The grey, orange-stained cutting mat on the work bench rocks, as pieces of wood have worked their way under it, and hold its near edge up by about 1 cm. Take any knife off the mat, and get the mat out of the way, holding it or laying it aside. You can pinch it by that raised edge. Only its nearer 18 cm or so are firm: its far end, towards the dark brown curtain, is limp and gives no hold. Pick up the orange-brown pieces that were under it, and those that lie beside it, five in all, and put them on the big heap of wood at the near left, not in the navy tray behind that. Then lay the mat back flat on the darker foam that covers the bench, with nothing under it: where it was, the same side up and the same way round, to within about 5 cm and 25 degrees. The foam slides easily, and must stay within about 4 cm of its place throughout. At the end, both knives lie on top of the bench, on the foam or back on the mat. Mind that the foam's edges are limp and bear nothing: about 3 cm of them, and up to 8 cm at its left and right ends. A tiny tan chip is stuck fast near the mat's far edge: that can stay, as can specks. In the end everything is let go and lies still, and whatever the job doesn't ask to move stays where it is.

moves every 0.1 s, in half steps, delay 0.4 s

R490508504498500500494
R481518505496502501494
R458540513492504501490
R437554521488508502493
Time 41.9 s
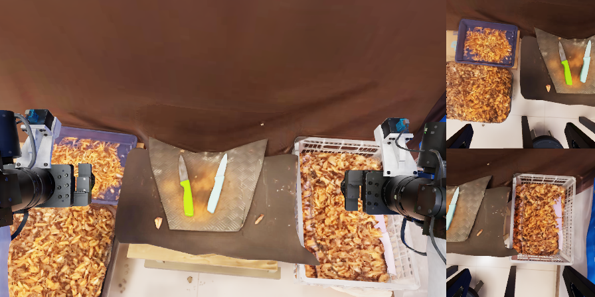C562 R570644305498589546600502501095 L433642309501590545600499500095

R416572530486512500489
R405582540484518501492
R398596547482522501490
R397600549482526501493
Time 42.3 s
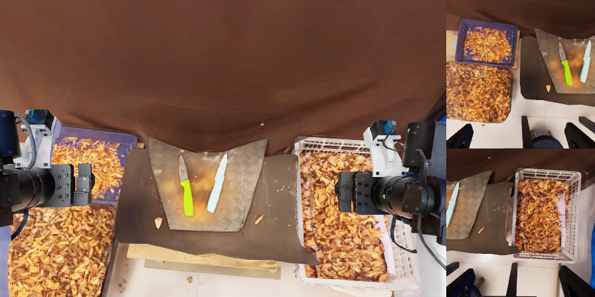C562 R563650306497591541600502503083 L433642309501590545600499500095

R397600549484528501490
R394598548486528500493
R390600548484526501490
R388600547484524501493
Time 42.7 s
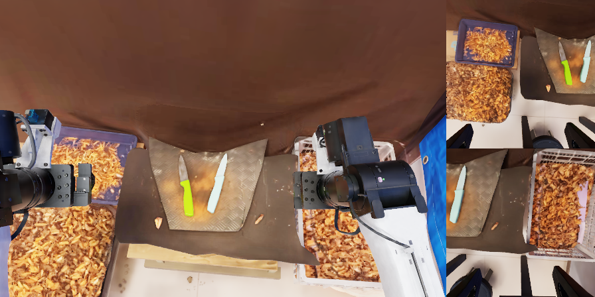C562 R548663309497596530600502502072 L433642309501590545600499500095

R386596549484524503492
R385588551486524502495
R388580549487522504500
R393580542485522505500
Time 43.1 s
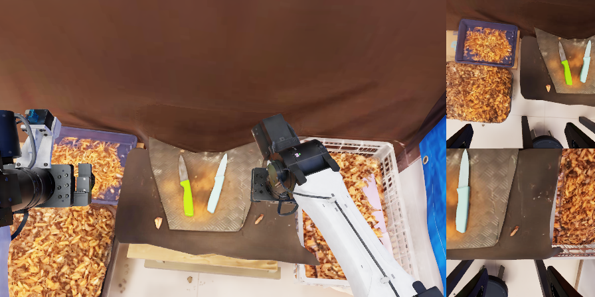C562 R529681315501599516600500494059 L433642309501590545600499500095

R414568530485522507500
R433558523487522504500
R456538513490518504500
R471524507490514502500
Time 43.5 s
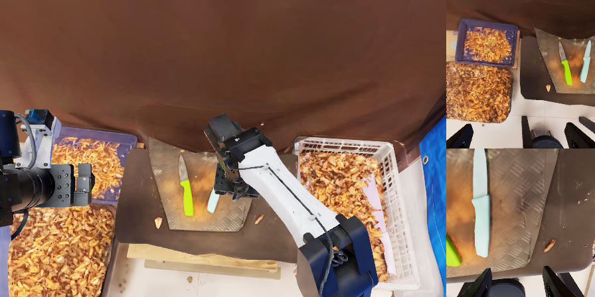C562 R512697322503600506599498486053 L433642309501590545600499500095

R483512497492508501500
R490506491494504499500
R496504487494502499500
R496504488493502497500
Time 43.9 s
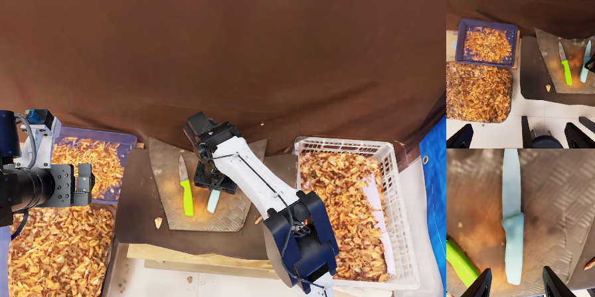C562 R501707328500600502597500476053 L433642309501590545600499500095

R496504488493502497500
R496504488493500497500
R496506488493500497500
R496506488493500497500
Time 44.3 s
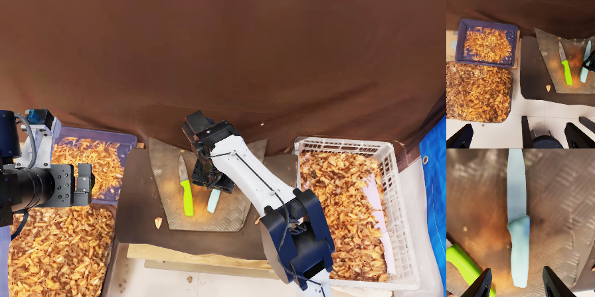C562 R500707329499600501597501474053 L433642309501590545600499500095

R496506488493500497500
R496506488
R496506488
R496506488
R496506488
R496506488
R496506490
R499504494
hold
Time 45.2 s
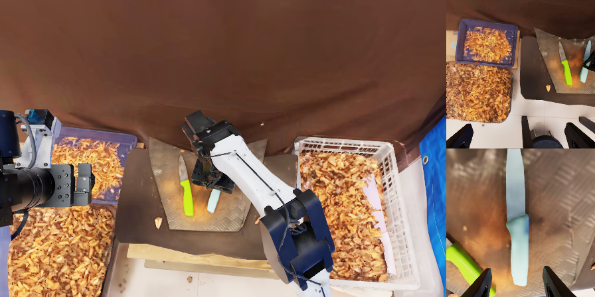C562 R500707329500600501596501474053 L433642309501590545600499500095

hold
hold
R502506502
R502512502500498500500
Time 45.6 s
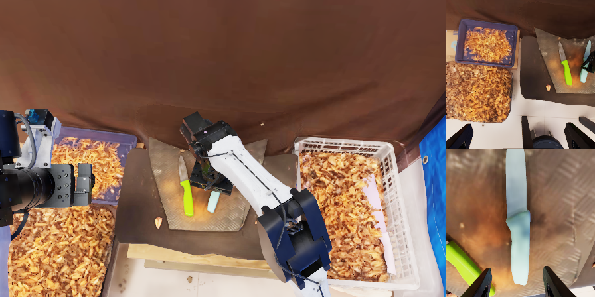C562 R500708327500600499597499474053 L433642309501590545600499500095

R504516501
R505520503
R507524503500496500500
R509526503
R509528503
R508530501
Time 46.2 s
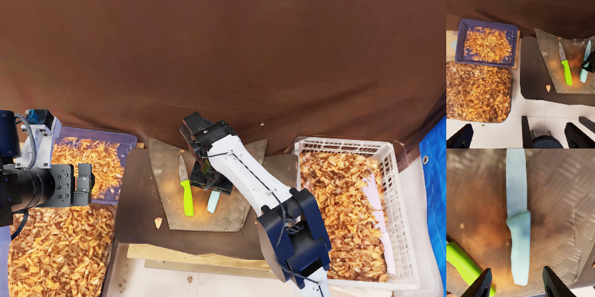C562 R499708328500600499597499474053 L433642309501590545600499500095

R508528501
R508528501
R507528503
R507526503
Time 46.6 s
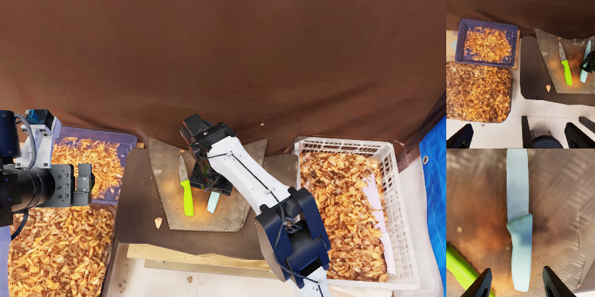C562 R499710328500600499597499474053 L433642309501590545600499500095

R506528501
R508530501
R508528501
R508528501
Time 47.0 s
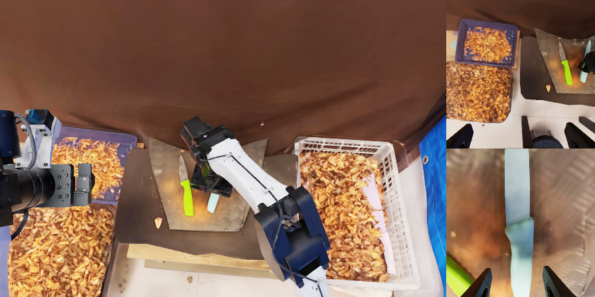C562 R499713328500600499597499474053 L433642309501590545600499500095

R506528501
R508526501
R508530501
R510534498
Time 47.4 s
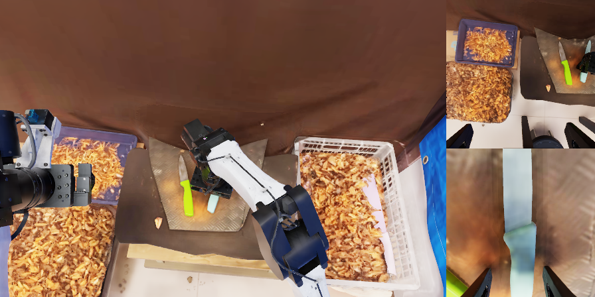C562 R499715328500600499597499474053 L433642309501590545600499500095

R500500500500500500500
hold
hold
R501502504
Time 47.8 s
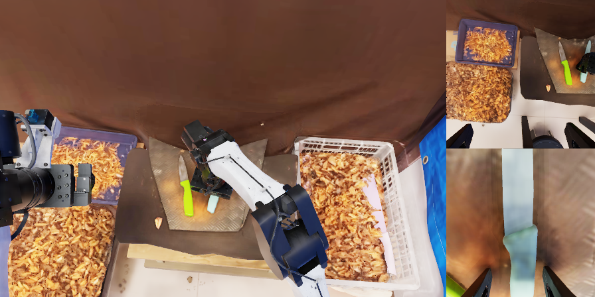C562 R499716328500600499597500474053 L433642309501590545600499500095

R501502504502500500460
R501502504502500500460
R501502504502500500467
R501502504502500500478
R501502504502500500478
R501502504502500500478
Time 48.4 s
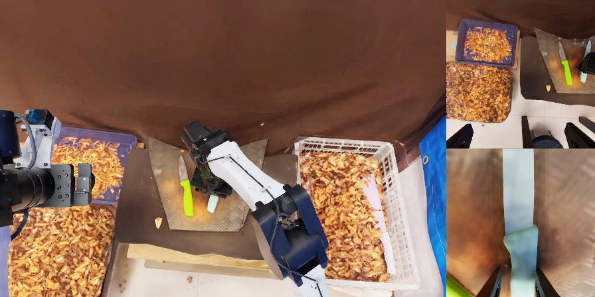C562 R499716328500600499597500474029 L433642309501590545600499500095

R501502504
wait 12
R504490501
R506478501
R522458500500498498490
R537440502500496500490
R573436498500492500490
R607432499500488502490
R641436495503486504490
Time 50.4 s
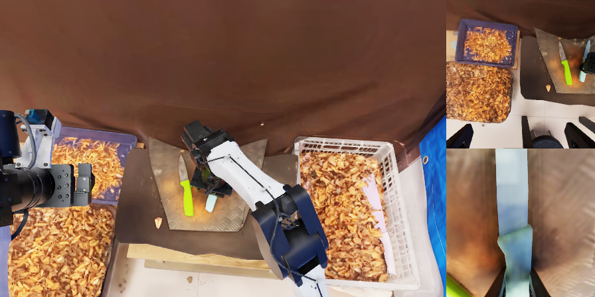C562 R499716328501600499597499474023 L433642309501590545600499500095

R653448495503482506490
R651464495505478505490
R644474499505476505490
R622490500507470505490
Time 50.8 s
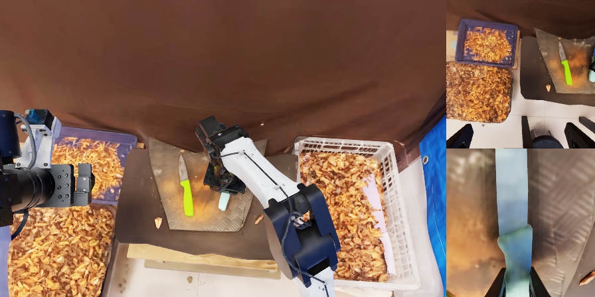C562 R511713328502600497597497476023 L433642309501590545600499500095

R602498502507468507490
R565512501507464507490
R539522504509462507490
R511520506509468507490
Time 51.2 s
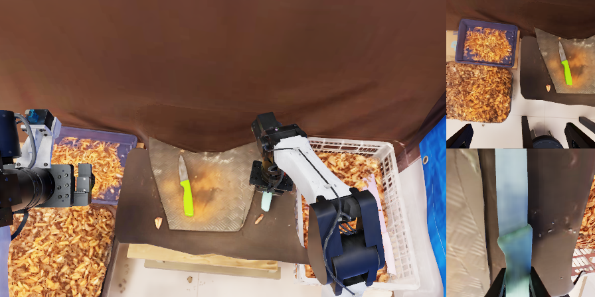C562 R538711327502600495598497479023 L433642309501590545600499500095

R501518508509478507490
R497508509507486507490
R493510505505492507490
R493510505505494507490
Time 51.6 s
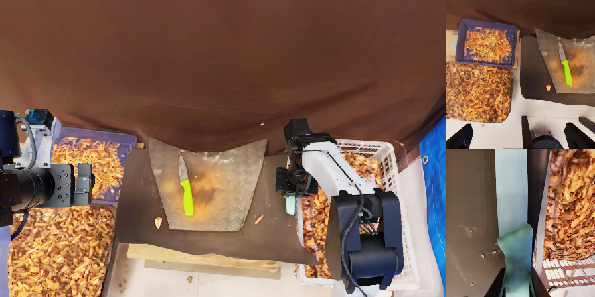C562 R551717326502600495600497491023 L433642309501590545600499500095

R493510505505494507490
R493510505505496507514
R493508505505496507514
R490508504503496508512
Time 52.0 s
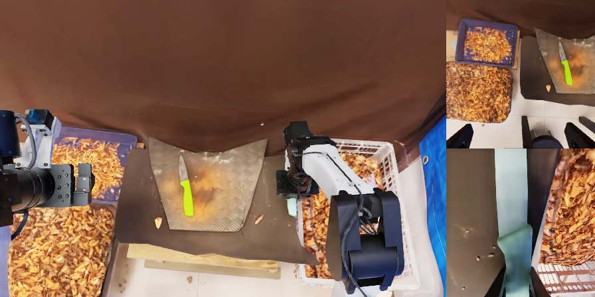C562 R551718326503600495600497497023 L433642309501590545600499500095

R488506500502496510500
R490506500501496508500
R490506502501498508500
R488506500501498508500
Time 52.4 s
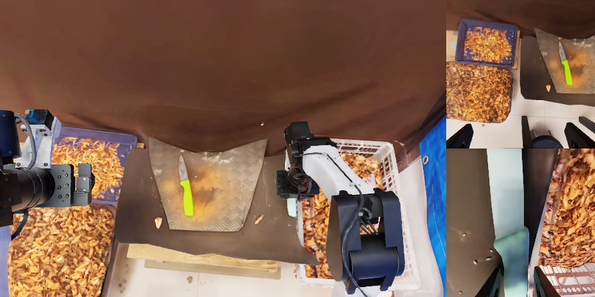C562 R552718326504600497600496497035 L433642309501590545600499500095

R490506500501498508500
R490506500501498508500
R490506500501498508500
R490506500501498508500
R490506502501498508500
R490506502501498508500
R490506502501498508500
R490496502501498508500
R490486502501498508500
R484464501501500508500
R478444500501500508500
R451426500504498510507
R424414494504496510507
R378418486501492508507
R351426482501490508500
R330440477501490508506
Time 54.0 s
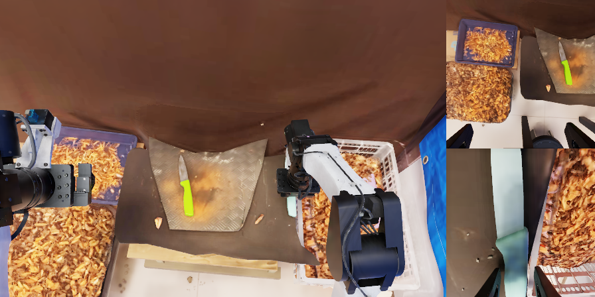C562 R552716327504600497600496497037 L433642309501590545600499500095

R325458472497492509505
R327474470493494507506
R331488469491494506500
R345498471490496504500
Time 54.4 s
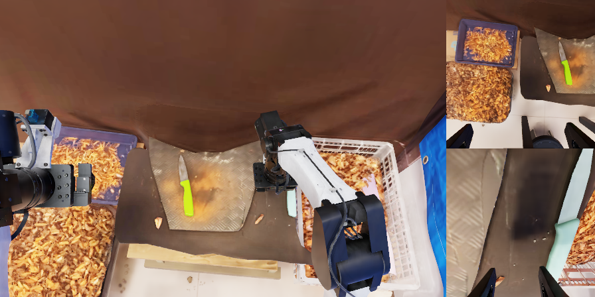C562 R533708328503600500600497506046 L433642309501590545600499500095

R360502474490496504500
R391510479490502504500
R416514483490506502500
R453514483490508502500
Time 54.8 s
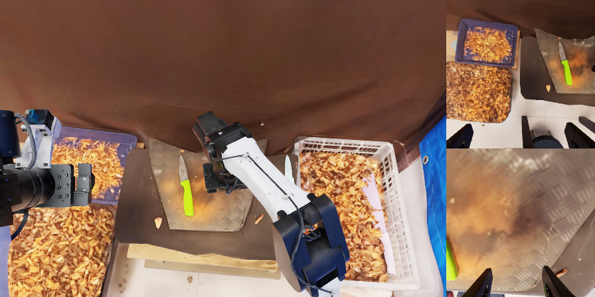C562 R504705327502600503599498515052 L433642309501590545600499500095

R471510486490506502500
R488500486490504502500
R492492487492504503500
R493488485494502503500
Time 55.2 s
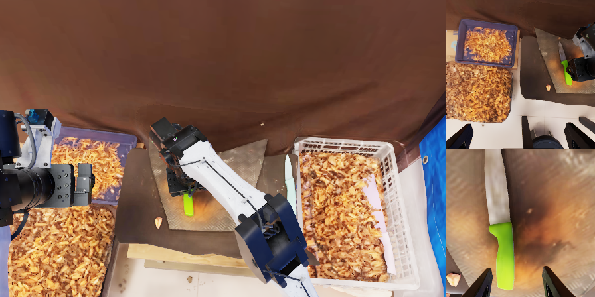C562 R484708327501600502598499518052 L433642309501590545600499500095

R495488485492502503500
R495488485494502503500
R493488485495500505500
R493490485495500505500
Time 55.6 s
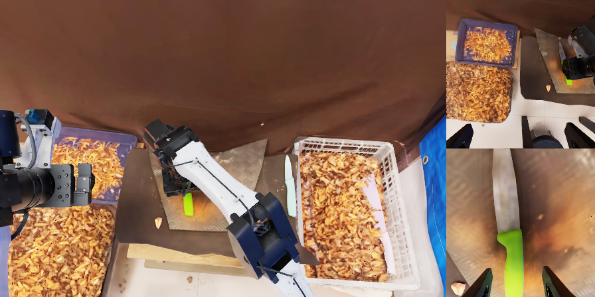C562 R483711327502600501599498516052 L433642309501590545600499500095

R493490485495500505500
R493490485495500505500
R493490485495500505500
R493488485495500505500
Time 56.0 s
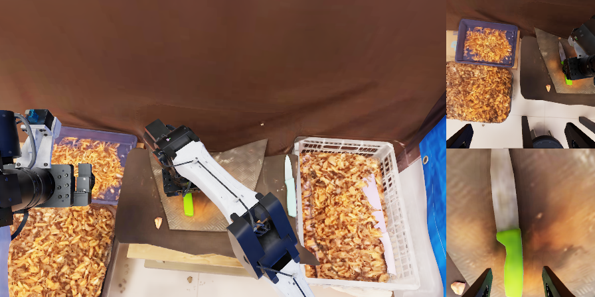C562 R483710327502600501599497516052 L433642309501590545600499500095

R494490487494500503500
R496488490
R496488490
R495488495
R495488495
R493488497
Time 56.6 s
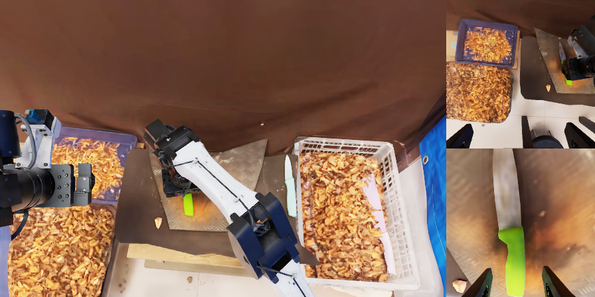C562 R483711326501600499599499516052 L433642309501590545600499500095

R493488497
R493488497
R493490497
R493490497
R493490495
R493490497
R493490497
R495490497
R493496497501498504500
R493502497
R493506497499496504500
R493506497501496504500
R492506499501494506500
R494508499501494504500
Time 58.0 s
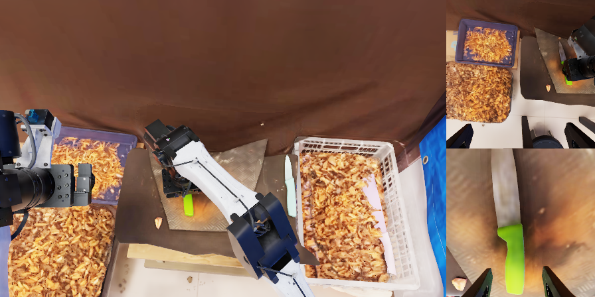C562 R483711326502600498599498516052 L433642309501590545600499500095

R494504499501494504500
R492504501503496506500
R494508499501496504500
R494508499
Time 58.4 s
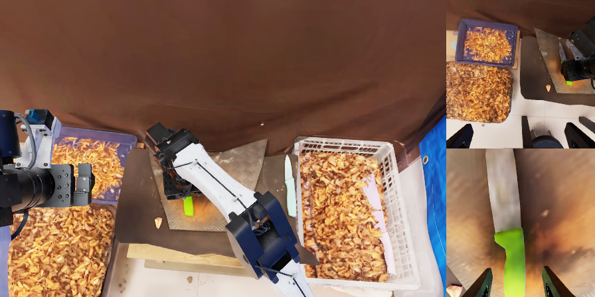C562 R483714325502600498599498516052 L433642309501590545600499500095

R492504501501496504500
R494508499
R496514499
R500500500500500500500
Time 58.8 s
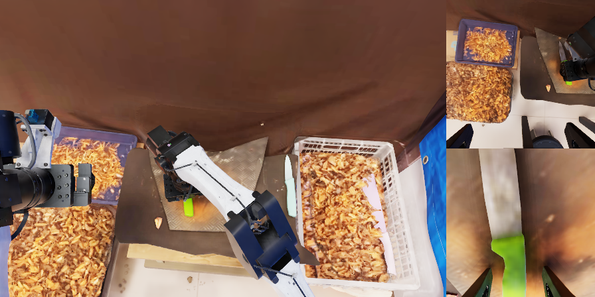C562 R483716325502600498599499516052 L433642309501590545600499500095

hold
hold
hold
R498500500500500500460
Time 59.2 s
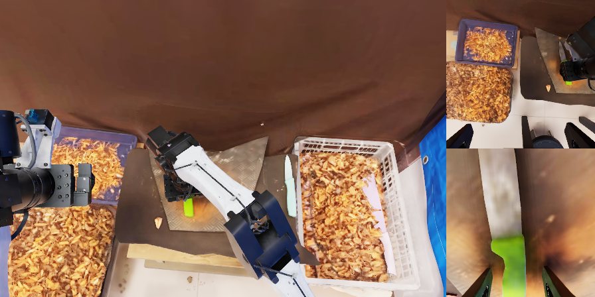C562 R483716325501600498599499516052 L433642309501590545600499500095

R498500502500500500460
R500500502500500500467
R502500502500500500479
R502500500500500500479
R502502500500500500479
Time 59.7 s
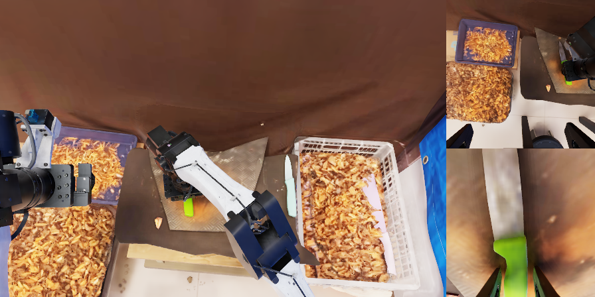C562 R482716325501600498599500516028 L433642309501590545600499500095

hold
hold
hold
R504502499
R504500497
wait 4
R504488499
R506478499
R520458497
R535438492
R570432480500502498490
R599430476502504500490
R628440477504508501490
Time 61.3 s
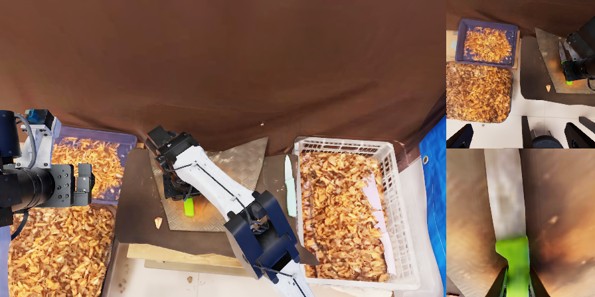C562 R482716325500600498599500516022 L433642309501590545600499500095

R635454486509510507490
R634468490511508506490
R632476490513506506490
R625480494515504506490
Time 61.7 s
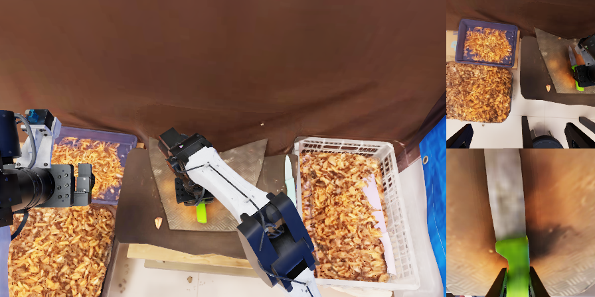C562 R494712319504600494599497514022 L433642309501590545600499500095

R623482494515502506490
R605494499515498506490
R587508502513494504490
R554526509513490504490
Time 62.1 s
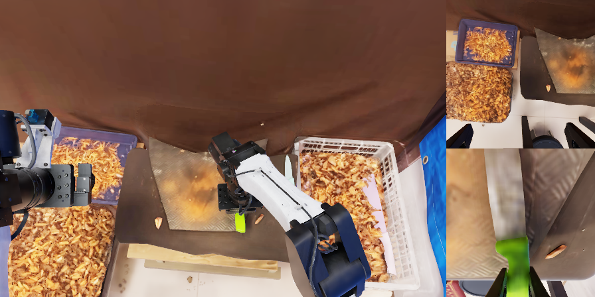C562 R518709312503600492600497505022 L433642309501590545600499500095

R531536515511486502490
R511530520513488504490
R504524526513490504490
R500518522509494503490
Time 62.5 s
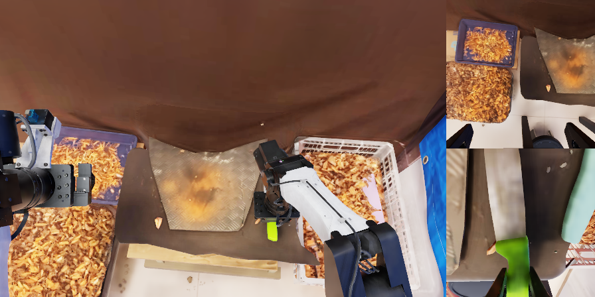C562 R539713308502600493600498500022 L433642309501590545600499500095

R501512520506496501490
R501508516
R502504512
R503502508502498500514
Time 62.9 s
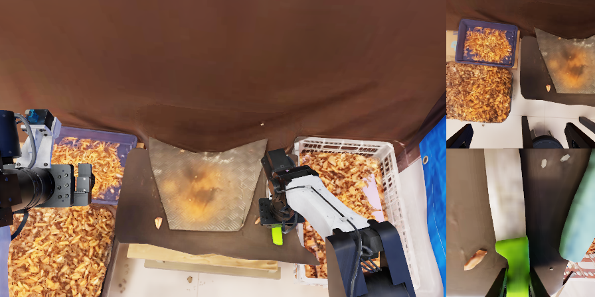C562 R539717308501600496600499504022 L433642309501590545600499500095

R503502508502498500514
R503502508502498500512
R499502506
R499502506
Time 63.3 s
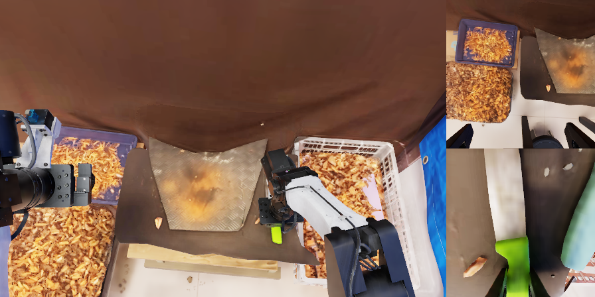C562 R539718309500600497600500505022 L433642309501590545600499500095

R497502507
R497502507
R497502507
R499502506
R499502506
R497502507
R497502507
R499502506
R499502506
R499502506
R499502506
R497502507
R499502506
R499502506
R499502506
R499502506
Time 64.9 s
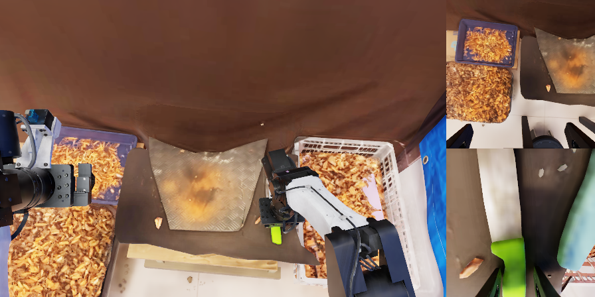C562 R540718309502600498600498505034 L433642309501590545600499500095

R499502506
R499502506
R499502506
R499502506
R499502504
R499500504
R499490504
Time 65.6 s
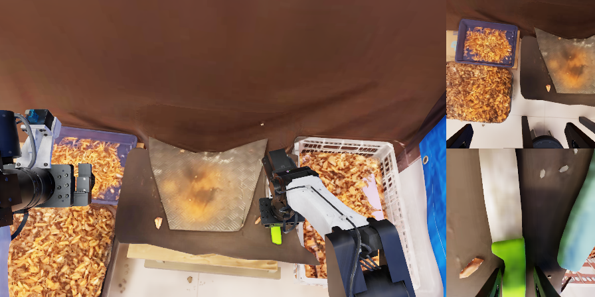C562 R540718309501600498600499506034 L433642309501590545600499500095

R499480506
R497456505
R497432505
R482408499502498500500
R469392485504496497500
R446394468521472478500
R426404455538450459500
R406422449550434445494
R409440450557432440494
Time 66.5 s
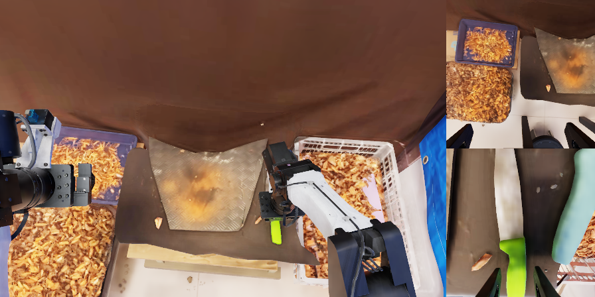C562 R539713312501600500600499506034 L433642309501590545600499500095

R415452463565436437500
R417454477573436437500
R426464492577436441500
R434480503579434440500
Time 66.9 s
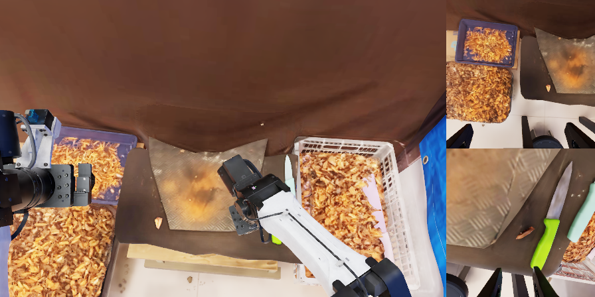C562 R520701304515596523588477541029 L433642309501590545600499500095

R452506514577432439500
R453516522577428441500
R454512528573434451500
R446502529569440462500
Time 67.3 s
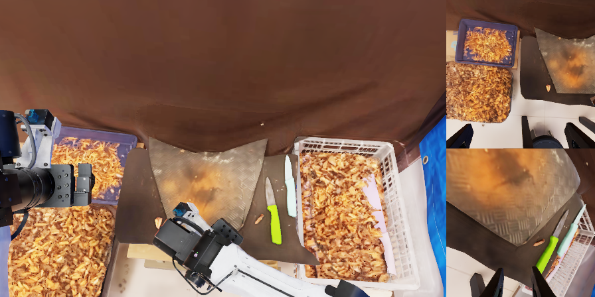C562 R505700298523577559555440558029 L433642309501590545600499500095

R444482528557454478500
R445466525549466490500
R453452520536482500500
R464452514525492506500
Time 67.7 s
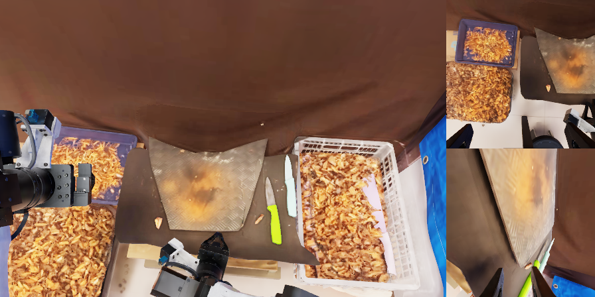C562 R503710298516555582513416553029 L433642309501590545600499500095

R477456508517498507500
R486466502513500506500
R492474499511502504500
R496478499509502505500
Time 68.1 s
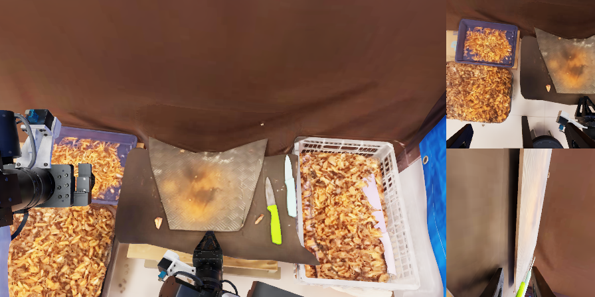C562 R497712301503538593495408538029 L433642309501590545600499500095

R498480498507502503500
R499482496507502503500
R499482496507502503500
R499482496507502503500
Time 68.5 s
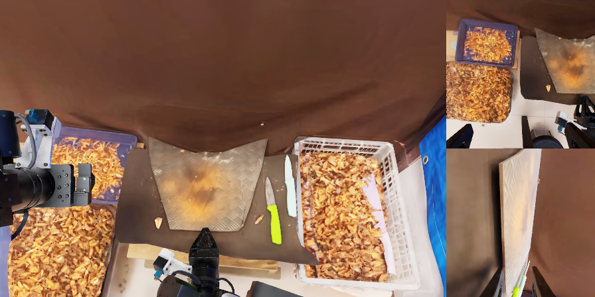C562 R495710302502535594496407535029 L433642309501590545600499500095

R499482496507502503500
R499482496507504503500
R499482496507504503500
R499482496507504503500
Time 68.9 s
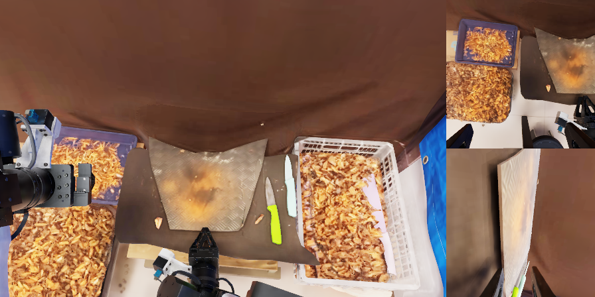C562 R495710302501535594496406535029 L433642309501590545600499500095

R500484498507502503500
R500484498505502503500
R500484498505502503500
R499484496505504503500
R499484496505504503500
R500484498505504503500
R498484498505504503500
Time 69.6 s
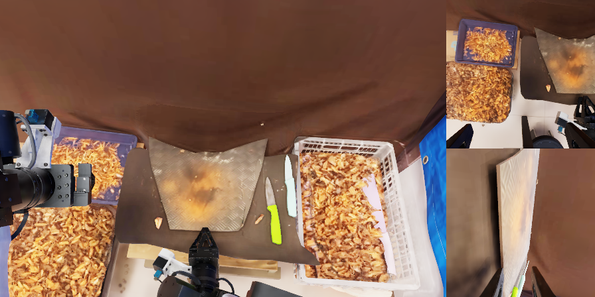C562 R495709302501535594496406535029 L433642309501590545600499500095

R498482498505504505500
R498482498505502505500
R498482498507504505500
R498482498505504505500
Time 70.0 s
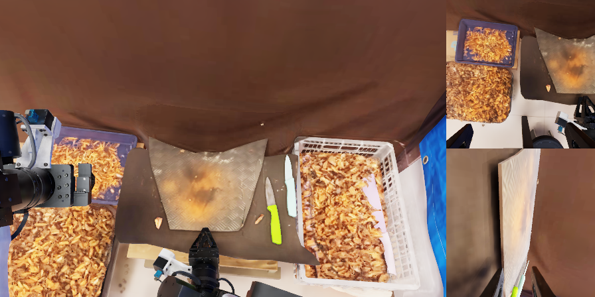C562 R495710302502535594496406535029 L433642309501590545600499500095

R498488498505504505500
R498494498507504505500
R498494498507504505500
R496498499507504505500
R495496497507504507500
R495494497507504507500
R495494497507504507500
R496494499508504509500
R496492499508504509500
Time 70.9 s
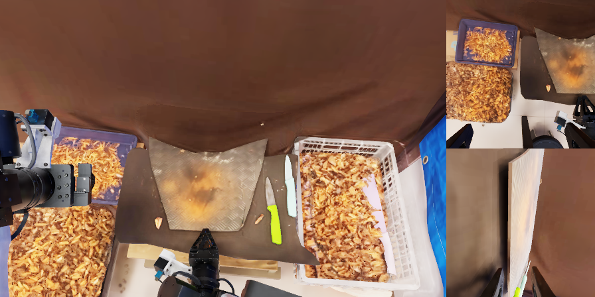C562 R496712302502535594495407535029 L433642309501590545600499500095

R495496497507504507500
R500500500500500500500
hold
hold
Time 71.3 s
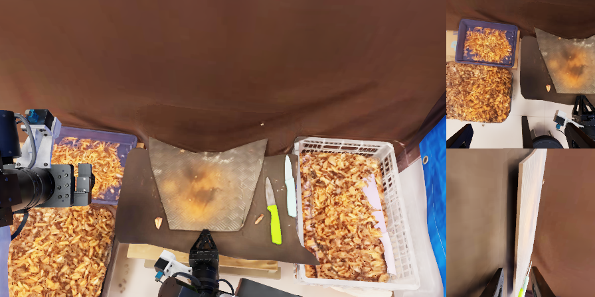C562 R495713302502535594495406535029 L433642309501590545600499500095

hold
R497500509500498502500
R497500521
R497500531
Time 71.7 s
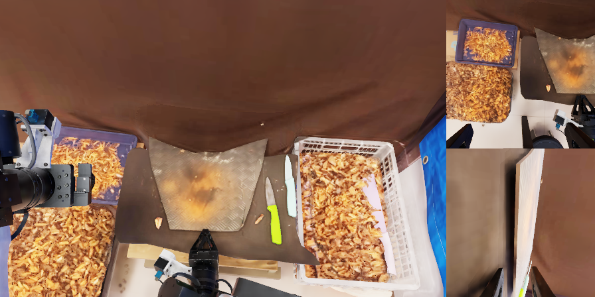C562 R495713302502533594496406533029 L433642309501590545600499500095

R500500536501500504500
R498500537
R495500533
R492500526502498502500
R493500517509498503500
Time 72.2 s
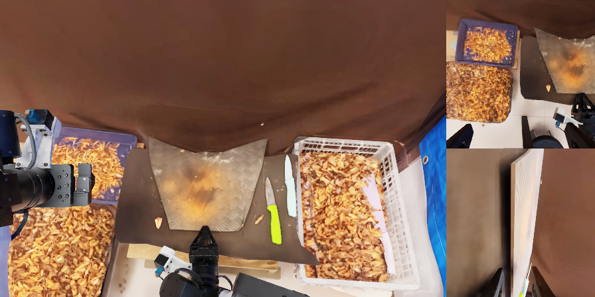C562 R495713305502533594497406533029 L433642309501590545600499500095

R493498509514498502500
R494492503518498501489
R497486496520498501489
R501476492522500500485
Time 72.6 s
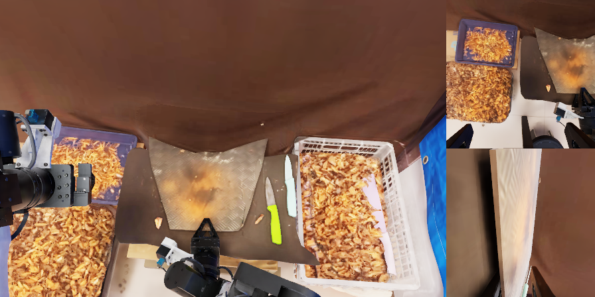C562 R496714309502532595498405532029 L433642309501590545600499500095

R503466491527504502491
R501464494521506505487
R500462498518506509492
R500470500511506506495
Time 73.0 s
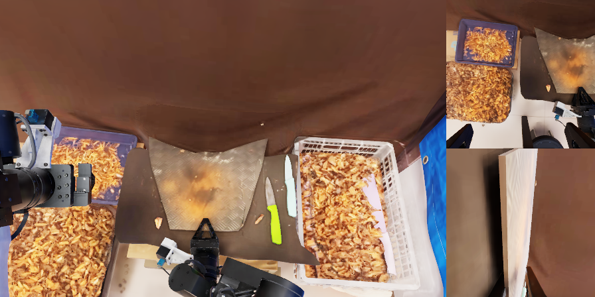C562 R495715310500526596496404526016 L433642309501590545600499500095

R502490498503502495500
R502494498
R501494496
R501494496
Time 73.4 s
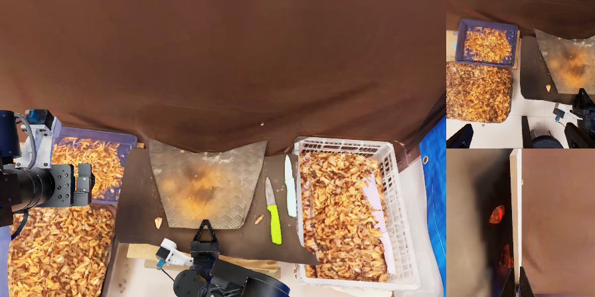C562 R495711309500517598500402517003 L433642309501590545600499500095

R501494496
R501494496
R501494496
R502496498
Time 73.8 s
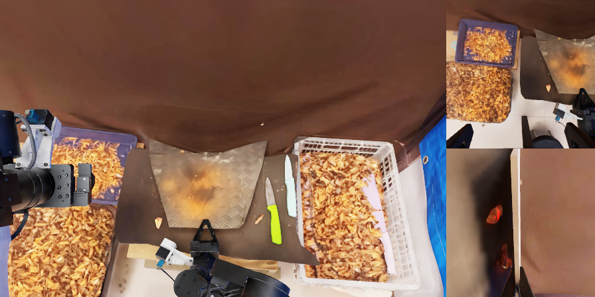C562 R495711309500517599499401517003 L433642309501590545600499500095

R502496498
R502496498
R502496498
R502496498
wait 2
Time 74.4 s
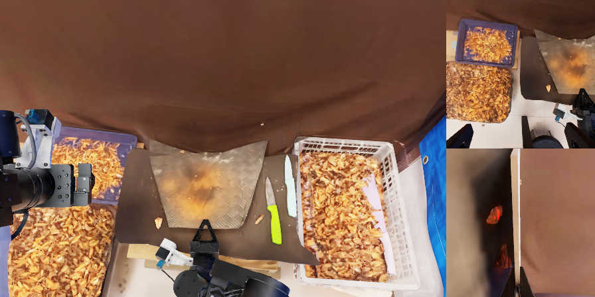C562 R495711309500517599499401517003 L433642309501590545600499500095

hold
hold
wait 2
R502490502
R504480501
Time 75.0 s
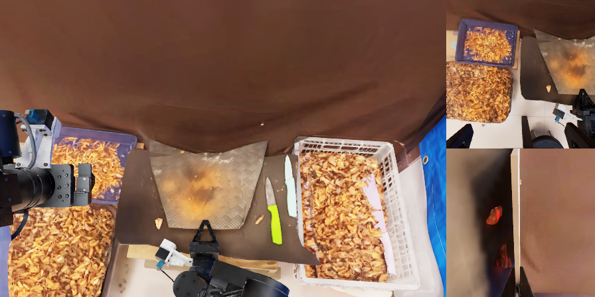C562 R495710309501516599498401516003 L433642309501590545600499500095

R506460501
R508442501
R519420503503502506498
R530402507506502511498
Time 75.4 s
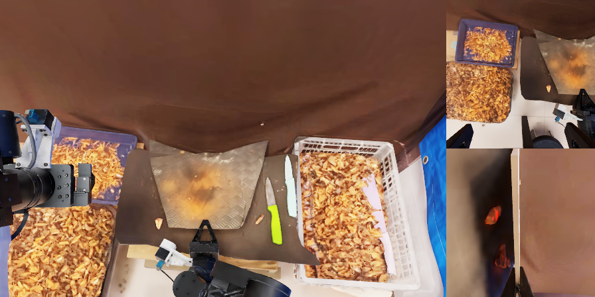C562 R495710309501516599497401517003 L433642309501590545600499500095

R560400510503506520498
R581408513500508526498
R612420518497510531498
R629430517496510537498
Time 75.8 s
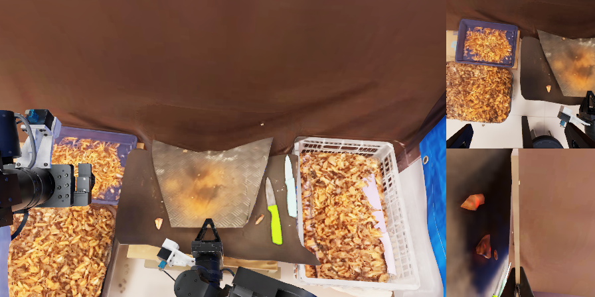C562 R498702308501517598493402518003 L433642309501590545600499500095

R636438516496508537498
R634442514494504539498
R628448515494500539498
R626458514494498539498
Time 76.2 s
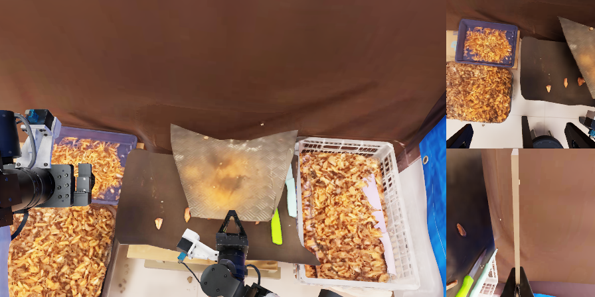C562 R514687309506517598502402517003 L433642309501590545600499500095

R621474510498496551498
R617484511500494563498
R611486512508492574498
R604474515518488582498
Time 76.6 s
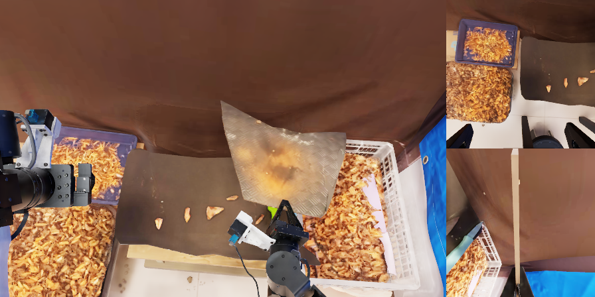C562 R543675310515518597521403515003 L433642309501590545600499500095

R579458522527482577498
R557436529535480567498
R528408536542478548498
R517384540548478531498
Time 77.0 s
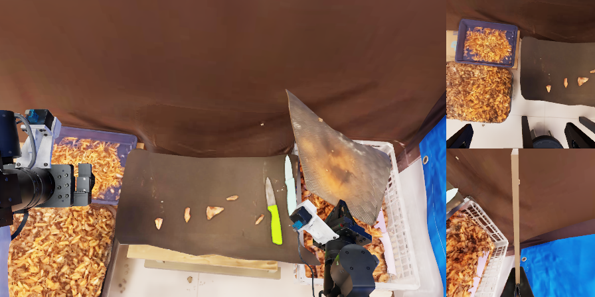C562 R573676309526526593548413511003 L433642309501590545600499500095

R502380536547480513498
R495390533541482503498
R494404527534486498498
R498414525532490495498
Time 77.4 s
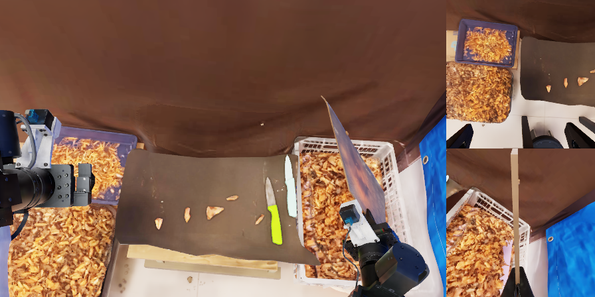C562 R587684308519537591578438509003 L433642309501590545600499500095

R504414524529492493498
R504416522529494493498
R504416522529494493498
R506416521529494493498
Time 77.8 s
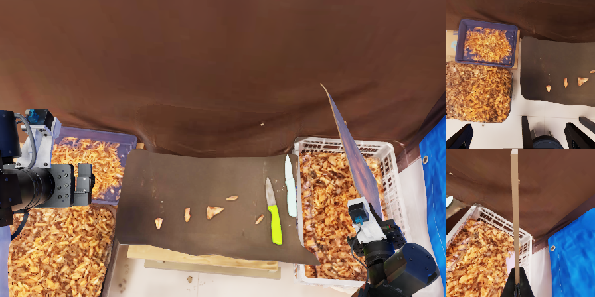C562 R586681310514533594580441509003 L433642309501590545600499500095

R506416521529494493498
R506416521529494493498
R506418521529494493498
R506418521529494493498
R506418521527494493498
R505418519527494493498
R505418519527494493498
R505420519527494493498
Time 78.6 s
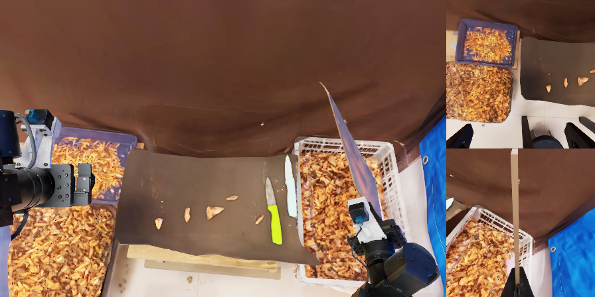C562 R586680310513532594580441509003 L433642309501590545600499500095

R505420519527494493498
R505420519527494493498
R505420519527494493498
R505420519527494493498
R505424519525496492498
R503440516521496492498
R502462510515498493498
R501478506509498494498
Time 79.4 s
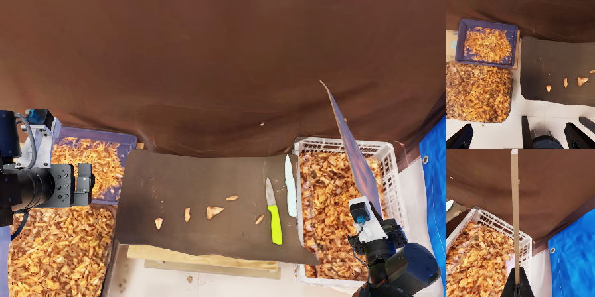C562 R586679310512530595581442508003 L433642309501590545600499500095

R501482504507500495498
R503482504507500495498
R503482504507500495498
R503482504507500495498
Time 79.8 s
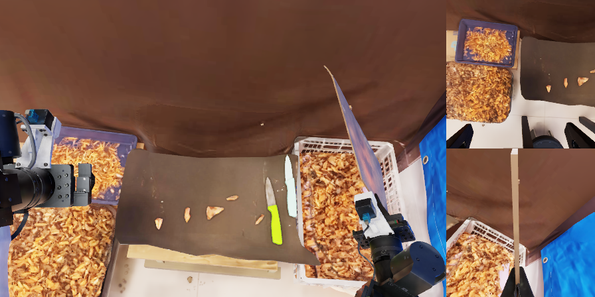C562 R587672312511523597580440505003 L433642309501590545600499500095

R503482504507500495498 L506514499498500500491
R503482504507500495498 L510526500494500501491
R503484504507500495498 L524558498488500500486
R502488502506500497498 L532580499486500500491
R502492502 L544610499480498501487
L549626502480496503491
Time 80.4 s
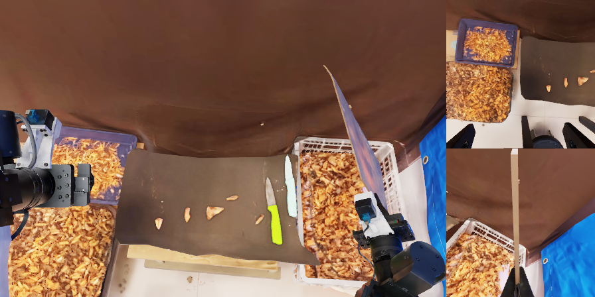C562 R587672312511523597580440505003 L433644308501590544600499500089

L554636507478494504486
L552642510479492506490
L553644516479490506489
L555650515476490504494
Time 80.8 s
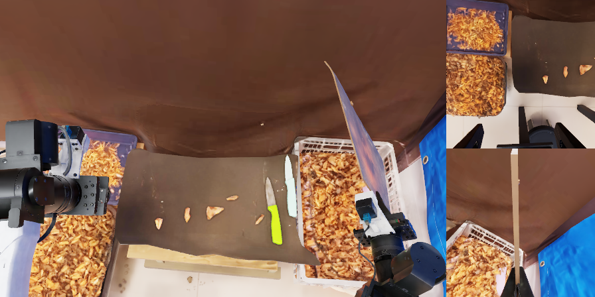C562 R587670313511520597579438504003 L442662306503596529600498495069

L556640519478490504500
L555630523478490504500
L549604526484492503500
L542584523488494502500
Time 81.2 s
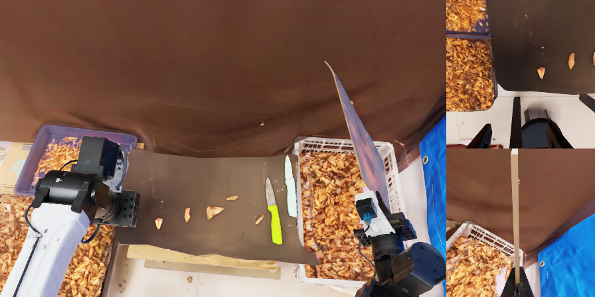C562 R587670313511520597579438504003 L451683305502599514600499494055

L529556517494494501500
L522536511494494501500
L513518506
L506508501
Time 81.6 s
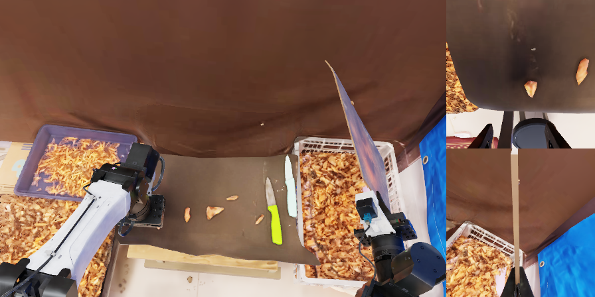C562 R587670313511520597579438504003 L461706309500600501600500495054

L504502501
hold
hold
hold
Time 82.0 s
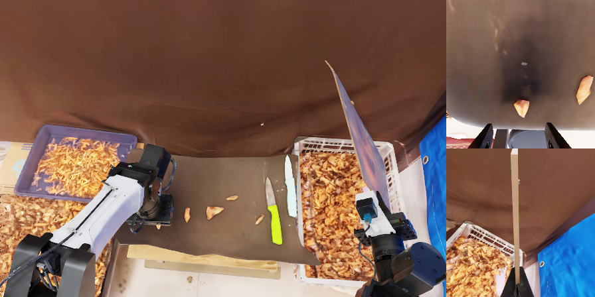C562 R587670313511520597579438504003 L463710310500600499600500497054

hold
L504512497498502502500
L504522497496506503500
L502532498496508501500
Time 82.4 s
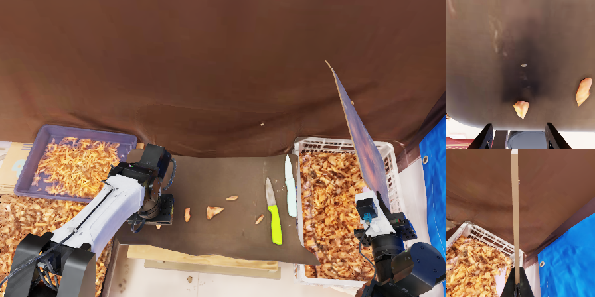C562 R587670313511520597579438504003 L463710310500600500600500497054

L500536498496510501500
L499534496498508500500
L497532492498506500500
L496532490
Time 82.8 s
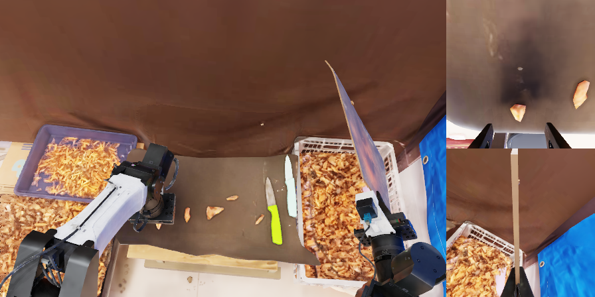C562 R587670313511520597579438504003 L464711311500600499600500497054

L496530490
L496526490
L496526488
L496526488
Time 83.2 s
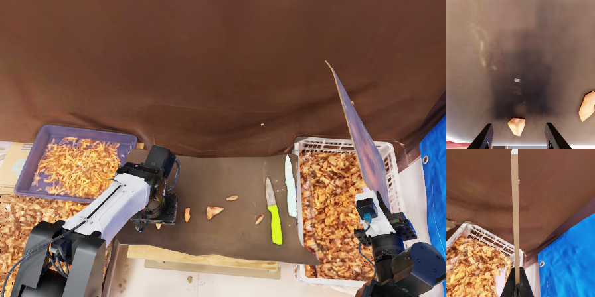C562 R587670313511520597579438504003 L464715312500600499600500495054

L496526487496504501500
L495526485496506501500
L495526485496504501500
L493524485496504503500
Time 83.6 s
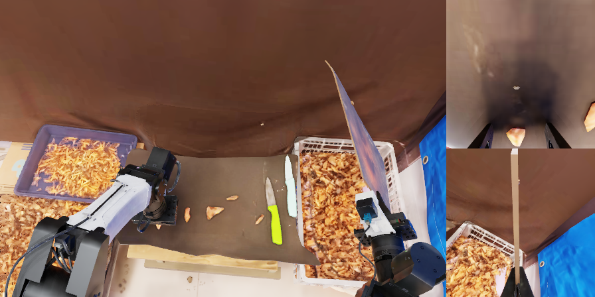C562 R587670313511520597579438504003 L464717312500600499600500495054

L493524485496504503500
L493524485496504503500
L495524485496504501500
L495524485496504501500
L495524485496504501500
L495524485496504501460
L495524485496504501460
L497524482494504501466
L495524481494504501482
L497524480494504501483
L497524480494504501483
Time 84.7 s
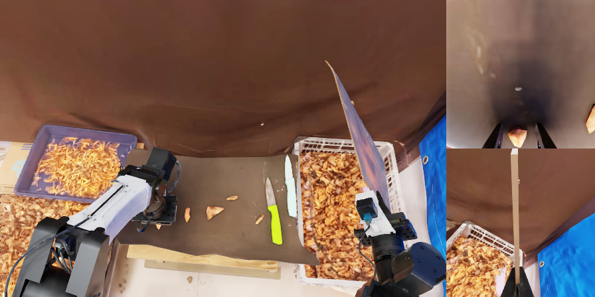C562 R587670313511520597579438504003 L464717313499600501600501495026

L495524481494504501490
L495524481494504501490
L495524481494504501490
L497524480494504501490
L495524481494504501490
L495524481494504501490
L495524481492504501490
L497524480492504501490
L495514481494504501490
L492504479494504501490
L484482476494502501490
L476460476494500501490
L446440479494490501490
L421422489496478499490
L385428501500458498490
L363442502498444500490
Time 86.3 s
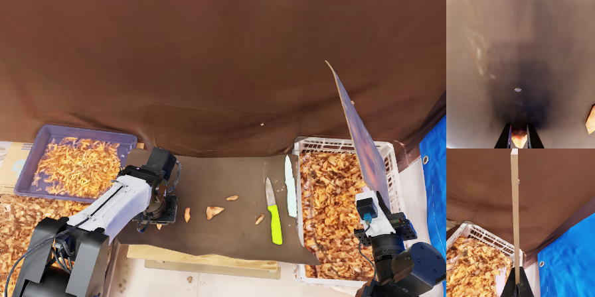C562 R587670313511520597579438504003 L464717312499600500600501495018

L345472497494436501490
L340490498494430501490
L341518494496434499490
L342542489494438499490
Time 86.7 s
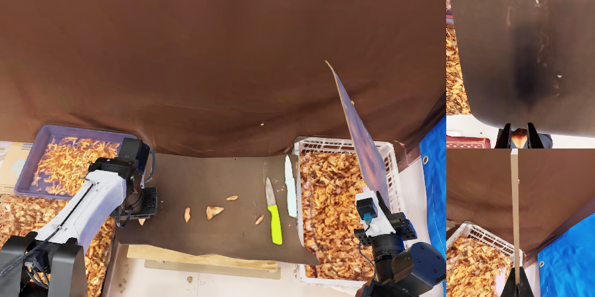C562 R587670313511520597579438504003 L450708313500600500599500511018

L350568488496444499490
L353580496500446500490
L360596499502450502490
L363604502505452503490
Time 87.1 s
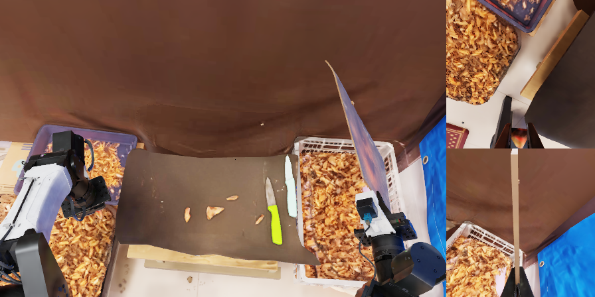C562 R587670313511520597579438504003 L423707314500600499588500548018

L373616505507458505490
L381622505507462505490
L398620507507468505490
L412614508507472505490
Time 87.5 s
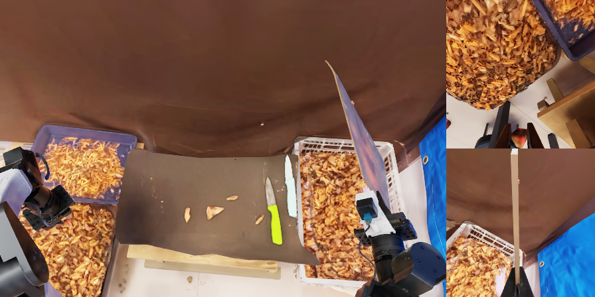C562 R587670313511520597579438504003 L399721311502600495569502572018

L436592506505482505490
L454574505505490505490
L472548505505494503490
L480532501503496504490
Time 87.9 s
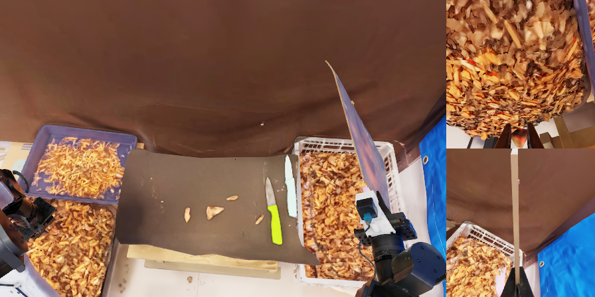C562 R587670313511520597579438504003 L382742310503600496553502585018

L488518498
L491510495
L493508493500498500522
L494508491500498500522
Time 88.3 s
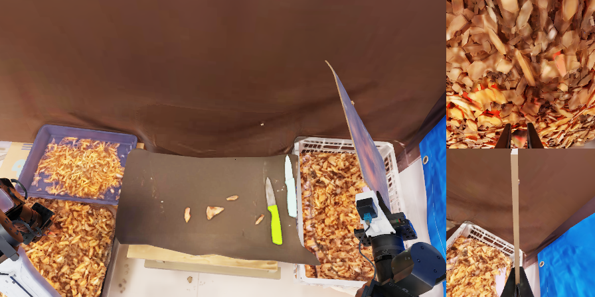C562 R587670313511520597579438504003 L376753311502600497548501588018

L496508488498498498518
L496508488
L498508488
L500508486
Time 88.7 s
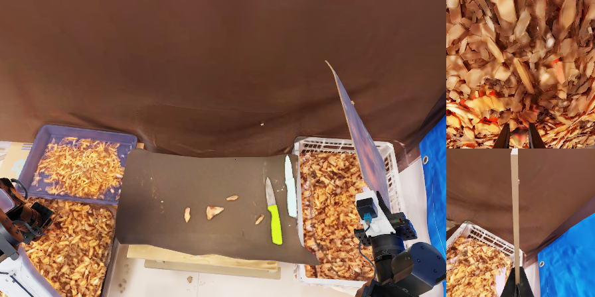C562 R587670313511520597579438504003 L375754312501600499548501588029

L501510484
L501510484
L501510484
L501508484
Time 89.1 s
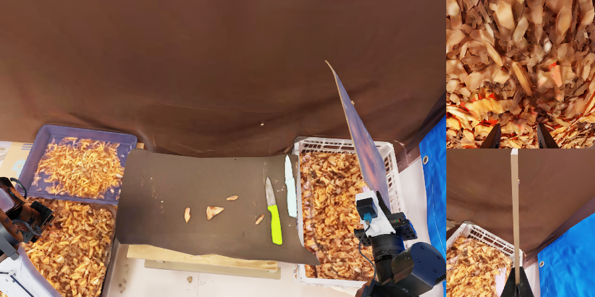C562 R587670313511520597579438504003 L375754313500600500548500588038

L501508484
L502508486
L502506488
L504506487
L504506487
L502506488
L502506488
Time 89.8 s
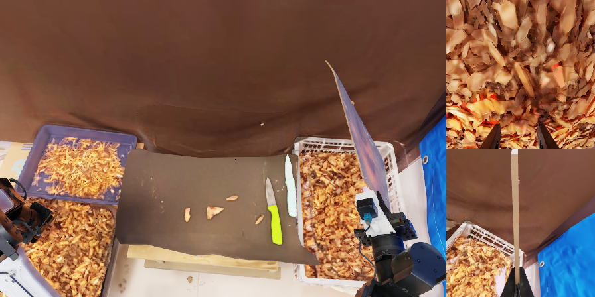C562 R587670313511520597579438504003 L374754312500600499547500588038

L504506487
L502506488
L502506488
L504506487
L502506488
L502506488
L502506488
L502506488
L502506488
L504506489
L503502491
L503500495
L503500495
L504500497
L506488497
L506476497
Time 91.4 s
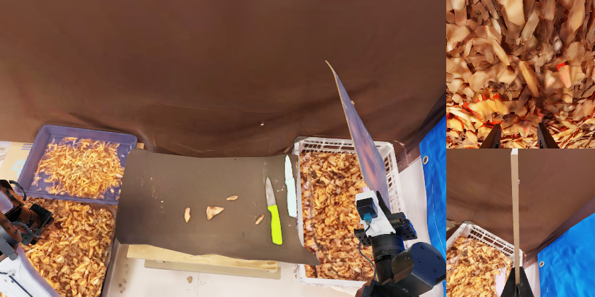C562 R587670313511520597579438504003 L374755311501600498547501588038

L520446499
L531416501500502502500
L554376505503510504500
L569346515505518505500
L598340518505524503500
L619348511502526502500
L640366499498532498500
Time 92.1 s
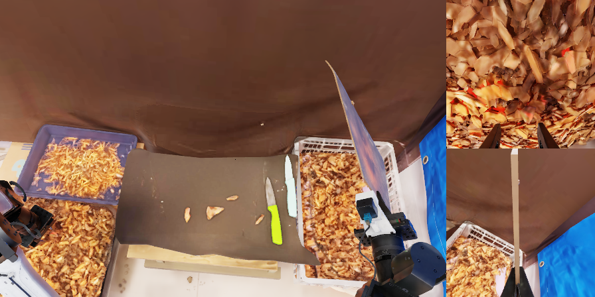C562 R587670313511520597579438504003 L377751309503600496547502588038

L649378494495534497500
L657390490495538497500
L660398488495540497500
L667418481496544499505
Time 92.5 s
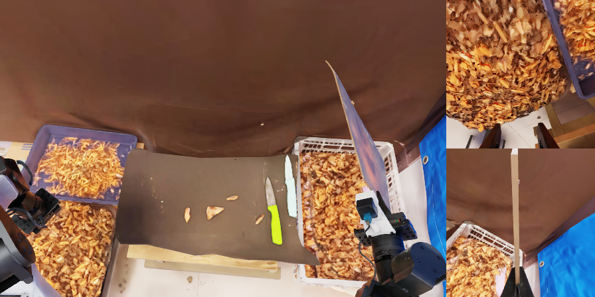C562 R587670313511520597579438504003 L391727314500600500558500581038

L669434478496546499505
L672460474496550499506
L670476472496552499500
L670490472498554498500
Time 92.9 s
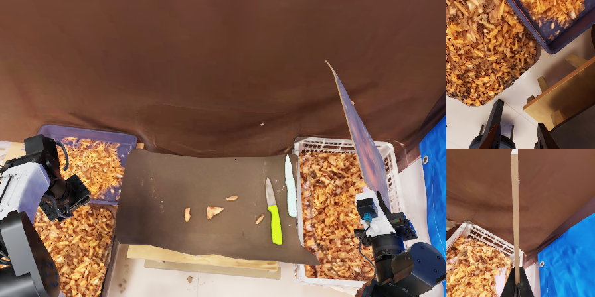C562 R587670313511520597579438504003 L416710317500600500576500565040

L670496476500554500500
L657504482502552500500
L645514492502552500500
L613522508502534498500
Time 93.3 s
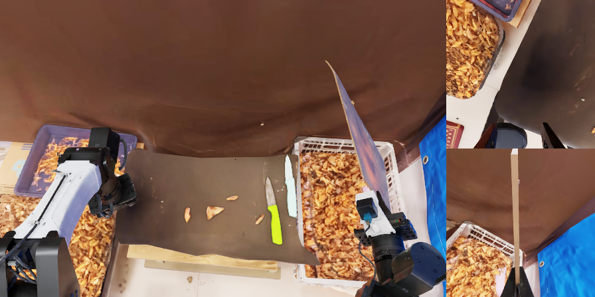C562 R587670313511520597579438504003 L445704315500600498592501538046

L592526517504522497500
L560520519506510497500
L542514519508504497500
L525504516508502497500
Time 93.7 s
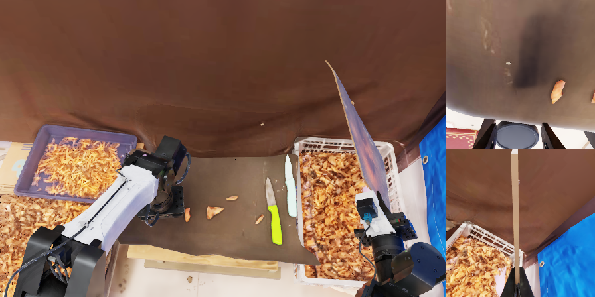C562 R587670313511520597579438504003 L471706312498600496600502507046

L518498513508500497500
L514494510506500497500
L513492508506500497500
L513492508506502497500
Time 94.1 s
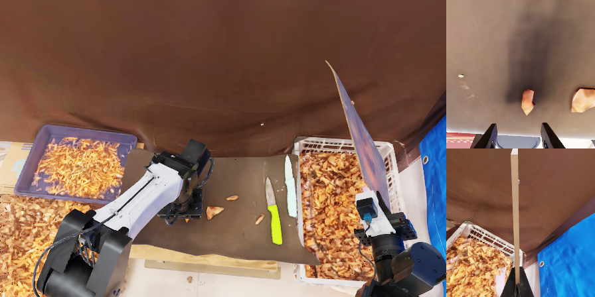C562 R587670313511520597579438504003 L480711313498600495600502501046

L513494506
L513494506
L513494506
L511494506
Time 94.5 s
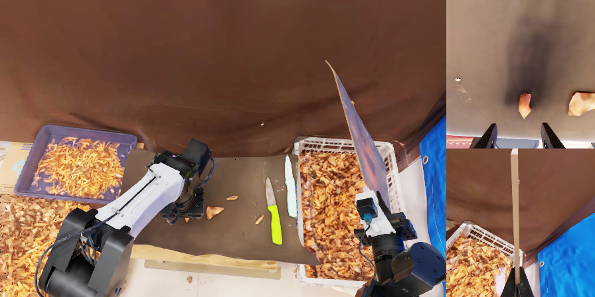C562 R587670313511520597579438504003 L480711314498600496600502501046

L511494506
L511494504
L509494505
L509494505
L509494505
L509494505
L509494505
L509494505
L509494505
L507494503
L505494503
L502496502
L502494502
L500496502
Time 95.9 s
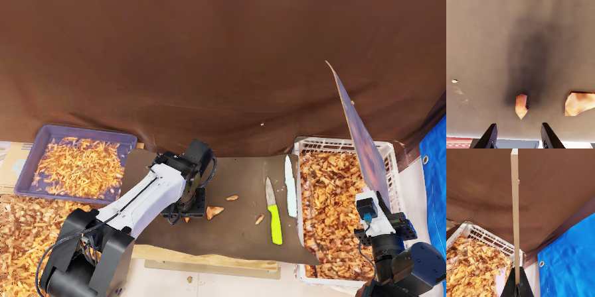C562 R587670313511520597579438504003 L481711314499600497600501500046

L500496502
L500496502
L500506502
L503516504
L503526504
L500534500
L497538494
L494538489
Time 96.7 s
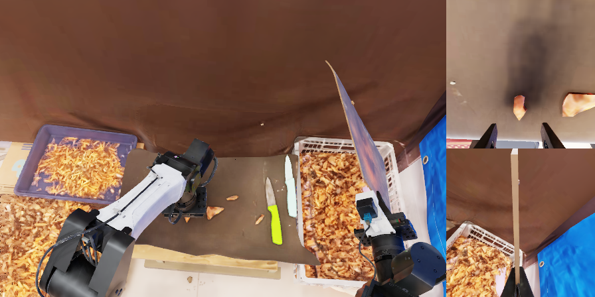C562 R587670313511520597579438504003 L482711315500600499600500500046

L494530489
L494528489
L494528489
L494528487
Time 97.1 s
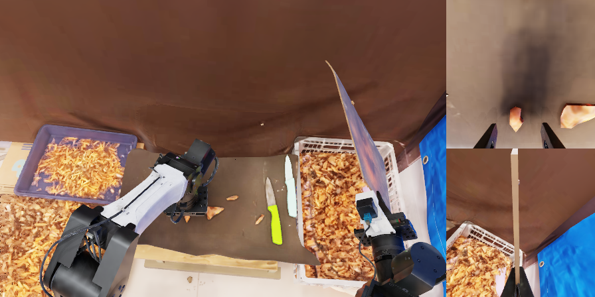C562 R587670313511520597579438504003 L483714316500600500600500500046

L493530485
L493532485
L493528485
L491526483494498503500
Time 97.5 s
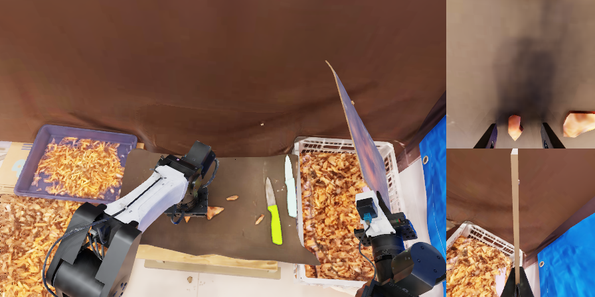C562 R587670313511520597579438504003 L483717317500600500600500500046

L491526483494498503500
L491526483494498503500
L493526483494500503500
L491526483494500503500
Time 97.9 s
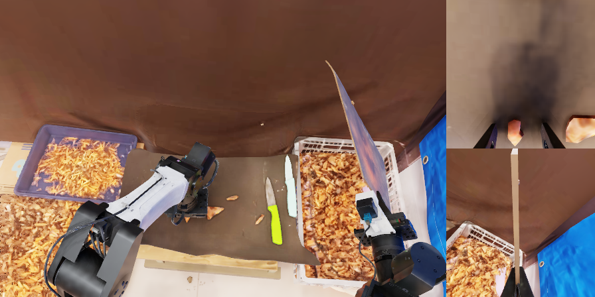C562 R587670313511520597579438504003 L483717317501600501600499500046

L491526483494500503500
L491526483494500503500
L491526483494500503500
L491526483494500503460
L491526483494500503460
L495526483494500501475
L495526481492500501487
L495526483492500501487
L495524483492500501487
L495524483492500501490
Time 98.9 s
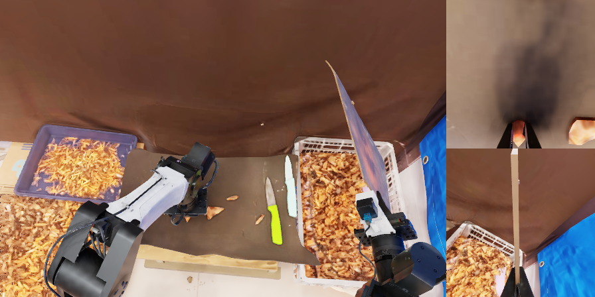C562 R587670313511520597579438504003 L482717317499600501600501500014

L495524483492500501490
L495524483492500501490
L495524483492500501490
L495524483492500501490
L495524483492500501490
L495524483492500501490
L495524483492500501490
L495516481492500501490
L492506479492500501490
L484484476492498501490
L478464475492498501490
L453442475494494501490
L431424475496490501490
L392422485498476500490
L366436484498466500490
L341460480494460503490
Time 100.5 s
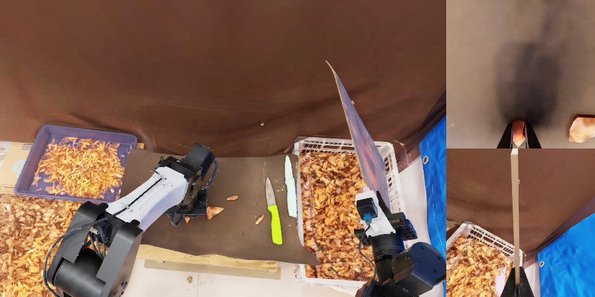C562 R587670313511520597579438504003 L482717316499600500600501500014

L332476477492460501490
L332482479494460501490
L335484481496462501490
L344496475498464500490
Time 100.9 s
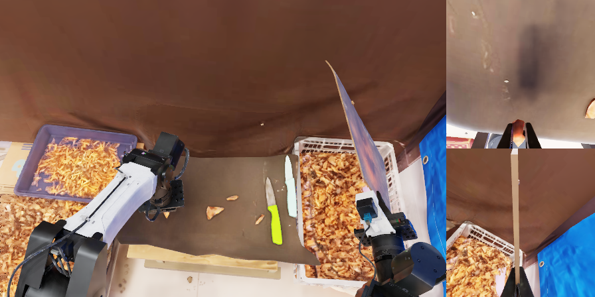C562 R587670313511520597579438504003 L466707317501600501599499517014

L349508470498466500490
L354530463498468500490
L358552461498470500490
L365578455498472500490
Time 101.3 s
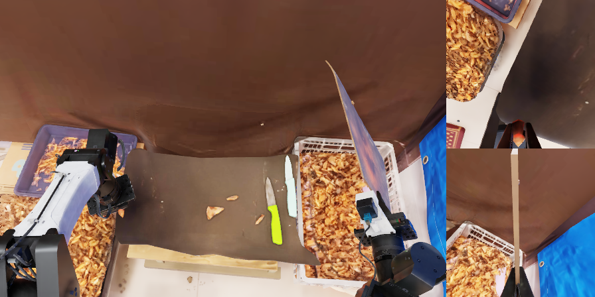C562 R587670313511520597579438504003 L437706316501600499590500543014

L369588457498472500490
L374598464502476502490
L378602471505482503490
L388612474505488505490
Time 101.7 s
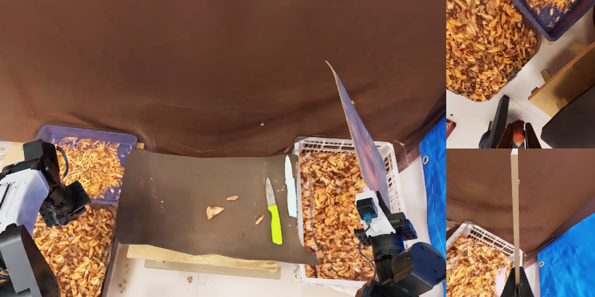C562 R587670313511520597579438504003 L412711310501600498577500563014

L395618477505490505490
L408612485505494505490
L416602494505494507490
L432578505508500509490
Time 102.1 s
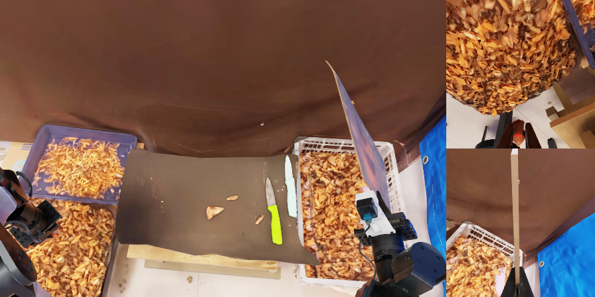C562 R587670313511520597579438504003 L392728303503600496565500576014

L447560509508504509490
L463536506505506507490
L472524505503504506490
L480510501503504506490
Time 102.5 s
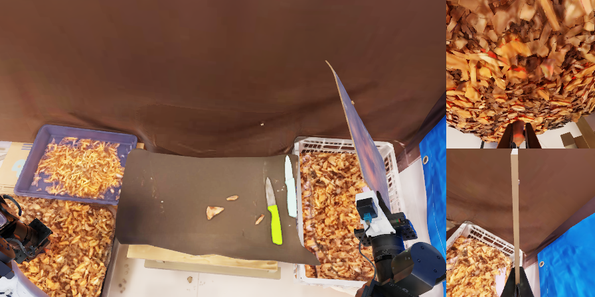C562 R587670313511520597579438504003 L380748298505600496560500580014

L484504499
L489502496500502502522
L493500493498500500522
L492500491498500500517
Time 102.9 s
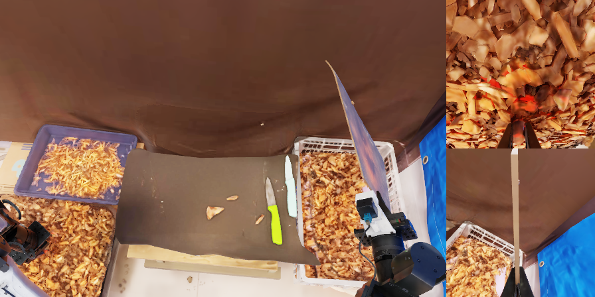C562 R587670313511520597579438504003 L376755299502600498561500579014

L492500491
L492500491
L492500491
L494502491
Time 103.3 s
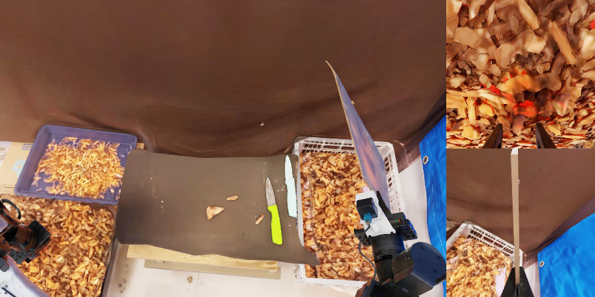C562 R587670313511520597579438504003 L376755300501600499561500579035

L495500493
L497500494
L497500496
L497500496
L497500496
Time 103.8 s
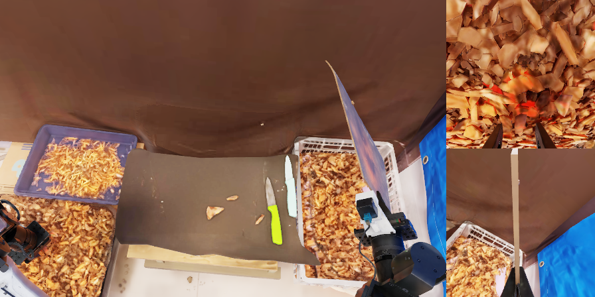C562 R587670313511520597579438504003 L375755299501600499561500579035

L497500496
L497500496
L497500496
L499502496
L503502495
L503502495
L504500497
L504500497
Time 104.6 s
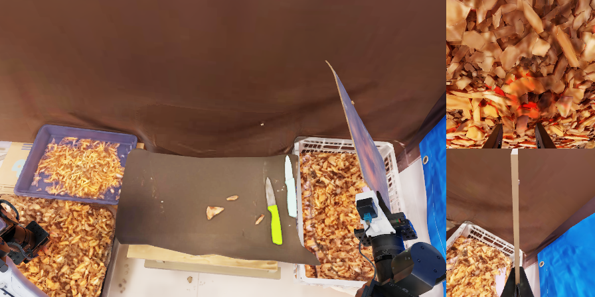C562 R587670313511520597579438504003 L374754299501600499561500579035

L504500497
L504500497
L504500497
L504500497
hold
L504490497
L506478499
L516450501500502500500
L523422506500504500500
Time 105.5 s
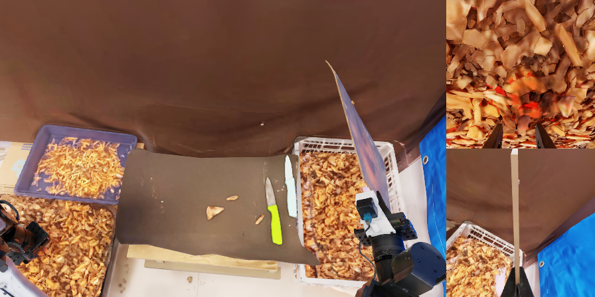C562 R587670313511520597579438504003 L375755299501600499561500579035

L543386517502518502500
L557362529505530503500
L589358534504542501500
L608364531502550500500
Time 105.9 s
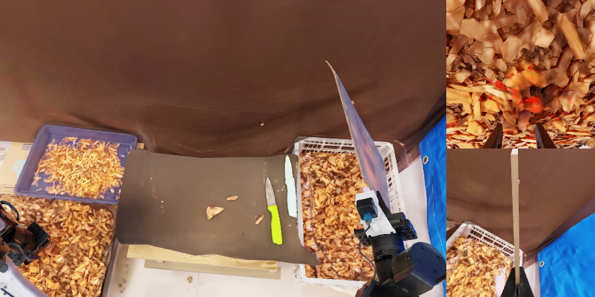C562 R587670313511520597579438504003 L376753298503600497561501579035

L626378526498554498500
L636386524495558497500
L640394524495562497500
L641398521495564497500
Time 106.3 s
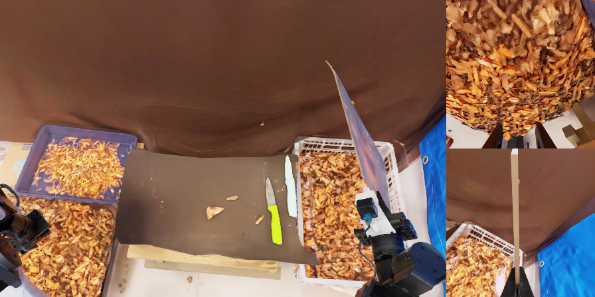C562 R587670313511520597579438504003 L384734303500600499572500569035

L643408521498566498507
L642412523500566498507
L647430518502568500509
L650444512502570500506
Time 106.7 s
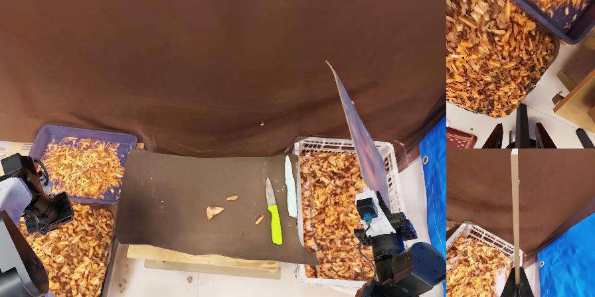C562 R587670313511520597579438504003 L405717310500600498591501542035

L657462503504572499509
L660474502504572499507
L660480502506570497510
L661482506508570497506
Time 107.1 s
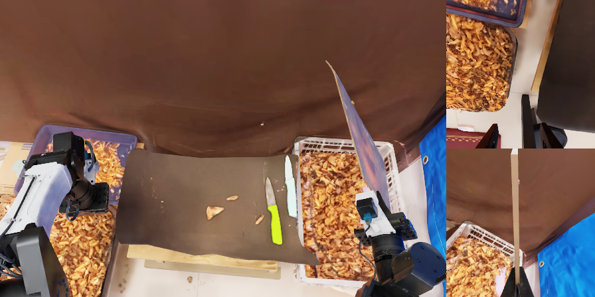C562 R587670313511520597579438504003 L430707314500600497600500506045

L661488508506570497507
L661498506504570497505
L647512506502568498500
L633518507502564498500
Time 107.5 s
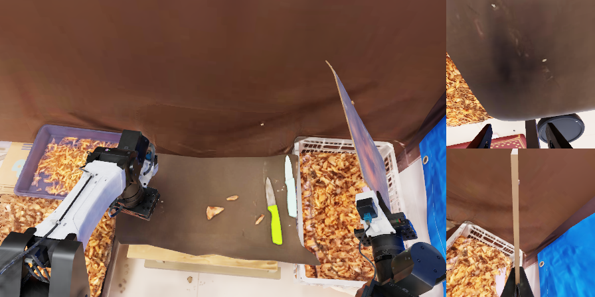C562 R587670313511520597579438504003 L457704314499600496594500465057

L605522511502546498500
L585522514502530498500
L557518513503516495500
L539512514503510495500
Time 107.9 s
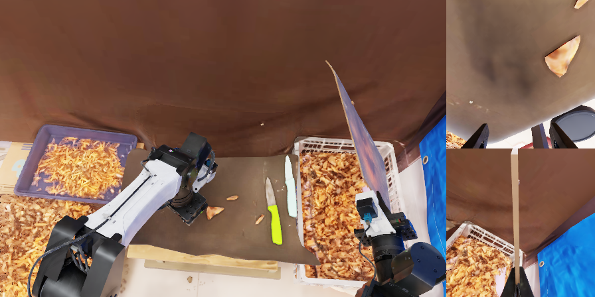C562 R587670313511520597579438504003 L483706314498600498574500432063

L524504510503506495500
L522498511505504495500
L520494509505504495500
L519494507505502495500
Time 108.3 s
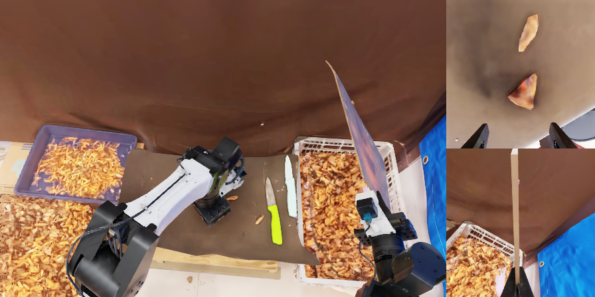C562 R587670313511520597579438504003 L495710315497600497562499421063

L517494507505502495500
L517494507505502495500
L517494507505502495500
L517494505505502495500
L517494505505502495500
L515494506503502495500
L511494504
L511494504
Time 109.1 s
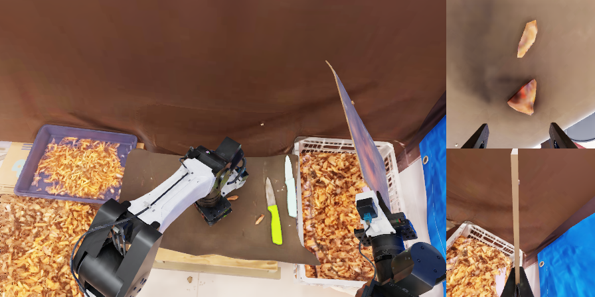C562 R587670313511520597579438504003 L496711316497600497561500421063

L511496504
L509496505
L509496505
L509496505
L509496505
L509496505
L509496505
L507498503
L506498501
L504498499
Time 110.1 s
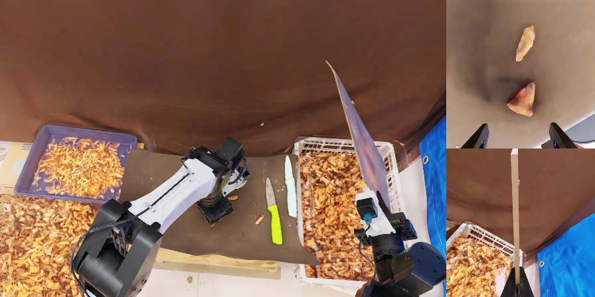C562 R587670313511520597579438504003 L496711316498600498561500420063

L504500499
L504500499
L504500499
L506510497
L506520497
L506530497
L503540493
L498542490
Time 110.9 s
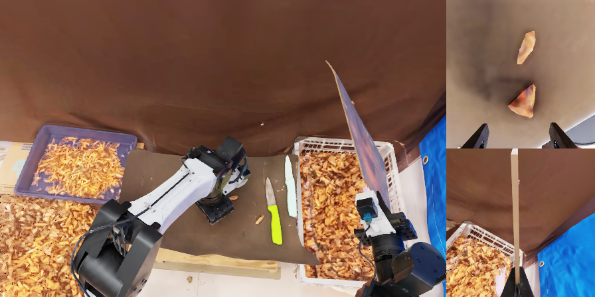C562 R587670313511520597579438504003 L497711317498600499560500420063

L498538488
L496532490
L496530490
L496528488
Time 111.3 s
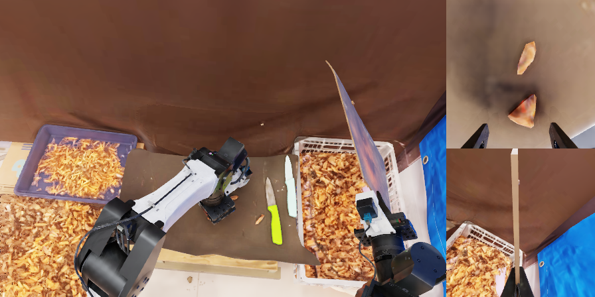C562 R587670313511520597579438504003 L498713318499600500560501420063

L496528488
L496528488
L494528487
L494528487
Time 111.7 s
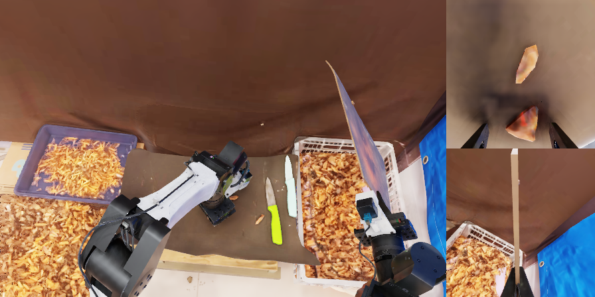C562 R587670313511520597579438504003 L499717318499600501560501420063

L494528487
L494528487
L494528487
L494528487
L494528487
L494528487
L494528487
L494528487496500503460
L494528487496500503460
L493526483494500503460
L493526483494500503471
L491526483494500503471
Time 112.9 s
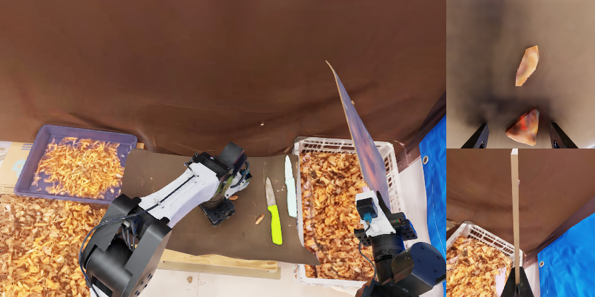C562 R587670313511520597579438504003 L499718318499600501560501420054

L491526483494498503471
L491526483494498503490
L491526483494500503490
L491526483494500503490
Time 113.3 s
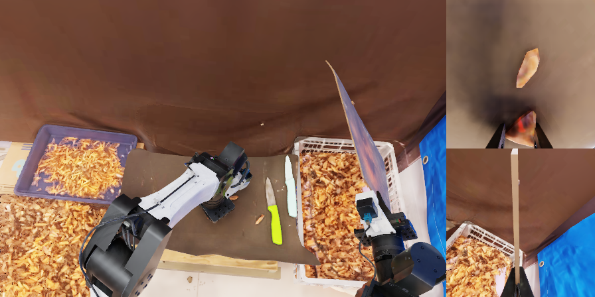C562 R587670313511520597579438504003 L499718319500600501560501420030

L491526483494500503490
L491526483494500503490
L491526483494500503490
L491526483494500503490
L491526483494498503490
L489516482494498503490
L487506480494498503490
L480484477494498503490
L472464476494498503490
L445442475494492503490
L421422475496486501490
L381426479498470500490
L355440479496456501490
L334464477494446501490
L326480476494444501490
L324486476496442501490
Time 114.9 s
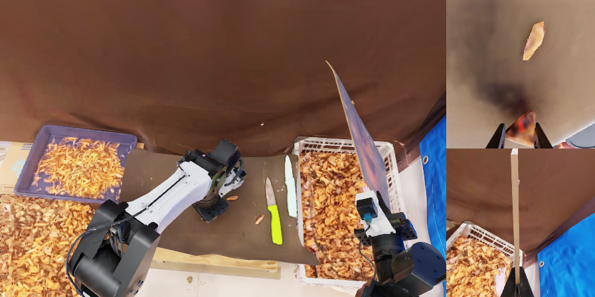C562 R587670313511520597579438504003 L493711317499600501563501422030

L326484478498444500490
L333488481500446498490
L335494481498448498490
L343514481498452498490
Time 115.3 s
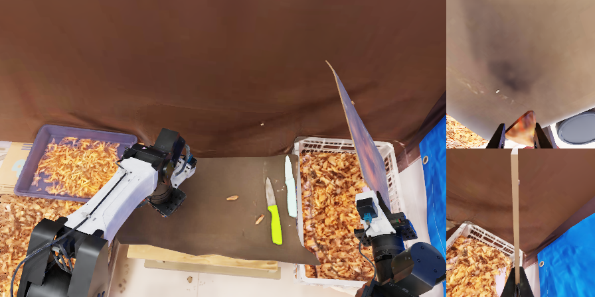C562 R587670313511520597579438504003 L465706317499600499582501443030

L349530484498454498490
L359560491498460498490
L364584500500462498490
L372602509502466500490
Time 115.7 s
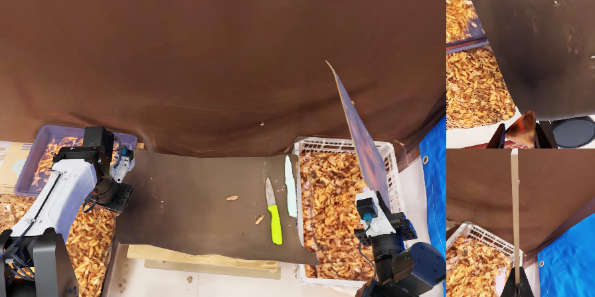C562 R587670313511520597579438504003 L435705316499600499596501473030

L377610518507470503490
L388620522509476505490
L396626523509480505490
L412622521509484505490
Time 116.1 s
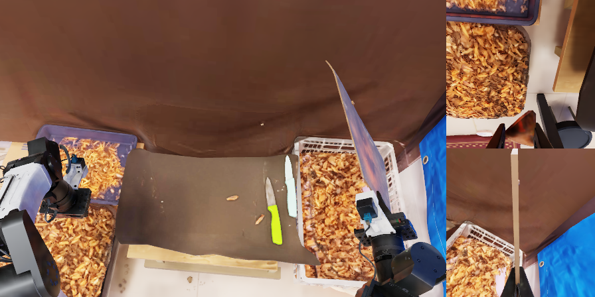C562 R587670313511520597579438504003 L411715313501600495600499499030

L422616519509486505490
L444590515509492505490
L458572515509496505490
L473546510507498505490
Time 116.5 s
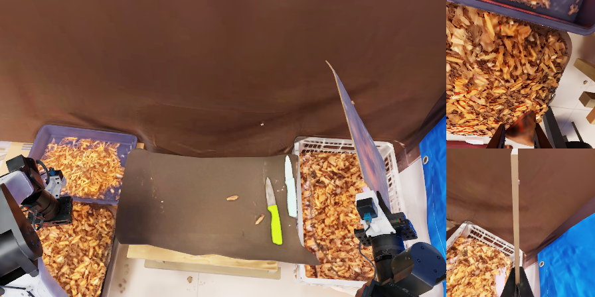C562 R587670313511520597579438504003 L395736314502600494599499513030

L483530509507498503490
L488514504
L492506499
L493504497500498500522
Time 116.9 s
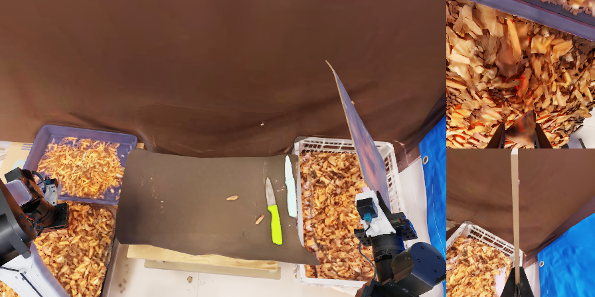C562 R587670313511520597579438504003 L387752315501600496598499518030

L495504495500498500522
L497504492500498498519
L498506490
L498506490
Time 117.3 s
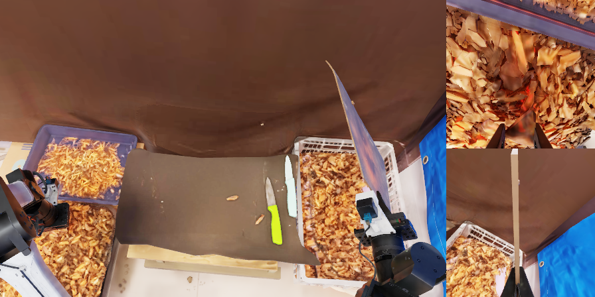C562 R587670313511520597579438504003 L386754317500600498598500518030

L498506490
L498506490
L498506490
L498506490
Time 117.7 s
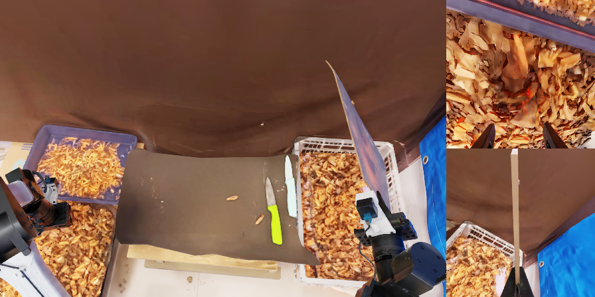C562 R587670313511520597579438504003 L385754317499600499598501517050

L501504492
L501502496
L504500497
L504500497
L504500497
L504500497
L504500497
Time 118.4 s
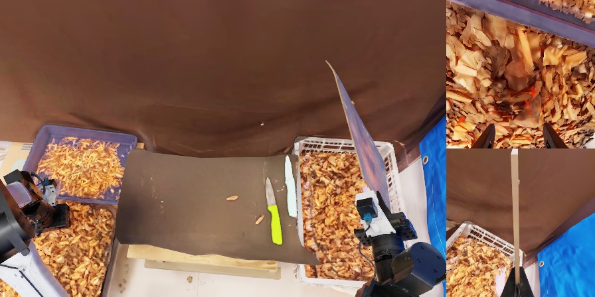C562 R587670313511520597579438504003 L385755316500600498598500518050

L504500497
L504500497
L504500497
L504500497
L504500497
L504500497
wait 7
L502488500
L504476501
L514446502500502500500
L521414505
L536374508505512503500
L553350516507520505500
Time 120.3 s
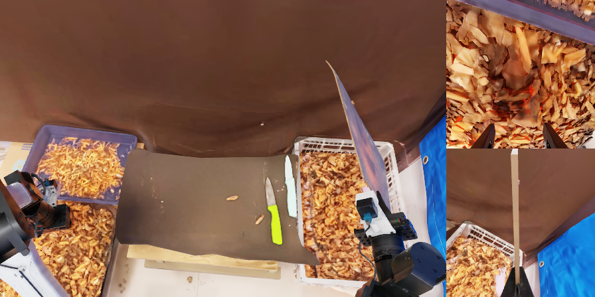C562 R587670313511520597579438504003 L385755316501600497598499518050

L581344511505526503500
L600350502500530502500
L616362491498538498500
L623370484496542499500
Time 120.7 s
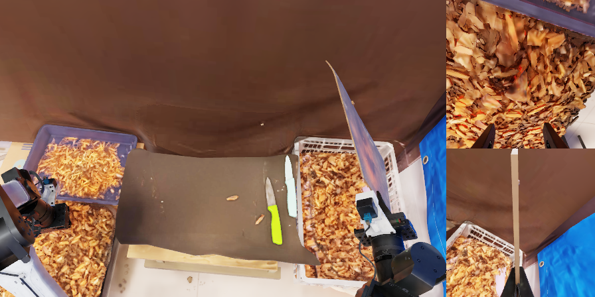C562 R587670313511520597579438504003 L389744314501600497599499516050

L633386482496546499500
L641398483496548499500
L650422486494552499500
L654440489494554499500
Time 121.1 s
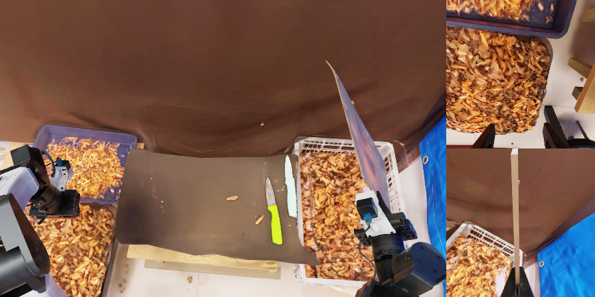C562 R587670313511520597579438504003 L404721317499600500600501499050

L658462498496556501500
L659472508500556500500
L662476522506554501495
L663482530508552499495
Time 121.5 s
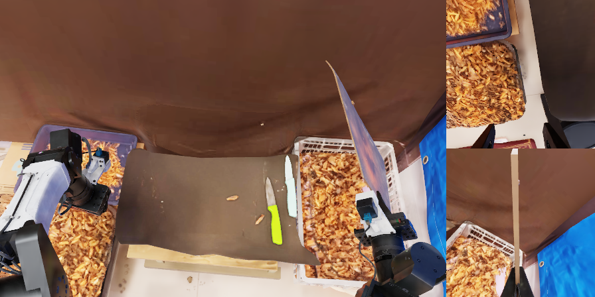C562 R587670313511520597579438504003 L428707316499600499596500471050

L663492532504552499500
L663500528502550500500
L662502526502550500500
L664500524502552500500
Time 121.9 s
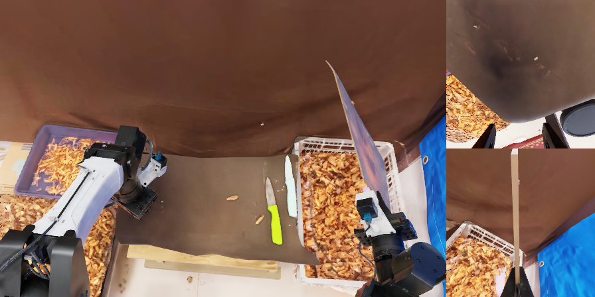C562 R587670313511520597579438504003 L456703316499600497580499440047

L650506526502552500500
L638514526500552500500
L605522519498538502500
L582524517498524502500
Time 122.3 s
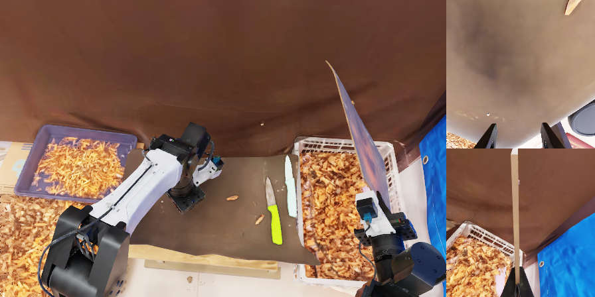C562 R587670313511520597579438504003 L484704320499600499558500419046

L550520510498512502500
L532516511500506500500
L517508507
L511500506
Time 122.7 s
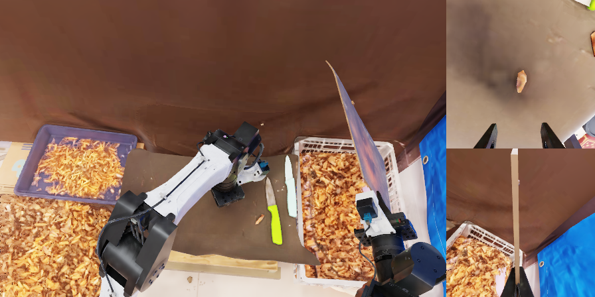C562 R587670313511520597579438504003 L507708324499600500537500407046

L511498506
L511496506
L511496506
L511496506
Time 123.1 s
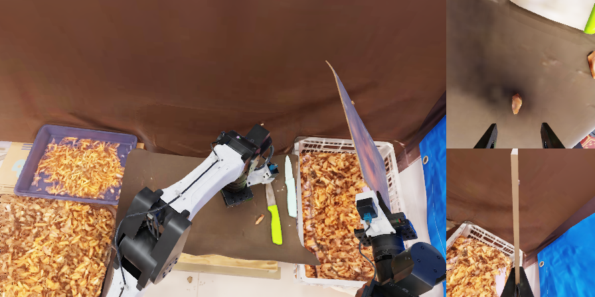C562 R587670313511520597579438504003 L511711325498600498534499406046

L511496506
L511496506
L511498504
L506502501
L504502497
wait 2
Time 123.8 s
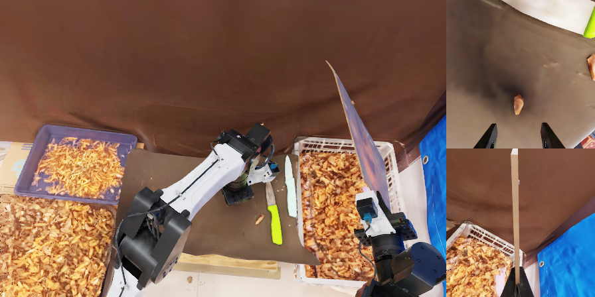C562 R587670313511520597579438504003 L512710326499600499534500406046

hold
L502512500
L502524500
L502534500
L502540500
L502540500
L502538500
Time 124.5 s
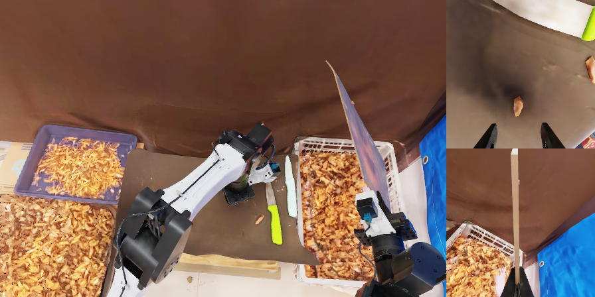C562 R587670313511520597579438504003 L512711326499600499533500406046

L502526502
L500524500
L500524500
L500526498
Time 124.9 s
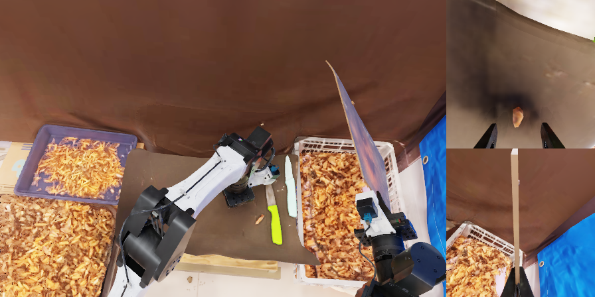C562 R587670313511520597579438504003 L512715326498600499533500406046

L500528498
L498530498
L497532496
L497530496
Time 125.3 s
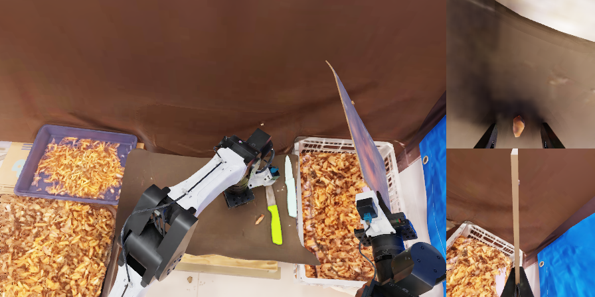C562 R587670313511520597579438504003 L513717326499600499533500406046

L497530494
L497530496
L497530496
L497530496
L497530496
L497530496
L497530496
L497530496498500502460
L497530496498500502460
L496530490496500501476
L496530490496500503491
L494530489496500503491
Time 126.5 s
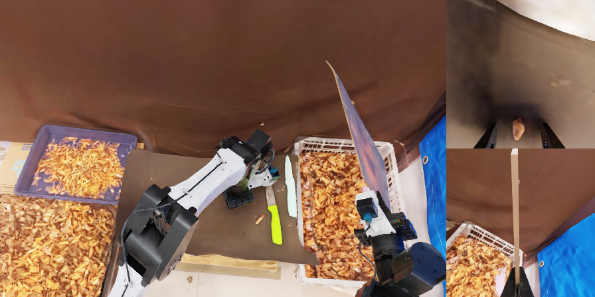C562 R587670313511520597579438504003 L513718327499600500533501406035

L494530489496500503491
L494530489
L494530489
L494530489
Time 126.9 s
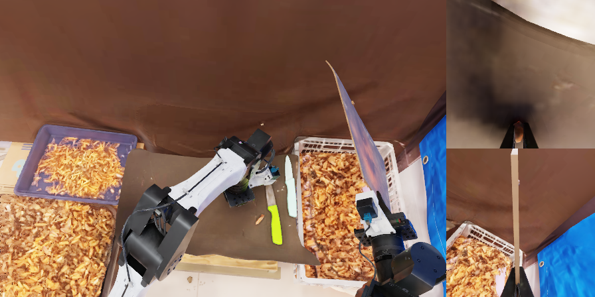C562 R587670313511520597579438504003 L513718327499600501533501406010

L494530489
L494530489
L494530489
L494530489
L494530489
L492520487
L490510486
L481488483
L474466480496498503491
L445446477496490503491
L421426475496484501491
L387420476500464498491
L360426485504446497491
L335448485506432499491
L329466486506428499491
L329478486508428499491
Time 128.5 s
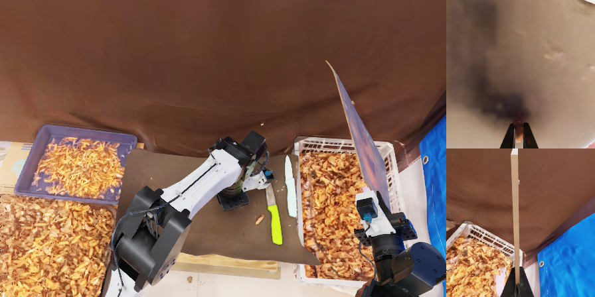C562 R587670313511520597579438504003 L506714323497600497536498407010

L330480489510428498491
L330478491512430498491
L330478491512430500491
L332486487510432500491
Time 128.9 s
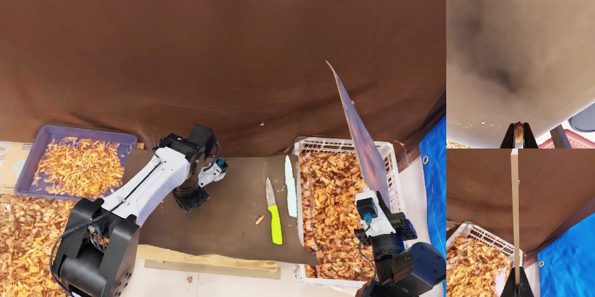C562 R587670313511520597579438504003 L479707319497600494564498423010

L333494483508432501491
L339514480509432503491
L342528477509434503491
L352552476509434503491
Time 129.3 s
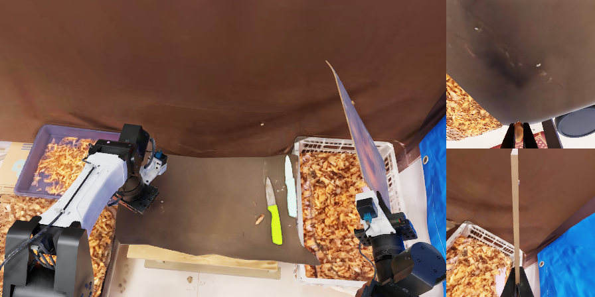C562 R587670313511520597579438504003 L450705317499600495588498452010

L357572479507434505491
L367604479505438503491
L375620480505440503491
L384630485505446505491
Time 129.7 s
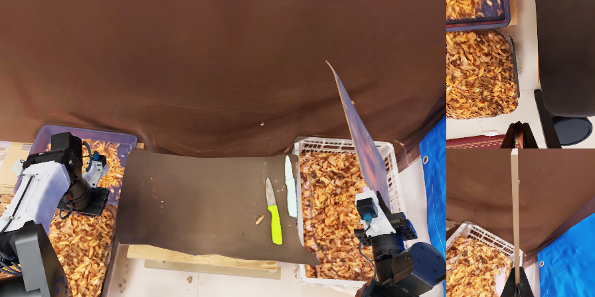C562 R587670313511520597579438504003 L422708313501600495599499488010

L391632490507450507491
L406628497510458509491
L417618503510462511491
L431592513512472512491
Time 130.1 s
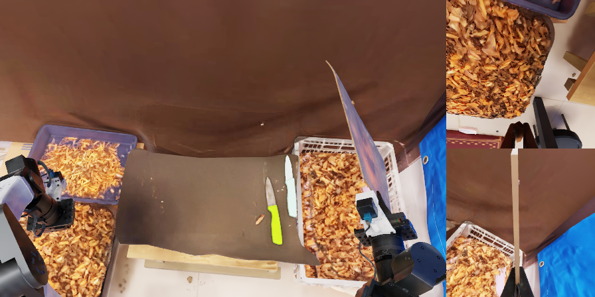C562 R587670313511520597579438504003 L401724307503600494598498521010

L442570520512482512491
L457542519512488512491
L468526515510490511491
L477512510507492507491
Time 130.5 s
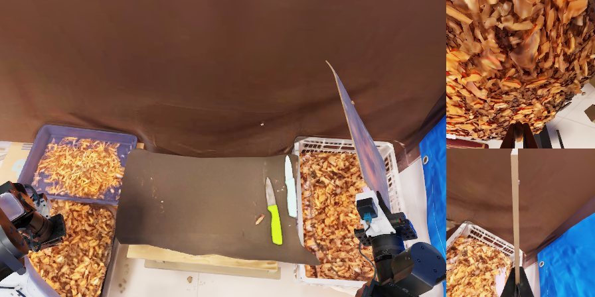C562 R587670313511520597579438504003 L390747303505600493592498540010

L483506505505492505491
L484502501503492504522
L488502498503494504522
L488502498503494504517
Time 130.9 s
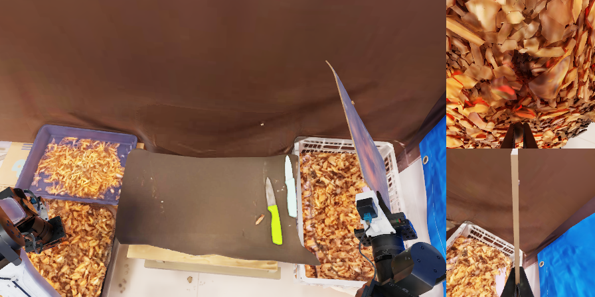C562 R587670313511520597579438504003 L385755305502600497590499544010

L489502496501494504500
L489502496500494502500
L491502495500494502500
L491502495500494502500
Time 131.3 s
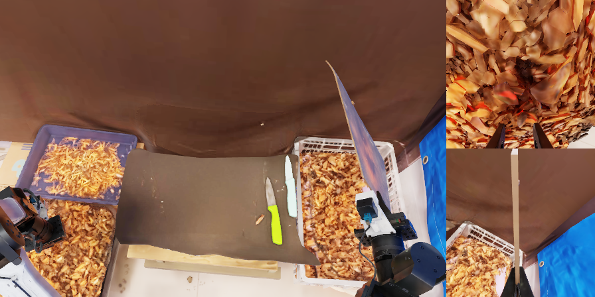C562 R587670313511520597579438504003 L385755305502600497590500544030

L491502493500494502500
L491502493500494502500
L491502493500494502500
L491502493500494502500
L491502493500494502500
L493502495500494502500
L495502497
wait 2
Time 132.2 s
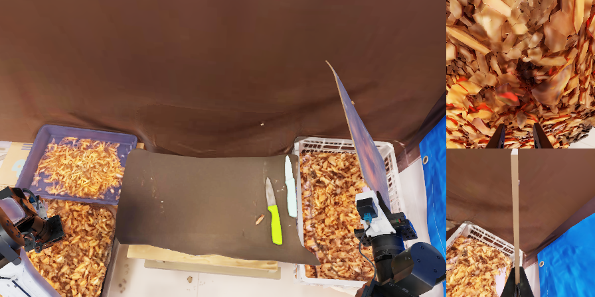C562 R587670313511520597579438504003 L384755305501600498590500544030

hold
hold
L501502496
L503502495
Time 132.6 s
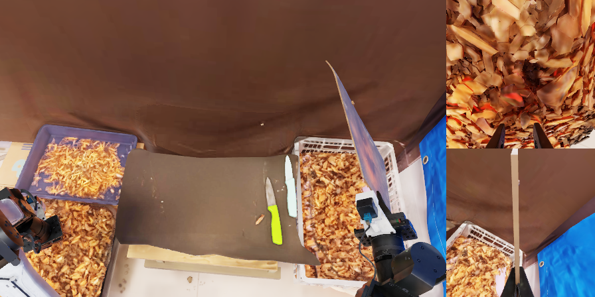C562 R587670313511520597579438504003 L383755305501600498589500546030

L503502495
L503502495
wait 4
L504488499
L506476499
L516446501
L525414506
L541372516502508502500
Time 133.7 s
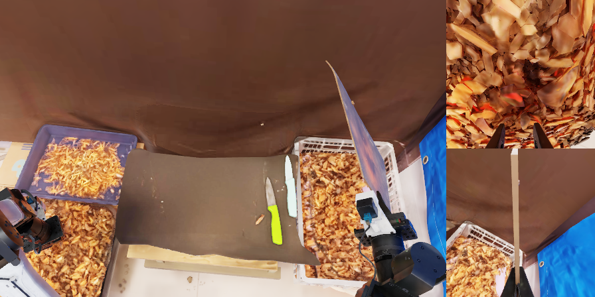C562 R587670313511520597579438504003 L384755305501600499589500546030

L555344527505516503500
L586340528502522502500
L609346523498522500500
L628360513495526497500
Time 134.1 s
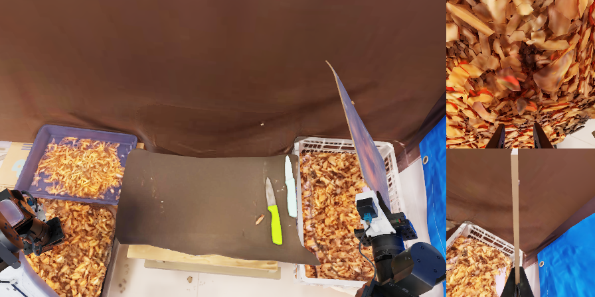C562 R587670313511520597579438504003 L386748304502600497588500547030

L637368508493530495500
L642382503493534497500
L647390504493534497500
L651406506496536499500
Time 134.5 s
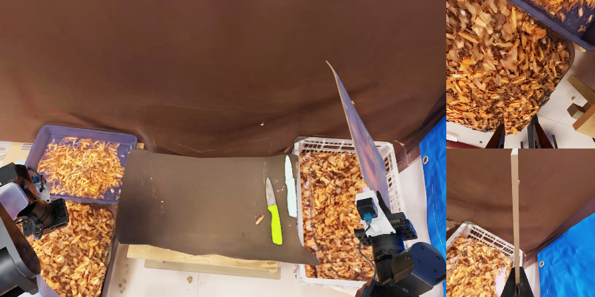C562 R587670313511520597579438504003 L400724312499600501594501534030

L655420505498536500500
L661444496500538500500
L665460491502538500500
L667470491504536499500
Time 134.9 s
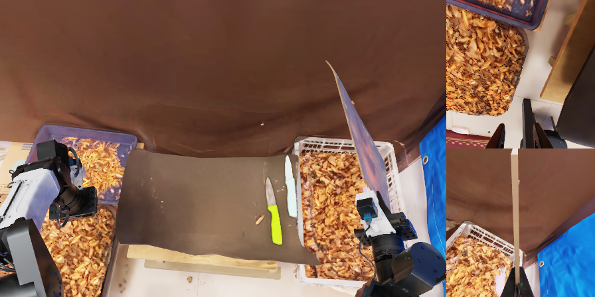C562 R587670313511520597579438504003 L421711314500600498599500516030

L669474490504536499500
L669476494506536499500
L670480500504536499500
L668490497502534500500
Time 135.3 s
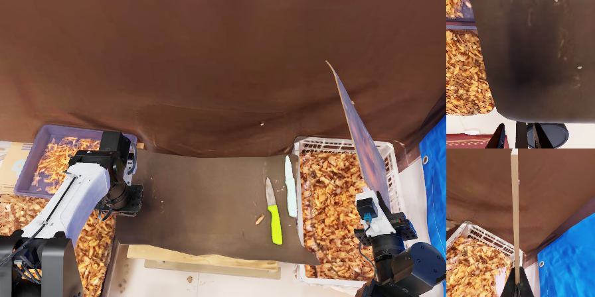C562 R587670313511520597579438504003 L449706313499600496600500491030

L667492495500536500500
L667492491500536500500
L667490491500538500500
L653498493500536500500
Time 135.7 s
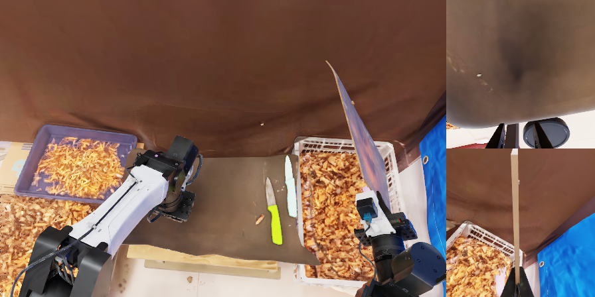C562 R587670313511520597579438504003 L478705312499600498594500467030

L638506491498536500500
L607514495498524502500
L582516495498516502500
L550512494498508502500
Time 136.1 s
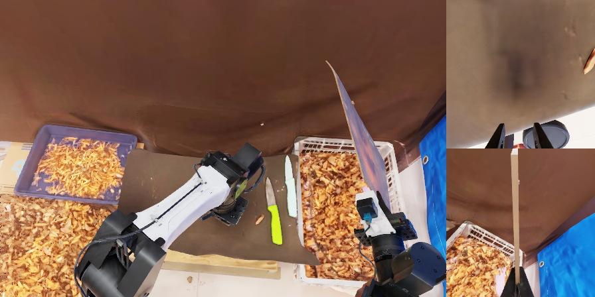C562 R587670313511520597579438504003 L508706312499600499585500447030

L530508497
L516498497
L510492498
L510488496
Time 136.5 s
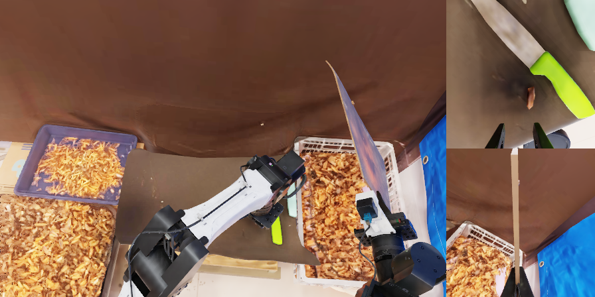C562 R587670313511520597579438504003 L526711312499600499577500436030

L508486497
L508486497
L508488497
L510488496
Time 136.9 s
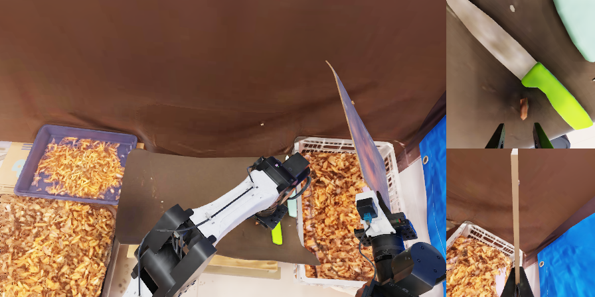C562 R587670313511520597579438504003 L528713312498600499577500436030

L510488496
L508488497
L508488497
L508488497
L508488497
L508488497
L508488497
L508490497
L505496495
L501500496
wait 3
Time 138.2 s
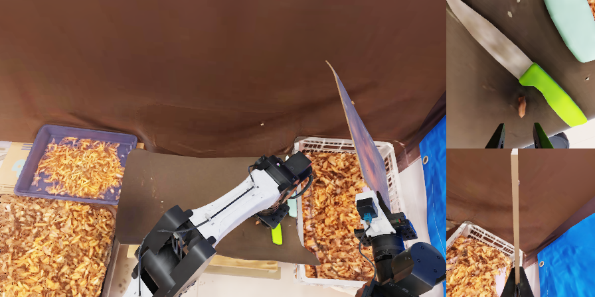C562 R587670313511520597579438504003 L529711312499600499577500436030

L500510498
L501522496
L501532496
L501540496
L501540496
L502536500
L502530500
L502528502
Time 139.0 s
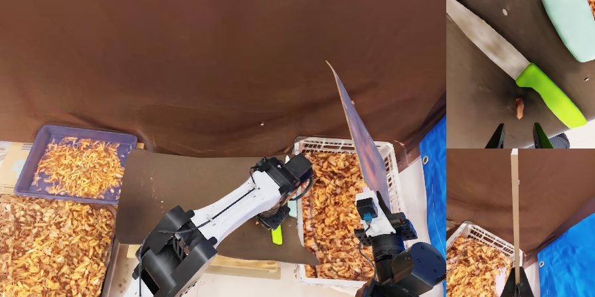C562 R587670313511520597579438504003 L529713311499600499576500436030

L502526500
L502526500
L500528500
L498530498
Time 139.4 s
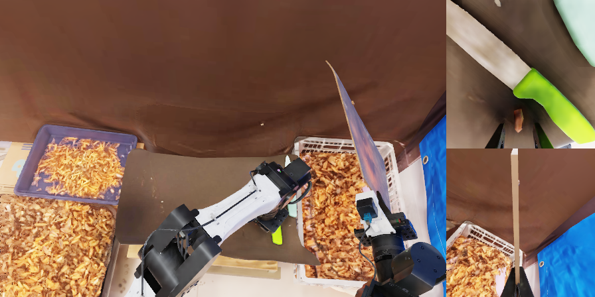C562 R587670313511520597579438504003 L529717311498600499576501435030

L498530498
L498530498
L498530498
L498528498
L498528498
L498528498
L498530498
L498530498
L498530498498500500469
L498528498498500500469
L497526496498500500489
L499526496498500498493
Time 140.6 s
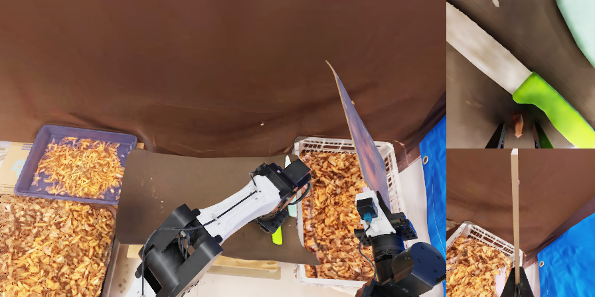C562 R587670313511520597579438504003 L529718311498600499576501436030

L497526494496500501493
L497526494496500501493
L497526494
L497524494
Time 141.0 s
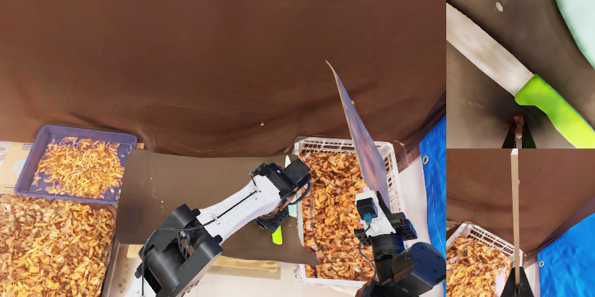C562 R587670313511520597579438504003 L529718312498600500576502436008

L497524494
L497526494
L497526494
L497526494
L497526494
L497526494
L495516493
L491506493
L482484491
L474462492
L445440489498492500493
L419420487498486500493
L380416497501470496493
L360424509503454493493
L336448513503444493493
L332468515505440493493
L332478515507440495493
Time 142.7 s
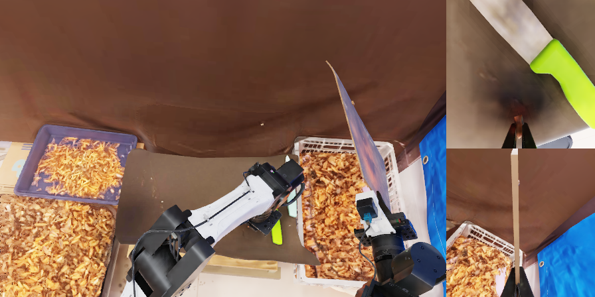C562 R587670313511520597579438504003 L521714309495600498578502438008

L334480515509442494493
L337478519511444494493
L335478517511444494493
L330480516511444494493
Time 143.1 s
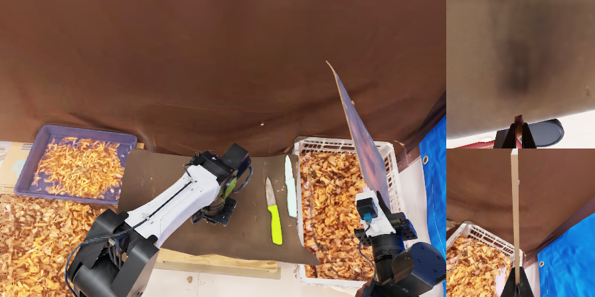C562 R587670313511520597579438504003 L493707310495600495593503463008

L330482512510448496493
L333490505508450497493
L336498499508452499493
L343516483508452499493
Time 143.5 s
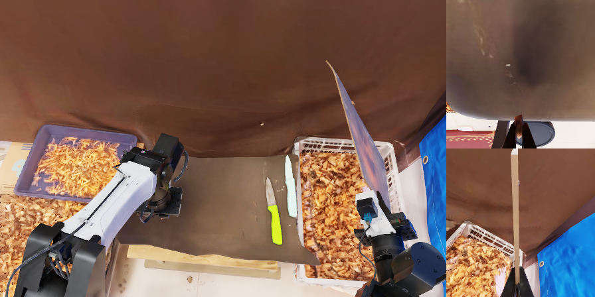C562 R587670313511520597579438504003 L463705312497600494600503497008

L350532474508452501493
L358556463506452501493
L365576457506452501493
L373602452506454501493
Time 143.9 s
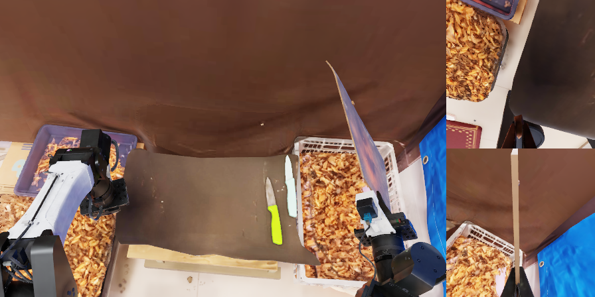C562 R587670313511520597579438504003 L434705313499600495595502531008

L381616453506456501493
L389626464509462505493
L394630473511466506493
L408626481511472508493
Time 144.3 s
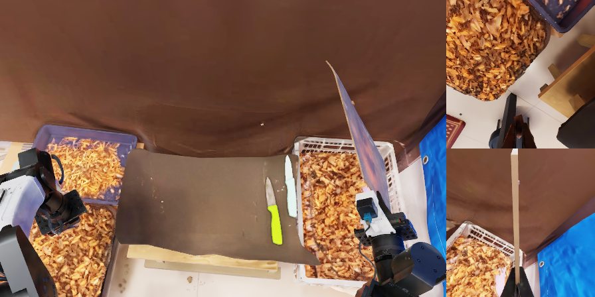C562 R587670313511520597579438504003 L410714305501600495581502559008

L419620487511476508493
L439596498512486510493
L450576506512494510493
L462544516514498510493
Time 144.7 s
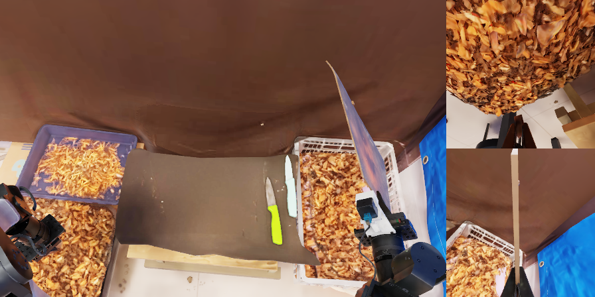C562 R587670313511520597579438504003 L393735295505600493564503577008

L466526518512500510493
L476510514510500509493
L482504511507502505493
L487500506507502503522
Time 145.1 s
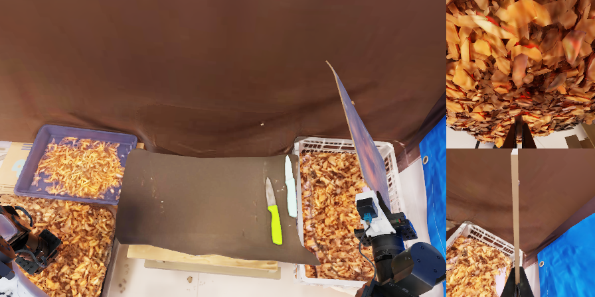C562 R587670313511520597579438504003 L387752292505600494556502583008

L490500504505502503522
L492500501504502501516
L494500499
L494500499
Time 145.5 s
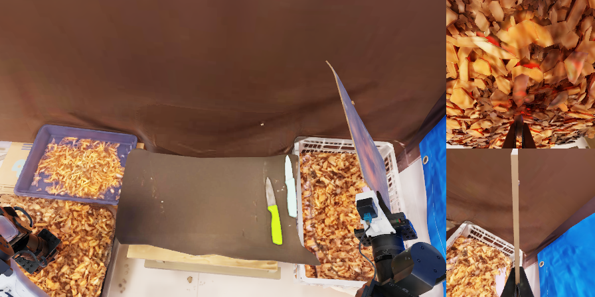C562 R587670313511520597579438504003 L384754293502600497556502583010

L494500499
L494500499
L494500499
L494500499
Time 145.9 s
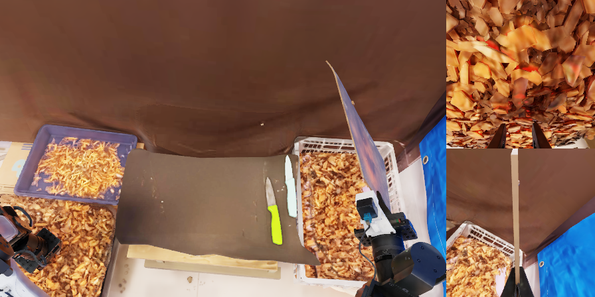C562 R587670313511520597579438504003 L384754294502600497556502583028

L494500499
hold
hold
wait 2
R486502498499500494498 L504490499
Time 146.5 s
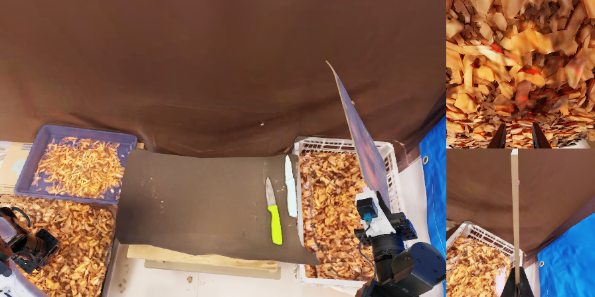C562 R587670313511520597579438504003 L383754293501600498556501583028

R471502499498498488498 L504480499
R442508495496494476498 L506456499500500500510
R416518496493492467498 L508430499500500500510
R389532492486492454498 L513394504500500500523
R377538490484494442498 L517370507500500502519
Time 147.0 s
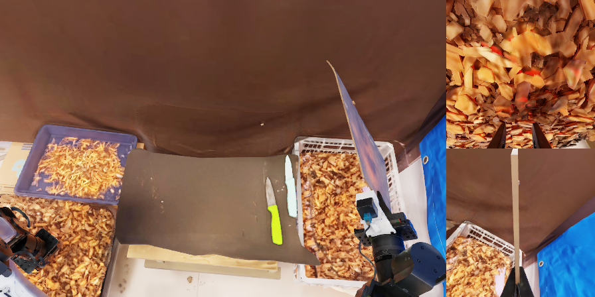C562 R587669313512519597578437503003 L383754294501600498557501582028

R376546488483498432498 L529360505498498500523
R390550486484506426498 L541358503497498496514
R403556488489514431498 L543372503495498495507
R411558490496520440498 L541384501495496495500
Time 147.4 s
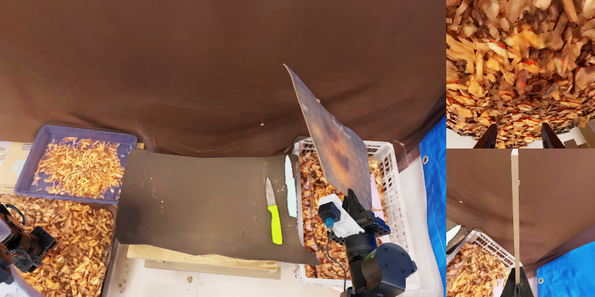C562 R563668313500517599562422513003 L382743294500600499557501582056

R416550494508522452498 L534412498495496495500
R414536496518522465498 L532432495495496495500
R408524497526518475498 L523454494495496497500
R399508500530516485498 L516468497
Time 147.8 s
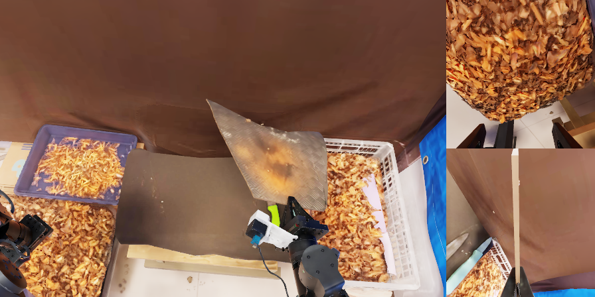C562 R539676311492525596533409526003 L386725296499600500557500582069

R392500508533514493498 L511474502
R390504508532510495498 L505476505
R415522504524512498498 L501476508
R437538498518512497498 L501476508
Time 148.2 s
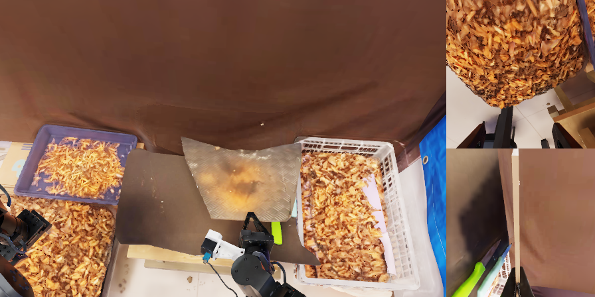C562 R519693308497530595504405531003 L389718295502600498557501582069

R465544500512514500498 L501476508
R484550499510512500498 L501476508
R500542498508512501498 L501476508
R508534497506510501498 L499476508
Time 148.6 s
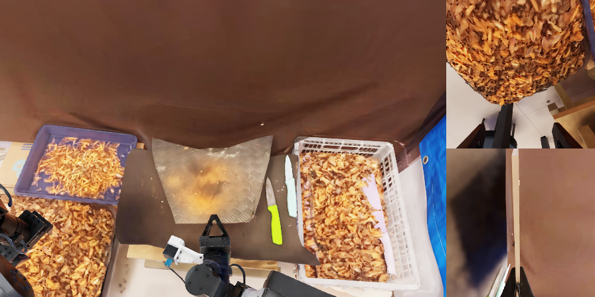C562 R499700309496521598497402521003 L390718295503600497556501583069

R510518496506508501498 L499478508
R512512496504508497498 L499484506
R512508496501508496498 L500492502
R512506496501508494498 L500494502
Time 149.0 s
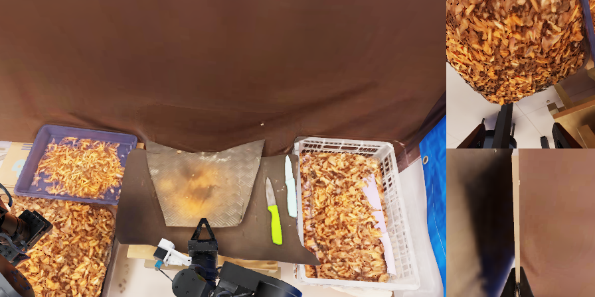C562 R494708309498518598498402518003 L390717295502600497556501583069

R511508494501506494498 L500494502
R513508494501506494498 L500494502
R513508494501506494498 L500494502
R513510494501506494498 L500494502
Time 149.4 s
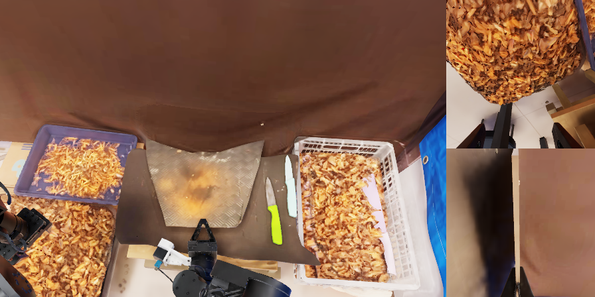C562 R493710309499516599500401516003 L390715296502600498556501583069

R513510494501506492498 L500494502
R515512493501506492498 L500494502
R515510493501506492498 L498494502
R515512493501506492498
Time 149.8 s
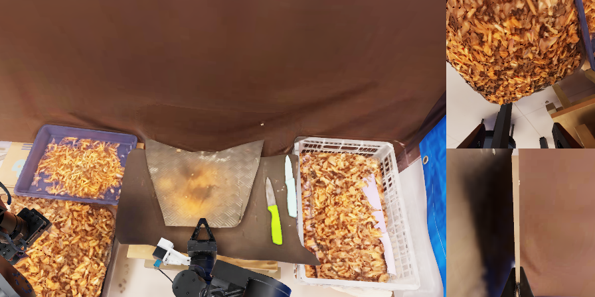C562 R493709310498516599501401516003 L390715296502600498556501583069

R515512493498506490498
R515512493498506490498
R515512493498506490498
R515512493498506490498
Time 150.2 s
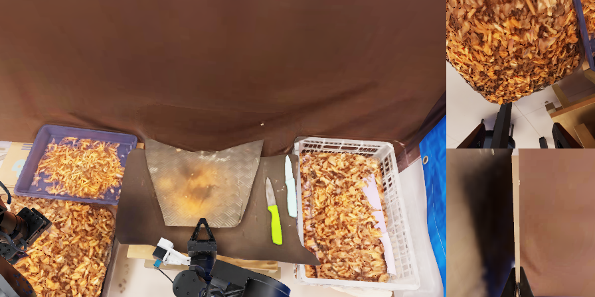C562 R493709310498515599502401515003 L390715296501600498556501583069

R515512493498506490498
R515512493498506490498
R513512494499506492498
R511510494499504492498
R508508497499504494498
R508508497
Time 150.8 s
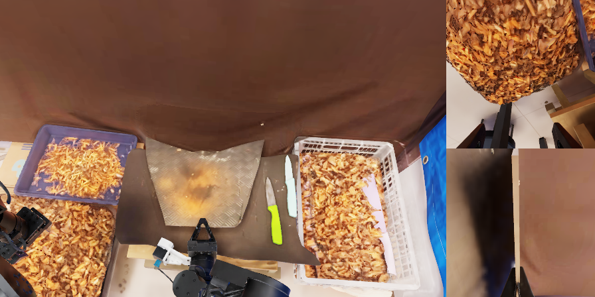C562 R494709310499515599501401515003 L390714296501600498556501583069

R506508497
R504506497
R504506497
R504506499
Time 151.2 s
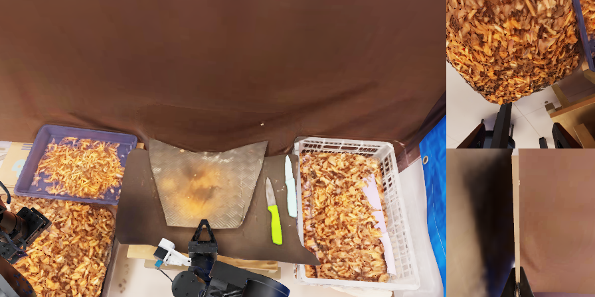C562 R494710309501515599499401515003 L390714296501600498556501583069

R504506499
R504508499496500499514
R502510500494500499506
R502514502488500500508
R501516504482500499500
R499514506476500502509
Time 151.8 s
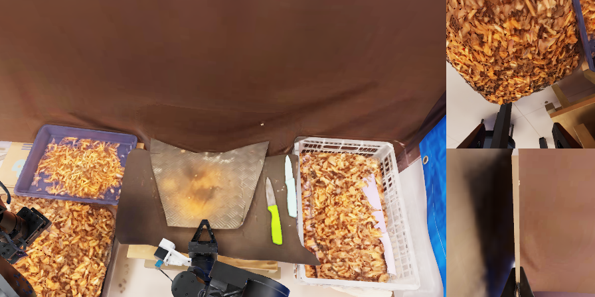C562 R495710309502516599498401516004 L390714296501600498556501583069

R497516507474498502506
R499520496476498502500
R504524485478498500500
R503522469484498499500
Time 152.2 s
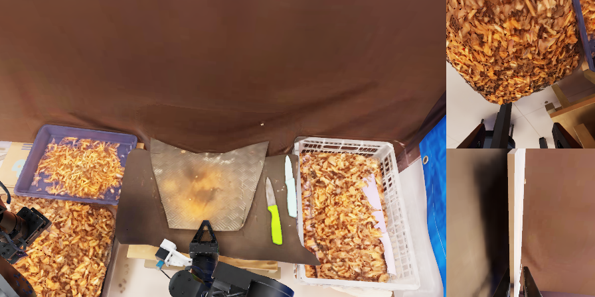C562 R495711309503521598498402521015 L390714296501600498556501583069

R503514459489498498500
R502502449492498499500
R508492448
R525464457488504498517
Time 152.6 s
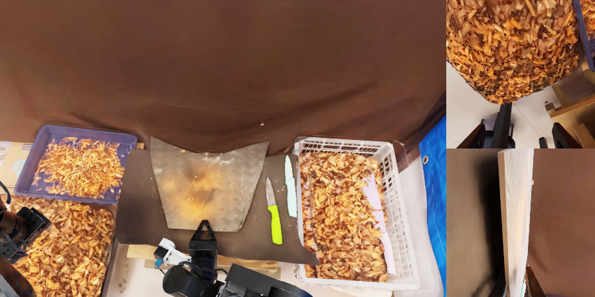C562 R495713308503529596499404529018 L390714296501600498556501583069

R541446463481504495517
R568422473474504492534
R585416476468502489526
R588442479467500483513
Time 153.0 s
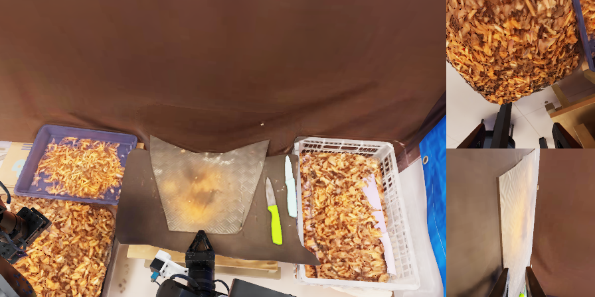C562 R492711300499532595501405532026 L390714296501600498556501583069

R584472482468500479500
R561510486474498476500
R537524488478498479500
R519524491485498484500
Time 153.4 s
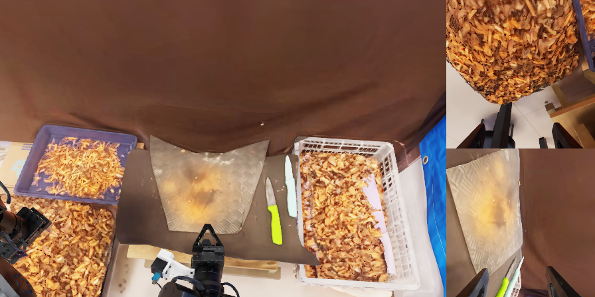C562 R498693298498537593508407537059 L390714296501600498556501583069

R511518494488498490500
R508512497491500495500
R506510497491500495500
R506510499491500497500
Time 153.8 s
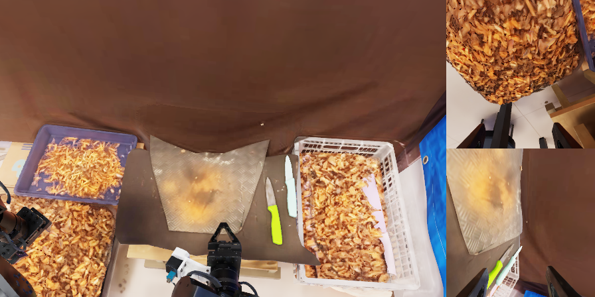C562 R506690296501544590502410544060 L390714296501600498556501583069

R504508499493500497500
R504508499493500497500
R504508499493500497500
R504508499493500497500
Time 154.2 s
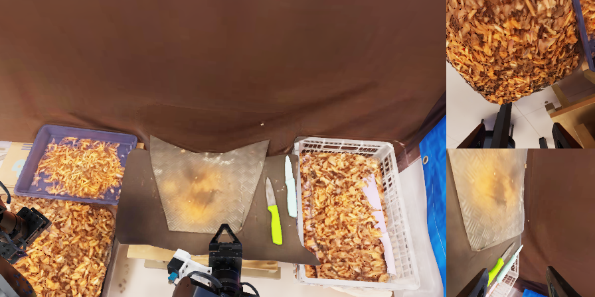C562 R506691296501546589500411546060 L390714296501600498556501583069

R504508499493500497500
R504508499493500497500
R504508499494500499500
R504506499
R502504500
hold
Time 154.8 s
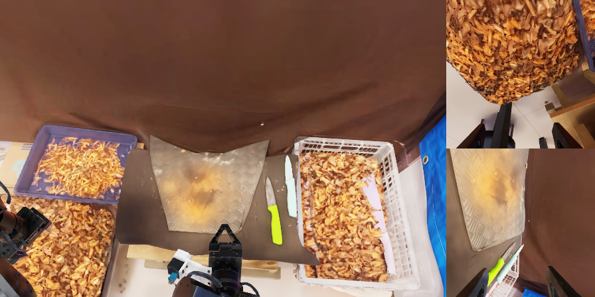C562 R507691296502547588499412547060 L390714296501600498556501583069

hold
hold
hold
hold
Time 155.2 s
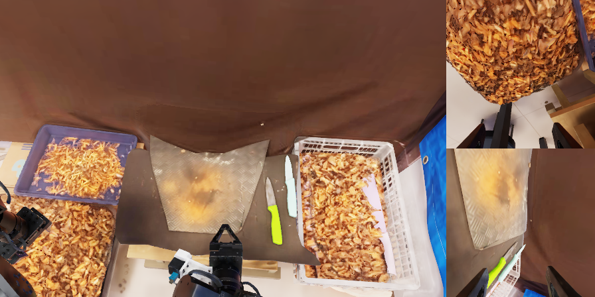C562 R507692296502548588499412548060 L390714296501600498556501583069

hold
hold
hold
hold
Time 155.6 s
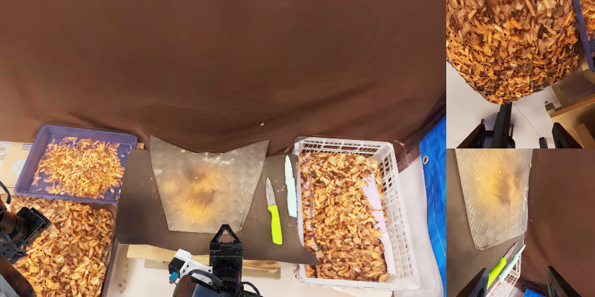C562 R507692296502549587499413549060 L390714296501600498556501583069

hold
hold
hold
hold
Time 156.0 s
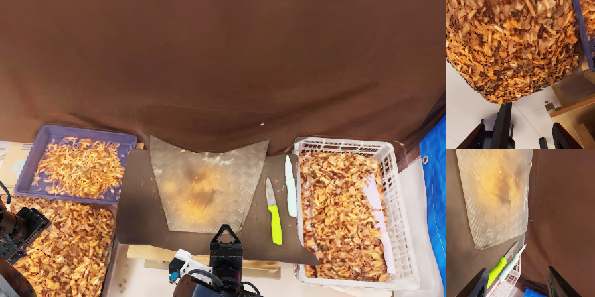C562 R507692296502549587499413549060 L390714296501600498556501583069

done
